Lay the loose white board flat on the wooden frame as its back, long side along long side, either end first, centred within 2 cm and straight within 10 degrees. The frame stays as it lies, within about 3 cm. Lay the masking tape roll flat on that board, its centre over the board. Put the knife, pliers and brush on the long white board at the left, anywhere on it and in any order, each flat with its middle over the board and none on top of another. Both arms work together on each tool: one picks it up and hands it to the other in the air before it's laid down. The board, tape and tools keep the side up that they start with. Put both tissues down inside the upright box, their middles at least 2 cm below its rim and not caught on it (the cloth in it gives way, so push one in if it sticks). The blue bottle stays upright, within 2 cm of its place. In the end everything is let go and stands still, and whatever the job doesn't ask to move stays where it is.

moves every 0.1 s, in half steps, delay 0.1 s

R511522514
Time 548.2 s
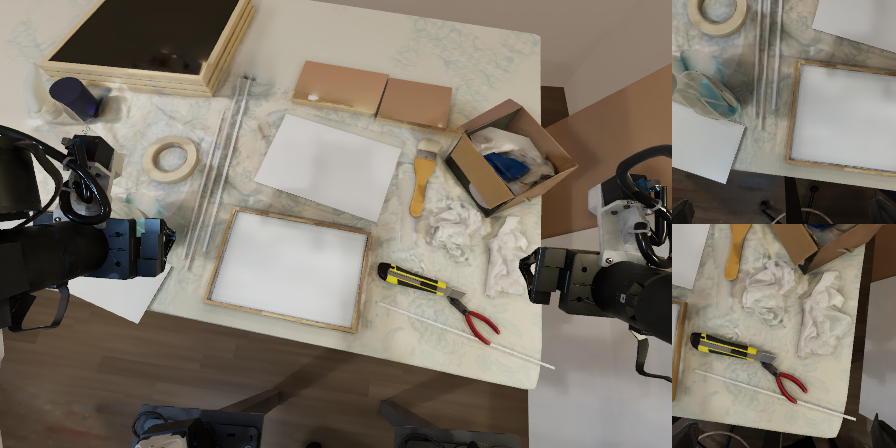C569 R575613279504588547600500493092 L439614288504588547600500493092

R521546527
R537586550500502500500
R549614566500504500500
R553634573
R553638571496502501500
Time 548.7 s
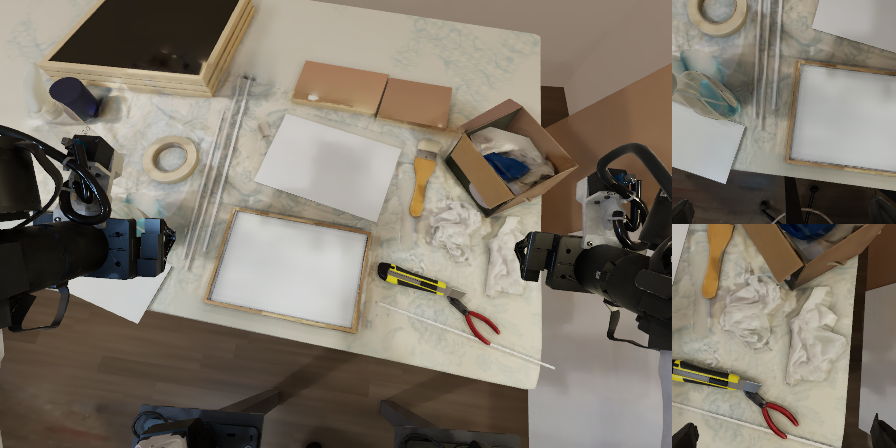C569 R582627289507587549599498490092 L439614288504588547600500493092

R549634566
R545630562499500501500
R531626550
R520622539
R508598523
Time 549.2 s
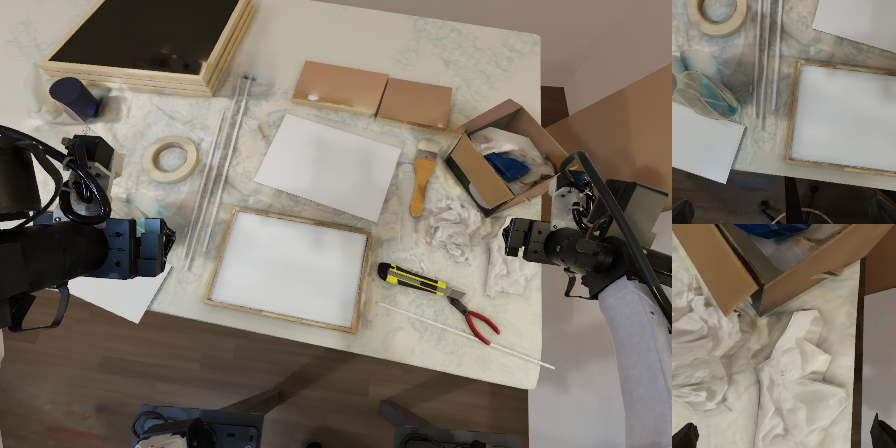C569 R593658306509587549599497487092 L439614288504588547600500493092

R502578514
R500542506
R499518501
R499504501
hold
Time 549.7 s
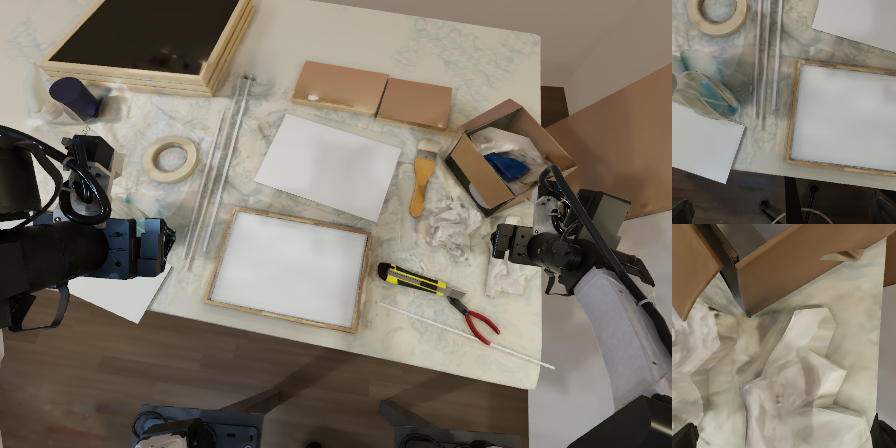C569 R593668307508588547599498487092 L439614288504588547600500493092

hold
hold
hold
hold
hold
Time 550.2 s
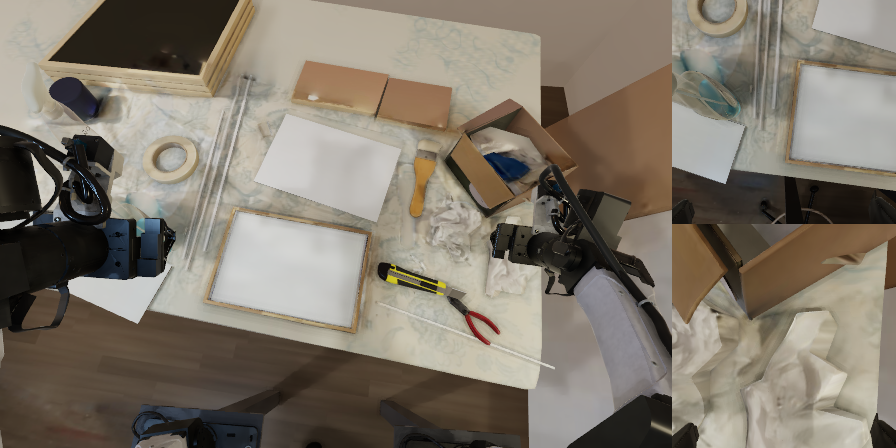C569 R593668307507587548599498488092 L439614288504588547600500493092

hold
hold
hold
R501516499
R502528496
R500548492
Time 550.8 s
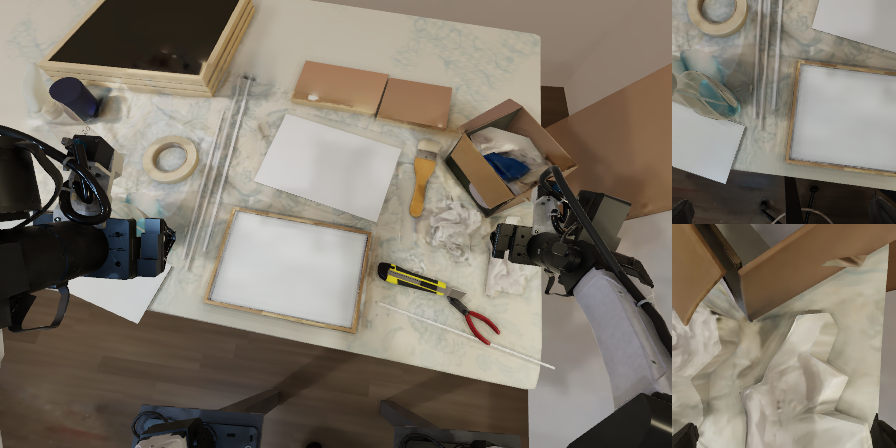C569 R593669307507587549599498489092 L439614288504588547600500493092

R499558490
R499560493
R499558493
R499544496
R499534496
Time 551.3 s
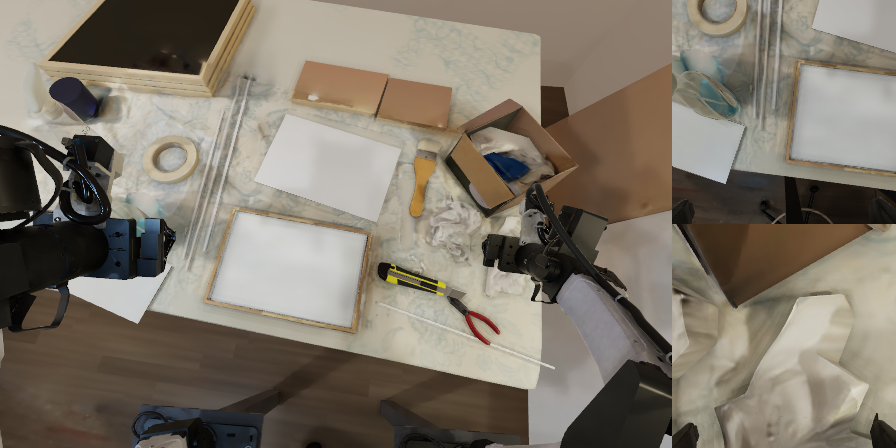C569 R594681306507587549599498489092 L439614288504588547600500493092

R497518497
R499508499
R497506497
R497506497
R497506497
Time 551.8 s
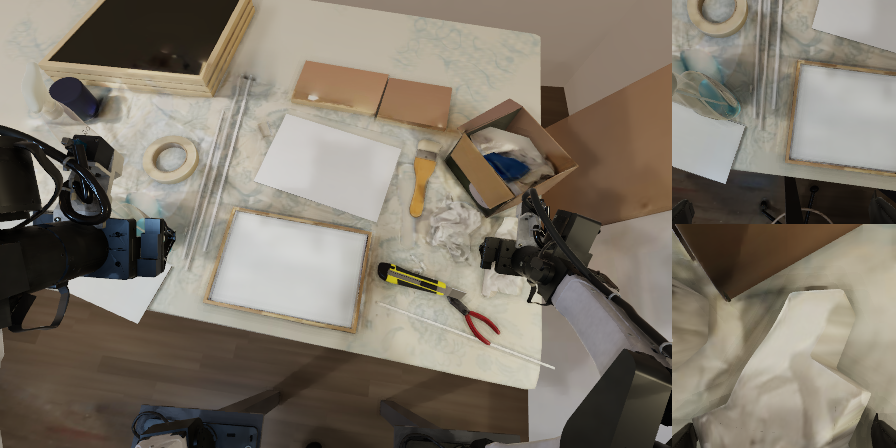C569 R594683306507587549599498489092 L439614288504588547600500493092

R497506497
R497506497
R497506497
R497506497
R497506497
R497506497
R497506497
R499506496
R497506497
R499506496
R499506496
R499506496499500501460
R499504496499500501460
R499506496497500500460
R499506496497500500460
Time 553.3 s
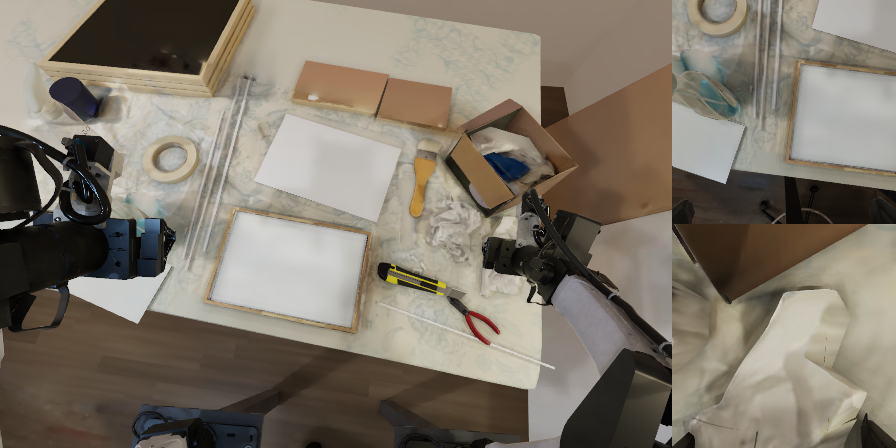C569 R594683307507587549599498489081 L439614288504588547600500493092

R499504496497500500460
R499492493
R497482489
R499452484
R499424479
R505376487506500497490
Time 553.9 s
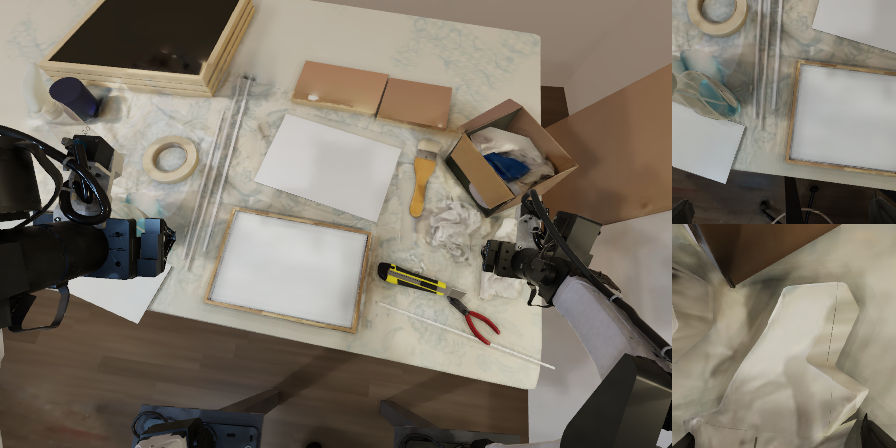C569 R591683301504590543599500489081 L439614288504588547600500493092

R515330507516502493490
R525282532527500488490
R527260543534500484490
R523262539533500485490
R519270529530500488490
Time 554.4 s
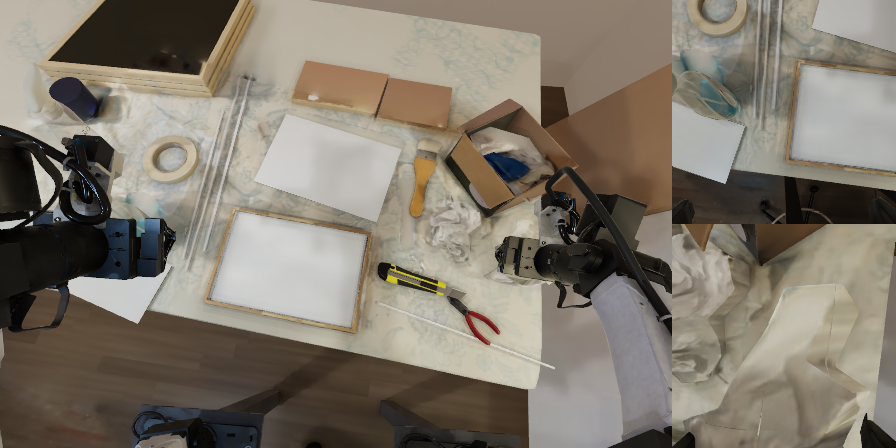C569 R591660297502593537599502488081 L439614288504588547600500493092

R521302568534502487490
R524332610541506485490
R522392642538510488490
R515444652530512491490
R513462659530514491490
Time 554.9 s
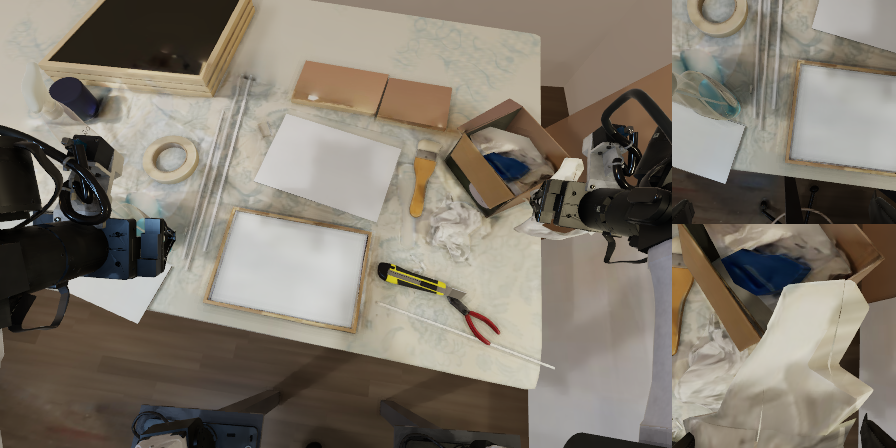C569 R595635315507586550599500487081 L439614288504588547600500493092

R517454660533516491490
R520442660537518490490
R520438660538520491490
R517466633528518492490
R512494608521516493490
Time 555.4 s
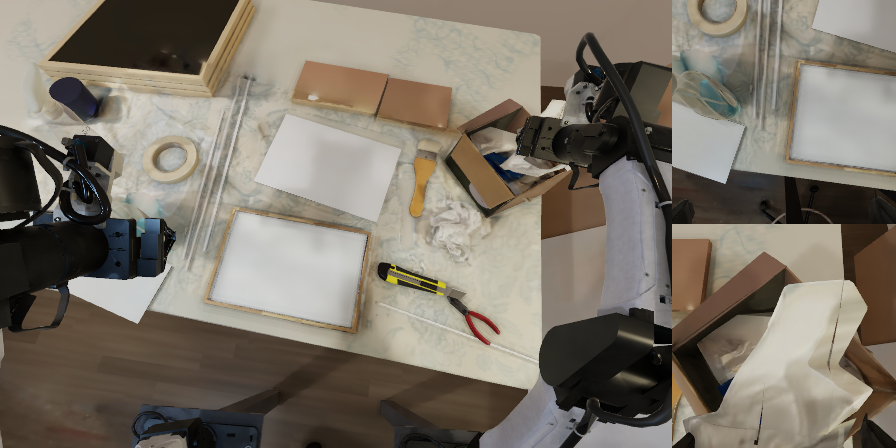C569 R598641350513579560598499479081 L439614288504588547600500493092

R510518565510512496490
R506526538504508496490
R505524523503506497490
R502524520501504499490
R500542514496504498490
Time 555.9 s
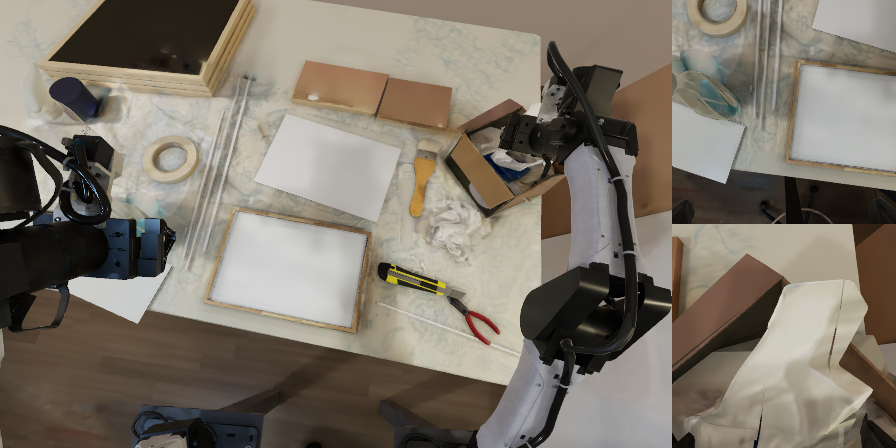C569 R599656356514582556597499476081 L439614288504588547600500493092

R500562511492504500490
R500550511494504500490
R500528511499504499490
R500494514504502496490
R500472517509502495490
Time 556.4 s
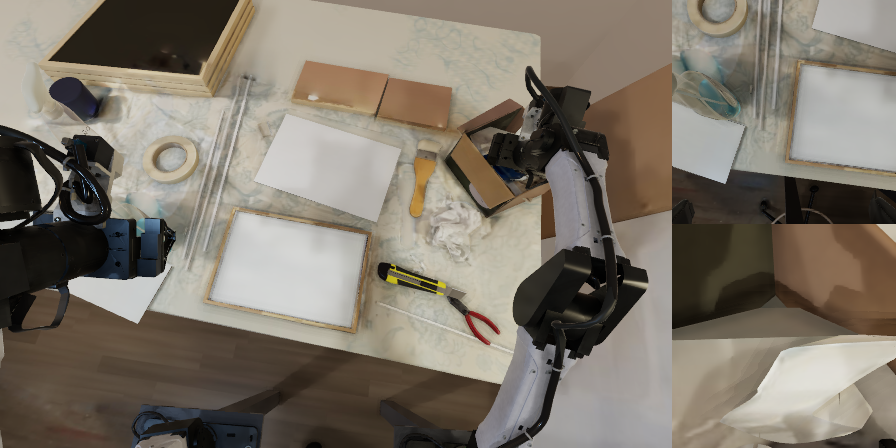C569 R599673355512588546597500476081 L439614288504588547600500493092

R500466517509502495490
R500466517509502495490
R500466517510502493490
R500466517509502495490
R500468517509502495490
R500468514509502497490
R501476510507502499490
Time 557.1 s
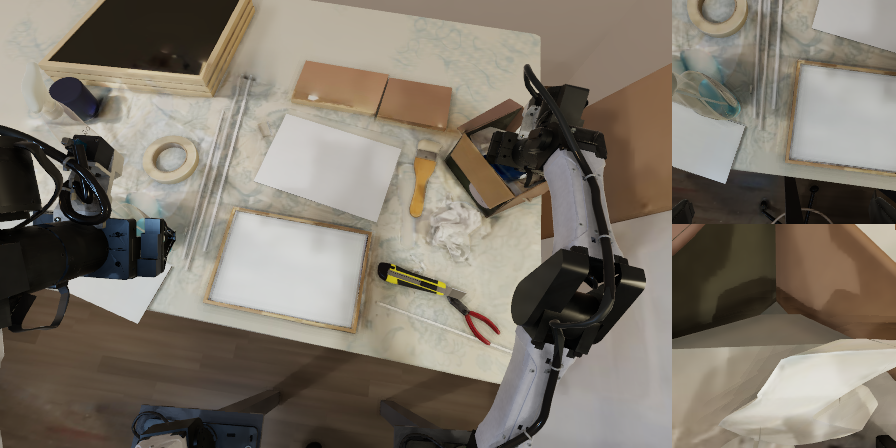C569 R599672357514587547597498475081 L439614288504588547600500493092

R504482507
R504482504
R504484504
R503486503
R501488501
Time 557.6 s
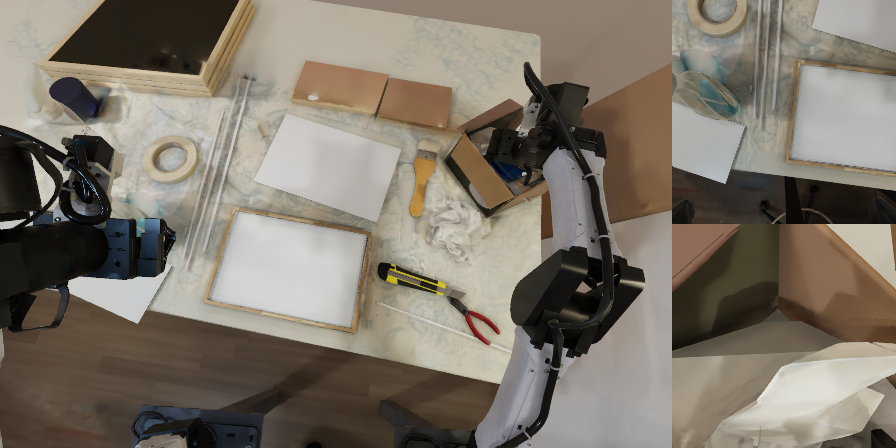C569 R599671357514586549597498474081 L439614288504588547600500493092

R501488501
R503490500
R501490499
R501490499
R501492499
R501490499
R501492499
R500492500
R500492500
R500492500
R500492500
R499492499
R500494500
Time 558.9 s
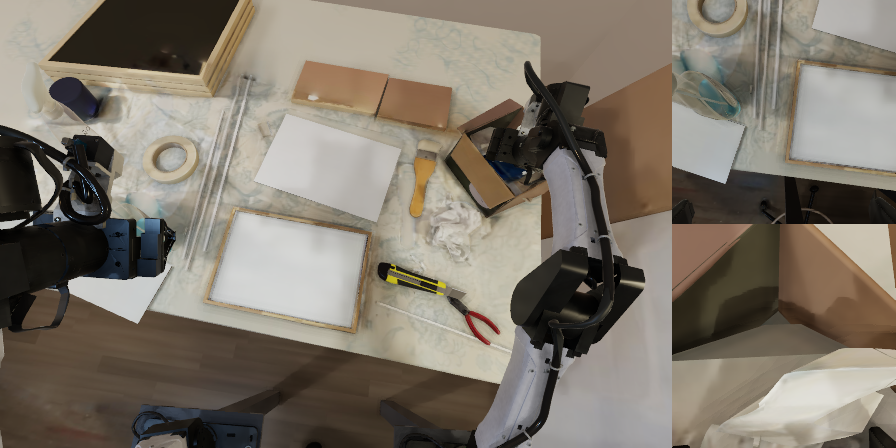C569 R599670358514586549597499474054 L439614288504588547600500493092

R499496499500500500460
R499502499500500500460
R499504499499500499464
R500506497499500499464
R501506499497500500464
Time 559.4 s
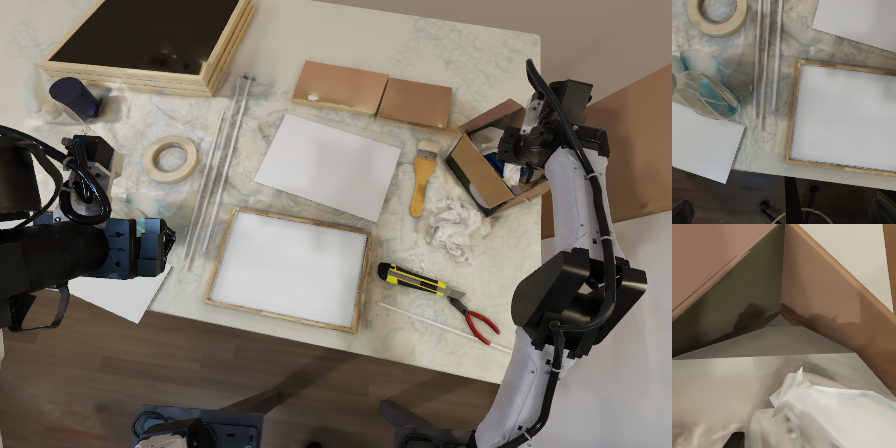C569 R599669358515585550597499474038 L439614288504588547600500493092

R501506499
R501506499
hold
hold
hold
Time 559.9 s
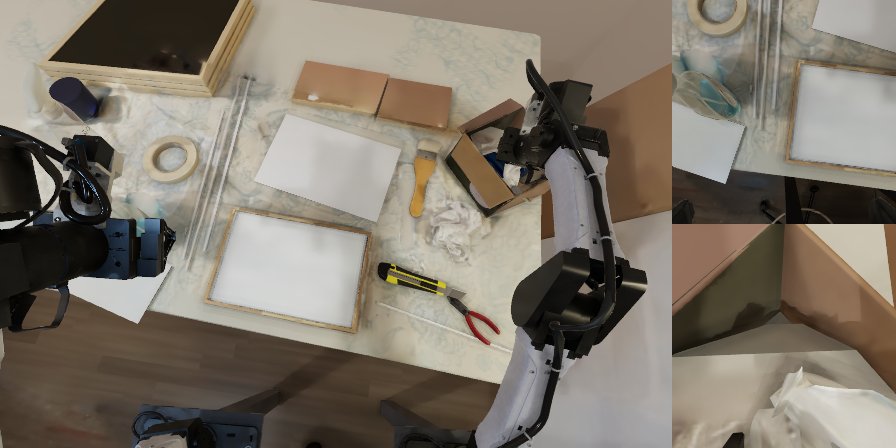C569 R599669358514586550597499474038 L439614288504588547600500493092

R501504501
R500508500
R500512500
R500514497
R500514497
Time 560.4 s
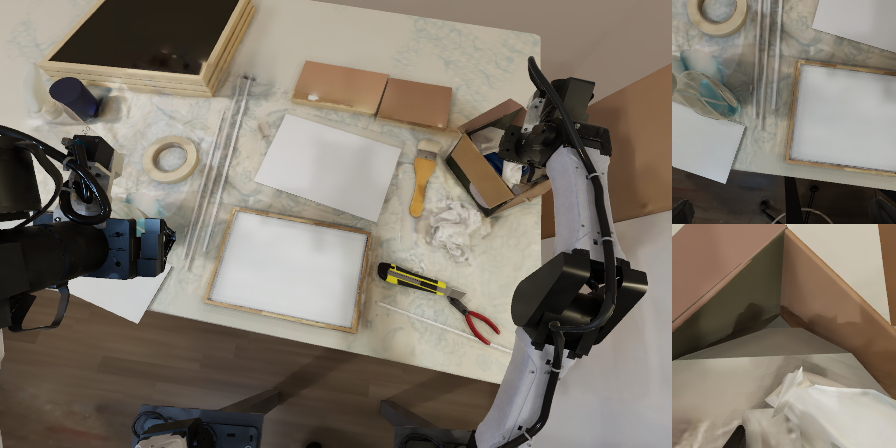C569 R599667358515585550597498474038 L439614288504588547600500493092

R499514499499500501530
R499514499499500501530
R499514499499500501524
R499514499
R497514497
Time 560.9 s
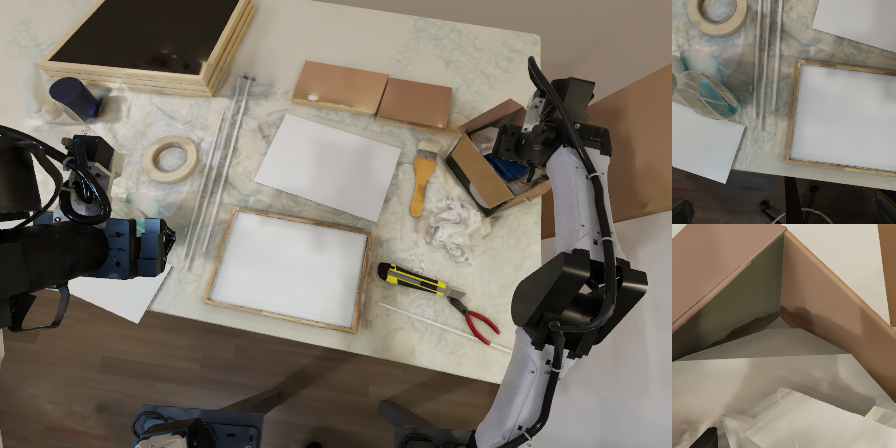C569 R599667358515585551597498474066 L439614288504588547600500493092

R499516496
R497496491
R496472490
R495434486504498499500
R495392483509498497500
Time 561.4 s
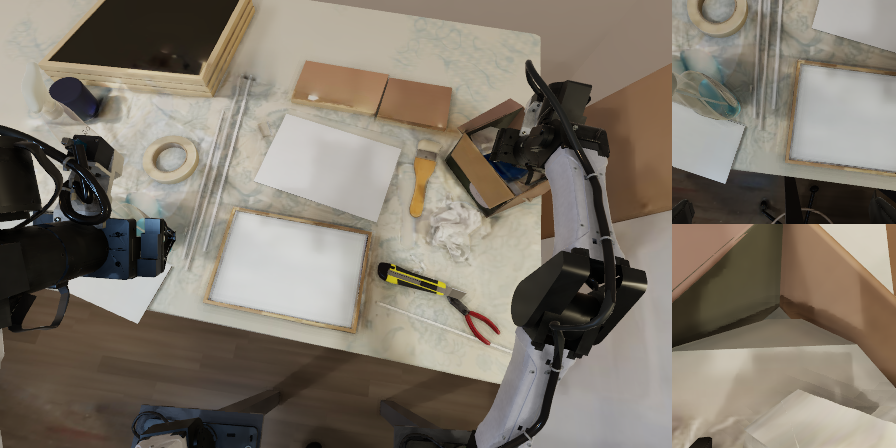C569 R599669356514587548597498474066 L439614288504588547600500493092

R495338486520500495500
R497286491536500491500
R490256487544500488500
R480258470544500488500
R449334429531500492500
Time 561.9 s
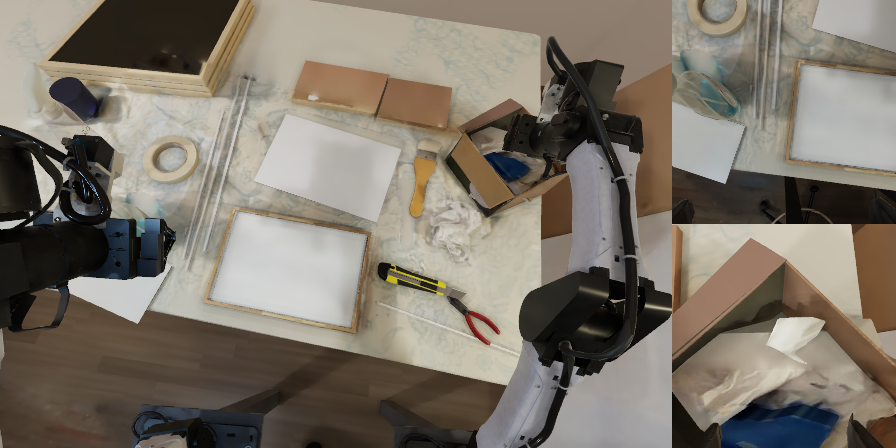C569 R598648353516582555597498474066 L439614288504588547600500493092

R419416400517500495500
R397486383503502500526
R395516384497504503526
R408538395490514504512
R417550407486522505500
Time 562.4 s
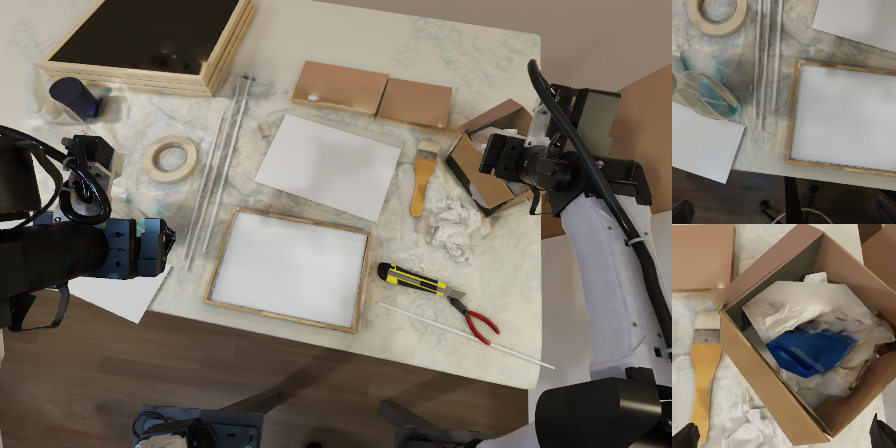C569 R580640332517579559597498476091 L439614288504588547600500493092

R428566425484528507500
R438576435484532507500
R461580459491528505500
R478578485498524504500
R494566500501516501500
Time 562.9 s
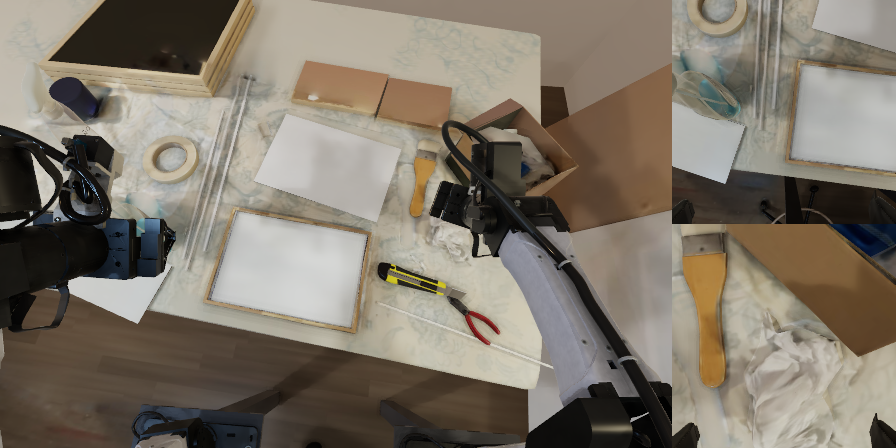C569 R566659319519587545594497465092 L439614288504588547600500493092

R500564503497510500500
R499544499496506498500
R497520497
R499504499
hold
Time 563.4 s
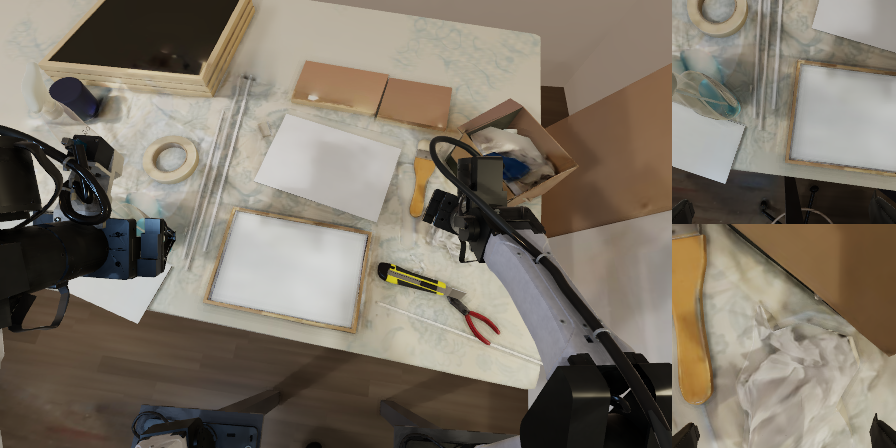C569 R566668319521587544592498461092 L439614288504588547600500493092

hold
hold
hold
hold
hold
hold
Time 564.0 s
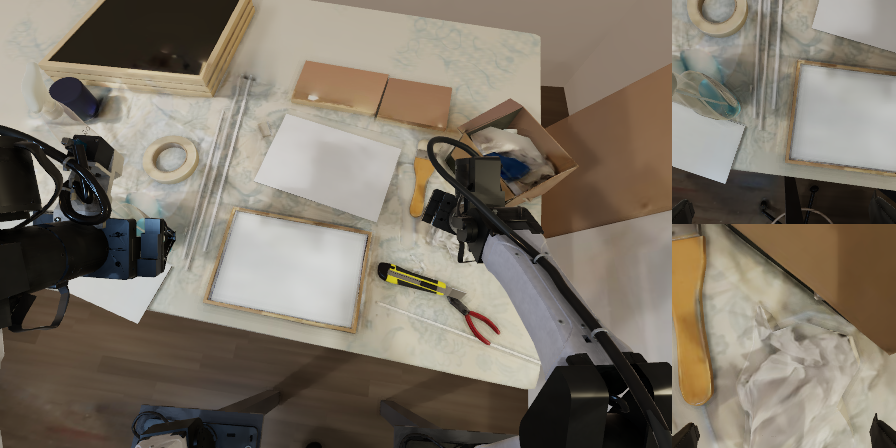C569 R566668319522587544592497460092 L439614288504588547600500493092

hold
R496514501
R494528503
R494548500
R496564498
R499566496
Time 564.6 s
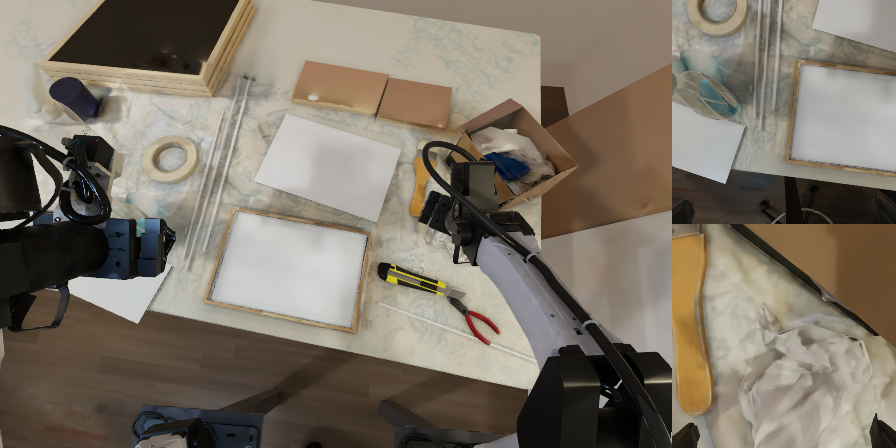C569 R565672320522586546592498460092 L439614288504588547600500493092

R499564496
R500548494
R500540494
R497530494
R495528491493498504500
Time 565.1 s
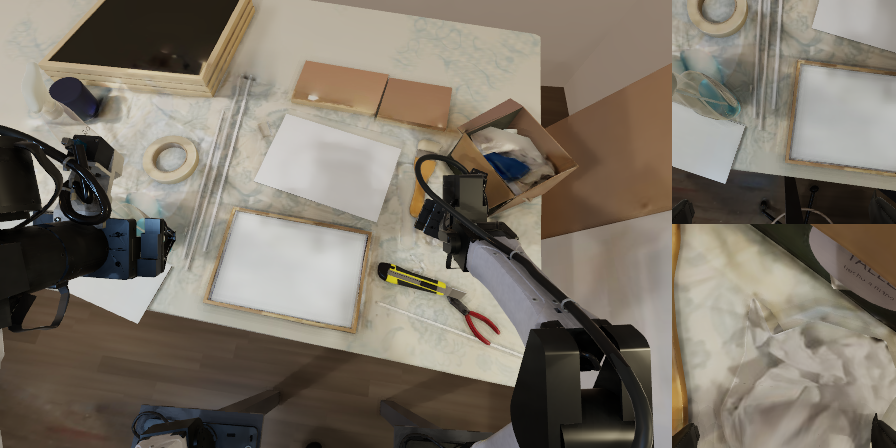C569 R566680321524585546591497459092 L439614288504588547600500493092

R492526491494498506500
R492526491494498506500
R490526490493498507500
R490526490491498505500
R493524490493498504500
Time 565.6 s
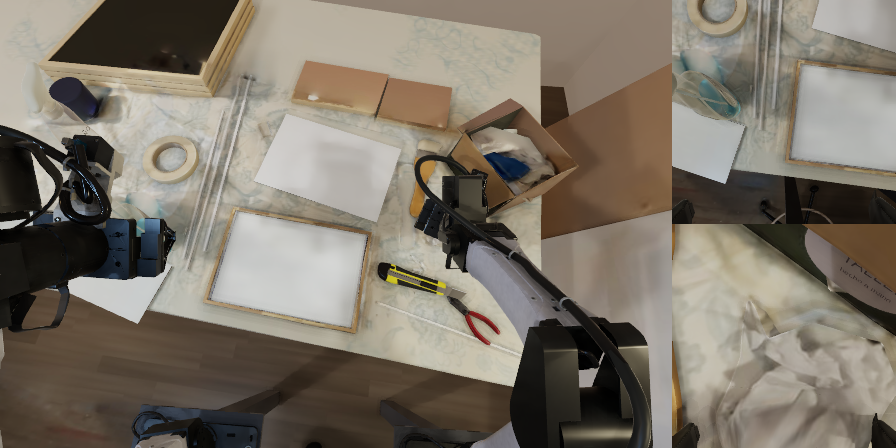C569 R566681321525585547591496458092 L439614288504588547600500493092

R492522491494498506500
R490520490494498506500
R490520490494498506500
R490520490494498506500
R490520490494498506500
R490520490494498506500
R490518490494498506500
R490518490494498506500
R490518490494498506500
R490518490494498506500
R492518491494498506500
R490518490494498506500
R489518491494498506500
R489518491494498506500
R489516491494498506500
R489518491494498506460
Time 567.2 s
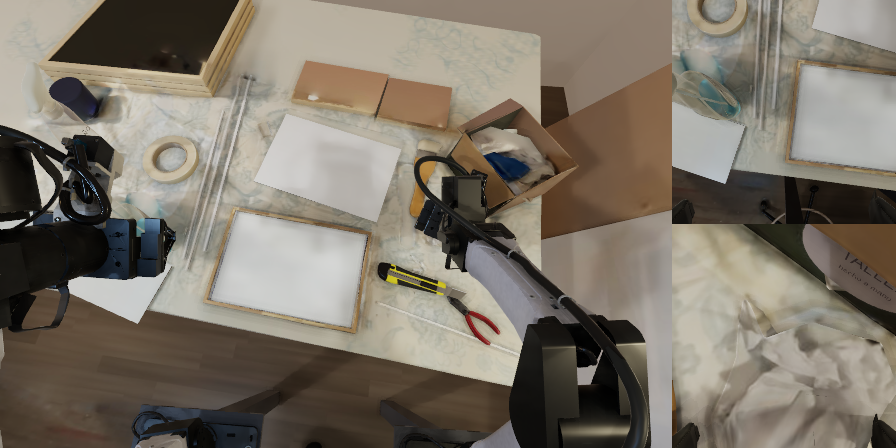C569 R566681321526585546591495458092 L439614288504588547600500493092

R489516491496498507460
R485516493494496508460
R486518491494496508460
R486518491494496508460
R486518491494496508460
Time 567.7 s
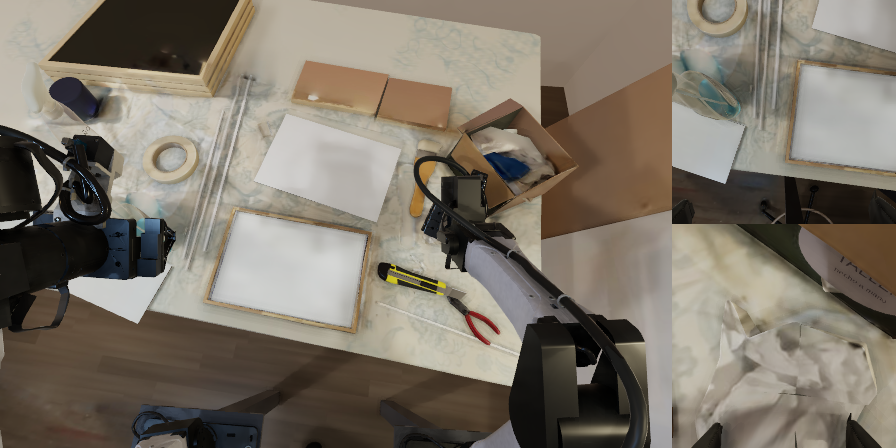C569 R567681321527585546590494458064 L439614288504588547600500493092

R483506488494496508490
R481494485494496508490
R476466481494496508490
R471438478496496510490
R469394482500496508460
R475352497508498509460
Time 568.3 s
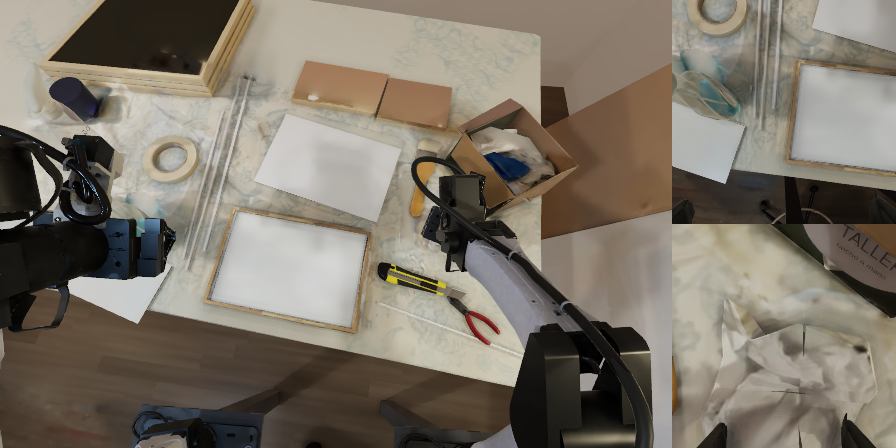C569 R565679317525588540591493460048 L439614288504588547600500493092

R483316511515500505465
R491282528525502501468
R495258538533502499469
R498256532535502499469
R530290554537498498490
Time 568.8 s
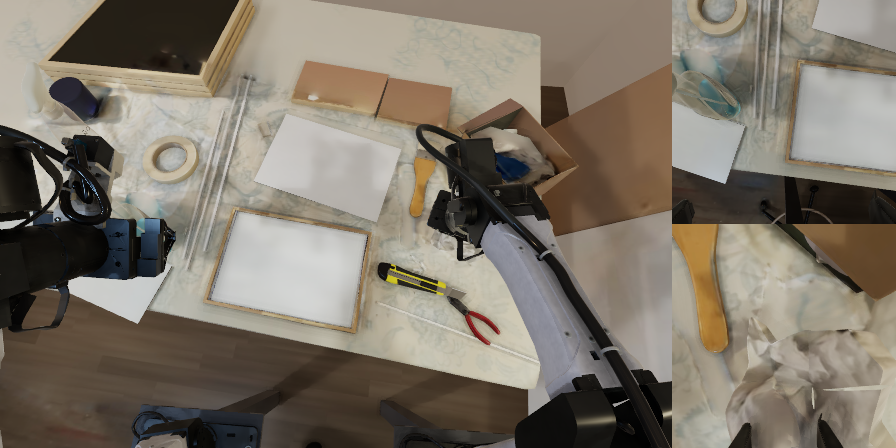C569 R560655313521592532592493461033 L439614288504588547600500493092

R558320575540494495490
R590378597537490492490
R618436603527488488490
R622468608523484486490
R618466609524480485490
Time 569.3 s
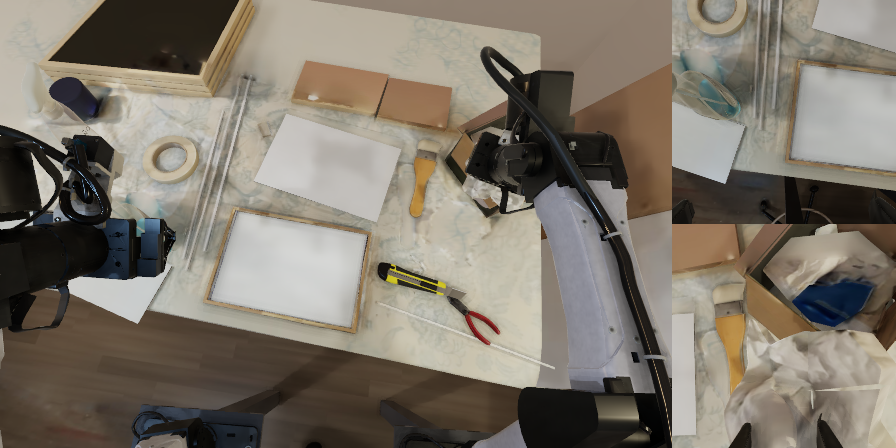C569 R572636331520585548592500462033 L439614288504588547600500493092

R613452610529478484490
R612444609532478484490
R595472589524480485490
R578500570516482488490
R547524538506486492490
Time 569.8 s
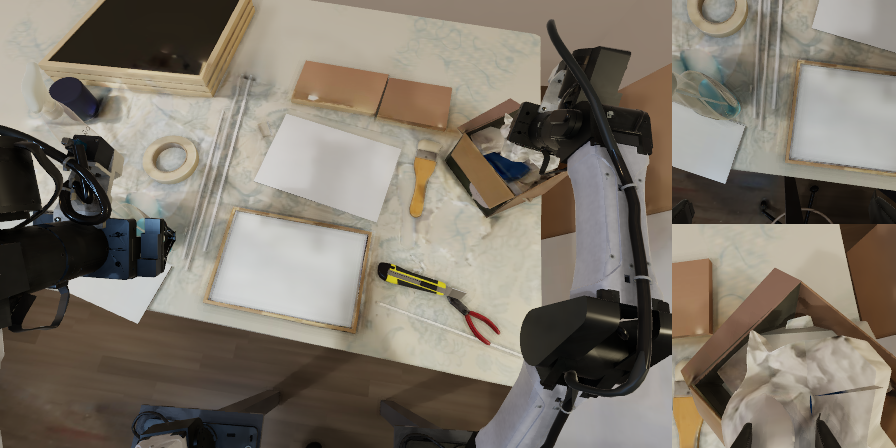C569 R593642352518580558595501470032 L439614288504588547600500493092

R529532522502490493490
R521532508500494494490
R520546500496498496490
R520564498490498496490
R521570496489500497490
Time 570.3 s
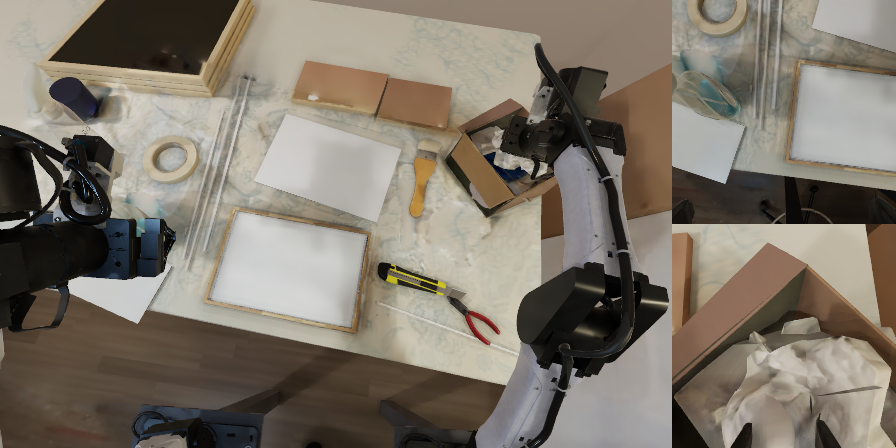C569 R595660356514584553597501474031 L439614288504588547600500493092

R521552499493500496490
R523530501497500494490
R524498502502500493490
R524482502504500493490
R524482502504500493490
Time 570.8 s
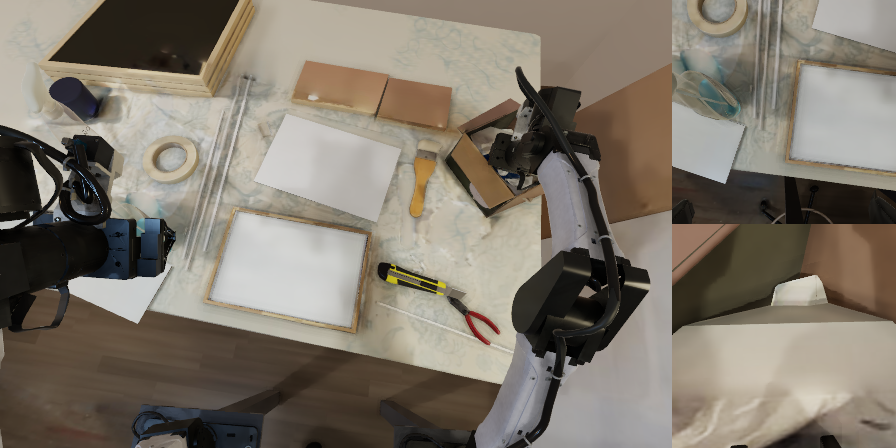C569 R595671355512587548597500474031 L439614288504588547600500493092

R524482502504500493490
R523482501504500493490
R523482501503500494490
R521482499503500494490
R520482500503500494490
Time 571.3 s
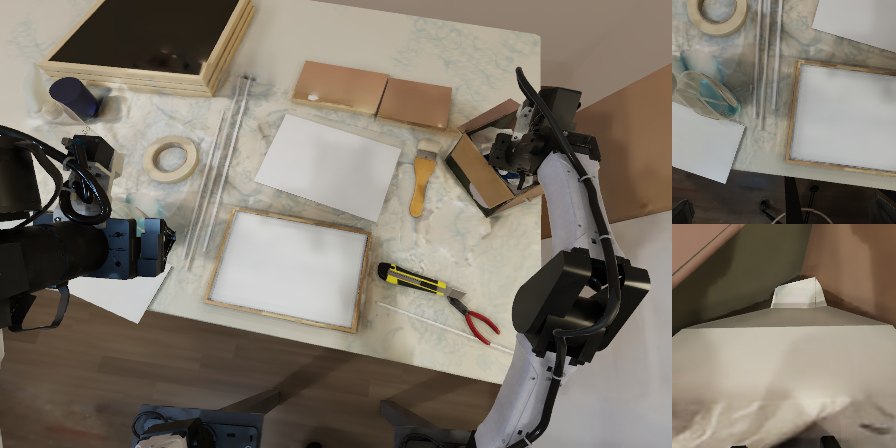C569 R595671355512586549597500476031 L439614288504588547600500493092

R517482500
R513482502
R508482503
R506484503
R504484504
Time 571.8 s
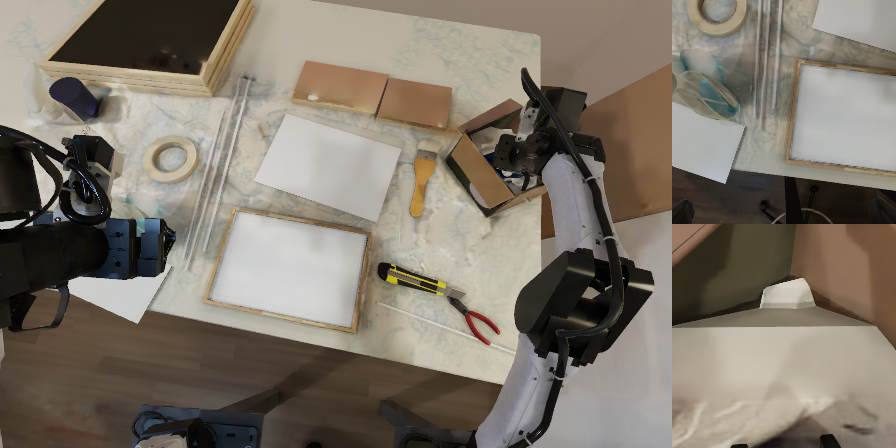C569 R597671355513586549597499476031 L439614288504588547600500493092

R501484504
R501484504
R498486504
R498486504
R497486503
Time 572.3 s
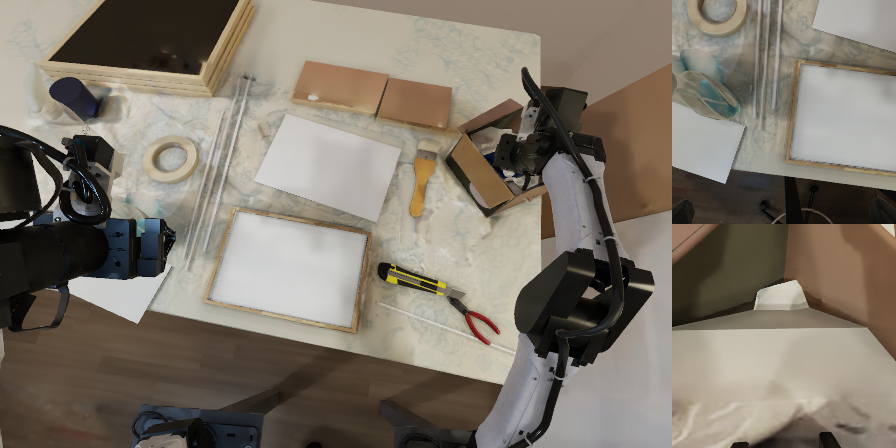C569 R598671355514586549597498475031 L439614288504588547600500493092

R497488503
R497490503
R497490503
R496492501
R496494501
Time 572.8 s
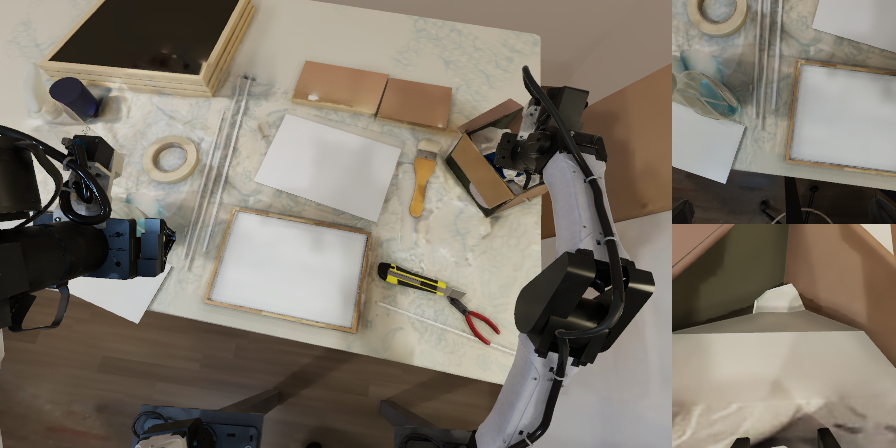C569 R598670355514586549597498475031 L439614288504588547600500493091

R496494501
R496494501
R497494500
R497494500
R497494500
R499496501
R499496501
R499496501
R500496500
R500496500
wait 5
R500500500500500500530
R499502499500500500530
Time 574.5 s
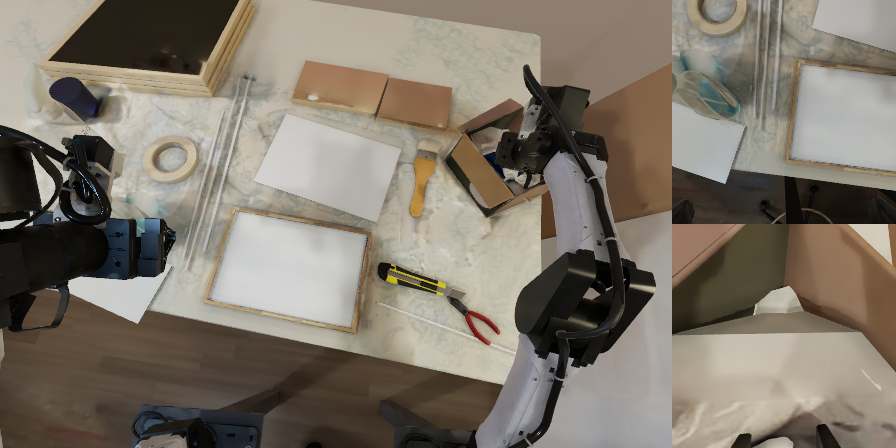C569 R598669355515586550597498475034 L439614288504588547600500493091

R499502499500500500523
R499504499
R497510497
R499514496
R499496496
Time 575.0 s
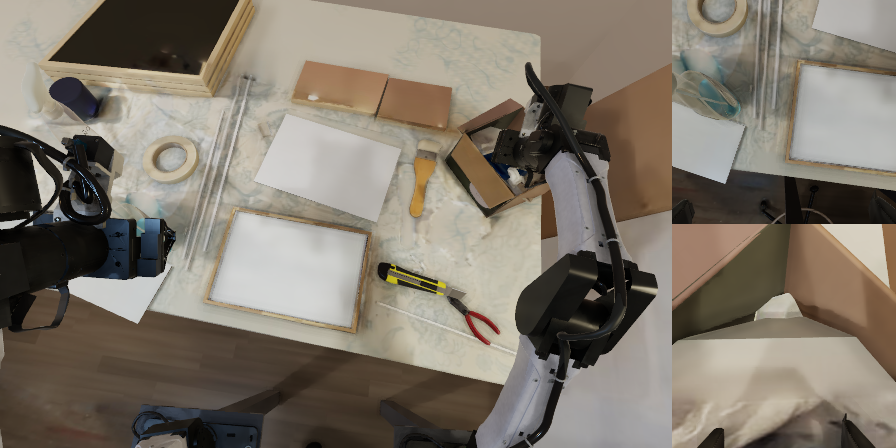C569 R598668356515585551597498475059 L439614288504588547600500493091

R497478494
R499436496501500499500
R501392507511500497500
R501352504521500493500
R500328500528500492500
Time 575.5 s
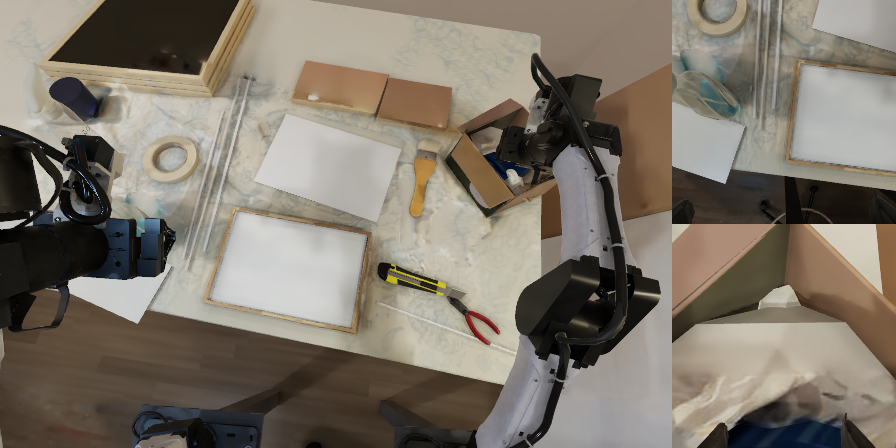C569 R597661353514586549597498475059 L439614288504588547600500493091

R479324490531500492500
R458332485531500492500
R411400477520502495500
R368474474507502499500
R349550469494502503495
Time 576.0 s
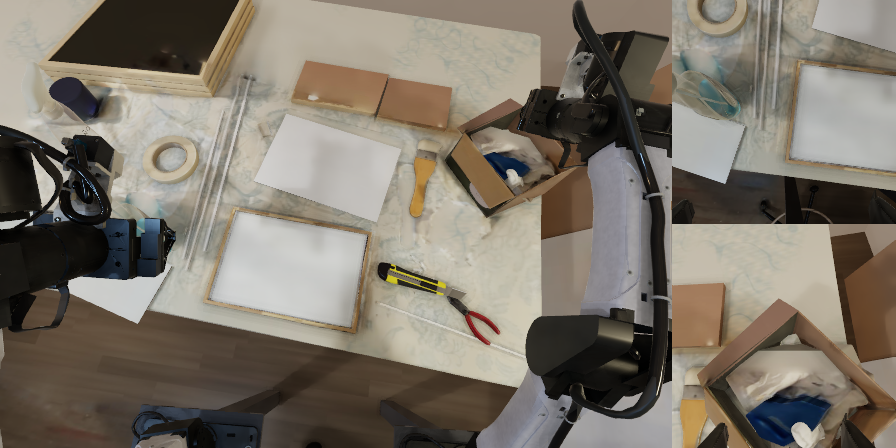C569 R590628350518573566597498475059 L439614288504588547600500493091

R358588467489504503495
R394614458490508501500
R416620456493510501500
R432626449492512500500
R435628449492510500500
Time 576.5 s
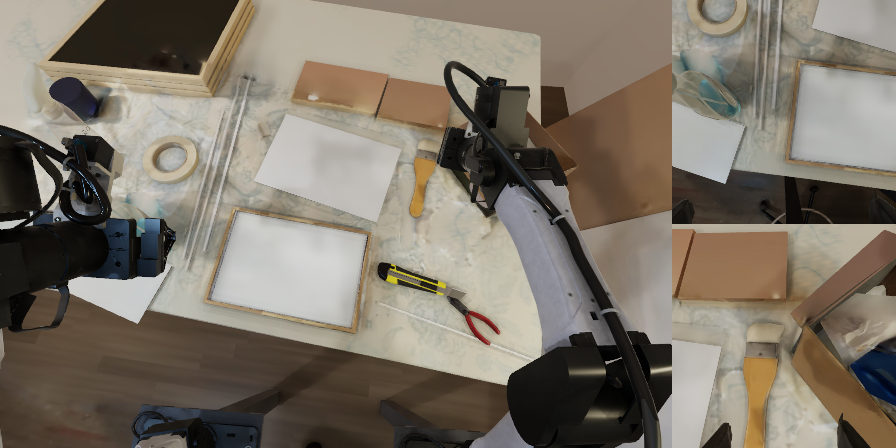C569 R560648342515575564598499479055 L439614288504588547600500493091

R444624456493508498500
R454618464494508500500
R478592477496508498500
R492578486496508498500
R502558493494506497500
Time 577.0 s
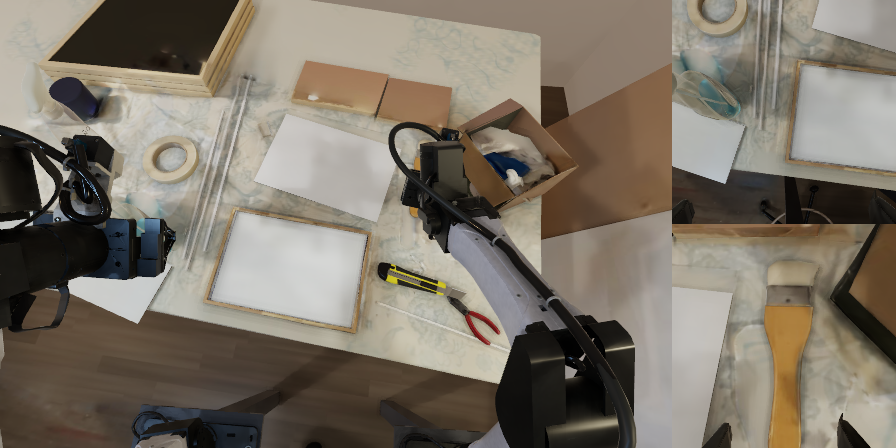C569 R551666336515575564597500477055 L439614288504588547600500493091

R503550492492504497500
R502546493489504497500
R500546494489504497500
R500544494489504497500
R500544494489502497500
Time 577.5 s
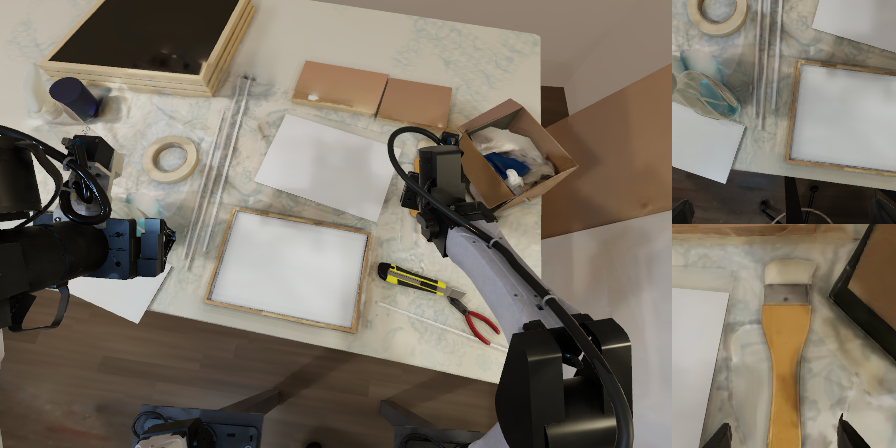C569 R551667336516575564597500476055 L439614288504588547600500493091

R499538496492502497500
R497522497
R499508499
hold
hold
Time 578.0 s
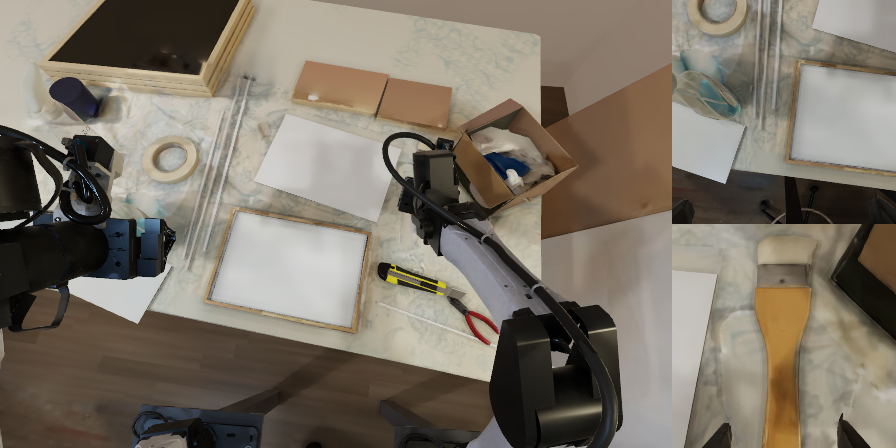C569 R551672335518577561597498475055 L439614288504588547600500493091

hold
R499512499
R496522498
R494536497
R494550494
R496552493
R499546493
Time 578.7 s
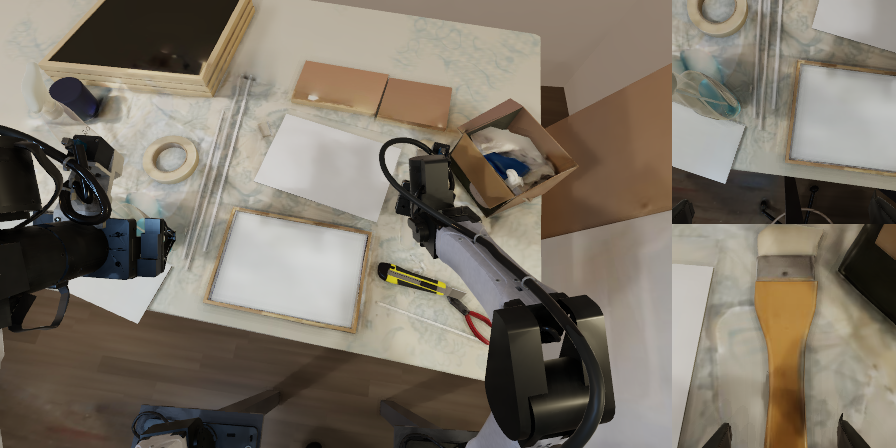C569 R550679336518577561597498475055 L439614288504588547600500493091

R499534493
R499524496
R499516496
R499510496
R499506496
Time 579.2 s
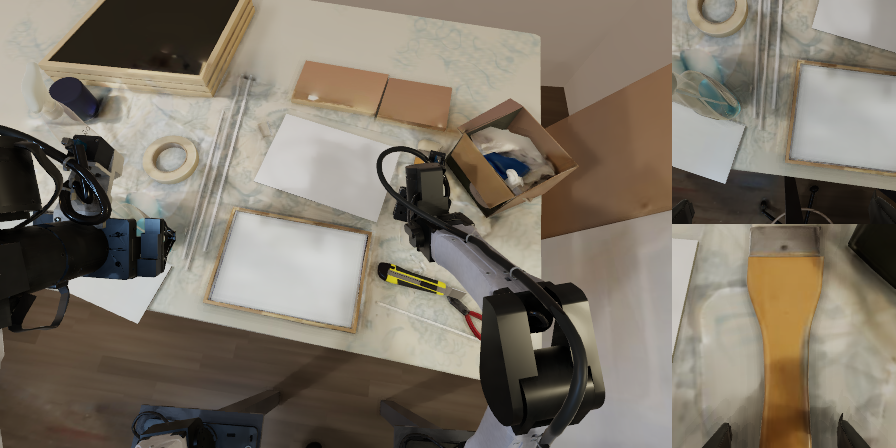C569 R550683335518577561597497475055 L439614288504588547600500493091

R499506496
R499506496
R499506496
R499506496
R500506494
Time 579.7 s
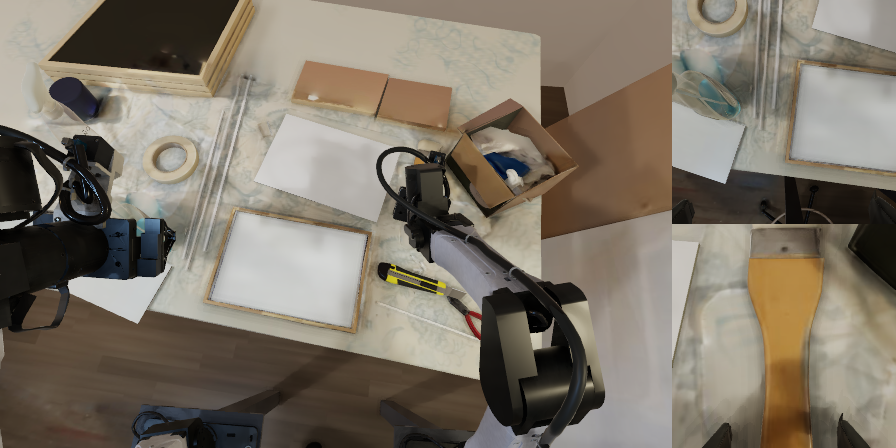C569 R550683336518577562597498475055 L439614288504588547600500493091

R500506494
R500506494
R500506494
R500506494
R500506494
R499506496497500500460
R500506494497500500460
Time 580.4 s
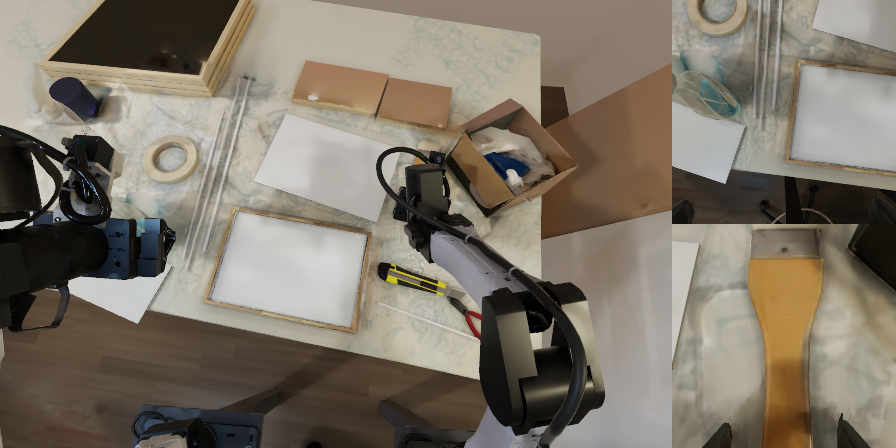C569 R550683336518576562597498475045 L439614288504588547600500493091

R504504496497500500467
R507504496497502500470
R506504494497502500470
R504504496497500500470
R504486499
R503470497
R493434493500490500490 L514508503499514499484
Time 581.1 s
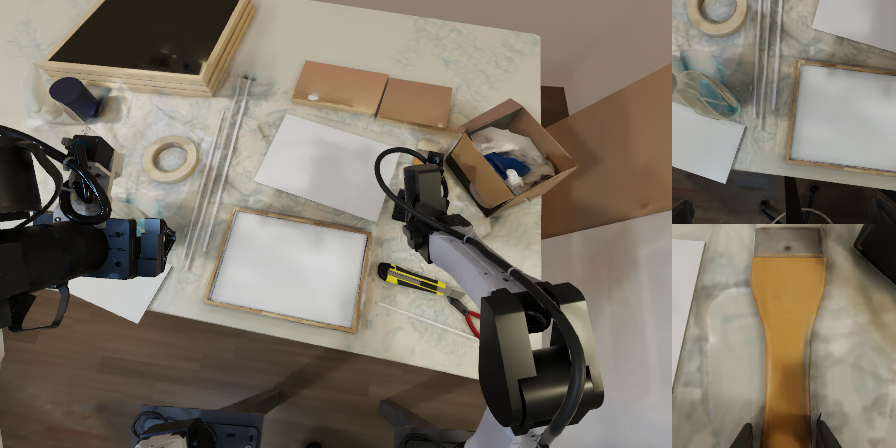C569 R550683335518577561597498475032 L439614288504588547600500493091

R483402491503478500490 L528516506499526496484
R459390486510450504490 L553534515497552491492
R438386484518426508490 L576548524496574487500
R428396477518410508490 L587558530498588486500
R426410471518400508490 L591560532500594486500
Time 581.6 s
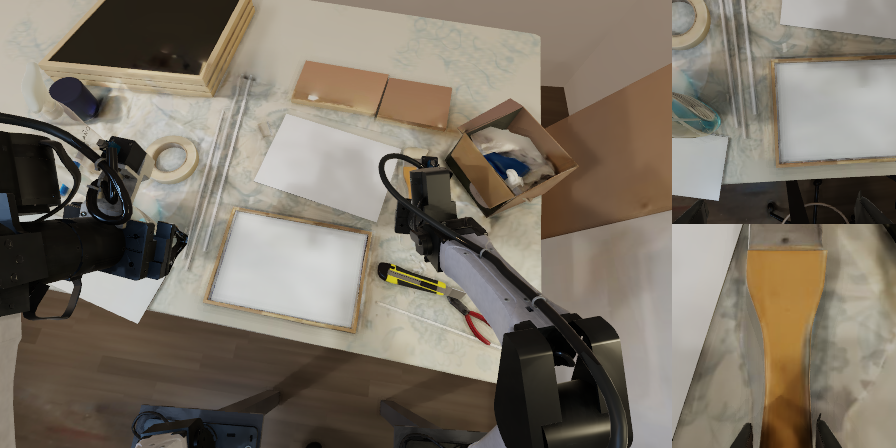C569 R545676326505582557600496497032 L445619290517589543596496471076

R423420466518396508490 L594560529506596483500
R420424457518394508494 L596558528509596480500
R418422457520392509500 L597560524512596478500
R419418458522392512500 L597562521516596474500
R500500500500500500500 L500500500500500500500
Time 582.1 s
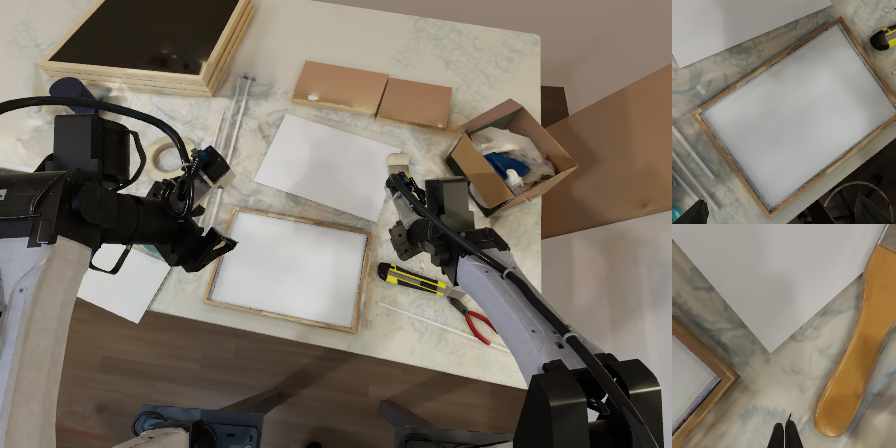C569 R533673312469585543584503554000 L461632297545586525564488424076

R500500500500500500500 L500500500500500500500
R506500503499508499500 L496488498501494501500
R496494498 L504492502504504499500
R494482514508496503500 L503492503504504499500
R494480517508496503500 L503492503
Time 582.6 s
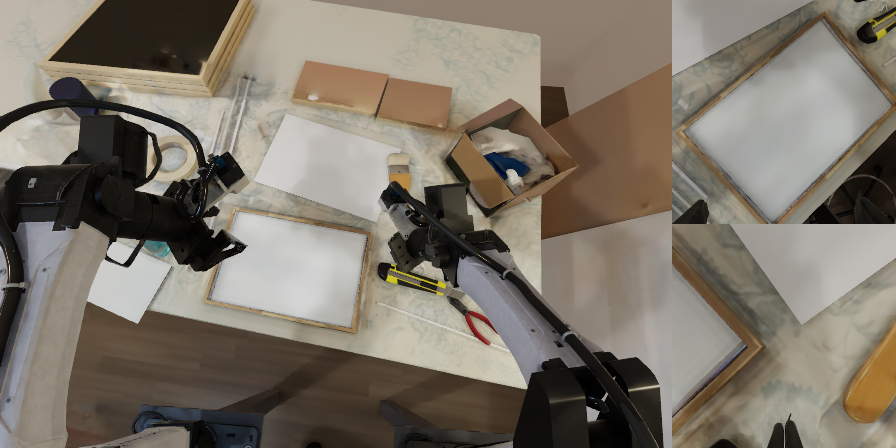C569 R533676308468587537581506558000 L463635297547586521560486421076

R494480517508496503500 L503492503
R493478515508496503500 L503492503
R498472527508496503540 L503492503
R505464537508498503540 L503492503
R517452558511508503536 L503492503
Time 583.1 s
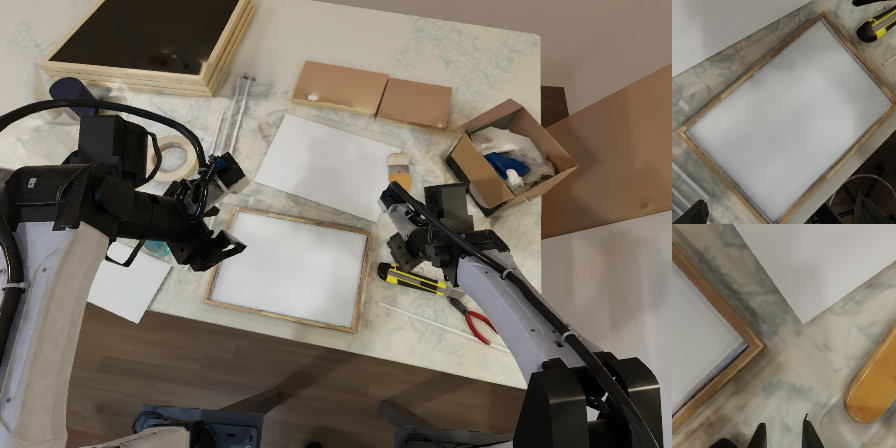C569 R533676309468587536581505559028 L463634297547586521559487420076

R531448573514520503515 L501494501
R532460572520542503507 L503496500
R534474564523562503500
R534490550520578503500
R537504531515584505500
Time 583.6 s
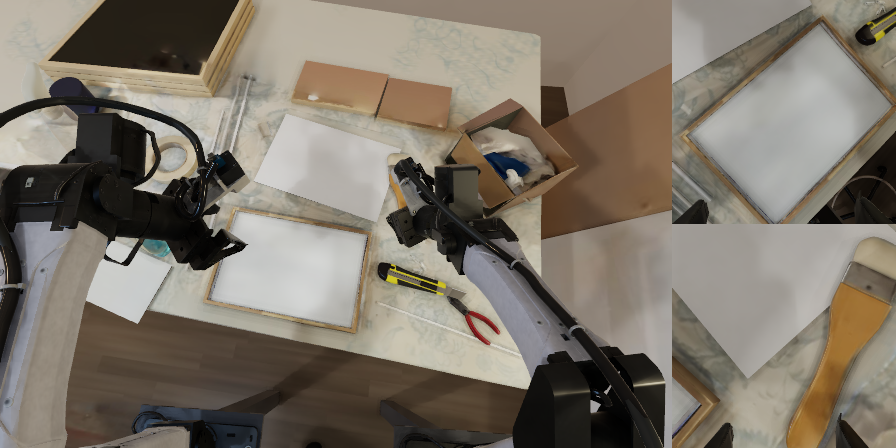C569 R538669322474581553590500543054 L463634298548585522559488420076

R528498523514574503500
R526492519514566503500
R524488513510546502500
R518488508507530502500
R513490505506518500500
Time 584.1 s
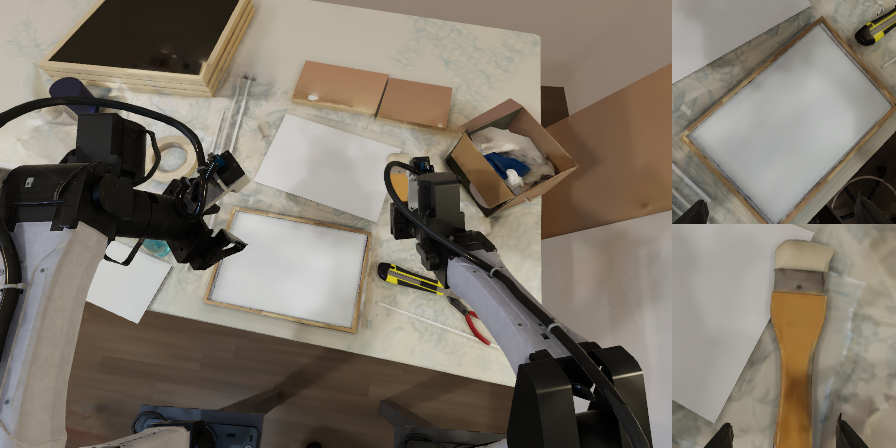C569 R541671325494577564600500510054 L463634298548585522559488420076

R507490504506512500500
R503490503504510499500
R503488503504508499500
R501490501503506500500
R501490501
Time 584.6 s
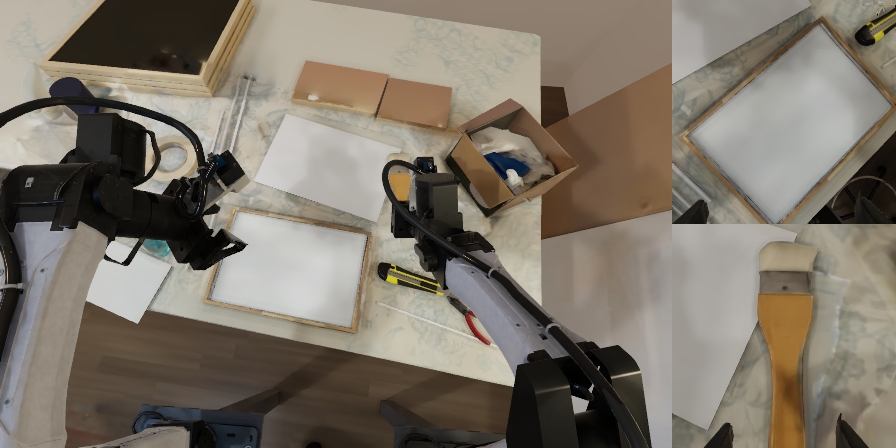C569 R542671326498576565600499504054 L463634298548585522559488420076

R500490503
R499490501
R499490501
R499490501
R499490501
R499492501
R499492501
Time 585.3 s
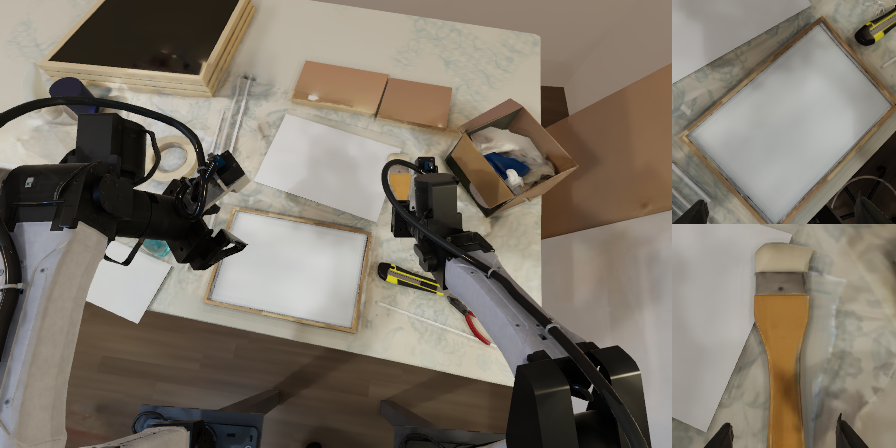C569 R542671326499576565600499502054 L463634297548585522559488420076

R499494501
R499496501
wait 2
R499512499499496499500
R499524496497494497500
R499544493496492498500
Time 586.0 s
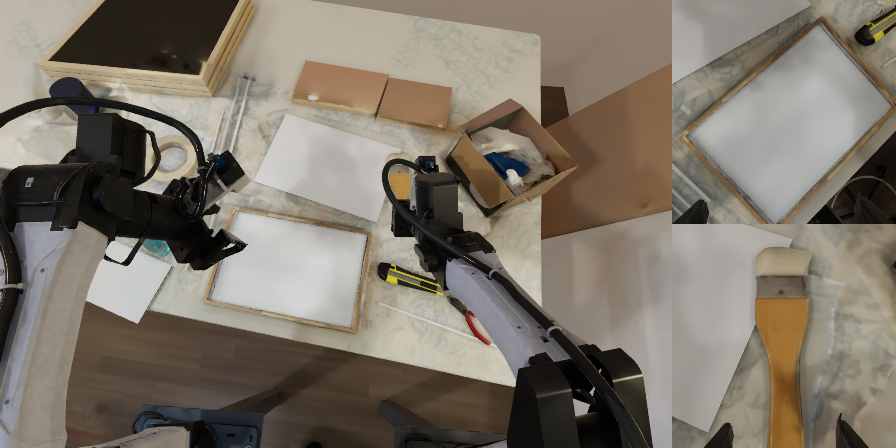C569 R542670326499575566600499502054 L463634297548585522559488420076

R499566487492490497500
R500578486489492497500
R500588486487494495500
R502586484486496497500
R503576483486496497500
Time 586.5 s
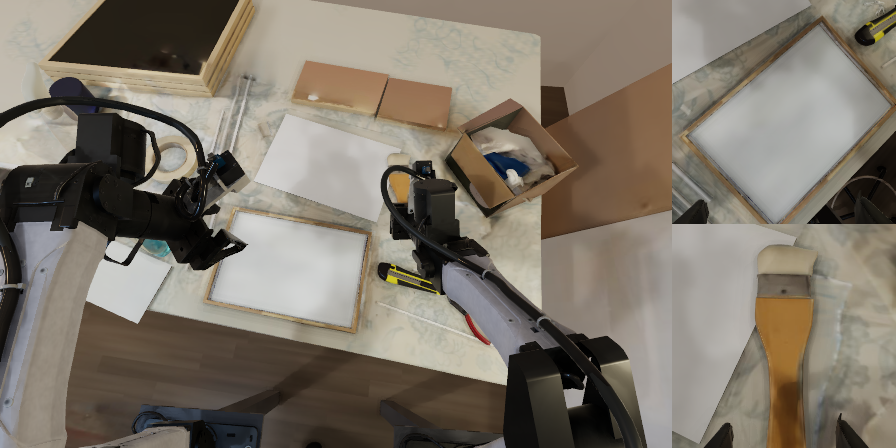C569 R542675327498573568600498504054 L463634297548585522559488420076

R503560486487496498500
R502550487490496498500
R502546487490496498500
R502548487487496498500
R502546487487496498500
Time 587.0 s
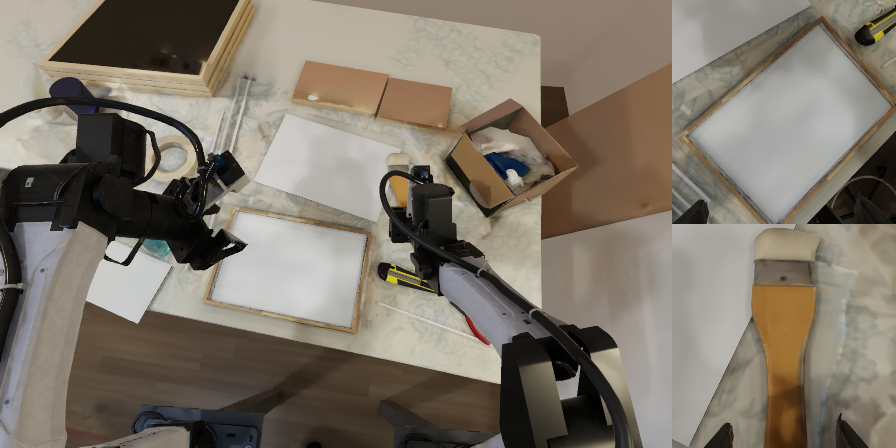C569 R542677326498574568600498504054 L463634297548585522559488420076

R502546487487496498500
R502536490490496498500
R503522492
R503510494
R502506496
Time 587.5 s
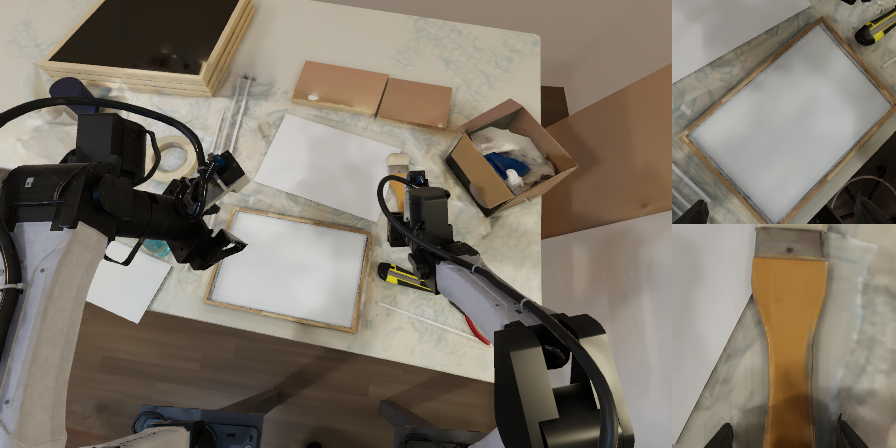C569 R542683325497577564600498507054 L463634297548585522559488420076

R501504499
R501504499
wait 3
R501502499500502500460
R501502499500502500460
R501502499500502500468
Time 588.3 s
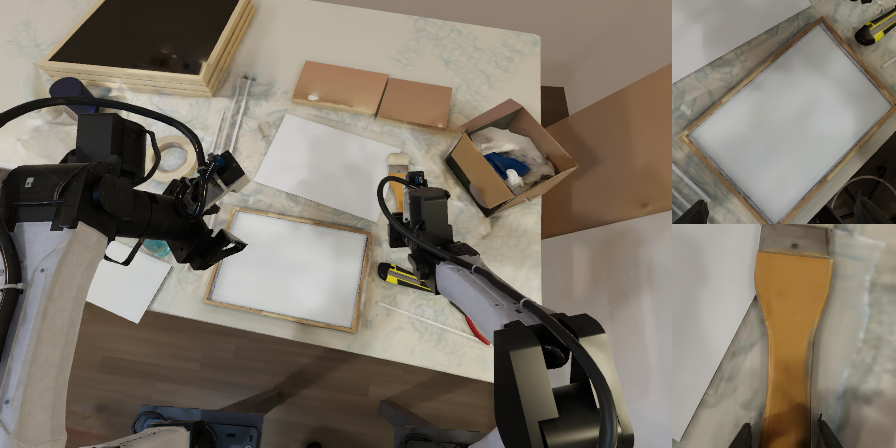C569 R541683325496577564600499508033 L463634297548585522559488420076

R504502499500502500469
R504502499499502499469
R501480499
R501458499
R501412501501500499490
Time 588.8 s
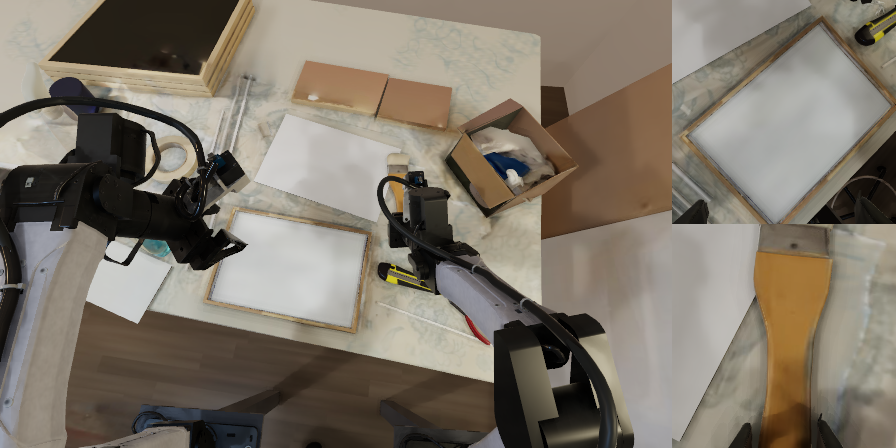C569 R541683324496578563600498508033 L463634297548585522559488420076

R498368504507498502490
R480342505514474503490
R460322510524450508490
R445336506528430509490
R438360496527420511490
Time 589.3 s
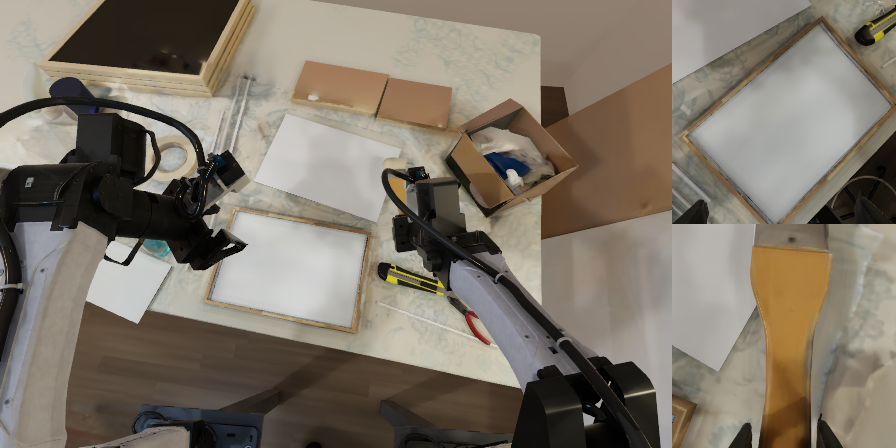C569 R539668317488583554597498524033 L463634297548585522559488420076

R435390484522412509490
R431404480521410510490
R431412480525408512490 L514510503503514494500
R430418481527406513490 L528520506506528492500
R431434477527406513490 L555540511512552480500
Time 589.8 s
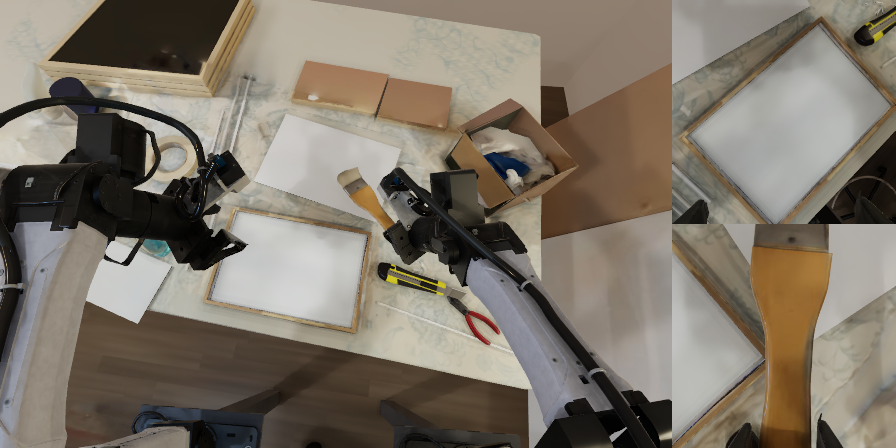C569 R530662309463584539576503565033 L464633297549584522557488419076

R433450479525406515490 L579562516515574472500
R433470476522408515490 L592582512519588465500
R433478473519408515490 L596592508524592461500
R440472483522420515490 L579576502525576462500
R444468493526432516490 L562558499524560464500
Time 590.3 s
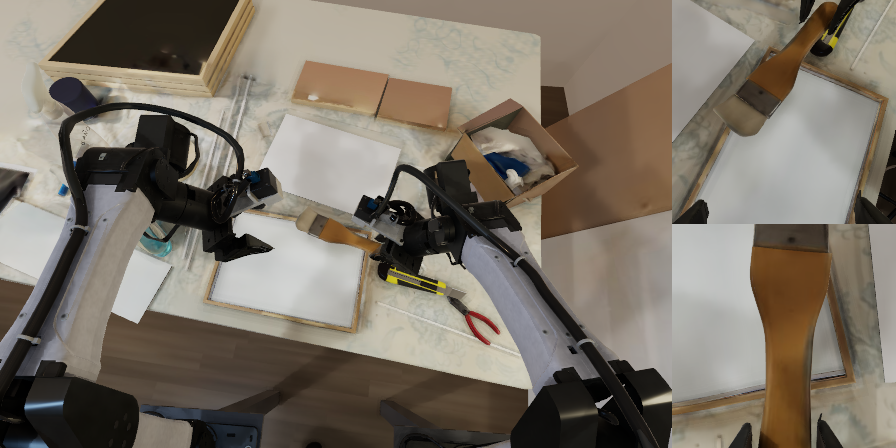C569 R521663299444582512532509594033 L477644302568574504516491402076

R455462505526454516490 L538534494516538474500
R469460511522472515490 L524522494510524482500
R476460515515484513490 L516518490503514489500
R478460515512490513490 L512520492499508493500
R478462515511492512490 L512522492497506494500
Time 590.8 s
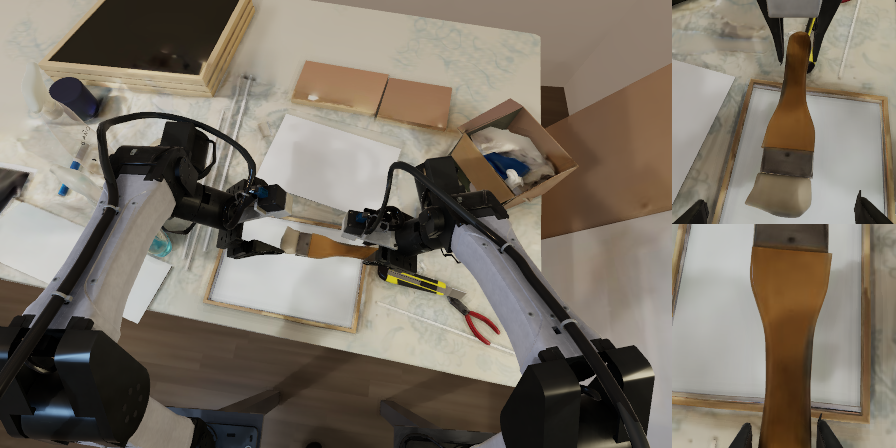C569 R517663297440580504511503599033 L482647302576565498496501400076

R480464514511494512490 L510524490494506494500
R483470511508494509490 L507520493494504497500
R489480503506496506490 L504514496
R494488503 L503506497
R497494500
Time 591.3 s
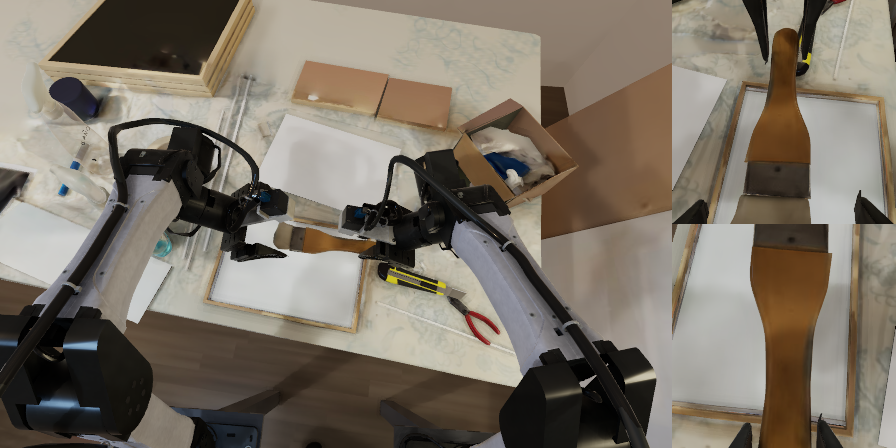C569 R515659299436577505507500600033 L483650301577564494493499400076

R499496499
hold
hold
R503496500
R503496500
R503496500
R503496500
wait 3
L506506500500502500500
L514512500
L524524502499506499500
L530534499497506500500
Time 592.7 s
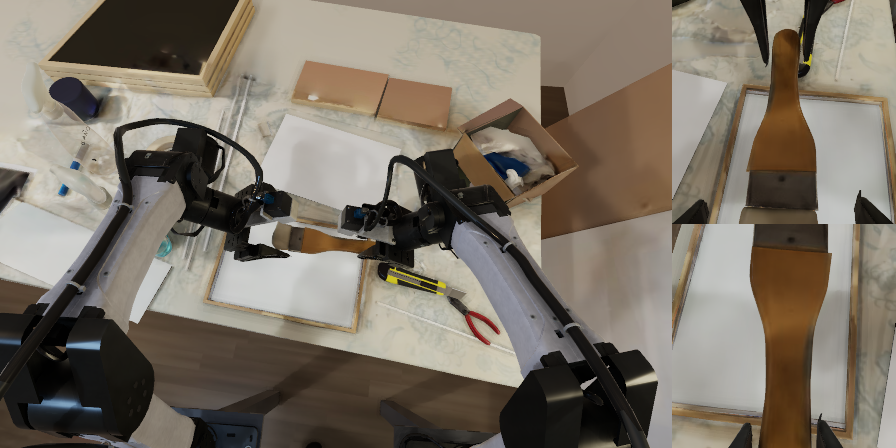C569 R515658299436577505507499600033 L485651302577564494492501400076

L527538499494504500500
L521536496
L513528499
L508524500
L504514499
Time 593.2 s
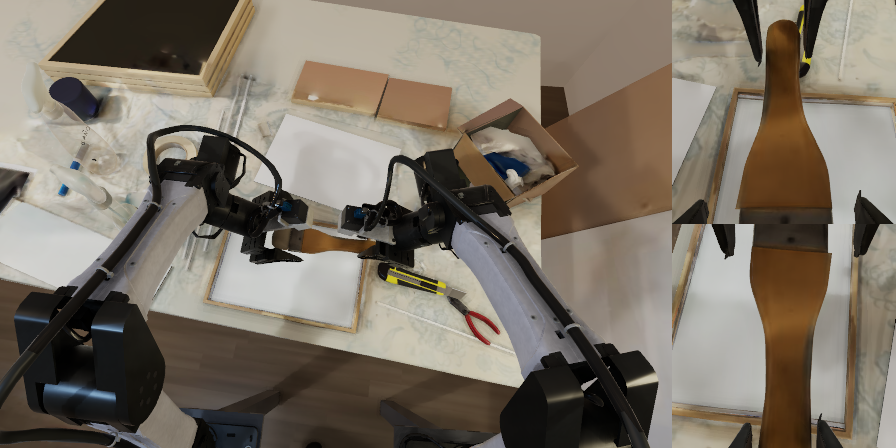C569 R515658299436577505507499600033 L490658302577564492488501401076

L501508499
hold
hold
hold
L501500501500500500460
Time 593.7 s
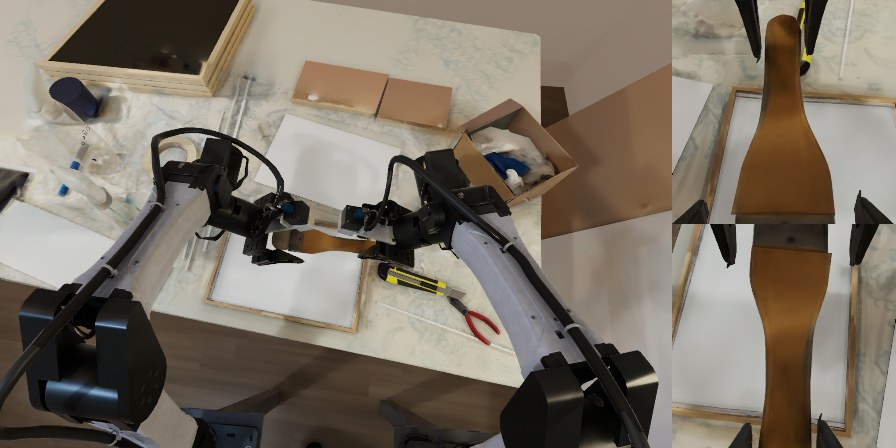C569 R515658299436577505507499600033 L490659301577564491489500401076

L501500501500500500460
L500500500500500500460
L500500500500500500460
L501500501500500500460
L501500501500500500460
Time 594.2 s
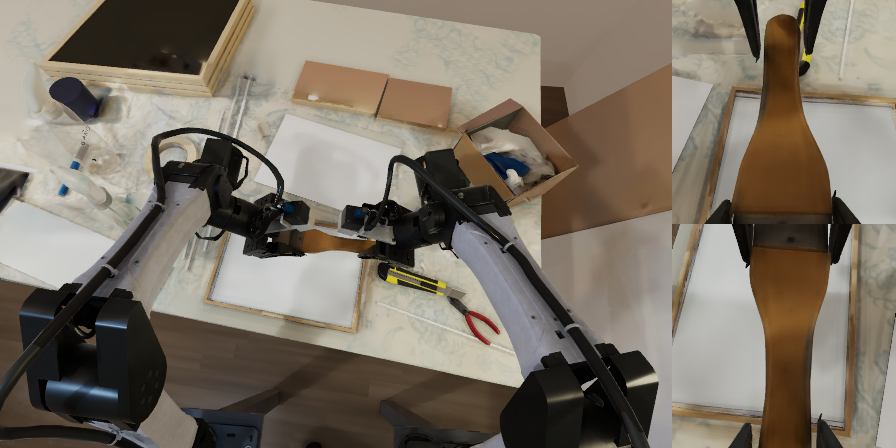C569 R515658299436577506507499600033 L490660301577564491489500401050

R499502499500500500522
R499502499500500500522
R499502499499500501518
hold
hold
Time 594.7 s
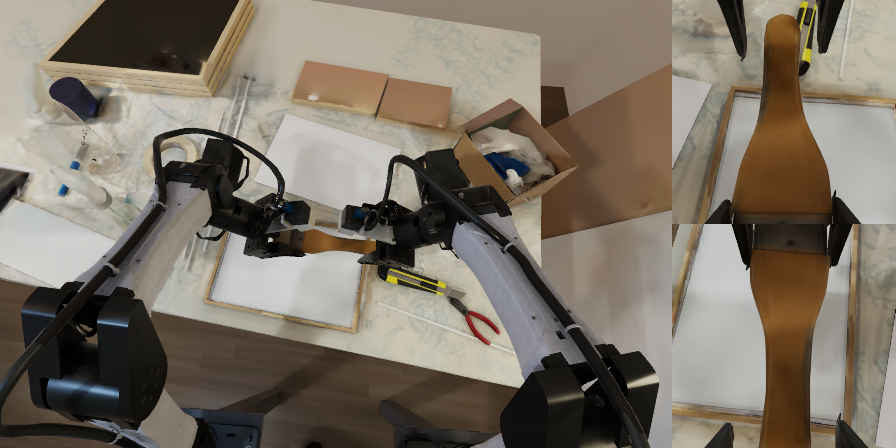C569 R515658299436577506507499600053 L490660301577564491489499401050

hold
R507490499
R514478498
R533458497500502492500 L482486481493490504490
R552438506505504485500 L466474461484482507490
R566466506505512462500 L435454426474462516490
R571506507506518439500 L410430409474444525490
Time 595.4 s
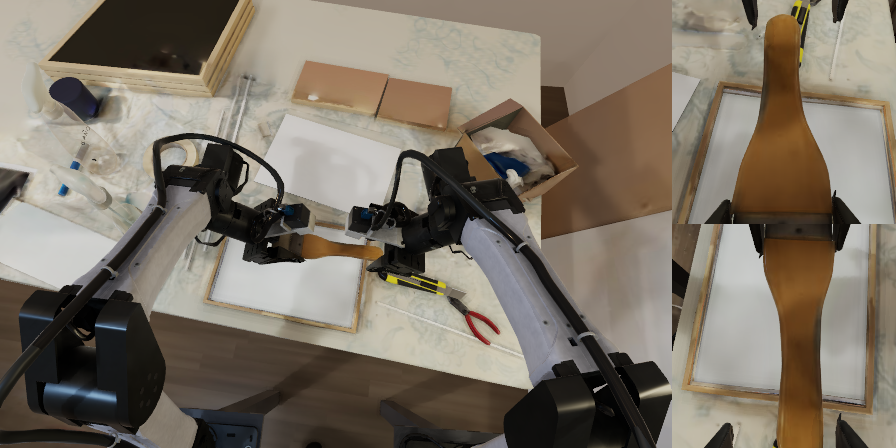C569 R519654295440580501509506599054 L488660297576564489493492401050

R574548496498522422500 L392424401475430532490
R578568489491528412500 L384434401474424536490
R574584482489528416500 L379458402474418539490
R575598481488530420500 L376474405478416540490
R560590490492524442500 L376484408482414542490
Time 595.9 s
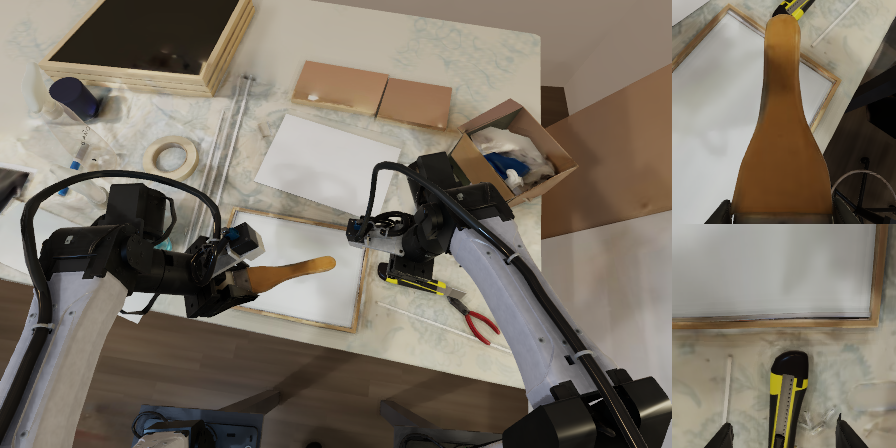C569 R531662292480598503521502598054 L468645277563577510539480410050

R540578504495516463500 L378490409486414544490
R525556503495508477500 L382498414486414544490
R516538502496504484500 L386502415488414542490
R510528502497502489500 L387504422489412541490
R506526500496502490500 L389506427491412539490
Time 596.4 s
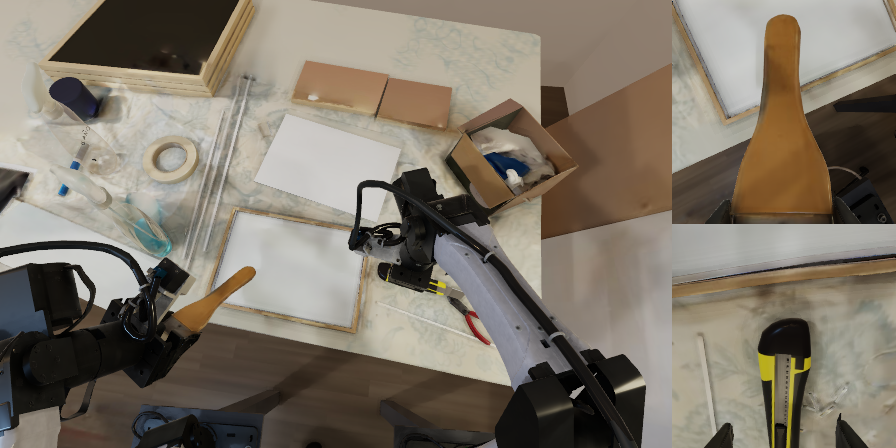C569 R536671291497600503529498596054 L446641260530590532584491447050

R504524499496502493500 L383508441495412538490
R503524500496502493500 L377510452496412534490
R503520500496500493500 L360512478502414531490
R503516500 L350512494506416527490
R501506501 L348518509509428521490
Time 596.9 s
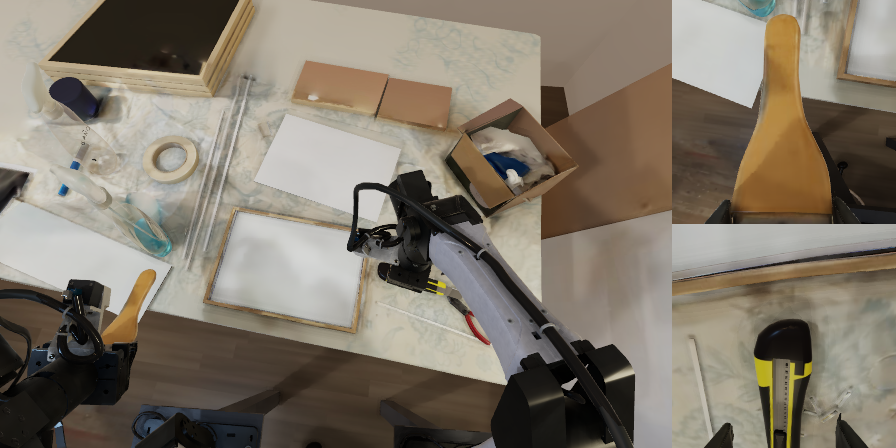C569 R537673291500600501529499596054 L421640255487589543599513502049

L351526518510438513490
L358534528511452506490
L362538532513462505490
L369542539516472502490
L377546548518480499490
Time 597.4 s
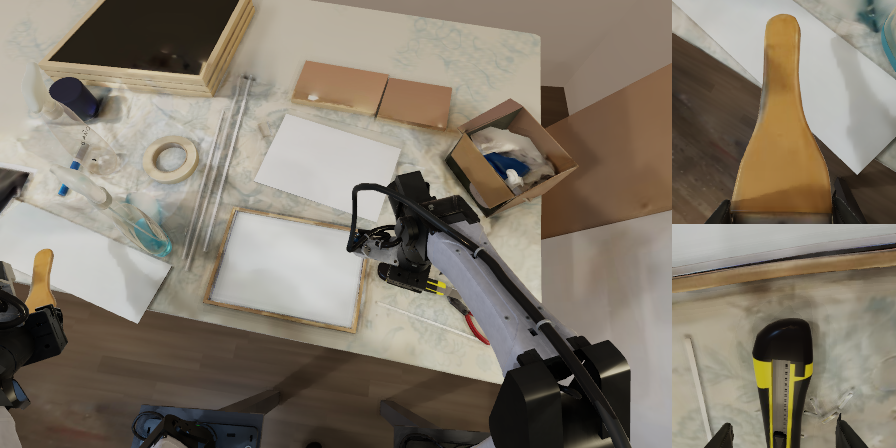C569 R537674291502600501529499596054 L388645266463581545590520538049

L385552557521488496490
L391550565526492495490
L395550575527500494490
L398546584528504495490
L406550593530510496490
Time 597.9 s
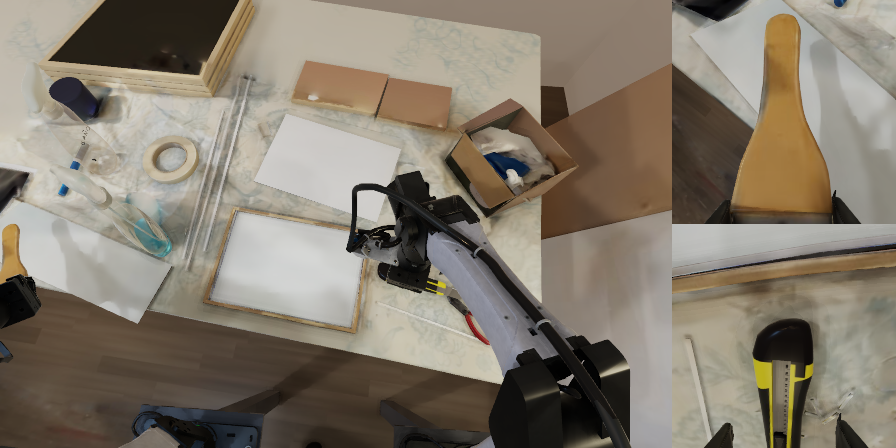C569 R537674291502600500529499596054 L364659281462574555589512545049

L419560594528512495490
L439570583524514494490
L456574572521514493490
L475560552517510495490
L484546535511506497490
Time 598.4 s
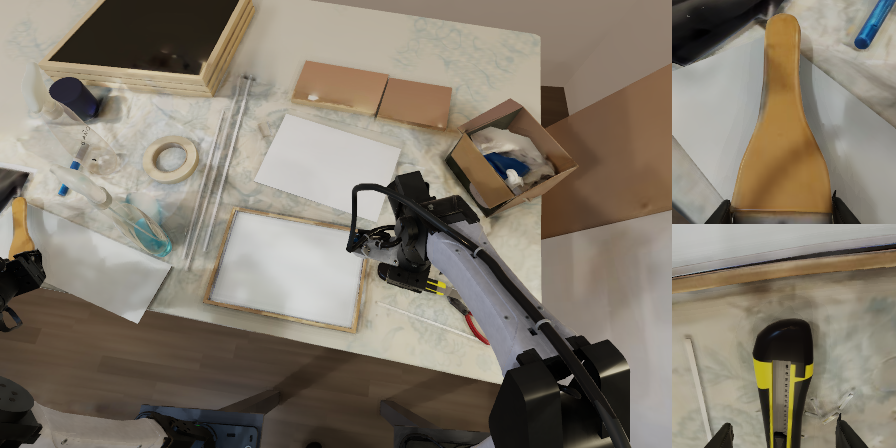C569 R537674291502600500529499596054 L350678299470565570592502538049

L490524521508504500490
L491512514
L494510506
L496510501
L496510501
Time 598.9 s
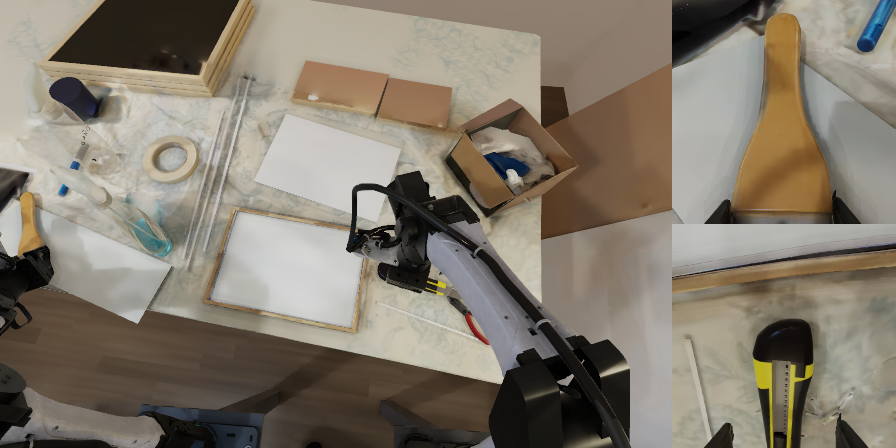C569 R537674291502600500529499596054 L349682302472561574593500536049

L496510501
L496510501
L499510499
L500510497
L500510497
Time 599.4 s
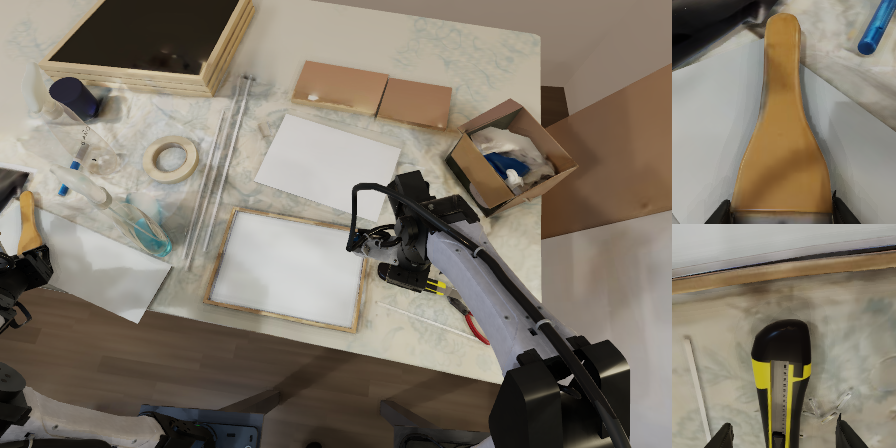C569 R537674291502600501529499596054 L348682303472561574593500535049

L500510497
L500510497
L500508497
L502508496
L502508496
R503514497 L502508496499498499518
R506528494 L502508496499498499518
R506544492 L502500496499498499515
R510560479493500498500 L500492492
R513558476490500498500 L500474489
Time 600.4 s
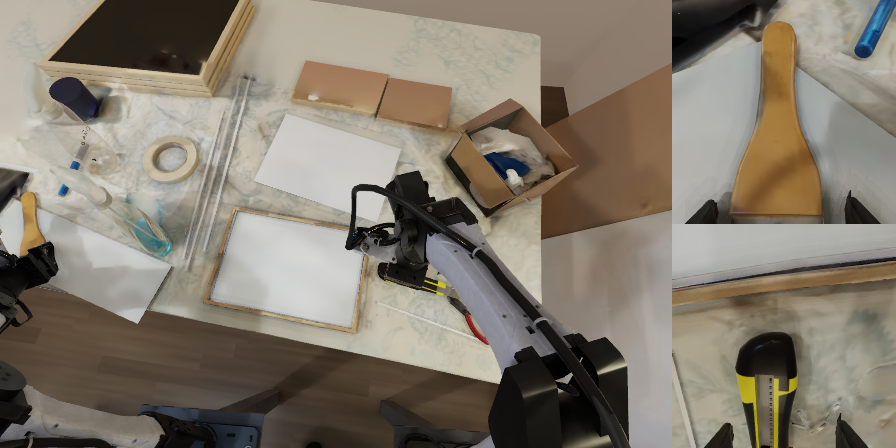C569 R536676294500600505529495596054 L349682304472560575594500535065

R512548475490498498500 L502456484
R510530479493498498500 L502434479
R510520482494500500500 L502416476
R510516482 L496420484504500507500
R510516482494500500500 L487422493508500514500
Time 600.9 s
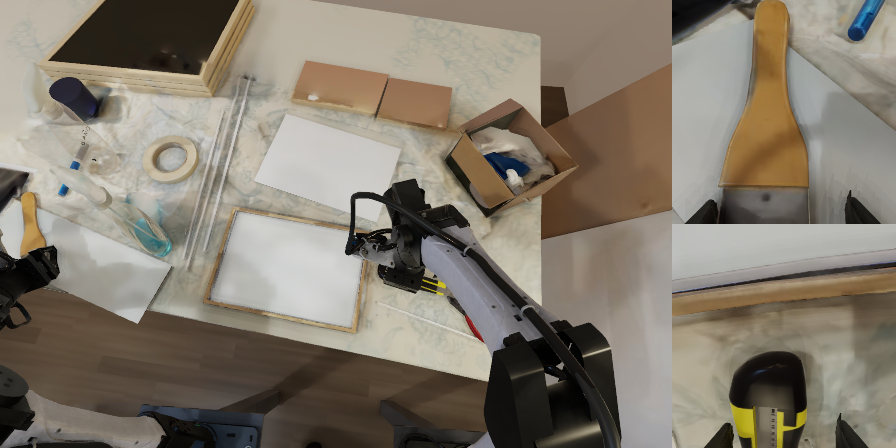C569 R537681293501600504529496596054 L352682300476567570593495536066

R509516480494500500500 L482422498511500517500
R510516482494500500500 L482422498511500517500
R507510485 L482422498512502516500
R504504493 L482422498512502516500
L486430500511502514500
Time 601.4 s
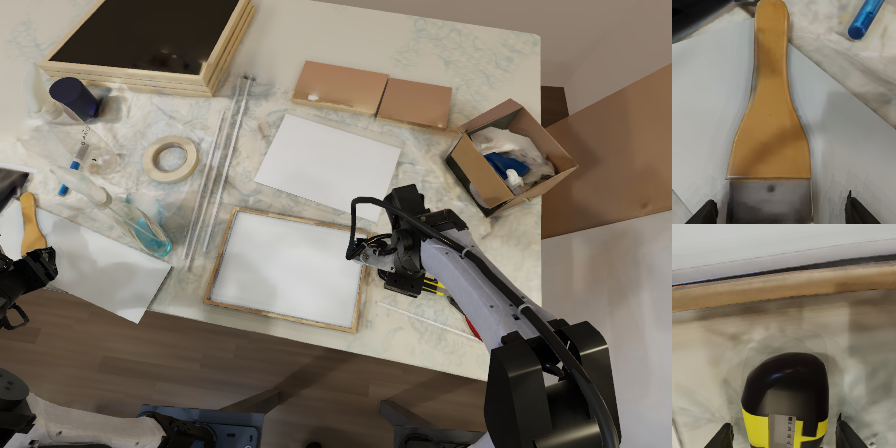C569 R537684291501600501528499596054 L351679299474566571593496538066

L493448504508504512500
L498470507506504506500
L501490504
L500496503
L499496501
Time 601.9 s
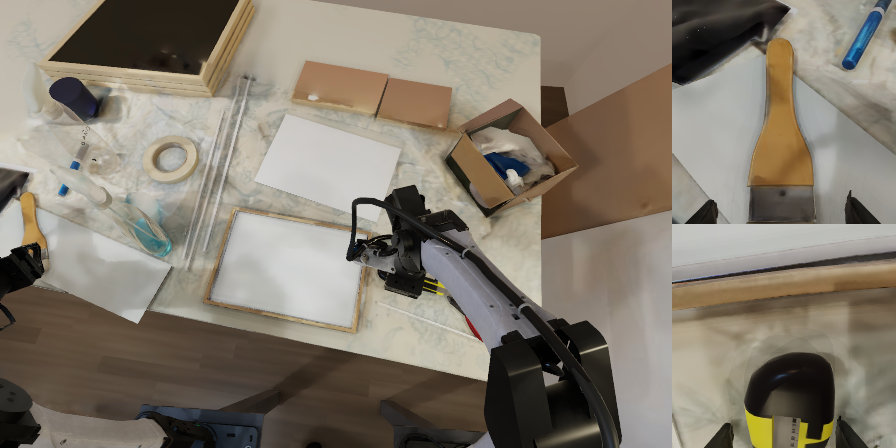C569 R537684290501600501528499596054 L350673300472562573593499537066

L499496501
L499496501
L497498500
L497498500
L497498500
hold
L497498500
L497498500
R499498501500500500460 L499498501
R499498501500500500460
R499498501500500500468
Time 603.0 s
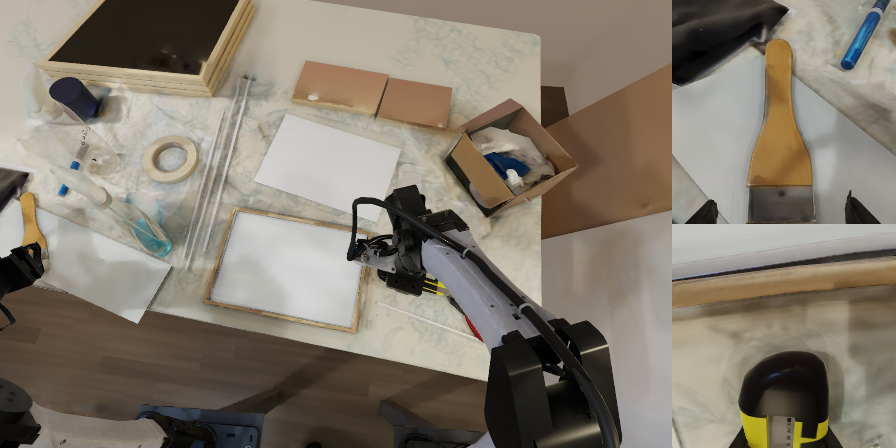C569 R537684290501600501528499596033 L350673300472562573593499536066

R499498501500500500469
R499498501500500500469
hold
R499476501 L516478493499500501493
R499454501 L534460487499500501493
R493410510503510500490 L571434471499502501500
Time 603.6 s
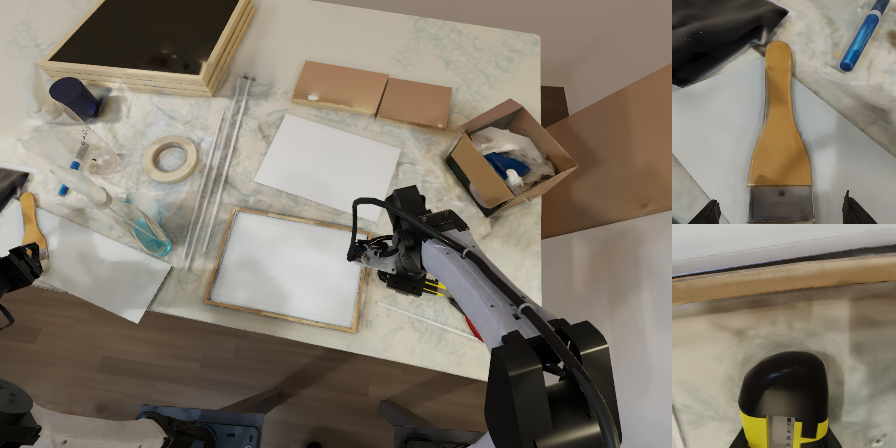C569 R538683289502600498528501596033 L351670300472562574593499536061

R487372524510520502490 L604428456
R475376535517546503490 L627440448494504497500
R467400537518568502490 L636450451494504497500
R464436529511586500490 L644472451493506496500
R458456520507592502490 L647486451493506493500
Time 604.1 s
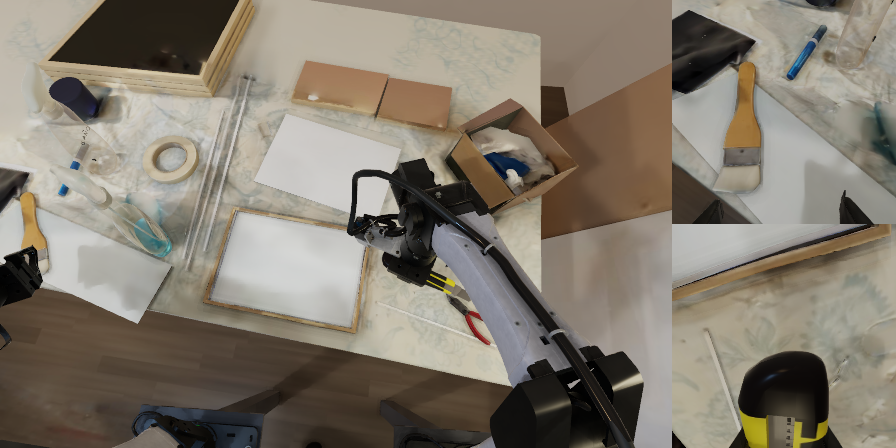C569 R537665291502600499548500588033 L371649291471559575594503534060

R458472520506596500490 L650506454493510490500
R459482517503598500490 L651516458493514490500
R459492517500600500490 L655534466492520488500
R459498517497600500490 L656544473492524488500
R460500519499602499490 L655556483490532490500
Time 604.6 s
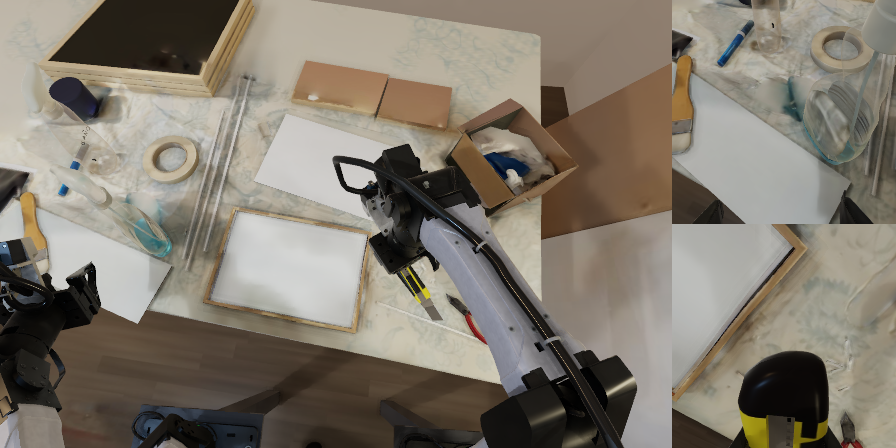C569 R530659295502600501591498542033 L407642282483558580598503519060

R460502519500602500490 L653562490489538488500
R459504517500600500490 L653566498486546488500
R460506516500600500490 L653568501485550490500
R459510517500600500490 L651566499483554491500
R459512517499600499490 L650564498483556494500
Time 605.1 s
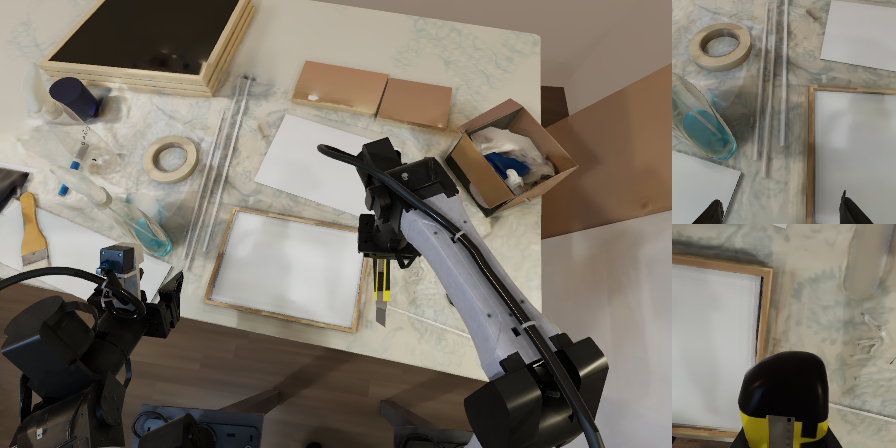C569 R525659297502600500599498489032 L438646283512557581599502484060

R459512517499600499490 L650556498486556497500
R460512516499600499490 L650556495486556500500
R466510513501588499490 L649560488484550501500
R470508512501574499490 L646562485486548502500
R477506511501548499490 L635560482487540501500
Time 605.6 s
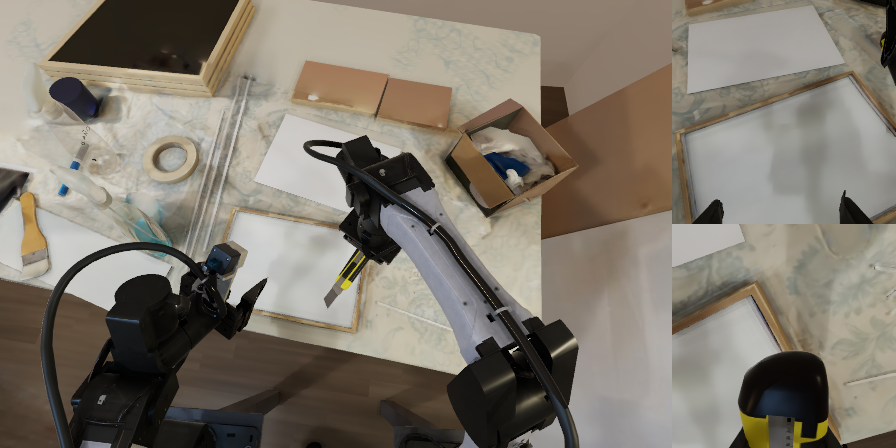C569 R519661299501600499578498437032 L472648284548555569581503441060

R481506509501528499490 L622558480489534503500
R486506508500514497490 L584556481487520504500
R487504507500508497490 L551554484486510505500
R487504507 L520546492489502505500
R489504505 L506544494489498505500
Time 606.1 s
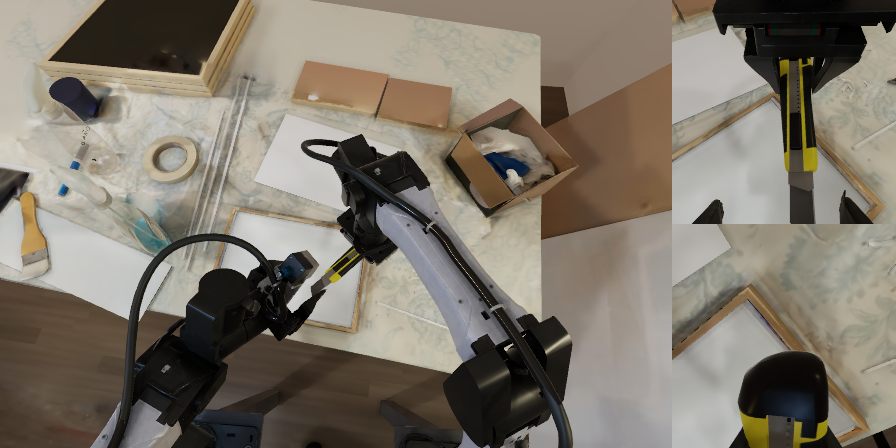C569 R518661300501600499567499426032 L494651282563553556565503424060

R491504503 L499542493489498505500
R497504503 L497544491487498507500
L497544491487498507500
L497542491487498507500
L497538491489498505500
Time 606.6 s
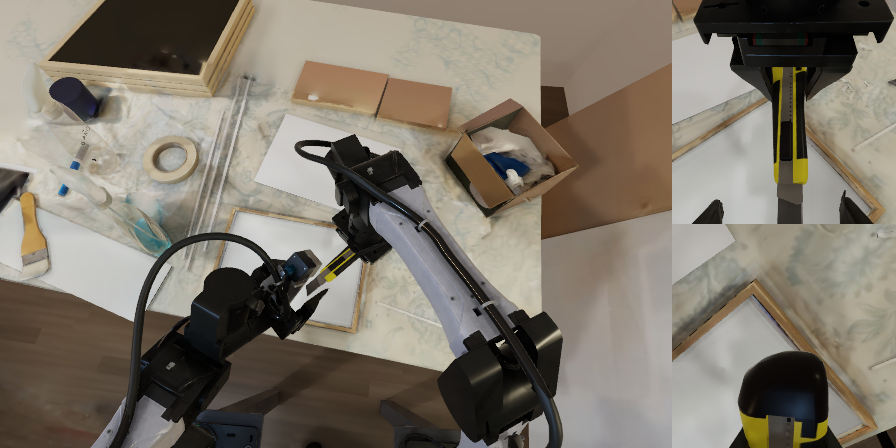C569 R516662300501600498566498425032 L495652283563554556565502424060

L497526494493498504500
L499514496
L499506499
hold
hold
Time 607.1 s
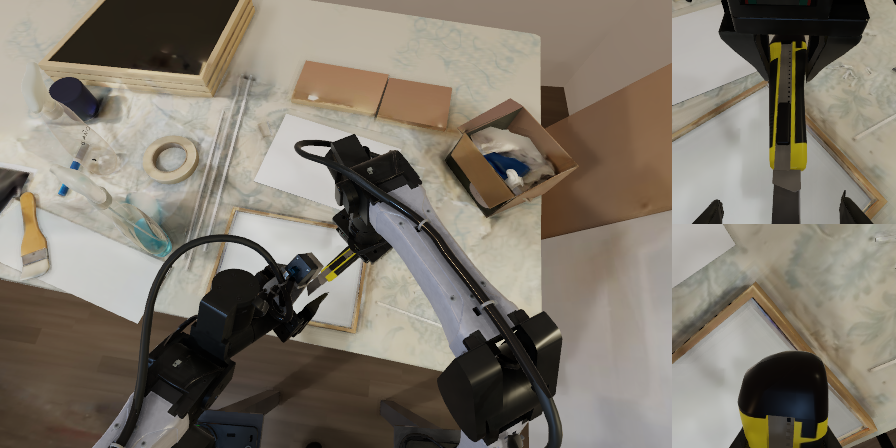C569 R516662300502600499566498425032 L495656282561557555566501425060

L507506504
L517508512
L529514522
L535514531
L533516532
L532510533
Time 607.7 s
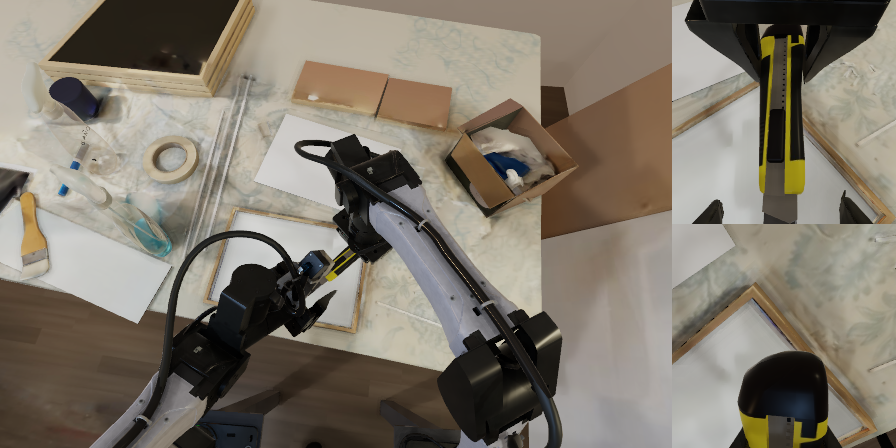C569 R517662300502600499566498425032 L499661284561559553565500424060

L528500529
L521494525506498497500
L515482522507500496500
L512478519507500496500
L510476516507500496500
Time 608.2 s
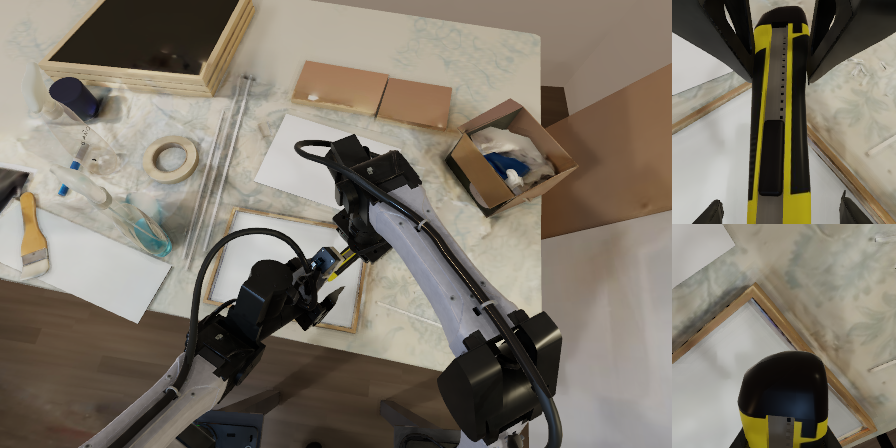C569 R517662300502600499566498425032 L502666286560560553566500425060

L510474516507500496500
L511474514507500496500
L511474514507500496500
L510478513504500496500
L505484509
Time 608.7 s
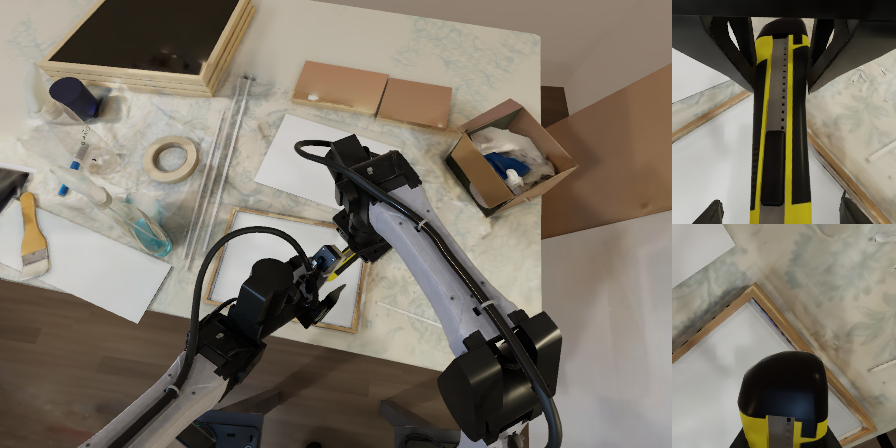C569 R517662300502600499566498425032 L503664287561559554566501425060

L501494504
hold
hold
hold
L500500500500500500460
L500498500500500500460
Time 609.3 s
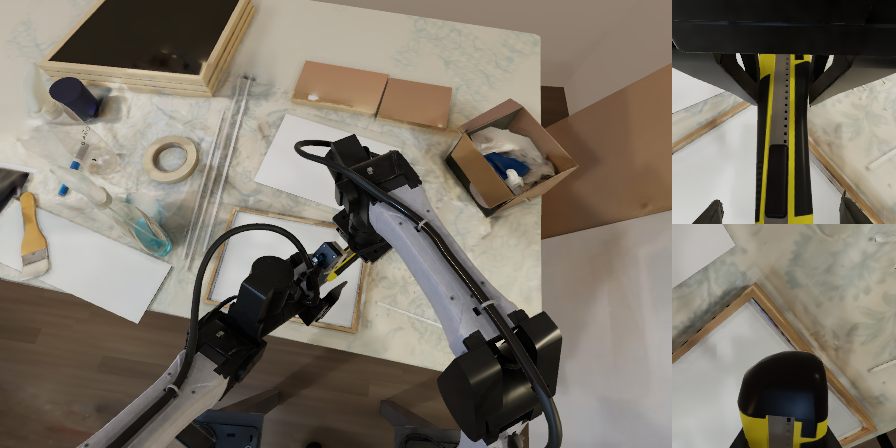C569 R517662300502600499566498425032 L503663288561558554566501425038

L500500500500500500462
L500500500500500500469
L500500500500500500469
L500500500500500500469
R500500500500500500522
R500500500500500500522
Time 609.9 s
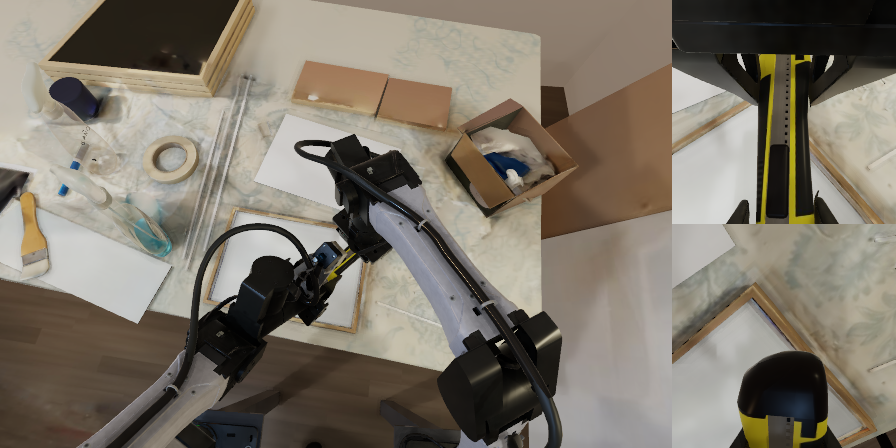C569 R517662300502600499566498425033 L503663288561558554566501425031

R500500500500500500518
hold
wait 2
R503484503 L494498494
R507468504 L486498488
R527450508501486501488 L458486471497496497490
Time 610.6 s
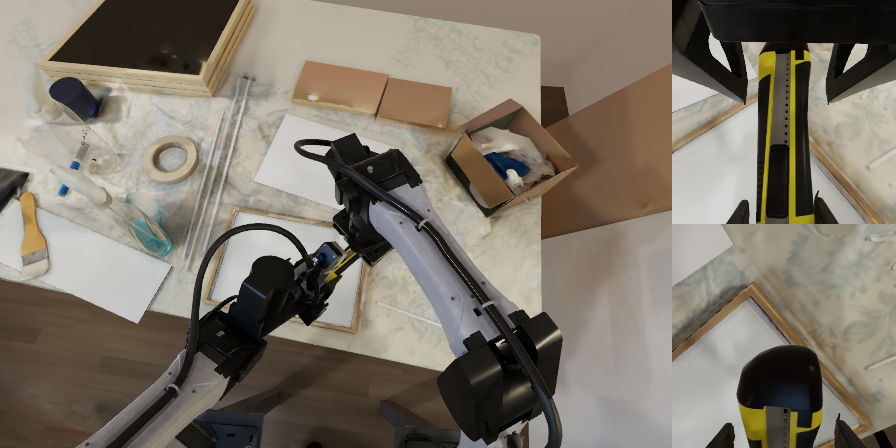C569 R517660300502600498566497425052 L503663288561558554566501425031

R547440505501474501488 L432474457494492494490
R571468490501446501494 L395458448495480489490
R591492480506426503500 L378450445495472486490
R601508459504410502500 L367448444498460486490
R602510450501402501500 L367446450503454489490
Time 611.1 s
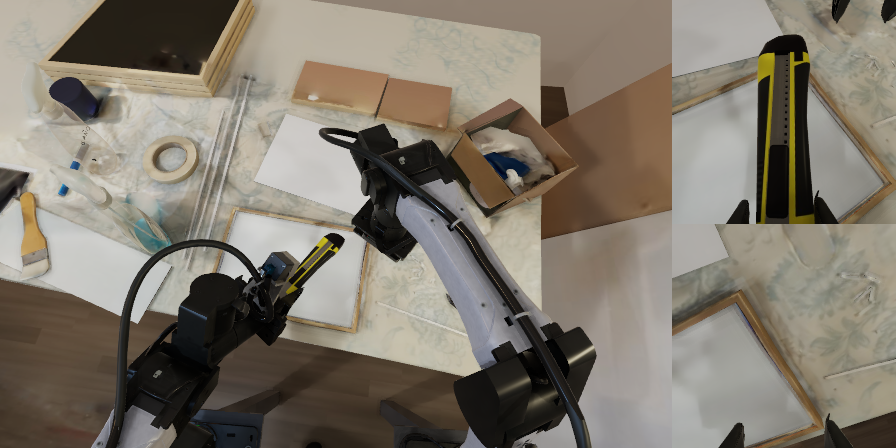C569 R527656298503600497583496444041 L483655280553560560577495436031

R597512449501398501500 L367458447504446493490
R597518449504394502500 L367460447507438499490
R597520449504394502500 L368454446511430506490
R598518446503392500500 L366446446515424513490
R596520447501392501500 L366454443512418519490
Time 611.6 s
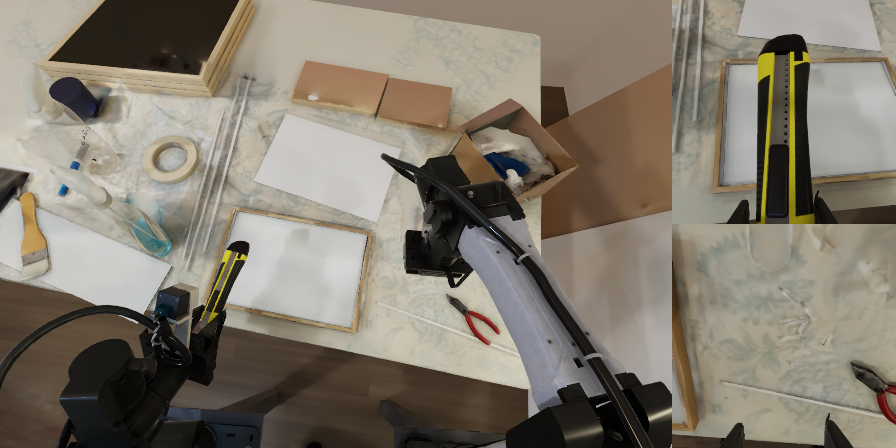C569 R548662288502600498600498505041 L451646266517558580598495482031

R596522447501390501500 L367462439508416523490
R590536450504396502500 L360472449497416523490
R583548451504400502500 L351482460490416521490
R552550462501426501500 L349506492481436512490
R525546474500452500500 L350528522477456505490
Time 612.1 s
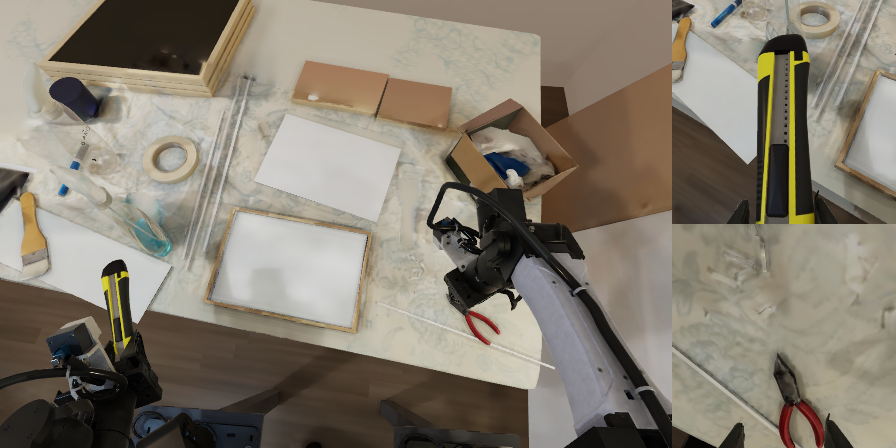C569 R564670281502600500584499554041 L424640257467557575593505537031

R506528483501474501500 L359552546477478497490
R505516482499486501500 L376570558482494490490
R505508485499494501500 L391582568489506488490
R505506487 L402588574493512487490
R505506487 L412588581500518489490
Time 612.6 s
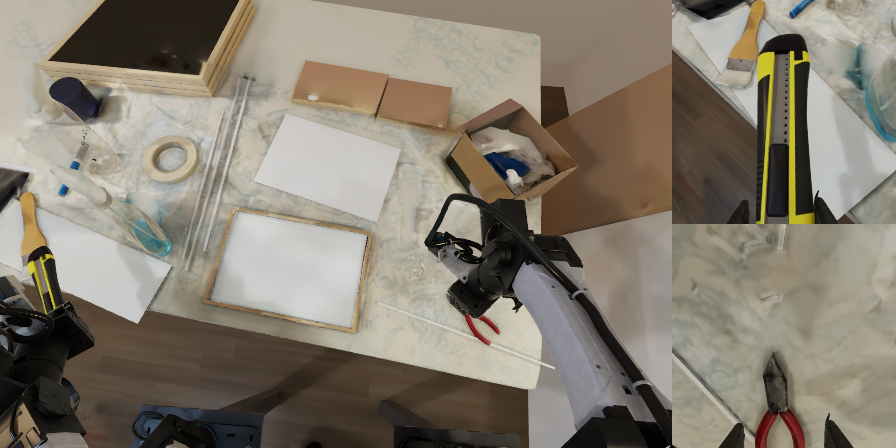C569 R565673280502600500574498567041 L393650270456565562585508552031

R505506487 L413578588507520493490
R504504490 L416570594514522498490
R503500494 L418572597517524500490
R500496497 L441578581516522499490
R500494500 L459582564513520499490
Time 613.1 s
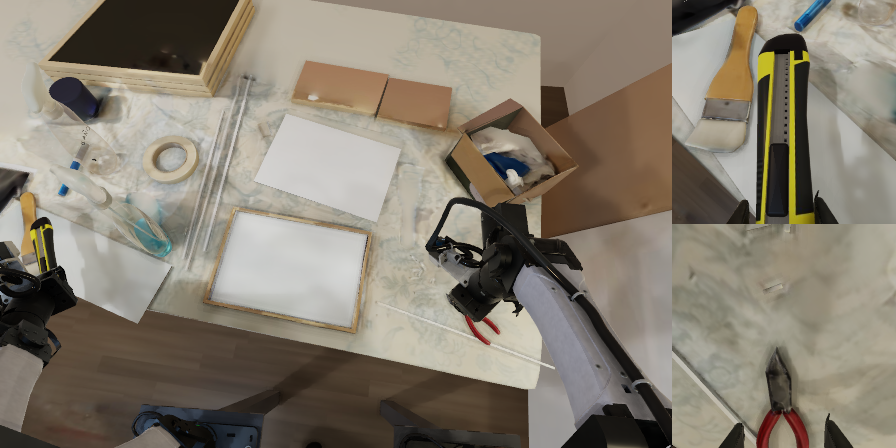C569 R566675278502600499574499567041 L372669289464562570590502544031

R499496501 L479570542510516499490
L491558528507514499490
L500538514506510500490
L501524507504508502490
L503512503501506501490
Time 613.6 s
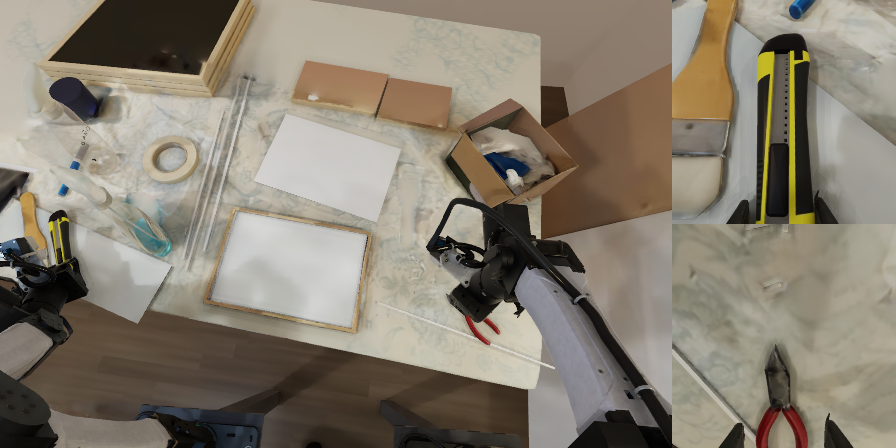C569 R566674278502600500574499567041 L367682297469558575592500538031

L504512499
L506510497
L506510497
L506510497
L506510497
L506510497
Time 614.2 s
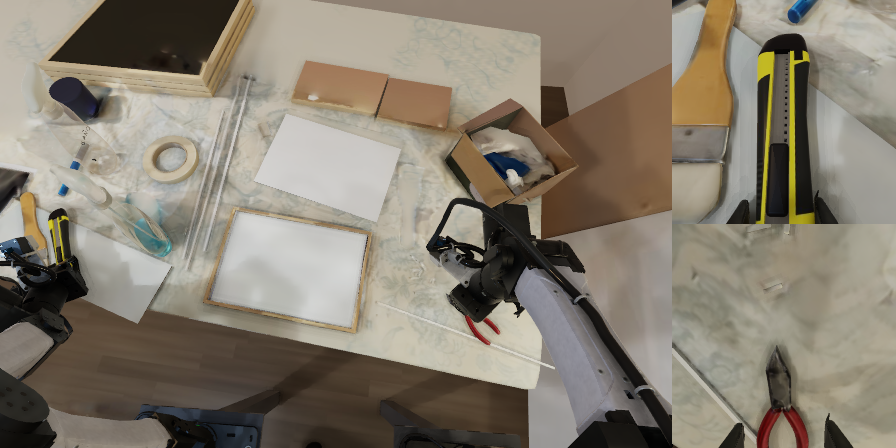C569 R566674278501600500574499567041 L367682297469558576593501537031

L506510497
L506510497
L506510497
L506510497
L506510497
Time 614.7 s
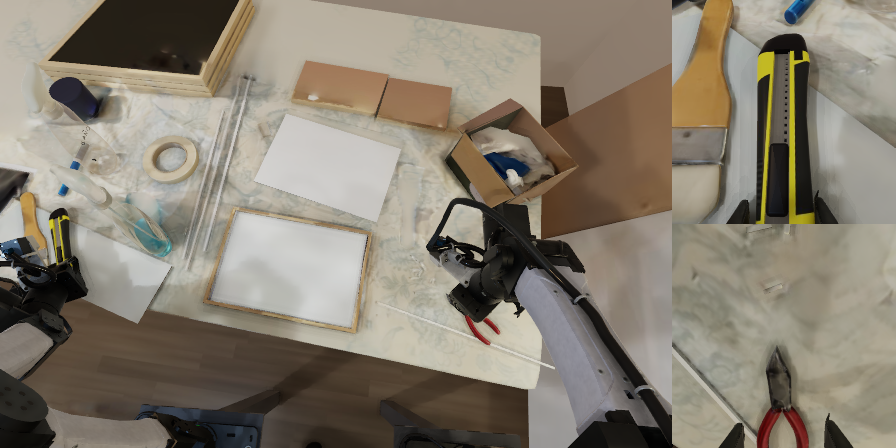C569 R566674278501600500574499567041 L367682298470557576593501536031

L504510496
R500510497500498500500 L504508496500500497518
R499520496 L504508496500500497518
R499534493500496500500 L504500496497500497515
R499542493499494501500 L502494493
R499542493496494501500 L500474489
R500542492494496500500 L500454486
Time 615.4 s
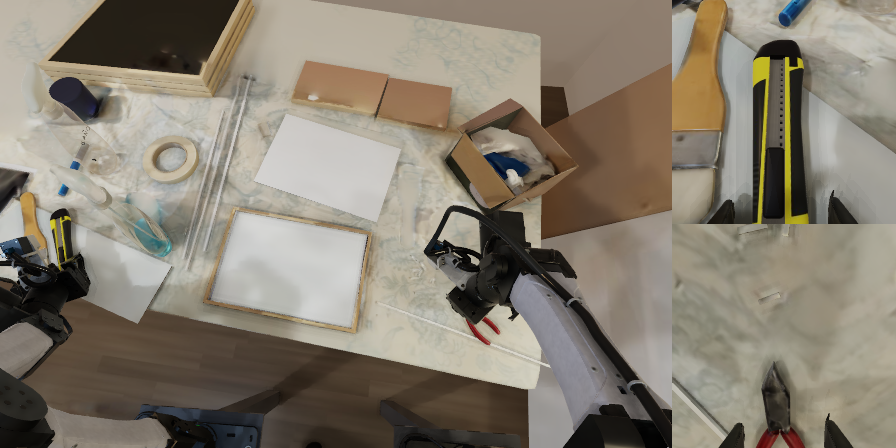C569 R566679278501600503573497568041 L368682298472557577594500534047

R500540492493496501500 L502436482
R500540489490498501500 L498420480504496507500
R499530490492498500500 L488420490507496513500
R500522492492498500500 L484430498510498516500
R500518492492498500500 L487450501507498513500
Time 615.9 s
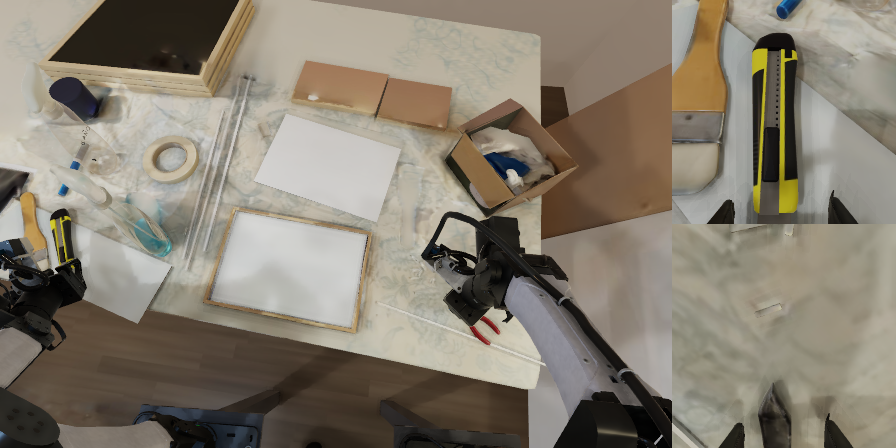C569 R566683278501600504573496568041 L370678294474561575593496536047

R500518492492498500500 L489458500507500510500
R500518492492498500500 L489458500507500510500
R500516492492498500500 L490458501507500510500
R500512494494498500500 L493462504505500509500
R502508496 L496474504504500507500
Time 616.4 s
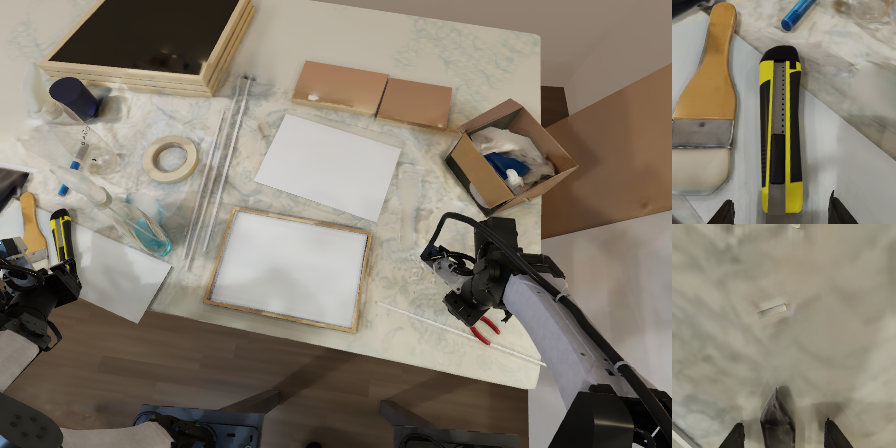C569 R566684278501600502573498568041 L369675294472559575593498536047

R502508496 L497486503
R500508497 L499494501
R502508496 L499496501
R502508496 L499496501
R502508496
R502508496
R502508496
R500508497
R502508496
R502508496497498500460
R500508497497498500460
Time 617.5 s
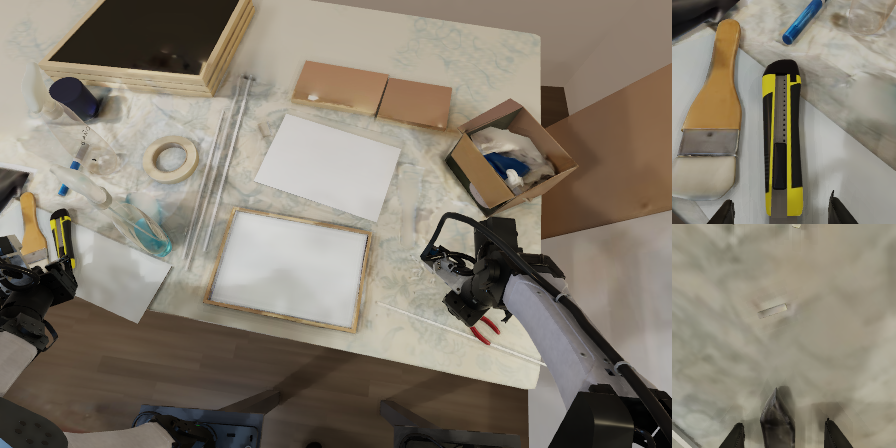C569 R566684278501600502573498569029 L369672294471558576593499536047

R499508493496500501484
R500508494496500501484
R500508494496500501484
R500484494 L514480489500502500522
R500462494 L530460480499502501522
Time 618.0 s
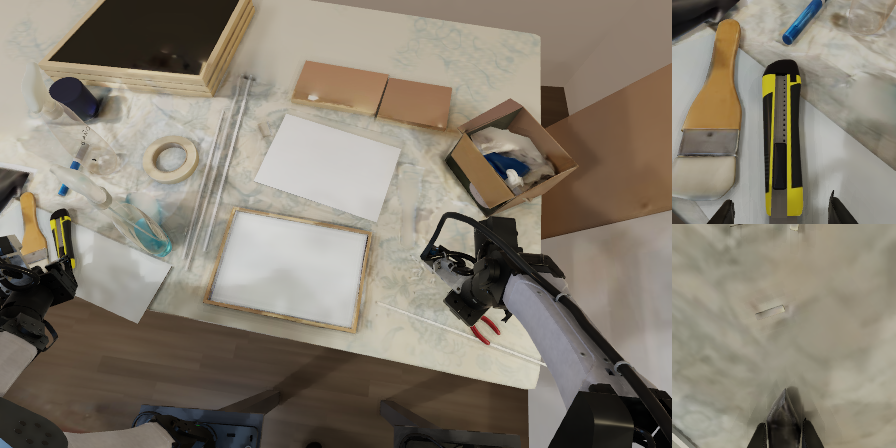C569 R566684278501600502572498569018 L369672294471558576593499536053

R494418503500506500490 L566432462499506501510
R489378527509512497490 L597424449499508501500
R460370554518538496490 L626434446501512501500
R433380566523564495490 L638446454503516503500
R411406563520582495490 L655476468503524500500
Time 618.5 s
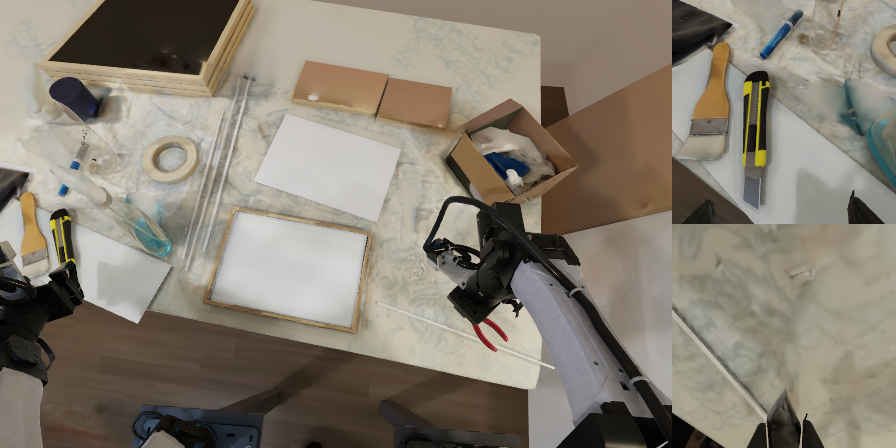C569 R562672276501600493577504563018 L385654285471556578594503533069

R407426556516596496490 L660494477503528500500
R405446551511604497490 L663514488504534499500
R405460549510608499490 L661526495503538497500
R403468549510608499490 L658540504499544493500
R403470549510610499490 L657546508495548489500
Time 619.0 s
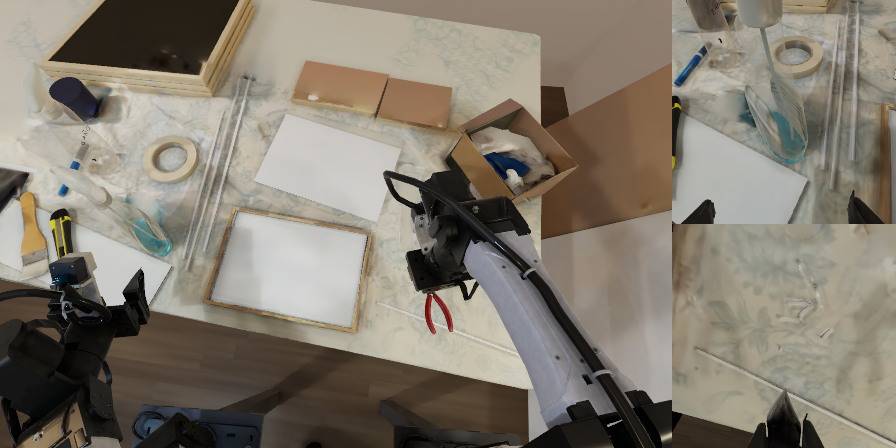C569 R544663285503600497599498517018 L420647283490547588599509507069

R403478549508610500490 L655550509489552488500
R403482546508610500490 L655550507486554488500
R401484544508608500490 L656548501483556491500
R400484543508608500490 L654544497483556494500
R416482539510594502490 L653546490479554495500
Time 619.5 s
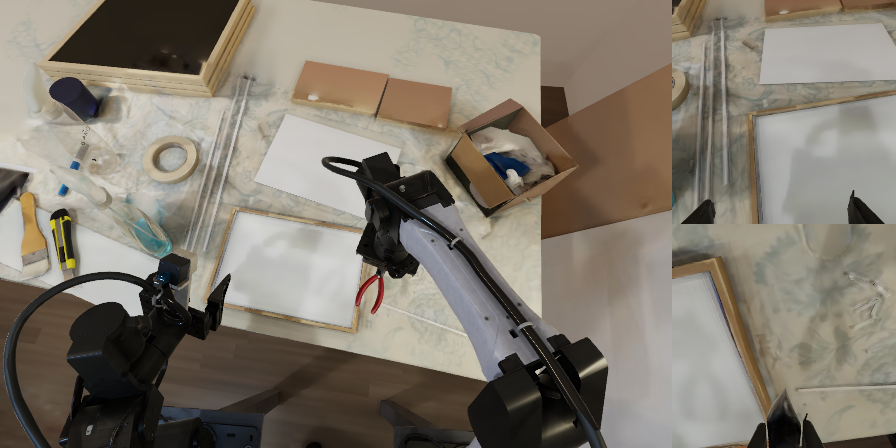C569 R525664293504600496590495458018 L455649285531546583592507462069

R431482532510580502490 L652544485479552498500
R458476523510554502490 L642534481483546500500
R476474518510534502490 L633522481487542501500
R486472511507518502490 L595512490491528503500
R488472511507510502490 L562506496493516501500
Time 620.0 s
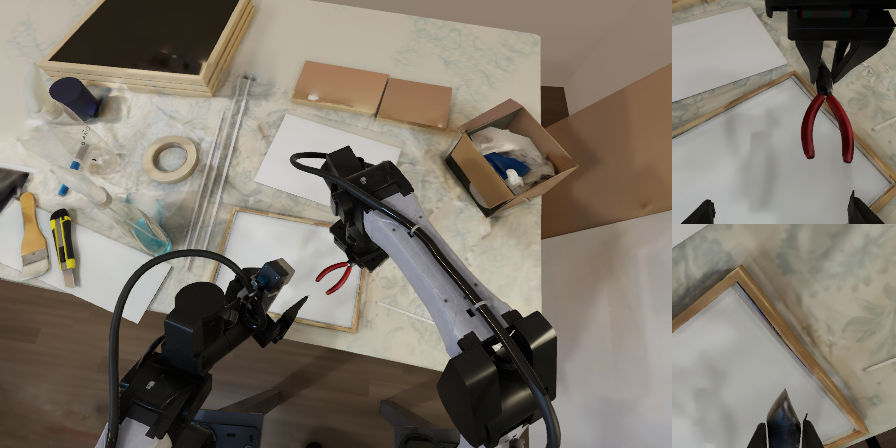C569 R516665297503600495569495428018 L487655280561553559569502428069

R488474511508506503490 L530506502494504500500
R488474511508506503490 L513506505
R490478507507504502490 L506506506
R493480504506502500490 L506506506
R496488501 L506506506
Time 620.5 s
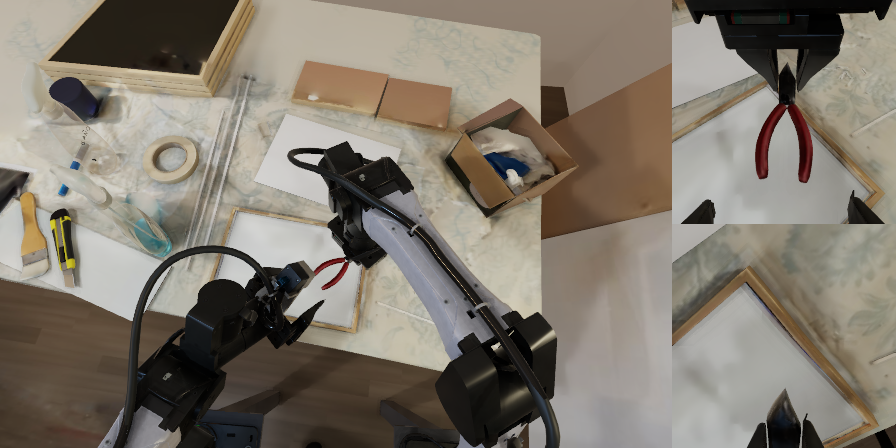C569 R514663298502600497566497425018 L493655280563553556565502424069

R501490501 L504506504
R503494503 L501506504
R504494502
R504494502
R503494500
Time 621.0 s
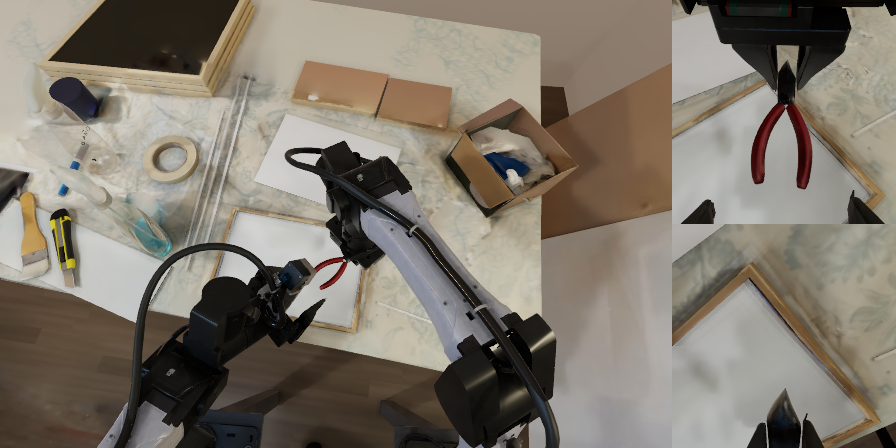C569 R514663298502600498566497425018 L493656280563554555566500425069

R501494501
R501494501
R500494500
R500496500
R500496500
R500496500
R500496500
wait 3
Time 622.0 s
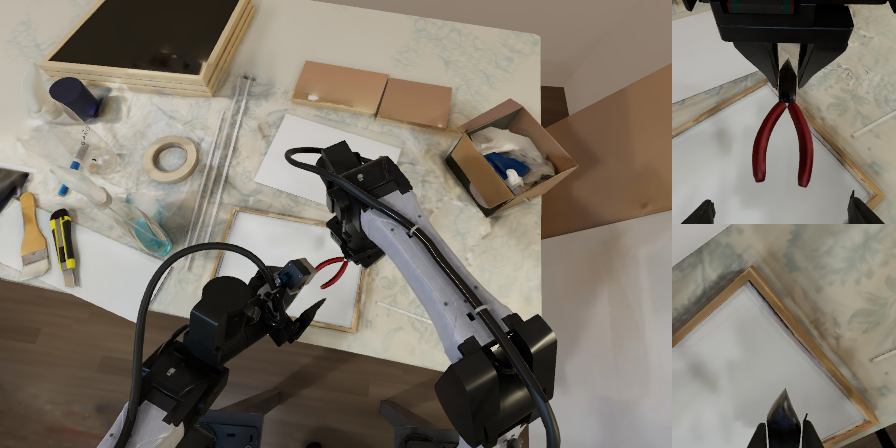C569 R514662298502600498566497425018 L493656280563554555566500425069

hold
L508504506500502500500
L514506512500506500500
L524516519499512501500
L531520523499516501500
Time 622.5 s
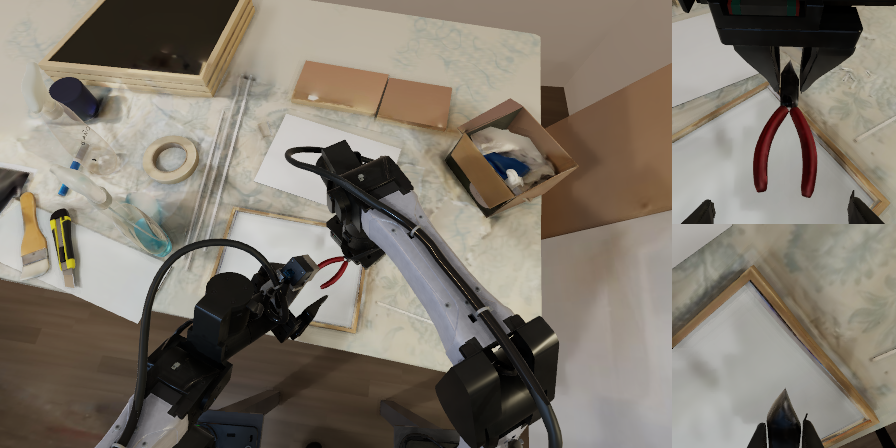C569 R514662298502600499566498425018 L494657282563554555566500425069

L533524521500516500500
L529526516500514500500
L521522508500510500500
L517518500500508500500
L511510497501508501500
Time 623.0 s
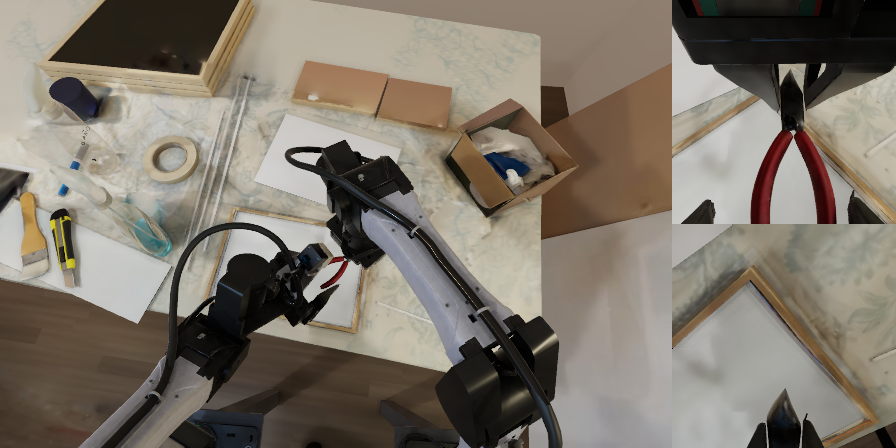C569 R514662298502600499566498425018 L499661288566554552562500421069

L507508493499506501500
L504506493
L504504493
L504504493
L504504493
L503502494
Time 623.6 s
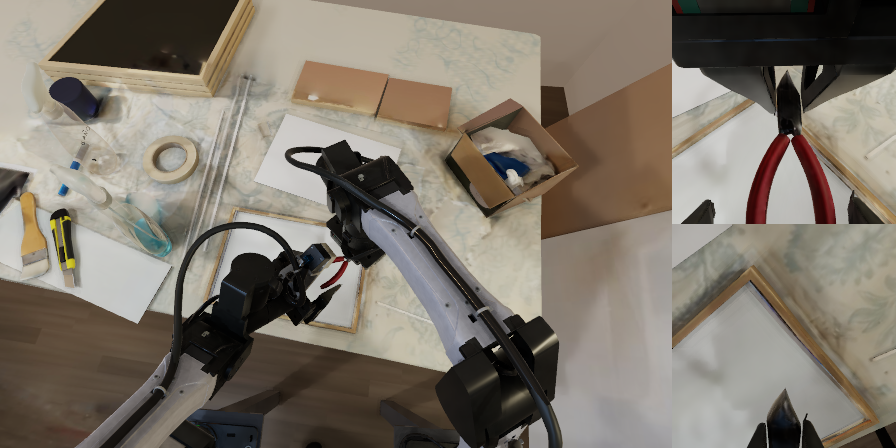C569 R514662298502600499566498425018 L500662288566554551561500421069

L502502496
L502502496
hold
hold
hold
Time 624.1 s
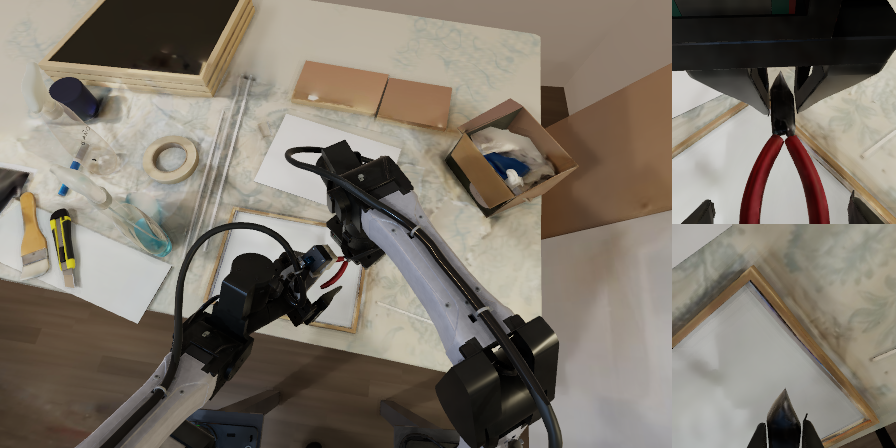C569 R514662298502600499566498425018 L501662287567554550559500420069

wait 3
L499500501500500500460
L500500500500500500460
L500500500500500500460
L499500501500500500460
L499500501500500500460
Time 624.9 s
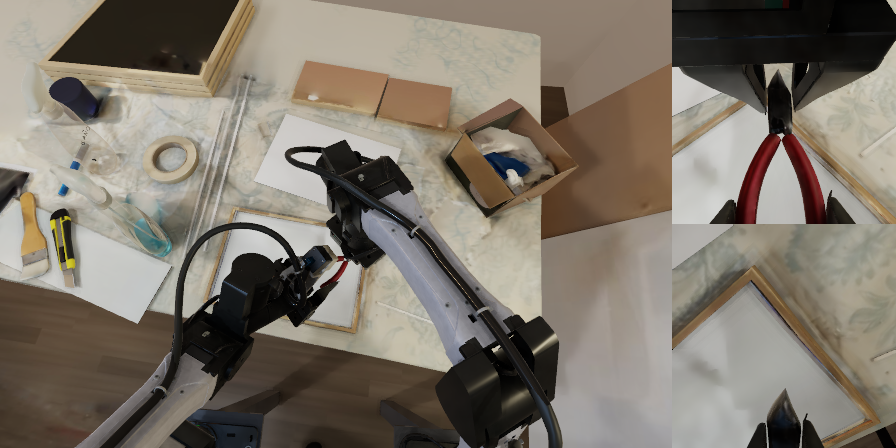C569 R514662298502600499566498425018 L501662287568555550559500419045

L499500501500500500460
R501502499500500500522
R501502499500500500522
R501502499500500500516
hold
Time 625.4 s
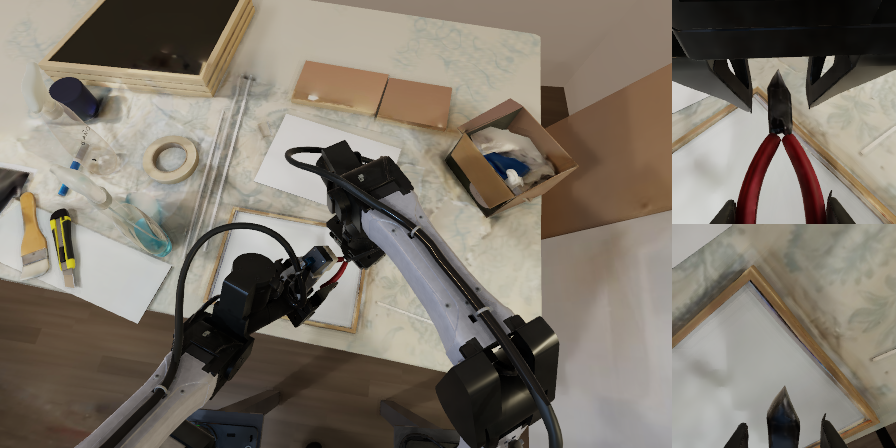C569 R514662298502600499566498425037 L501663287567555549559500419045

hold
hold
R503484503 L493498496
R507470507 L486498491
R515444530506494500540 L460480478501494499490
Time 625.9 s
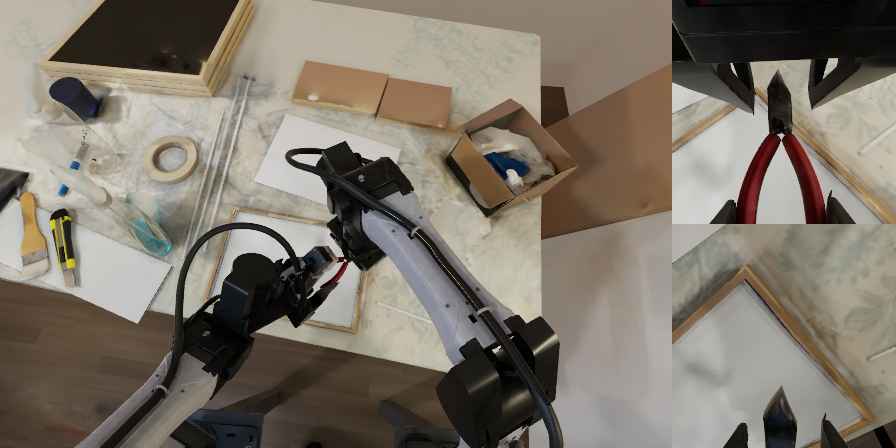C569 R515662297503600497566496425037 L501663287568555549559500419045

R520426558514490503540 L433460467503486497490
R529466603527474499531 L400434462509472492490
R541520635534460495514 L381422462509460489490
R549566647534450487506 L365430463510446488490
R552580644532444484500 L359436465513438488490
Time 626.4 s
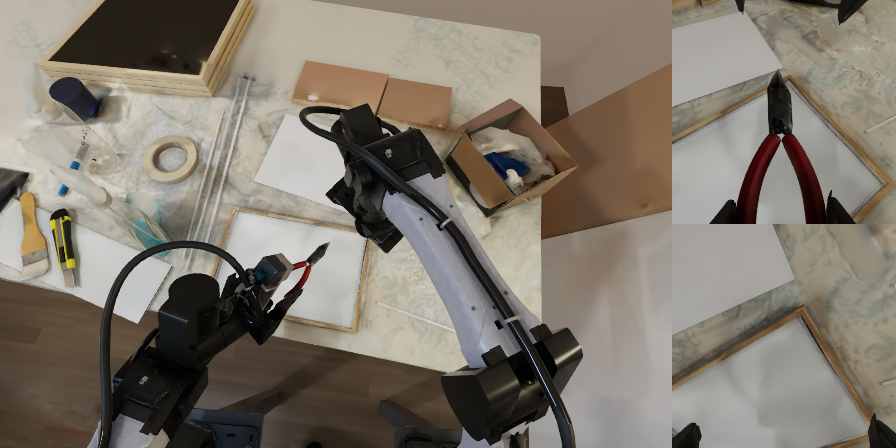C569 R517650312498599517574512434090 L483650280559552561572500430045

R551584629526448481500 L355450464513428488490
R548592614519450479500 L351462462514420489490
R539604596508462482500 L354468463516414490490
R532608586502470484500 L354476460517410492490
R521592571499482490500 L354484460514408495490
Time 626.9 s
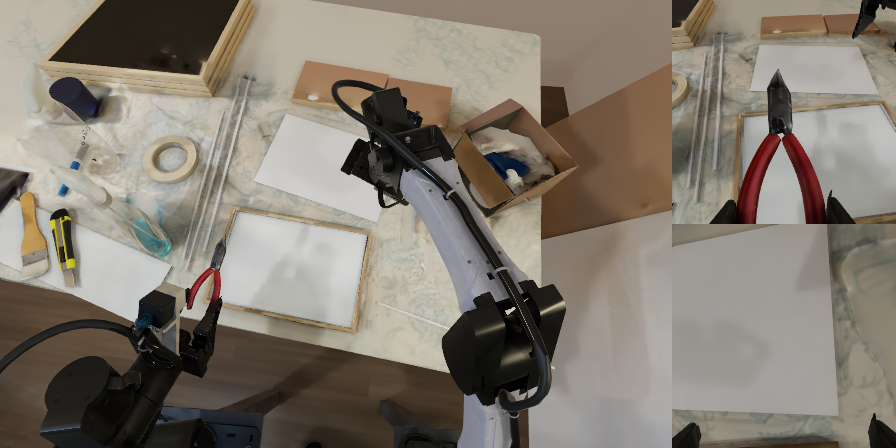C569 R524662337497593537590518461090 L453638272522539590597501475045

R513568563502488496500 L352490458513408496490
R507540543501494499500 L344508469503412494490
R505526531 L339522479494418494490
R507524521 L347550508485442490490
R507526519 L355582530475460485490
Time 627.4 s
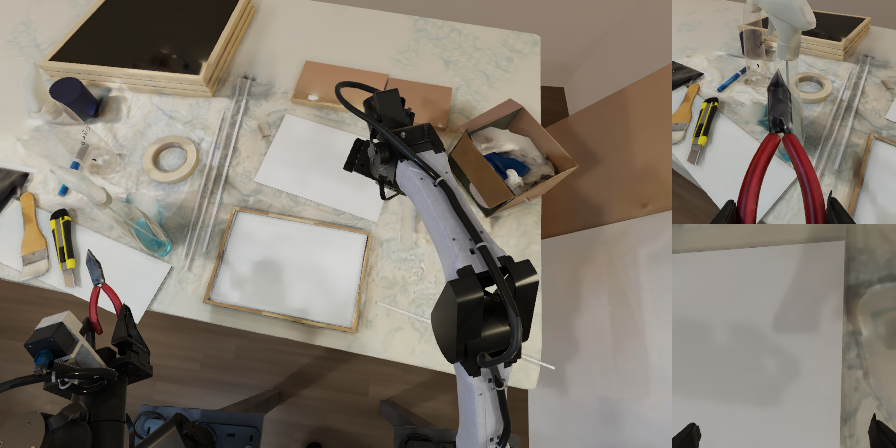C569 R525669344498593537593516467090 L420634266466531589593502536045

R508532514 L374608545469480482490
R508530514 L396616550469494485490
R508528512 L414620552475504488490
R504518507 L428622555480512491490
R498504504 L448634550485516493490
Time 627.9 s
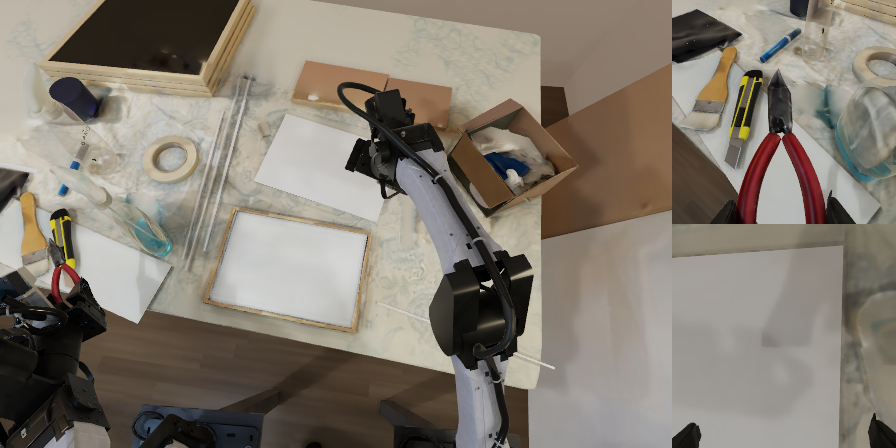C569 R527672346498593536593515466090 L394652279461548578589500545045

R497496503 L464640543487516495490
R497496503 L487628524489512494490
L506618503490508493490
L516590493493506493490
L519572488494504494490
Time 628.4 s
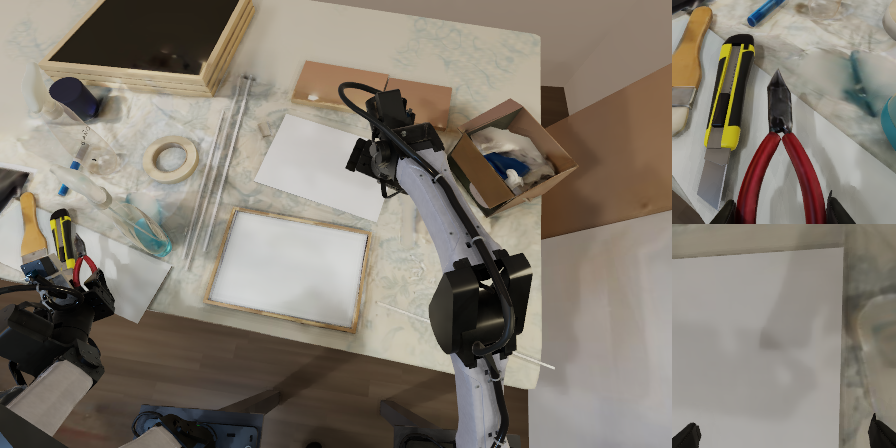C569 R527672346498593536593515466090 L386675288467552579593501538045

L520554486496502496490
L519540485
L516530485496500496490
L514522486496500496490
L513516488
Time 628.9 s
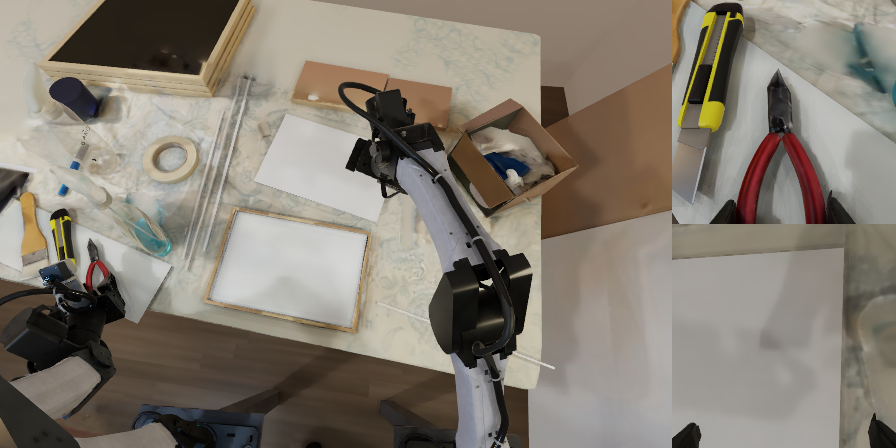C569 R527672346498593536593515466090 L386682288469553579593501536045

L513516488
L513516488
L513516488
L510512490
L509510492
L507510493
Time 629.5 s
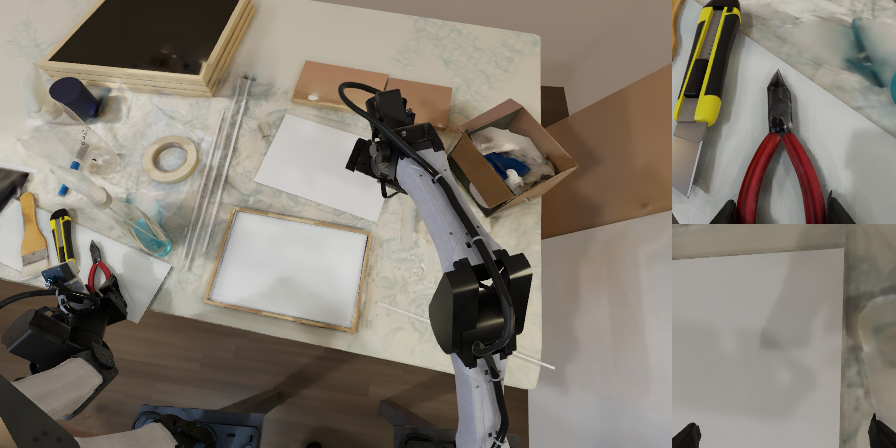C569 R527672346498593536593515466090 L387682287469553579593501536045

L507510493
L507510493
L506508494
L506508494
L506508494
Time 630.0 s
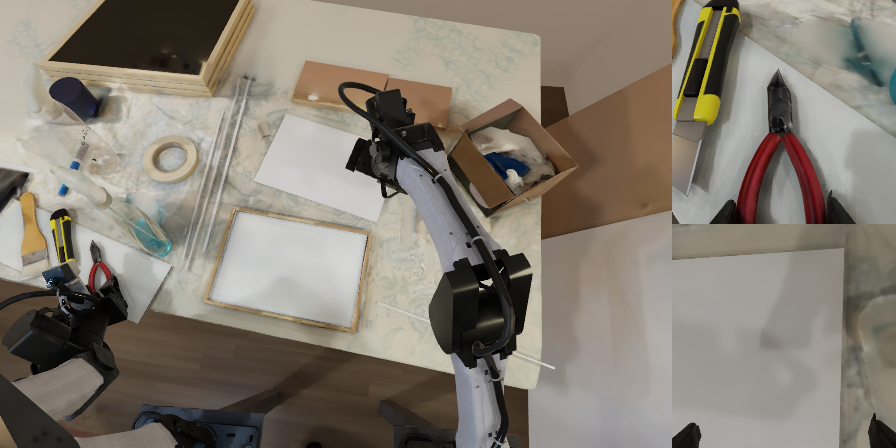C569 R527672346498593536593515466090 L388682287469553579593502536045

L506508494
L504508496
L504508496
L503506497
L503506497
L503504497
L503504497
L501504499
L500504497
L500504497
L501504499
L501504499
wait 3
L499502499500500497518
L499502499500500497518
L500504500499500499515
L490504496
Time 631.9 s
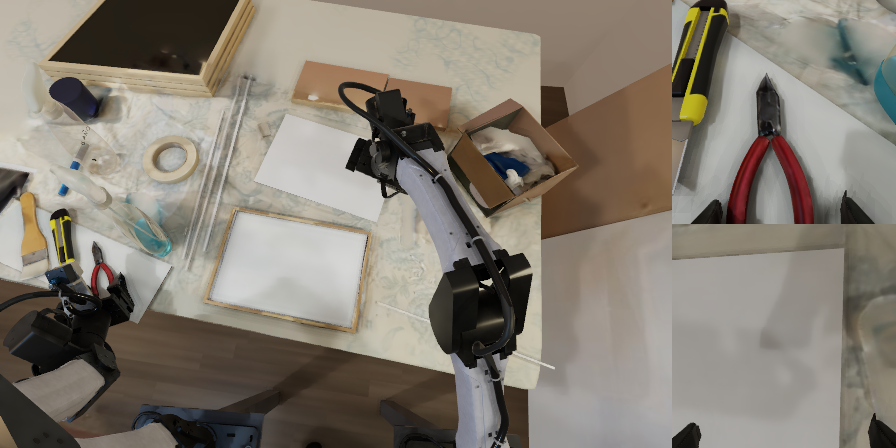C569 R527672346498593536593515466090 L389682287472553580594500533061

L490504496499494501500
L490504496499494501500
L490496496497494500500
L490488496
L492470491
L492452491
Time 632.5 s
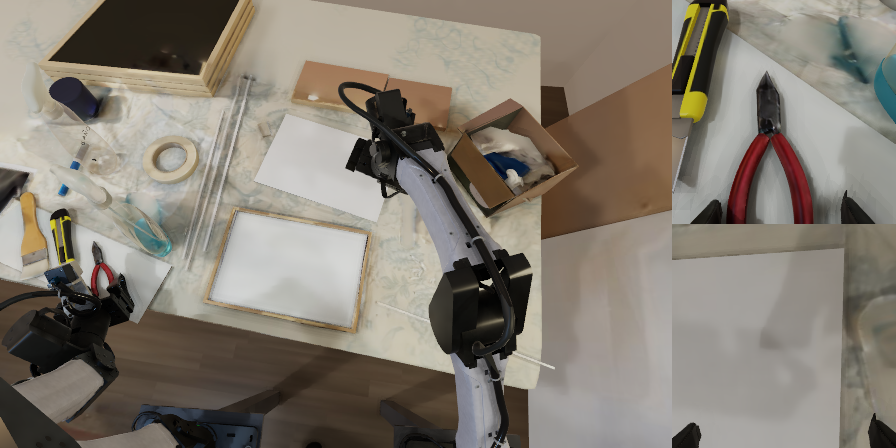C569 R527672346498593536593515466090 L390682287472555579594499534061

L492434488504498507500
L487416493508500512500
L484390498512502516500
L479364507518504522500
L511358517519514532528
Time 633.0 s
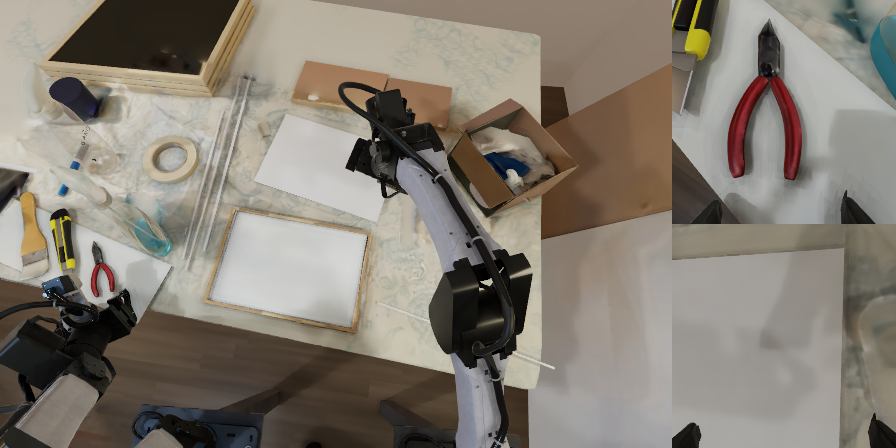C569 R527672346498593536593515466090 L395680277476567570591491540061

L545362524519524540528
L591386526513536537513
L621414526508544531500
L634432533504550521500
L635434543504554516500
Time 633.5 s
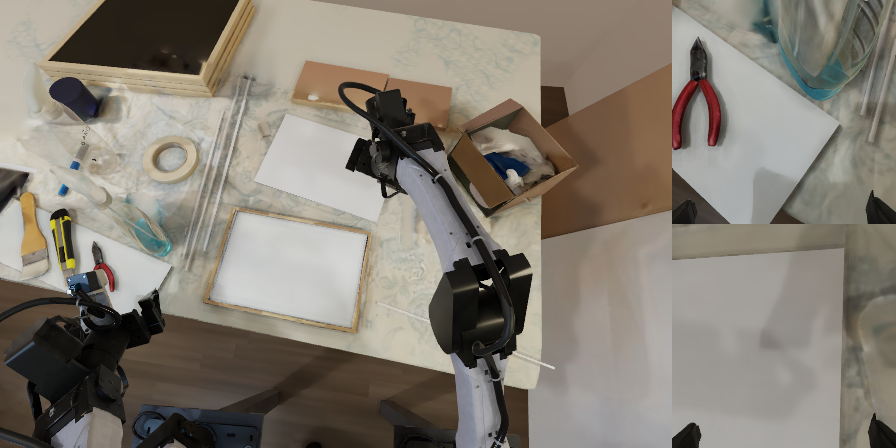C569 R527672346498593536593515466090 L414669276485568572597498523089

L631426563504552507500
L625404585507550502500
L615388615513542499500
L613392627510536496500
L604402641510526496500
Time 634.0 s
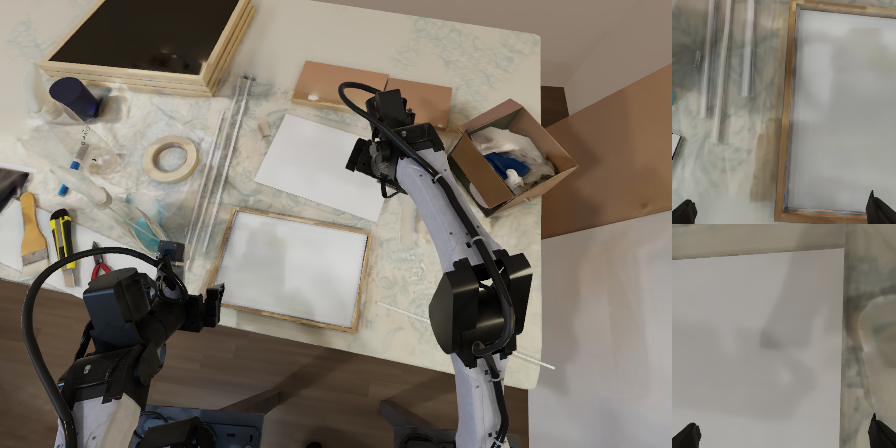C569 R527672346498593536593515466090 L444667284513579560599496485089

L597402657514520495500
L584412669518514496500
L576420676520510495500
L568432681520508495500
L562440684521508493500
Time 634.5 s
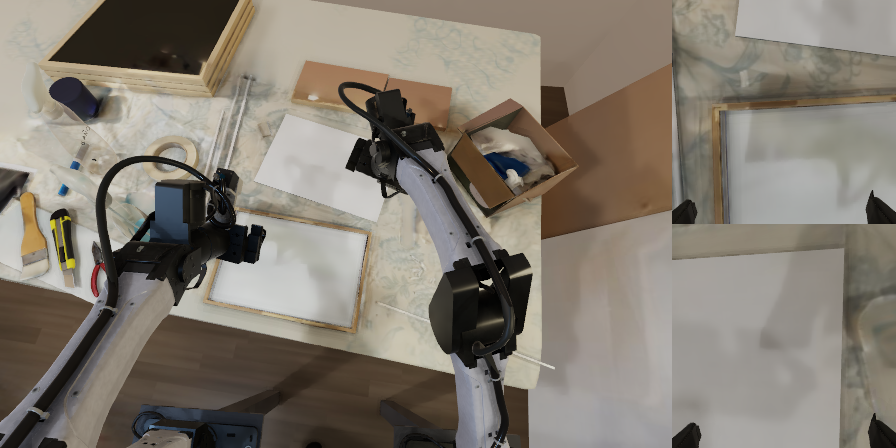C569 R527672346498593536593515466090 L461663311521583551596492474089

L556454684520508492500
L555464682520510492500
L552478680519510488500
L552488674519512485500
L550490651516514482500
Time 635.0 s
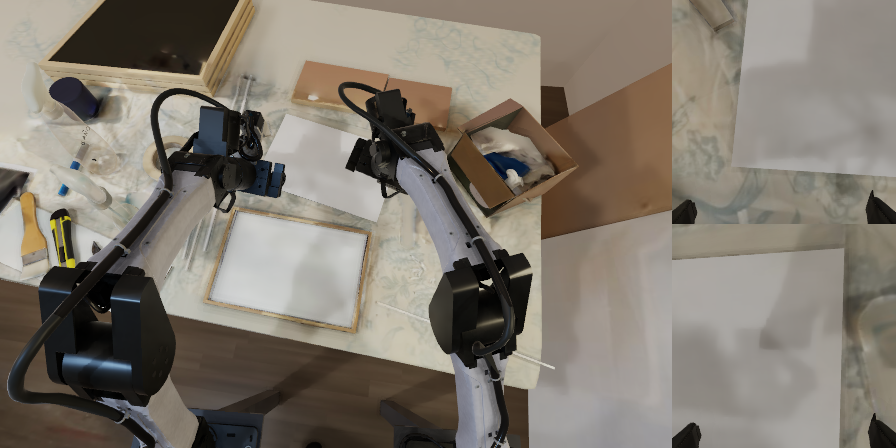C569 R527672346498593536593515466090 L467671344521585547596491474089

L548488628517514481500
L543470597520514481500
L536454576522512482500
L530436557523512486500
L524428552524510488500
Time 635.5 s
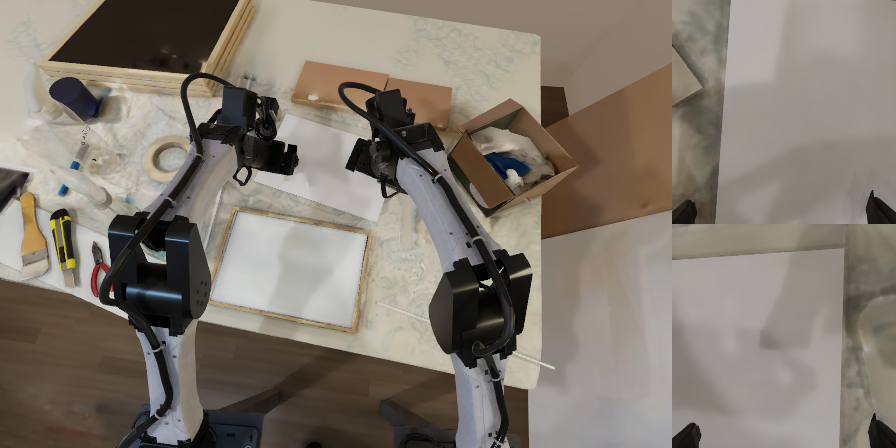C569 R527672346498593536593515466090 L472682358527586542595484472089

L520428544524508488500
L519432543524508491500
L517436541524508491500
L517436541524508491500
L515442536520506492500
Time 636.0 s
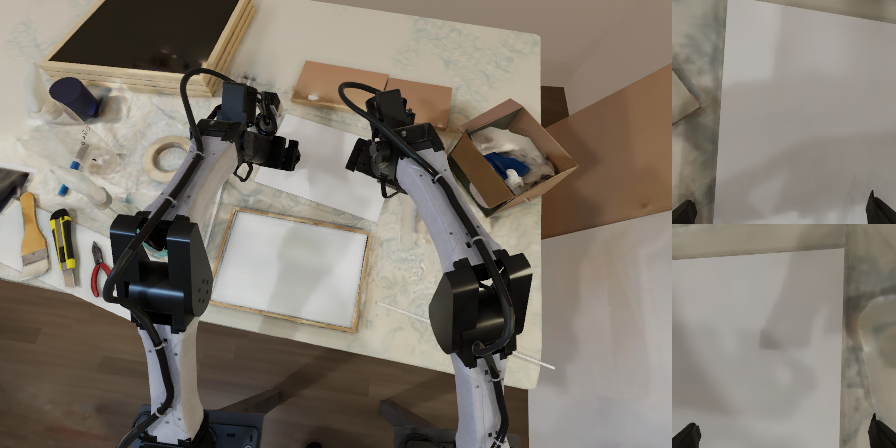C569 R527672346498593536593515466090 L473679361530584545594483470089

L509458521513506496500
L505474511509504497500
L501488504
L501492501
L499494499
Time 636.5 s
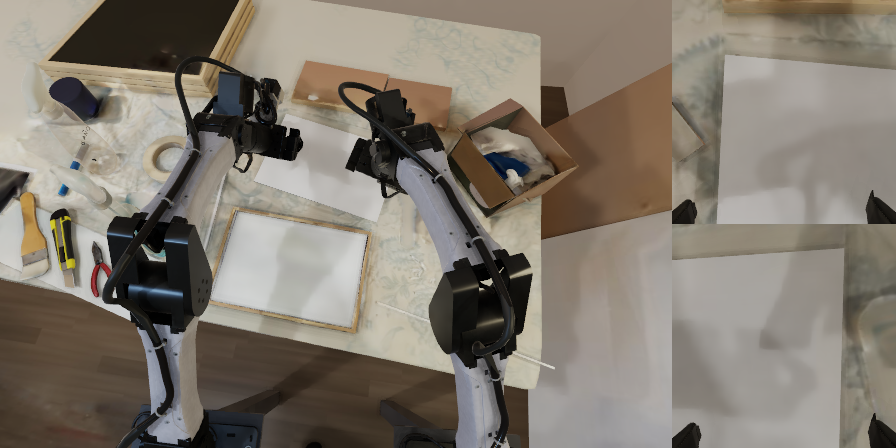C569 R527672346498593536593515466090 L475674364534580549592482466089

L499494499
L499496499
L499496499
L499496499
L499496499
L499496499
L499496499
L499496499
hold
R496512501 L494508500
R493524501 L493520501
R494540500 L492534500
R499558490 L494542500
R502558487493502498500 L499544496
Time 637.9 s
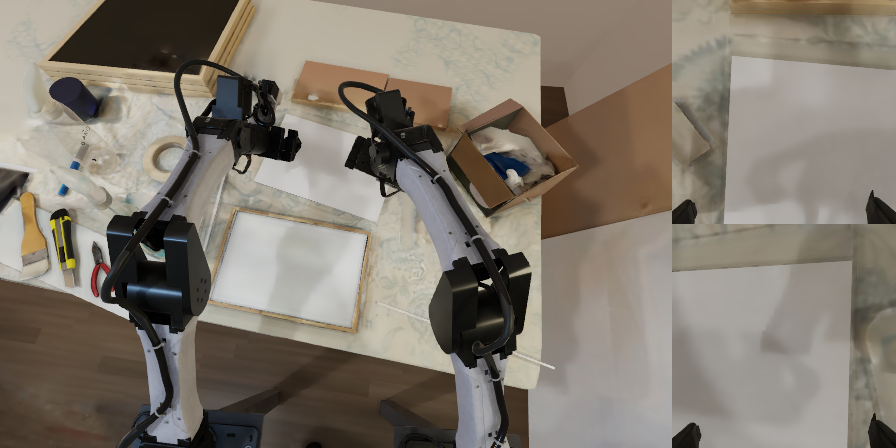C569 R526673348497592540593517467090 L474676365534579551593482467089

R503552486493502498500 L502544496
R503542489493502498500 L502544493494502503500
R500538489493500498500 L502544493493502501500
R502536490493500498500 L502546493493502501500
R500538489493500498500 L502548493493500501500
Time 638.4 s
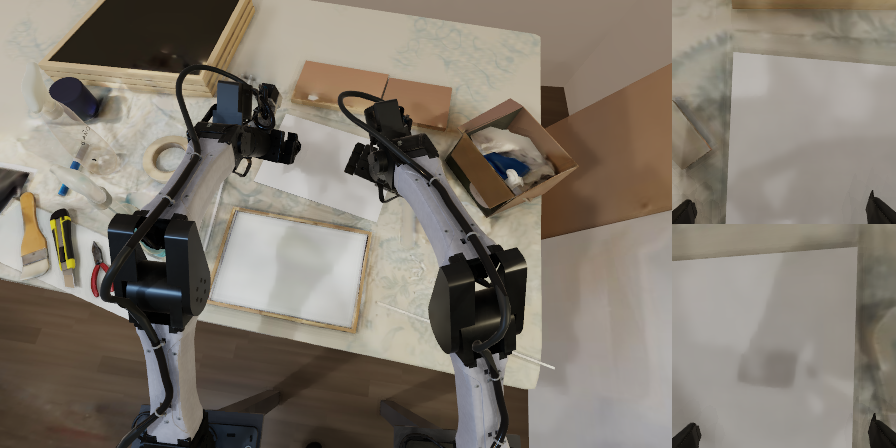C569 R526678348497592539593517467090 L474678366534578552592483466089

R502536487493500498500 L503548492493500501500
R502532487493500498500 L502546490492500500500
R500528489493500498500 L502542493492500500500
R502526490494500500500 L502538493493500501500
R502524490494500500500 L502538493493500501500
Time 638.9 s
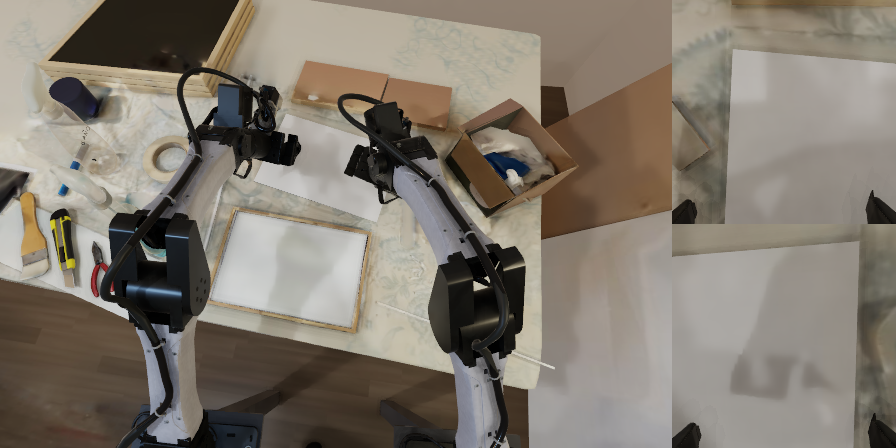C569 R526680348497592539593517467090 L474679366534578553592483466089

R502524490493500498500 L502538493492500500500
R502520490 L502536493493500501500
R502514493 L503532494493500501500
R502512493 L502524496
R502512493 L501514499
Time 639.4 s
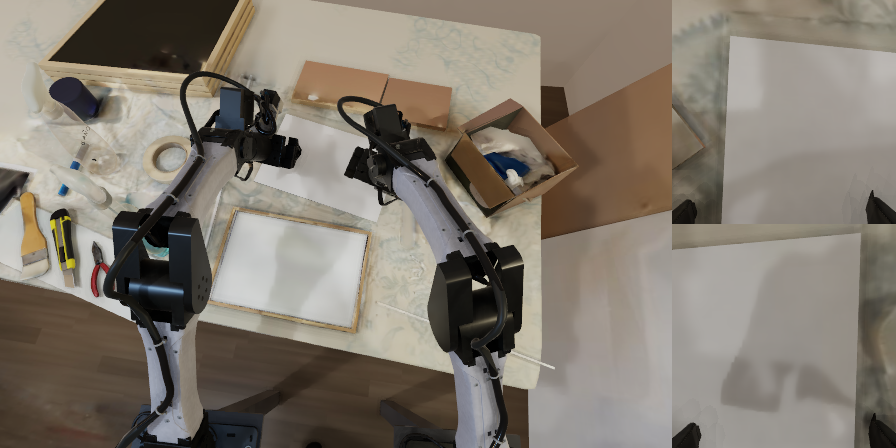C569 R526681348498592538593516467090 L473682365534579551592483466089

R502512493 L503512497
R502512493 L501512499
R502512493 L501512499
R502512493 L500512497
R502512493 L500512497
R502512493 L499512496
R502512493 L499510496
R500510494 L499510496
R502510496 L499510496
R500510497 L499510496
R500510497 L499510496
R500510497 L499510496
R500508497 L499510496
R500508497 L499510496
R500508497 L499510496
R500508497 L499510496
R500508497 L497510497
R500508497 L499510496
R500508497 L499510496
R496512498497502500482 L503512494497500500482
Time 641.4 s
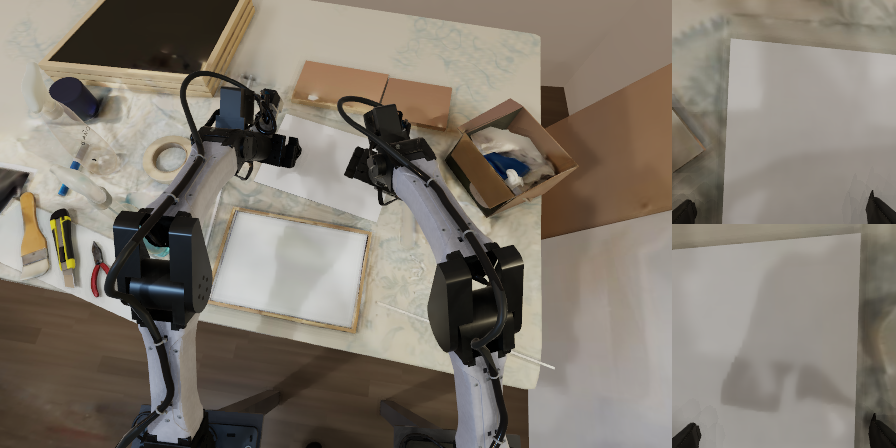C569 R526681348498592538593516467090 L473682366534579551592483466089

R490516501497502500482 L504516493497500500482
R484514504500500503474 L509516492496500498473
R477514502500498506482 L514516489496502496481
R479514501500498508477 L513514490496504496478
R483514500500496508485 L510514490496504496486
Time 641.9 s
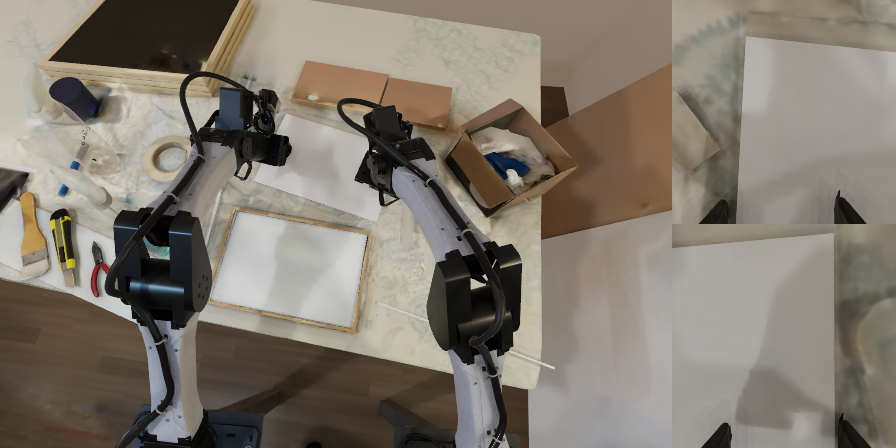C569 R529683347504593537593511464048 L471683367530580553594486468047

R477512499500490511493 L510514479490502496493
R472510499501484513500 L515512466485498495500
R470512498501478513500 L514510459480494497500
R472512496500474511500 L510510449475490499500
R469512496498478513500 L514510454479492498500
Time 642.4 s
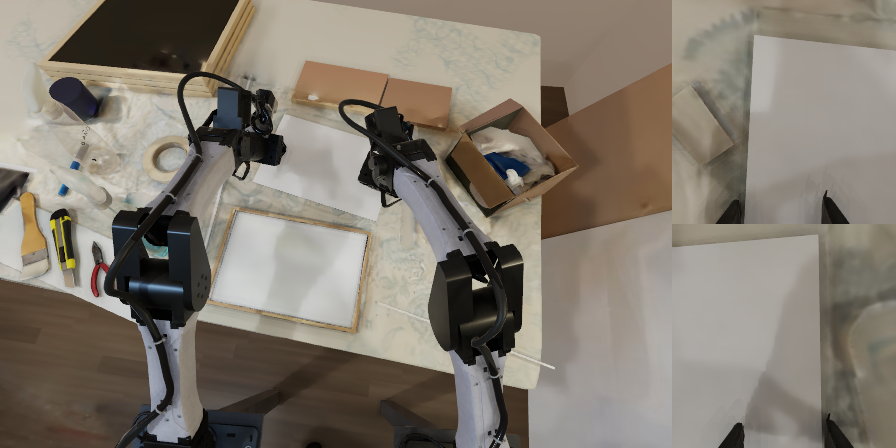C569 R530683347503593537594510467042 L469683365528582551595486471040

R468512498498484513500 L519510462484494498500
R465510498500488514500 L525510465487498498500
R462510500498488516500 L529512464489500497500
R459510500498488516500 L532510464487500495500
R456508503500488514500 L533508463487502495500
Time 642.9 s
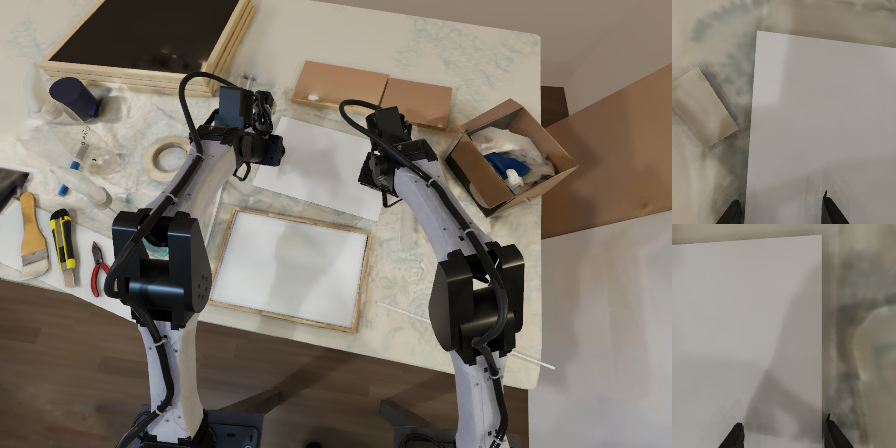C569 R530683347503593537595509469042 L469683365525583550596487475040

R453506503500488514500 L536506463489502494500
R452502504500488514500 L538502464487504493500
R453496506501488518500 L539494463486504488500
R452490507502488523500 L540486467486504486500
R453480509504488527500 L542474471486506480500
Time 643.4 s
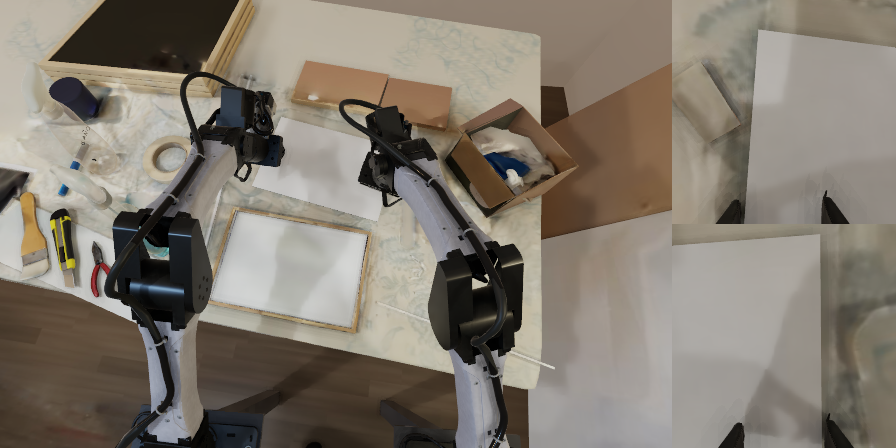C569 R530683347503593537595509469042 L469683364523584549596487477040

R453472509506488533500 L542462477488506473500
R453458512506488533500 L547446488494508470500
R454446513508488531500 L550430500499508470500
R459430515508488526500 L551416507503510475500
R461416517508488523500 L551402515509510478500
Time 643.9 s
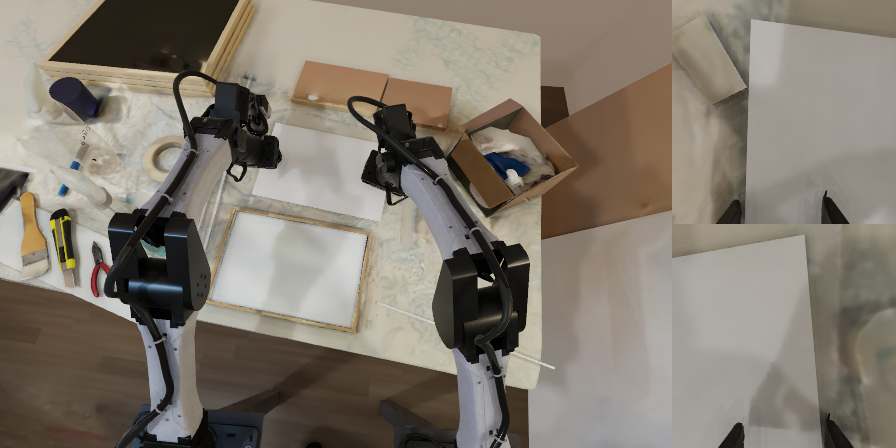C569 R530682347496594535594515469042 L468683359525589539596481481040

R463404527514490520500 L548390524515510481500
R467394537521490519500 L542384526517510481500
R471390536525492518500 L538398525517510481500
R474394533524492516500 L535414519517510481500
R475404529522492515500 L535430514516510482500
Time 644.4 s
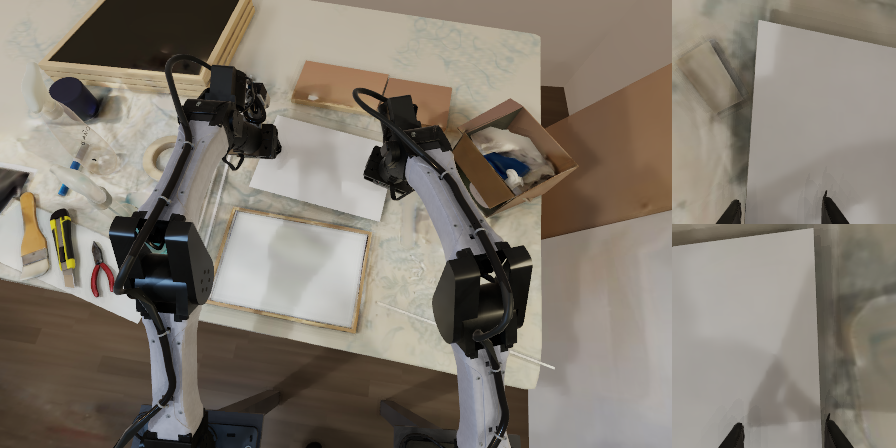C569 R530679346493595529594517469042 L468676361527588538596478481040

R474404533525492515500 L532434511515510483500
R474412533525492512500 L534434509514510486500
R475412532525492512500 L535434511514510486500
R475412532525492512500 L534432512514510486500
R475412532525492512500 L534432512514510486500
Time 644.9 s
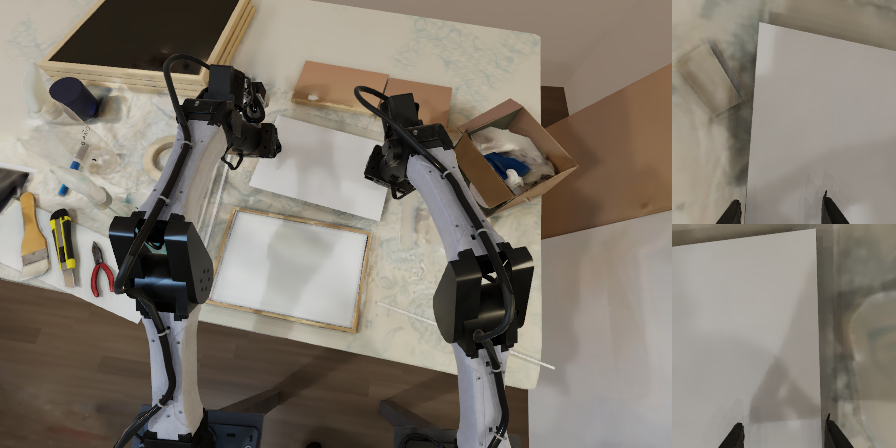C569 R530678346492595529593518469042 L468676361529588538595477481040

R475416529522492512500 L531438509514508486500
R475426521520492512500 L531452501510508488500
R473438512515494510500 L531458498507508490500
R473454504511494509500 L530462494506508492500
R473474498504494507500 L530464494506508492500
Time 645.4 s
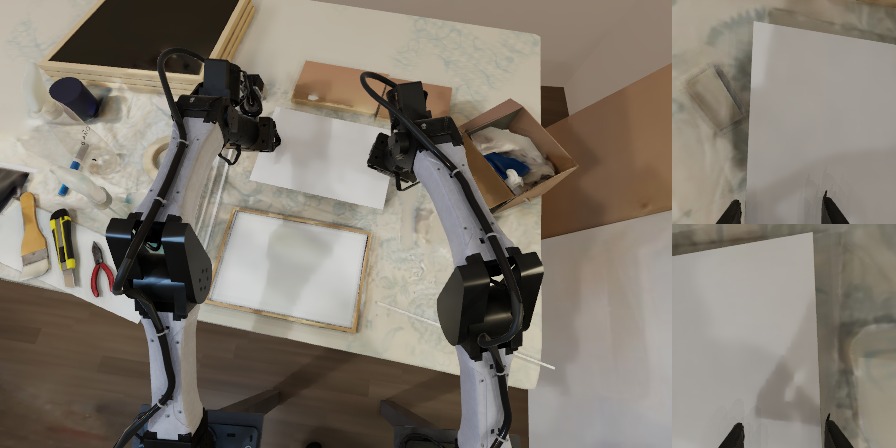C569 R530670350490592538593522472042 L468673364531586541595476480040

R473494495500494506500 L530468494504508493500
R475510494497496506500 L528478492502508493500
R475514491494496506500 L530490491500506492500
R475514491494496506500 L530492491500506492500
R475514491494496506500 L530492491499506493500
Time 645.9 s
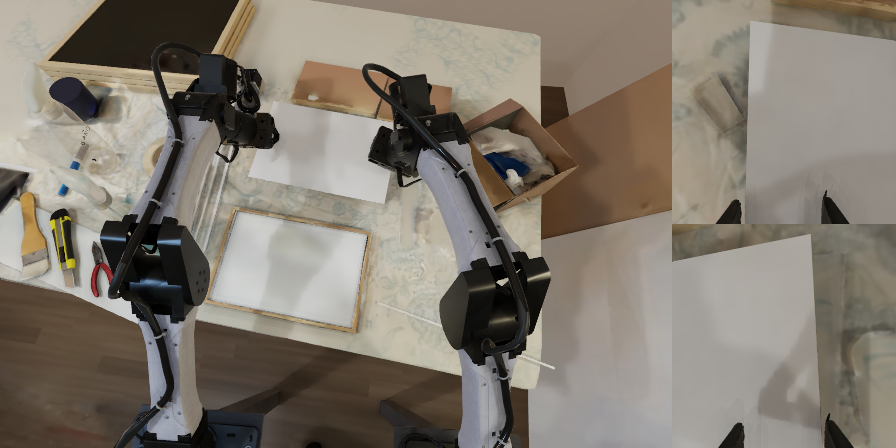C569 R530666351489591541593523473042 L468669364531585543595476479040

R475516491494496506500 L530492494499506493500
R475516491494494506500 L530492494499506493500
R475516491494496506500 L530492494499506493500
R475516491494496506500 L530492494499506493500
R475516491494496506500 L530492494500506492500
R475516491494496506500 L530492494502506493500
R475516491494496506500 L530492494499506493500
R472512485494494506500 L531482487499506493500
R468506481494494506500 L532470481499506493500
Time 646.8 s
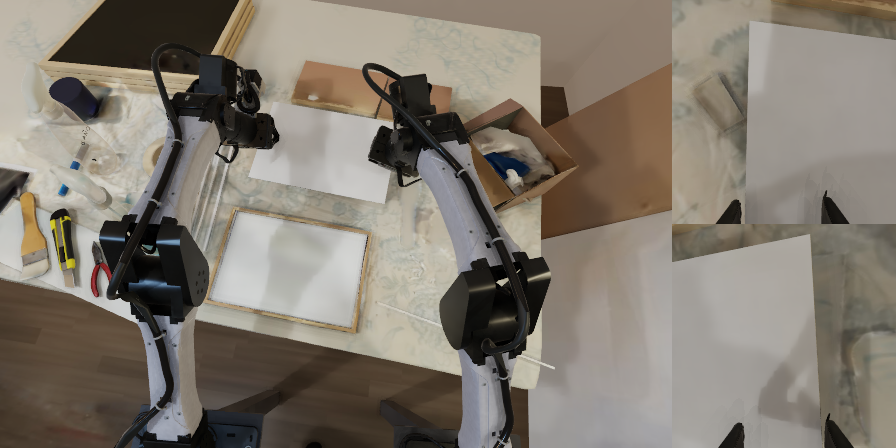C569 R530666351489591541593523473042 L468670364531585543595476479040

R460492464494494506500 L529456464502506493500
R453478448494494506500 L525444448502506493500
R448472431494494506500 L523438440502504493500
R442476425493492504500 L520442437502504493500
R436494412491492505500 L513460424502504493500
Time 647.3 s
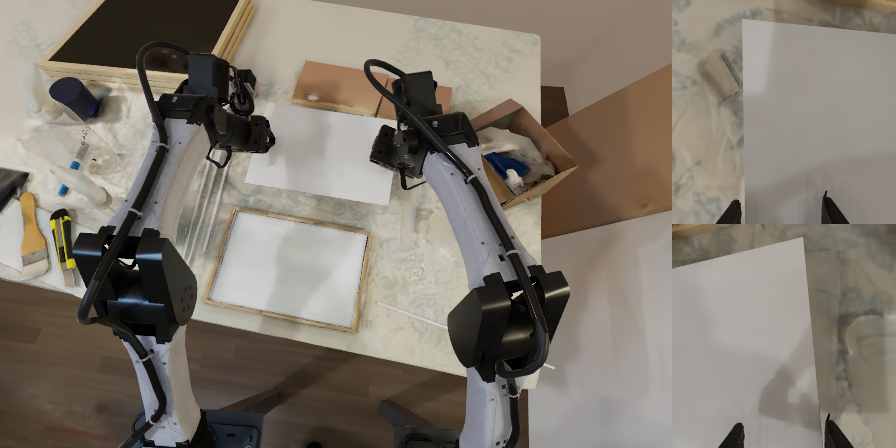C569 R530657346489590543594524474042 L467661356531585543595476480040

R430512401489492505500 L508478412499504493500
R428530386486492505500 L504494400496504493500
R428538384487492507500 L503504395497504491500
R429546379487492507500 L505510393497504491500
R431548378486492508500 L507514391497506491500
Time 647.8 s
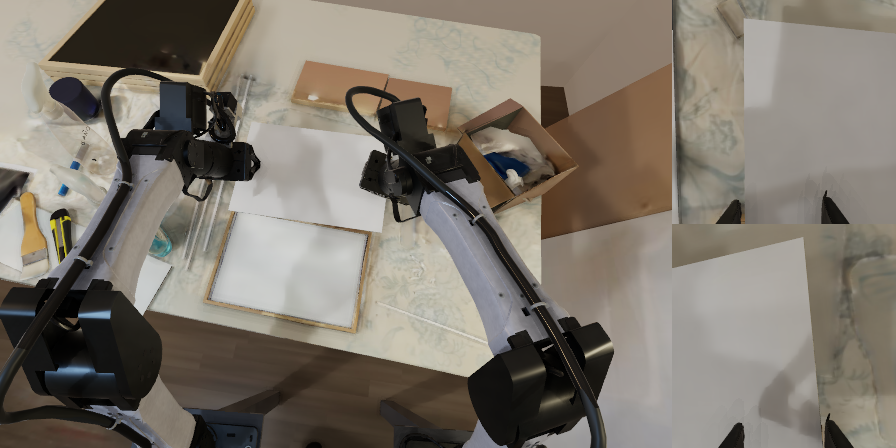C569 R524653329489589544594523477042 L461657337528585545596477483040

R433554384486492508500 L510520397497506491500
R435558388486492508500 L508526401497508489500
R439564392486494508500 L508534407497508489500
R443568394487494510500 L508540410496508487500
R449570397487494510500 L509544414496508484500
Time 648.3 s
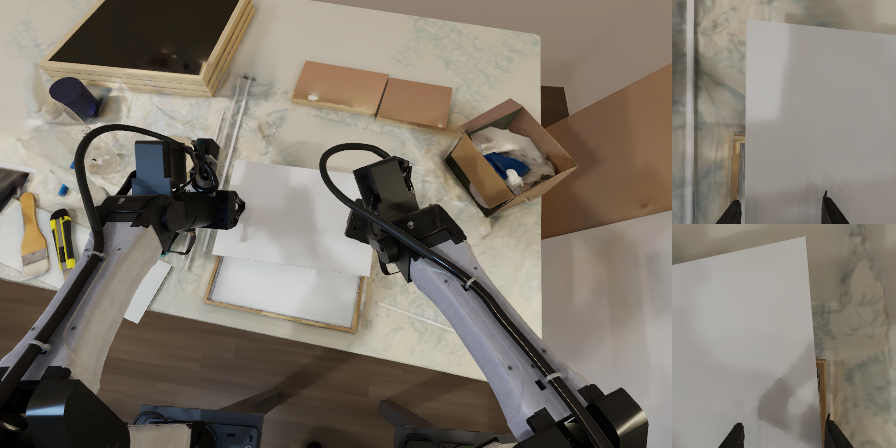C569 R518658309489589544595522479042 L455661317525585547597480485040

R453570401487494510500 L508546415496508484500
R458570416487496507500 L512548428495510483500
R466570430487496507500 L516550438495510483500
R474570447490498507500 L521554458495510483500
R481568460490498507500 L526556467493510484500
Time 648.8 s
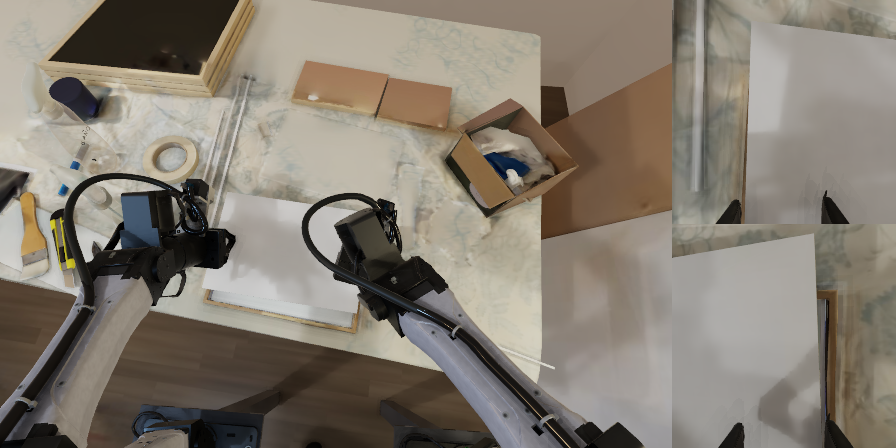C569 R513667295486590542595523481042 L450669304524584548597481486040

R484564471490500504500 L527554477493510484500
R485562476490498504500 L526556481492508483500
R485560478490498504500 L525556479489508483500
R486562477489498503500 L526560475485508484500
R488556478487498501509 L525552474483508485509
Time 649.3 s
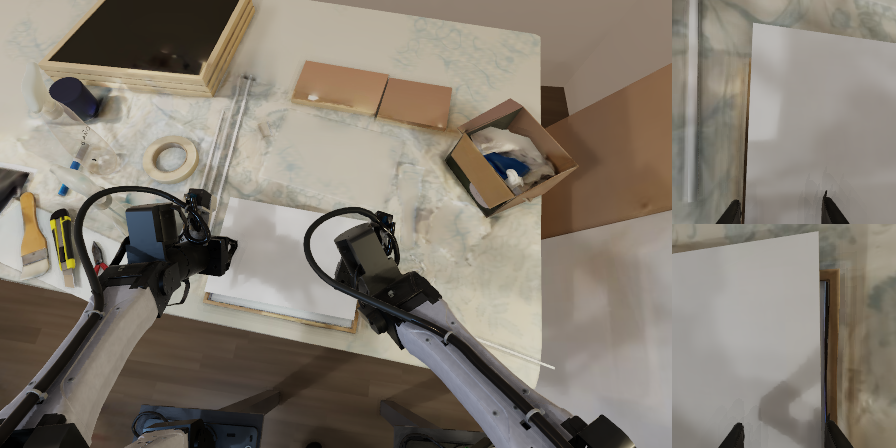C569 R513673294485589544595525482042 L450674304525582551597481484040

R486552480487498501509 L525546474483506485509
R491550479486500500500 L522540476485506487500
R496550479486500500500 L518538478486504488500
R495550480486500500500 L518538478486504488500
R495550480486500500500 L518538478486504488500
R495548480486500500520 L518536478486504488520
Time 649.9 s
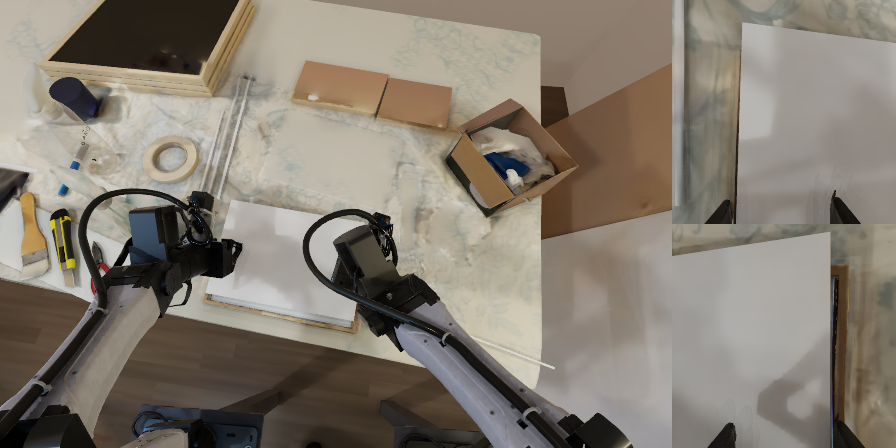C569 R512673293483588544595526483051 L451675303527582550596479483049

R495546480486500500520 L518534478486504488520
R503544480485502495521 L509530480485502493521
R513534485487506493512 L500518486489498497512
R517516489492506491505 L495502491492498500505
R521504493493508490500 L487490495493496504500
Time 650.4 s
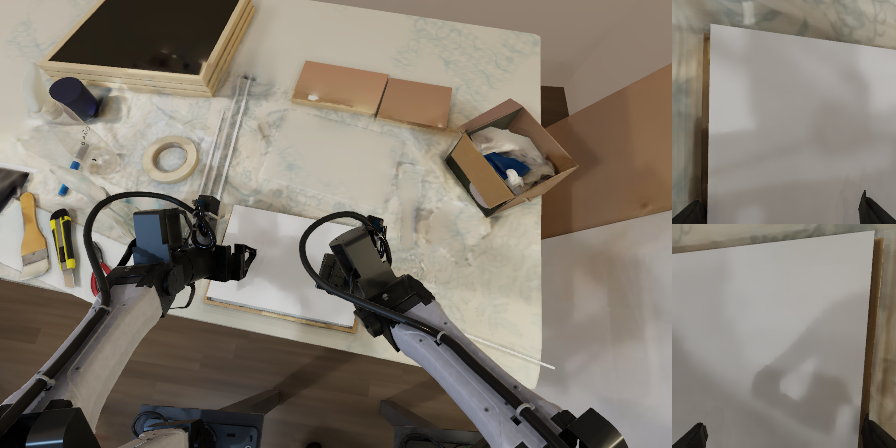C569 R508674291478589540594530485082 L455676301535582546594471480081

R520478500496508490500 L486466502497494506500
R515450510502508493500 L483438514504494507500
R512450519507508496500 L480444519507494507500
R512464522510508496500 L480462522508494509500
R514484517506508494500 L480486514503494509500
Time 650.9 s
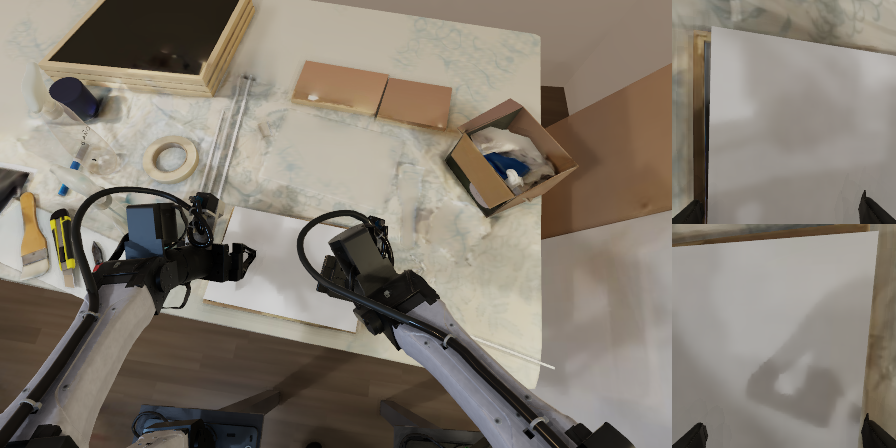C569 R509670289480591536595528484082 L456669300536582544593470480081

R515490516504508493500 L480496508500494508500
R515492516504508493500 L479496509501494507500
R515492516506508494500 L480496511501494507500
R515494516506508494500 L481496509501494507500
R515498513504508493500 L481500507500494506500
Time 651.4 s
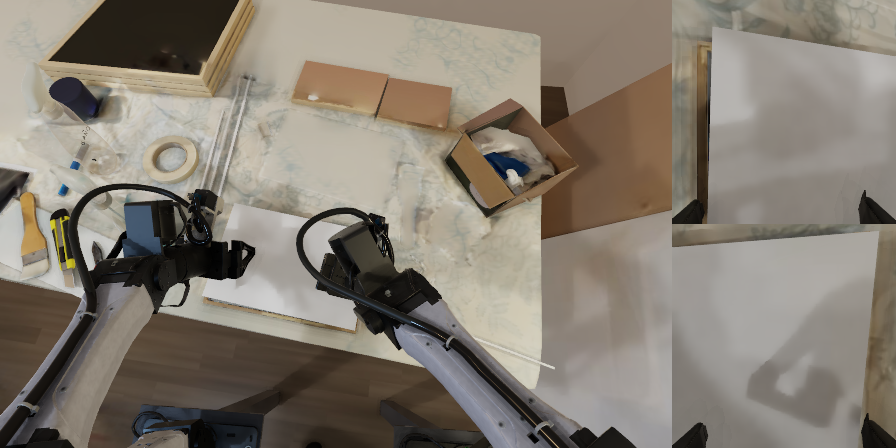C569 R509669289480591536595527484082 L456669300536582544593470480081

R515500510503506494500 L482502504500494506500
R514504506503506494500 L483504502500494506500
R513506502500504494500 L484504504500494506500
R513506502 L486502502500494506500
R511506500 L487504504500496506500
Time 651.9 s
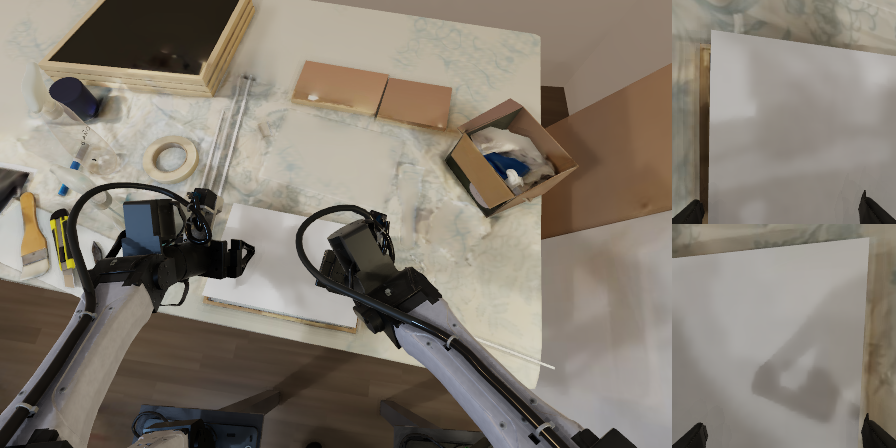C569 R509668291481590538594528482082 L456669300536582544593470480081

R511508500 L489504503500496506500
R511508500 L489502503500496506500
R510508499 L491502503
R509508497 L493502501
R507508496 L496500501
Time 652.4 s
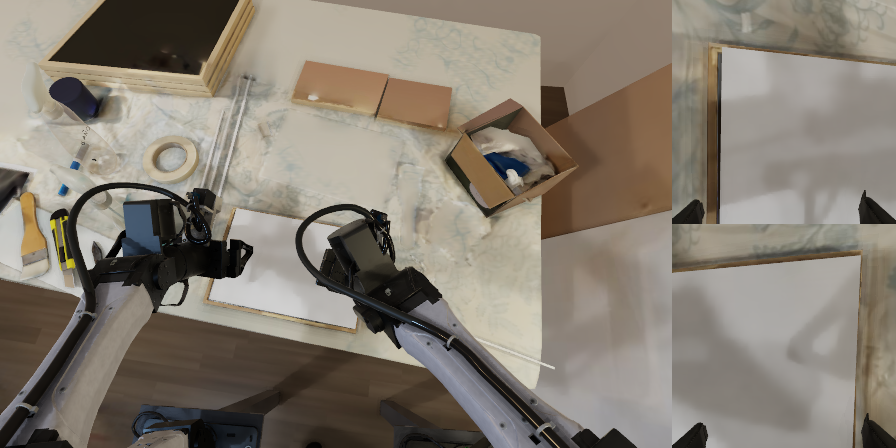C569 R509668291482590539595527482082 L455669300534583544594472481081

R504508496
R503508494
R503508494
R503508494
R503508494
R503508494
R502506496
R502506496
R503506497
R503506497
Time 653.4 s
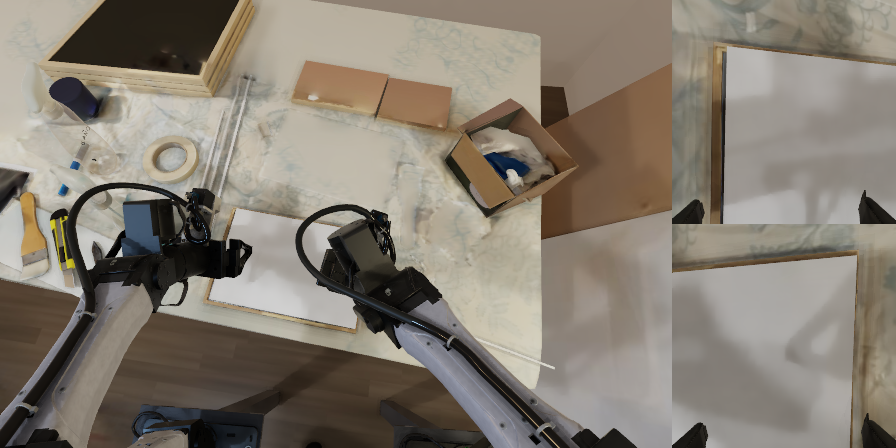C569 R510668291482591539595526482082 L454669300533583544594473482081

R502506496
R500504497
hold
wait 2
R504476499 L498482518497490506464
R507452499 L495462535493480513465
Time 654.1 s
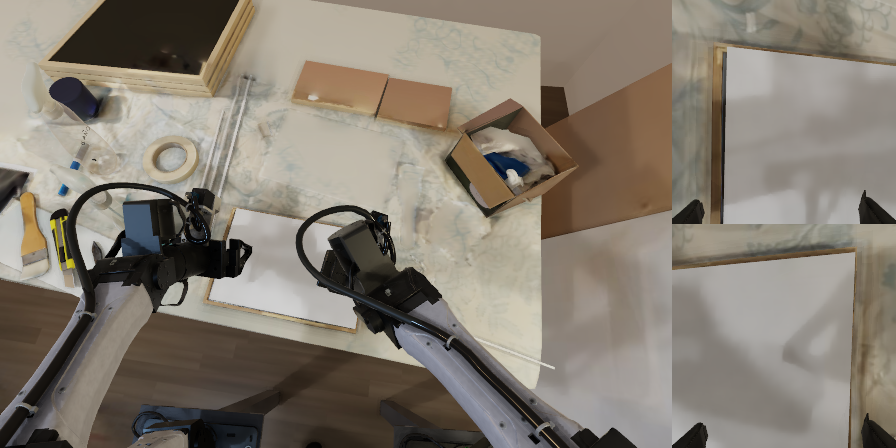C569 R510669290483591537595525481082 L454669301532584544595473482071

R545424495507496496500 L478446579492462524484
R579394499519494493500 L468450608492450532500
R612386493524490488500 L447472627494440534500
R623398487526486484500 L433490633496436534500
R632420479520484478500 L419510632501432533500
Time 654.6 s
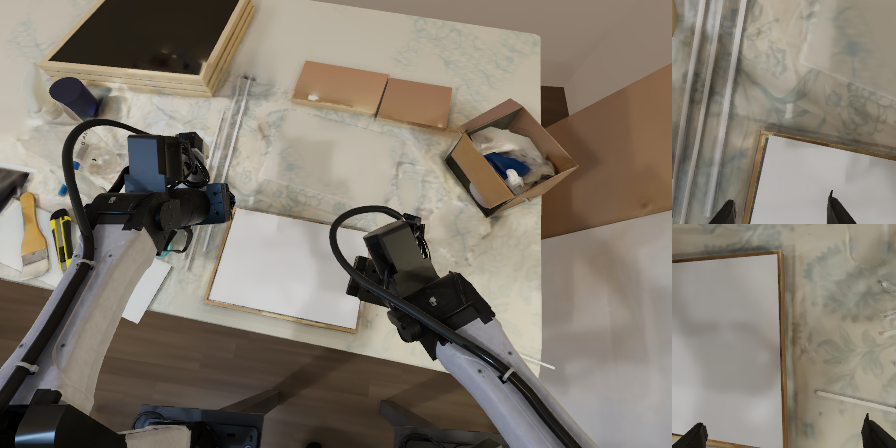C569 R526657285490593536596518481082 L450655322510586550599486505046

R638434471515482475500 L416520630503432535500
R637438469513480473500 L412530625508432534500
R635436468515476472500 L411534624510430534500
R607444473513476476500 L407552614511432529500
R578450481512476480500 L403570607509432521500
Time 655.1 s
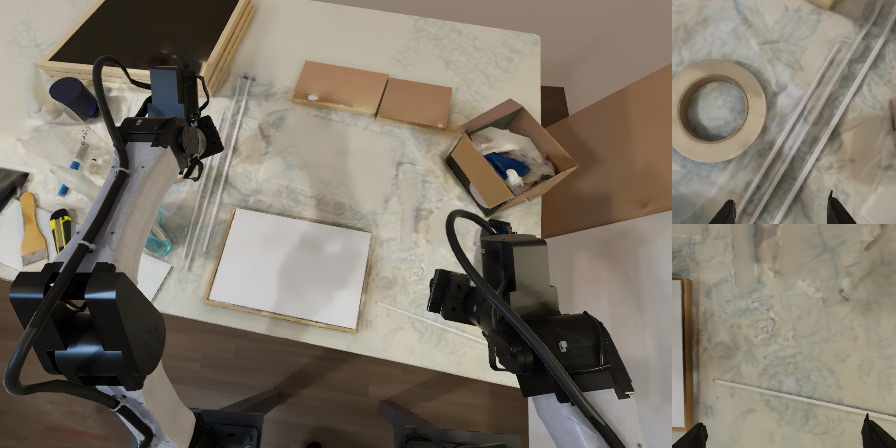C569 R556645278504591542598504483082 L434656353473580553590501544046

R537464492509478489500 L412586579505444511500
R511470503510482496500 L415592556504454504500
R496470507511486500500 L436576528501468501500
R494470508511490500500 L457556513499478501500
R494470508511492503500 L482538504497488503500
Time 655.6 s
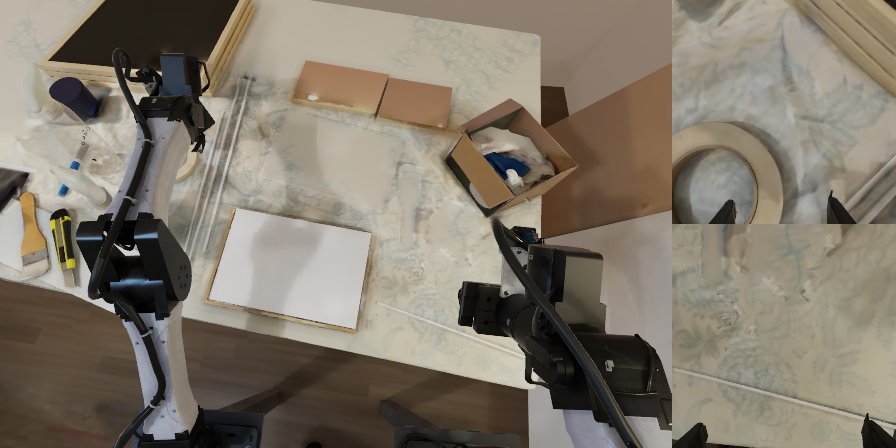C569 R564644275507591542600497491082 L420668369455576548573500568046

R494470508511494503500 L493530498496492504500
R496472510510496502500 L494532494493494504500
R497480506507498502500 L496534493493496504500
R498492504 L497538491490496504500
L497540491490498504500
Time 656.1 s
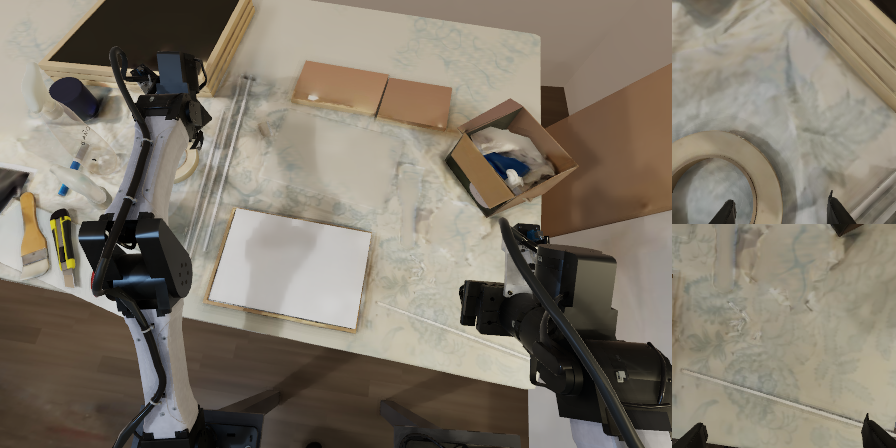C569 R564640276505589546600498494082 L419667371454575548571498571046

L497536491491498503500
L500522494494500503500
L502510496
L502508496
L502510496
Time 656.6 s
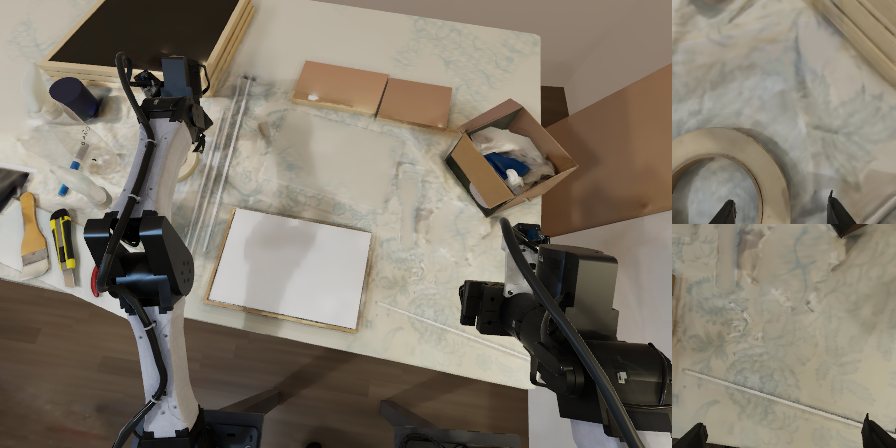C569 R563640276505589546600498494082 L418671370452575545570501572046

L503508497
hold
hold
hold
L499512499
L499524496
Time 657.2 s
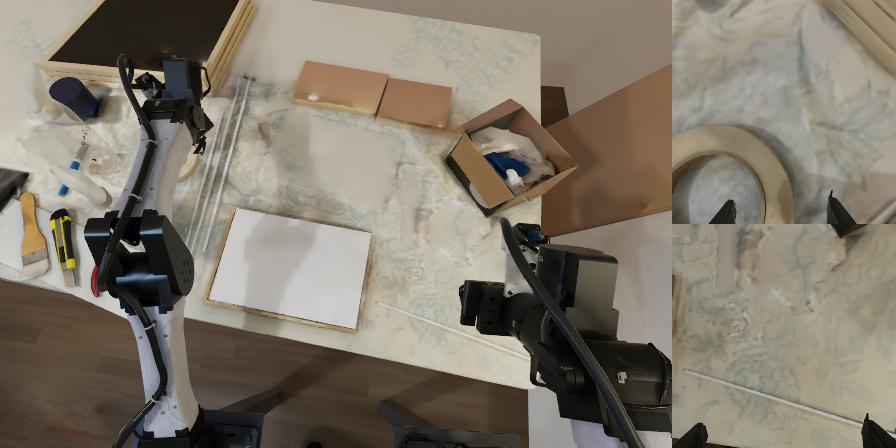C569 R563640276505589546600498494082 L418673369452576545570502572046

L500536492
L500532494
L500524497
L501518499
L501510501
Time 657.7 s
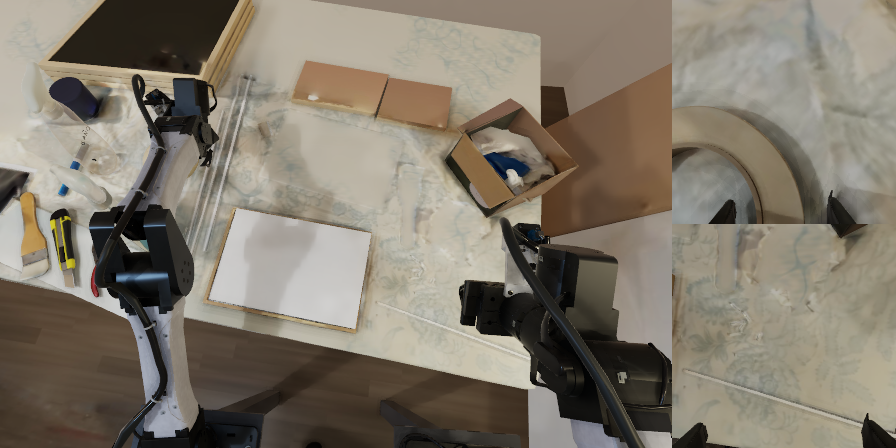C569 R563640276505589546600498494082 L418683368452576544570503572046

L503510500
L504508499
L506508497
L506506497
L506506497
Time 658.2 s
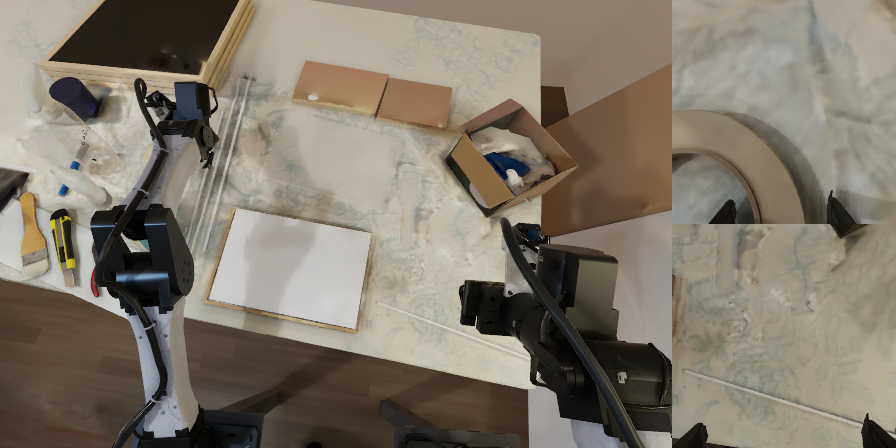C569 R563640276505589546600498494082 L417683369450574545569503572046

L507506496
L507506496
L507506496
L506506497
L506504497
L506504497
L506504497
L506504497
L506504497
L503504497
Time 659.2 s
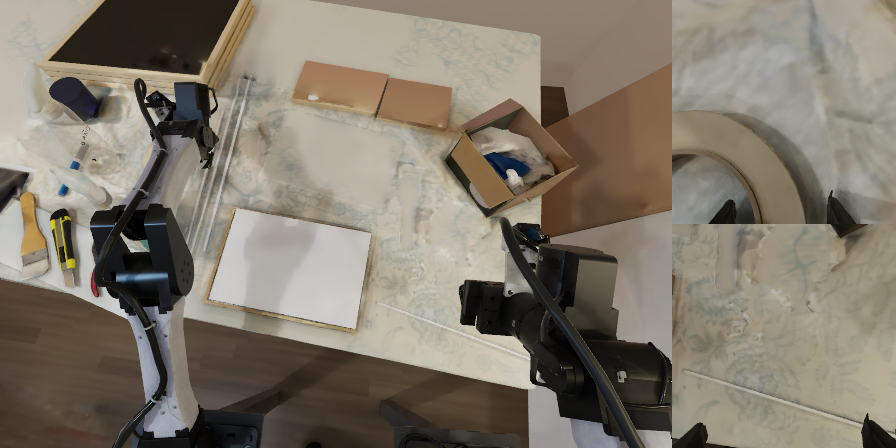C569 R563640276505589546600498494082 L417684369451574545569503572046

L503504497
L503504497
hold
L501502499500500500460
L501502499500500500460
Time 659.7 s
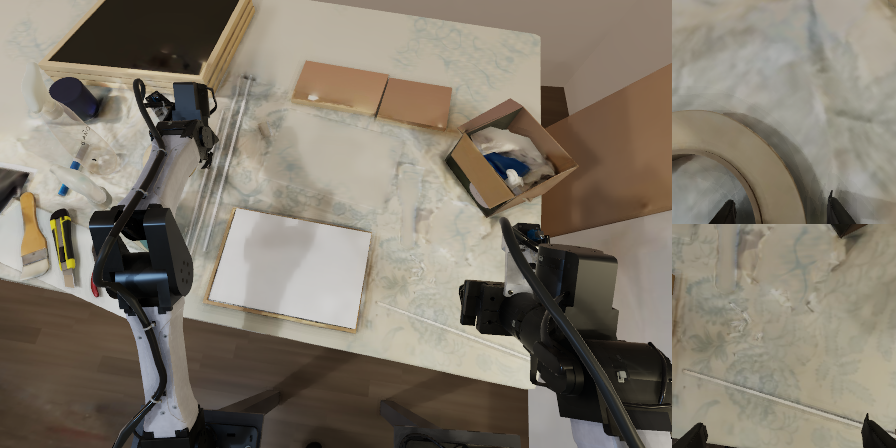C569 R563640276505589546600498494082 L416683368451575544569503572037

L510504504502500496471
L510502507501500499471
L510502507501500499471
L511494509
L510484510
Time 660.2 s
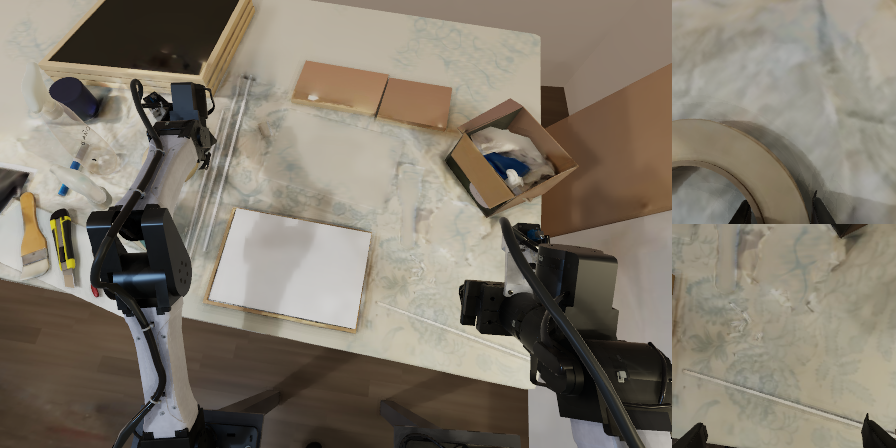C569 R563640276505589546600498494082 L416684367451575544569504572029

L518450510504500502490
L522414512506502506490
L552374506509506519490
L576338502516508529490
L599316485523514536490
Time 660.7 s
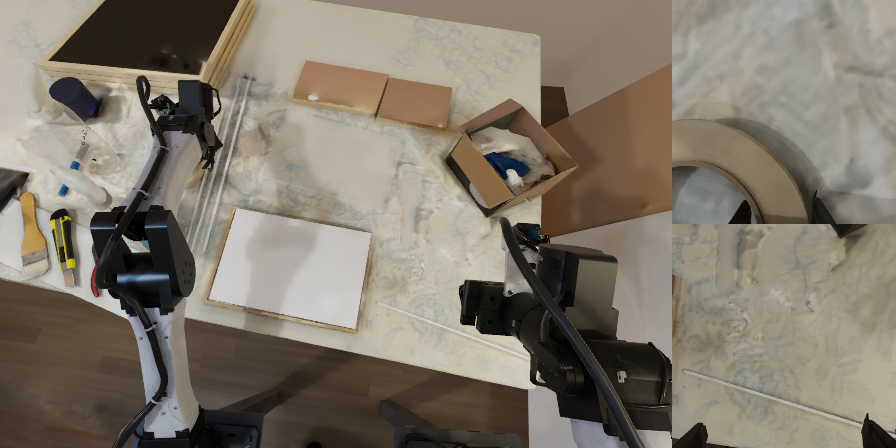C569 R563640276505589546600498494082 L422683363454581537572510569029

L604300470530514540490
L590308453532516536490
L576326441530516529490
L565348429525520518490
L561362428522522506490
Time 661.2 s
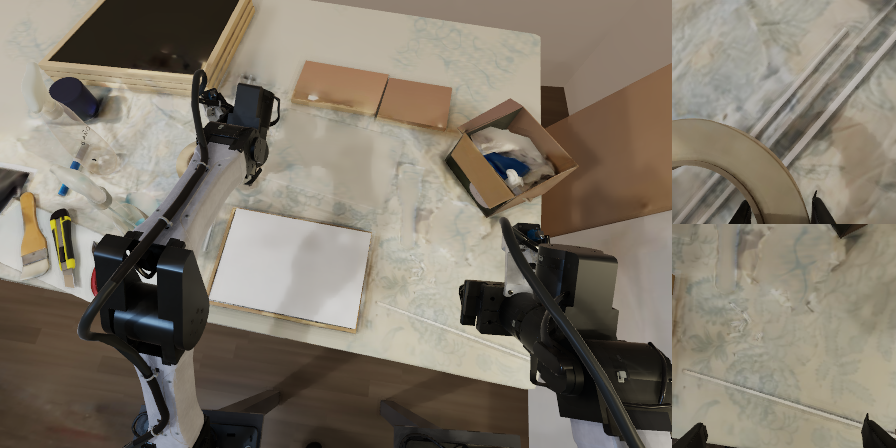C569 R563640276505589546600498494082 L449664350453574548582517554029

L571374427520526500490
L585386424520532495490
L598410417518536496490
L605430413518538499490
L608450416520538500490
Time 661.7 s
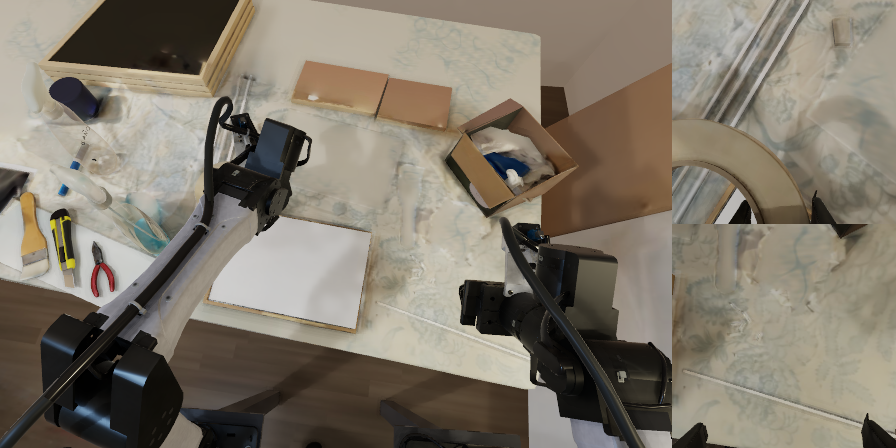C569 R563640276505589546600498494082 L467654328469576556593513534029

L607464418518536499490
L601482420517532492490
L598494423517528486490
L578512440515520483490
L562522458513512482490
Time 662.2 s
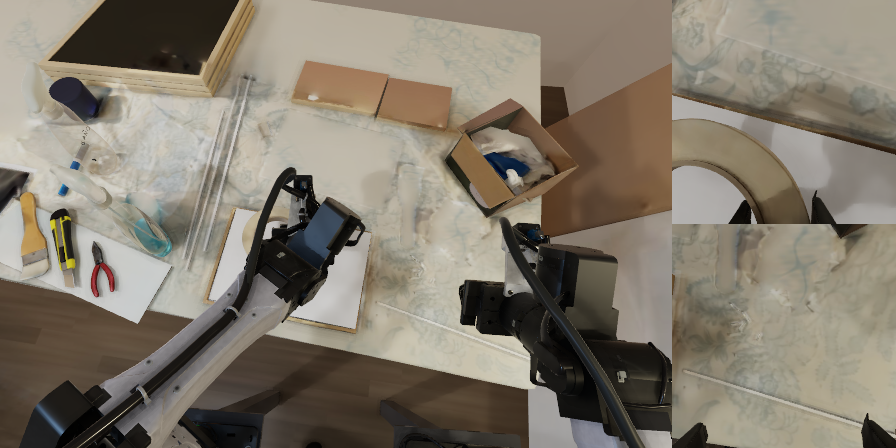C569 R563640276505589546600498494082 L490662305490579561599510504029

L533510488514502486490
L518494508517498489490
L511470523520494492490
L508460526520494495490
L509454530520494495490
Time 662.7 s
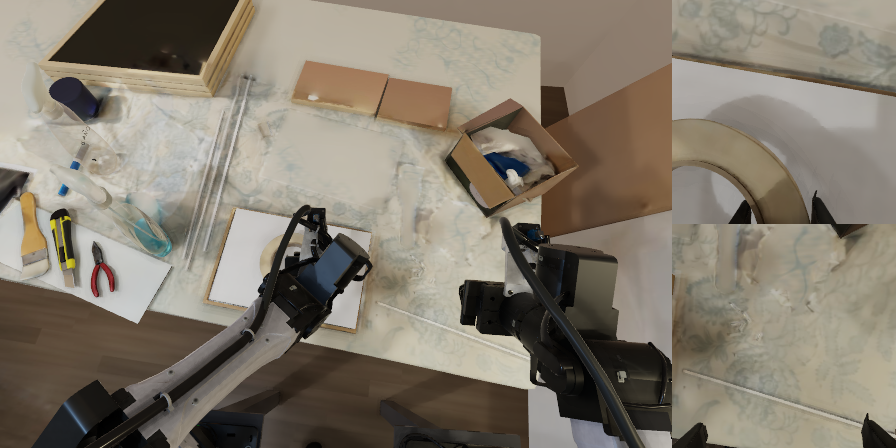C569 R563640276505589546600498494082 L495672297497581559600504499029

L508454531521494496490
L508452531521494496490
L506452530520494498490
L504456527518494499490
L504458524517496498490
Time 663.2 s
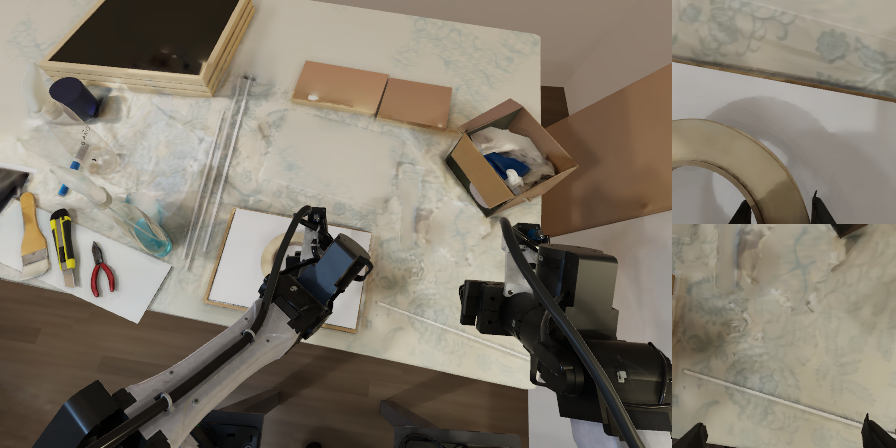C569 R563640276505589546600498494082 L495671298497580560600503500029

L507462521513496496490
L505470514509498497490
L504484507
hold
hold
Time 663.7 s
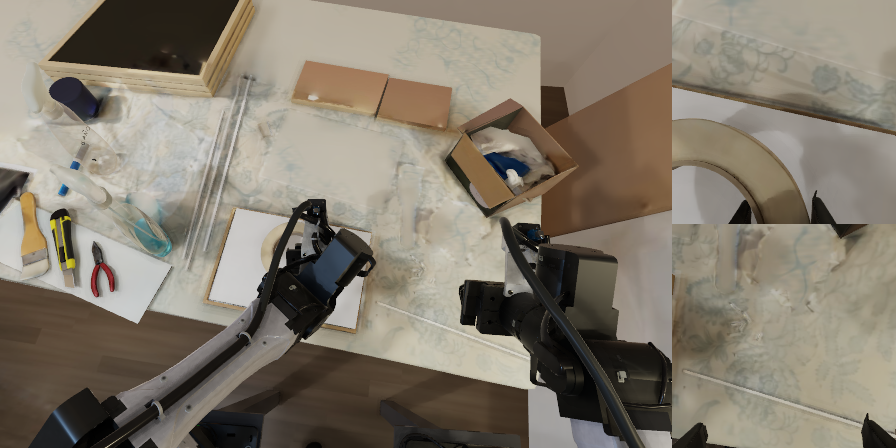C569 R563640276505589546600498494082 L496666301497575566600502502029

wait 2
L500514500
L500524500
L499540499
L496560493
L489578486490500507490
L486588483487500510490
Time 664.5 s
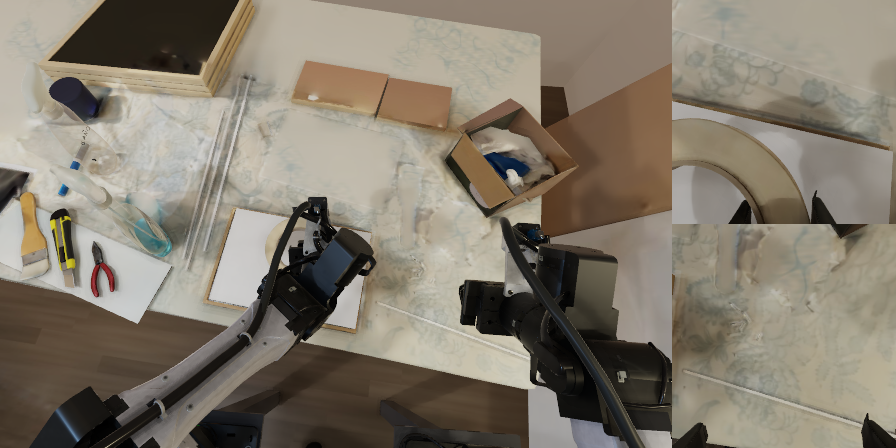C569 R563640276505589546600498494082 L498667303500572569600498502029

L486580483488500508490
L486570483488500508490
L486562483488502508490
L486558483491502508490
L486556483490502510490
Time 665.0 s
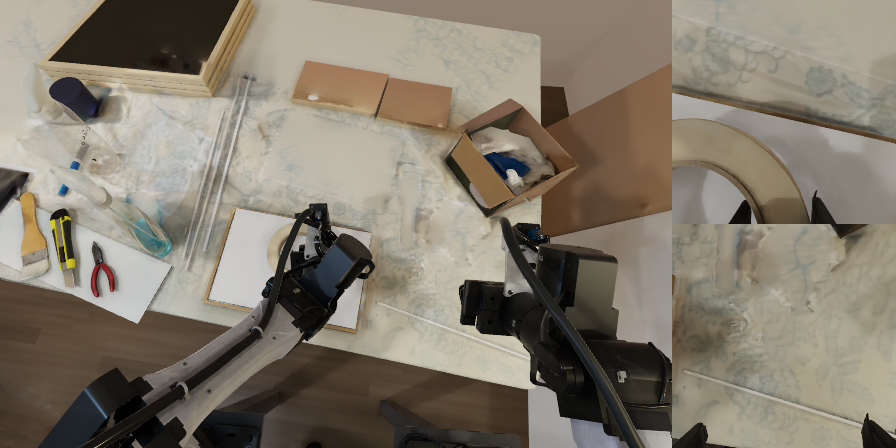C569 R563640276505589546600498494082 L498671303500572569600498502029

L486554483488502508490
L485550484488502508517
L486546483488502508517
L486548483490502510514
L486548483488502508500
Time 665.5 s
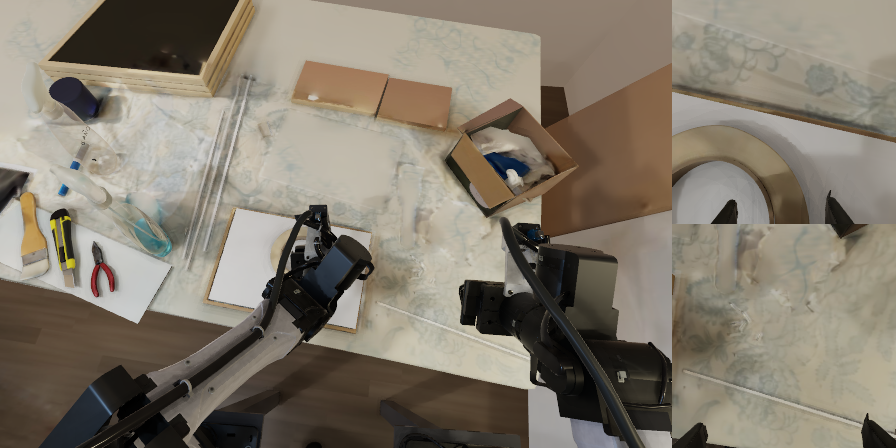C569 R563640276505589546600498494082 L498673303500572569600498502044

L488542484491502508500
L490526490494500506500
L496502498
L498488504
L498472504
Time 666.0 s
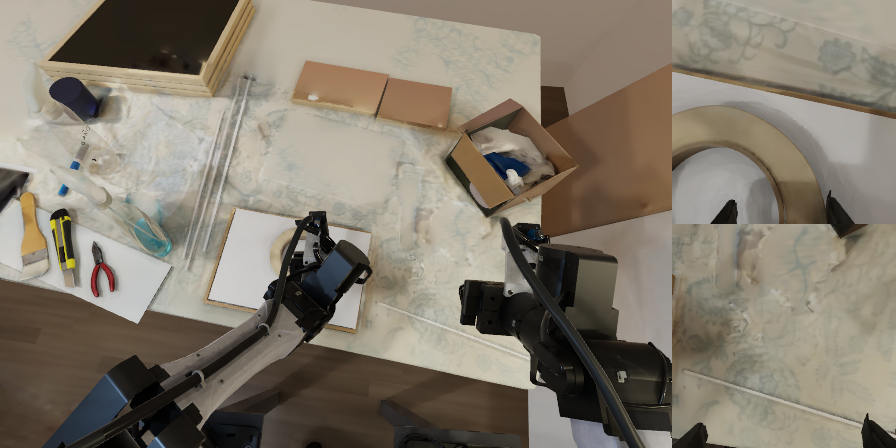C569 R563640276505589546600498494082 L496678301497575566600502502044

L503454506
L508428512
L512406516507500493500
L515384510512500489500
L518374502514500486500
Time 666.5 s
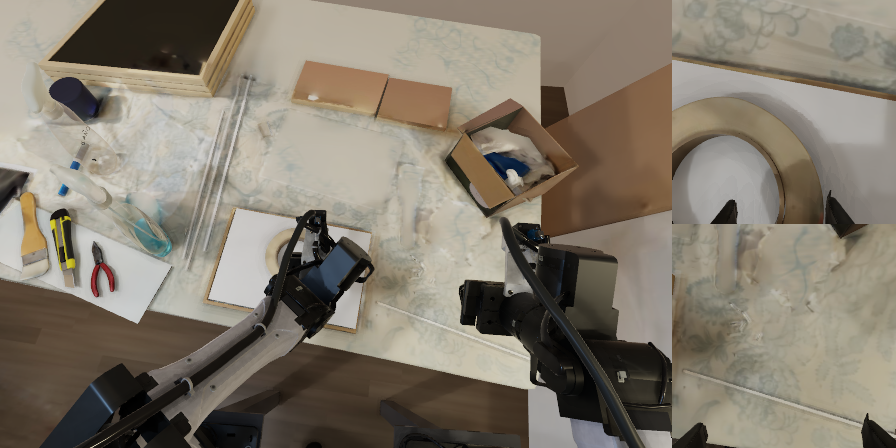C569 R563640276505589546600498494082 L494674299493579561600508501044

L514368489514500489500
L516362482514500489500
L514374489516498488500
L511388495517494486500
L507420499513494488500
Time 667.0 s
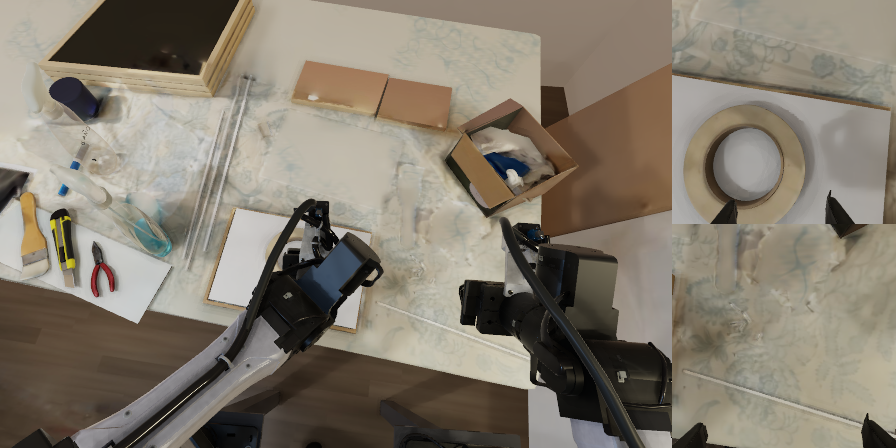C569 R563640276505589546600498494082 L495655295495577563600507499044

L506444503510494490500
L503456506510494490500
L504458507510496490500
L506460506509496492500
L506460506509496492500
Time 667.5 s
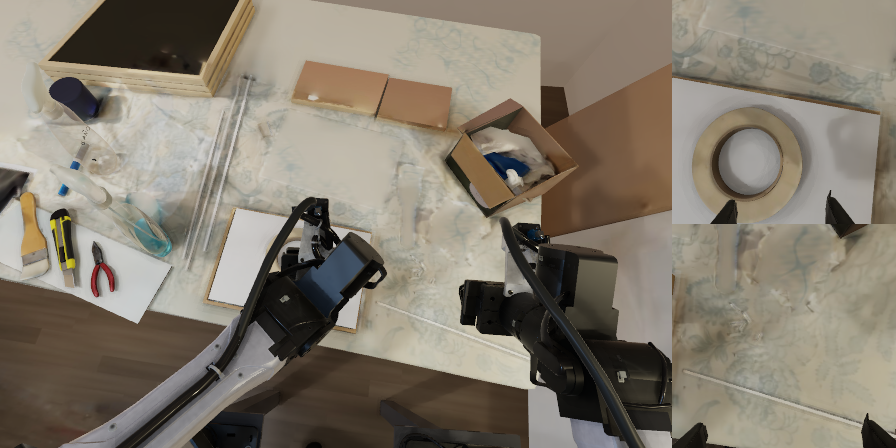C569 R563640276505589546600498494082 L496652294495577564600506500044

L504464504509496492500
L500476503506498494500
L499488501
hold
hold
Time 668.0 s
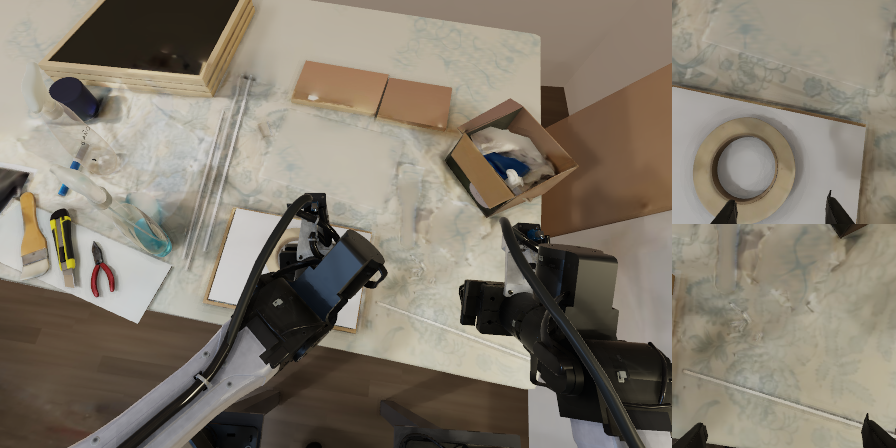C569 R563640276505589546600498494082 L496647295497574567600502502044

hold
hold
hold
hold
hold
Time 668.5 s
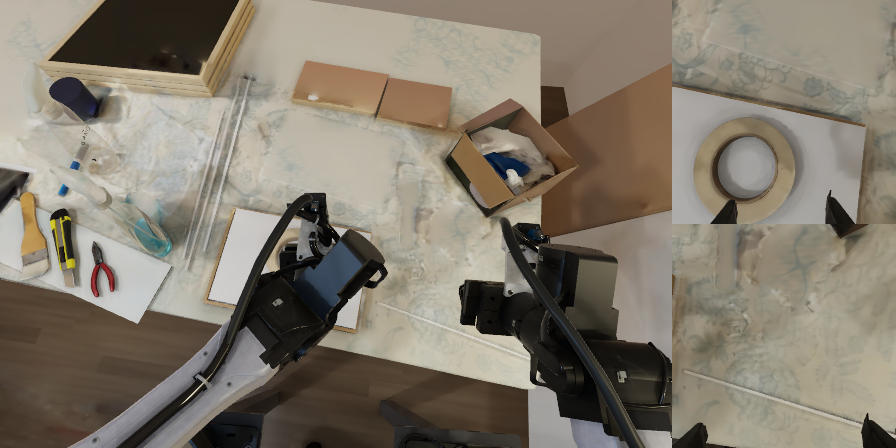C569 R563640276505589546600498494082 L496646295497574567600502502044

hold
hold
hold
hold
hold
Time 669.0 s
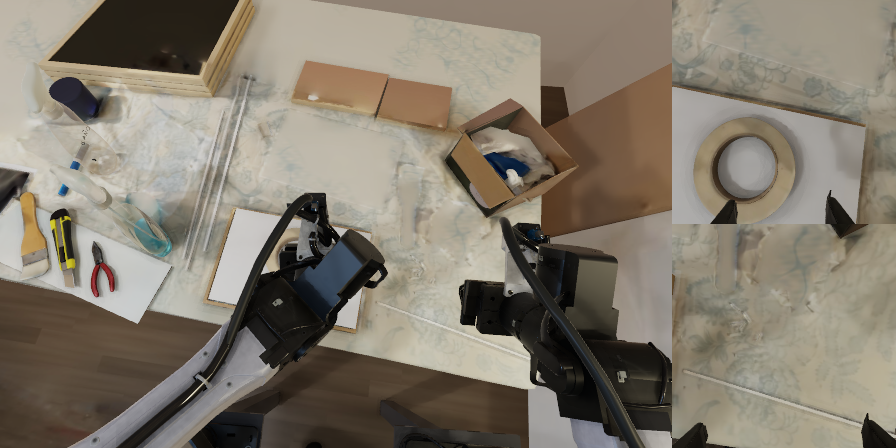C569 R563640276505589546600498494082 L496646295497574567600502502044

hold
hold
hold
hold
hold
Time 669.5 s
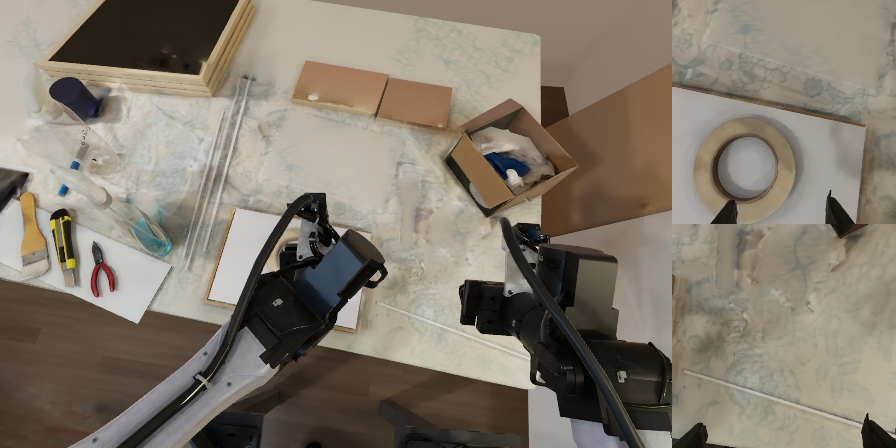C569 R563640276505589546600498494082 L496646295497574567600502502044

done
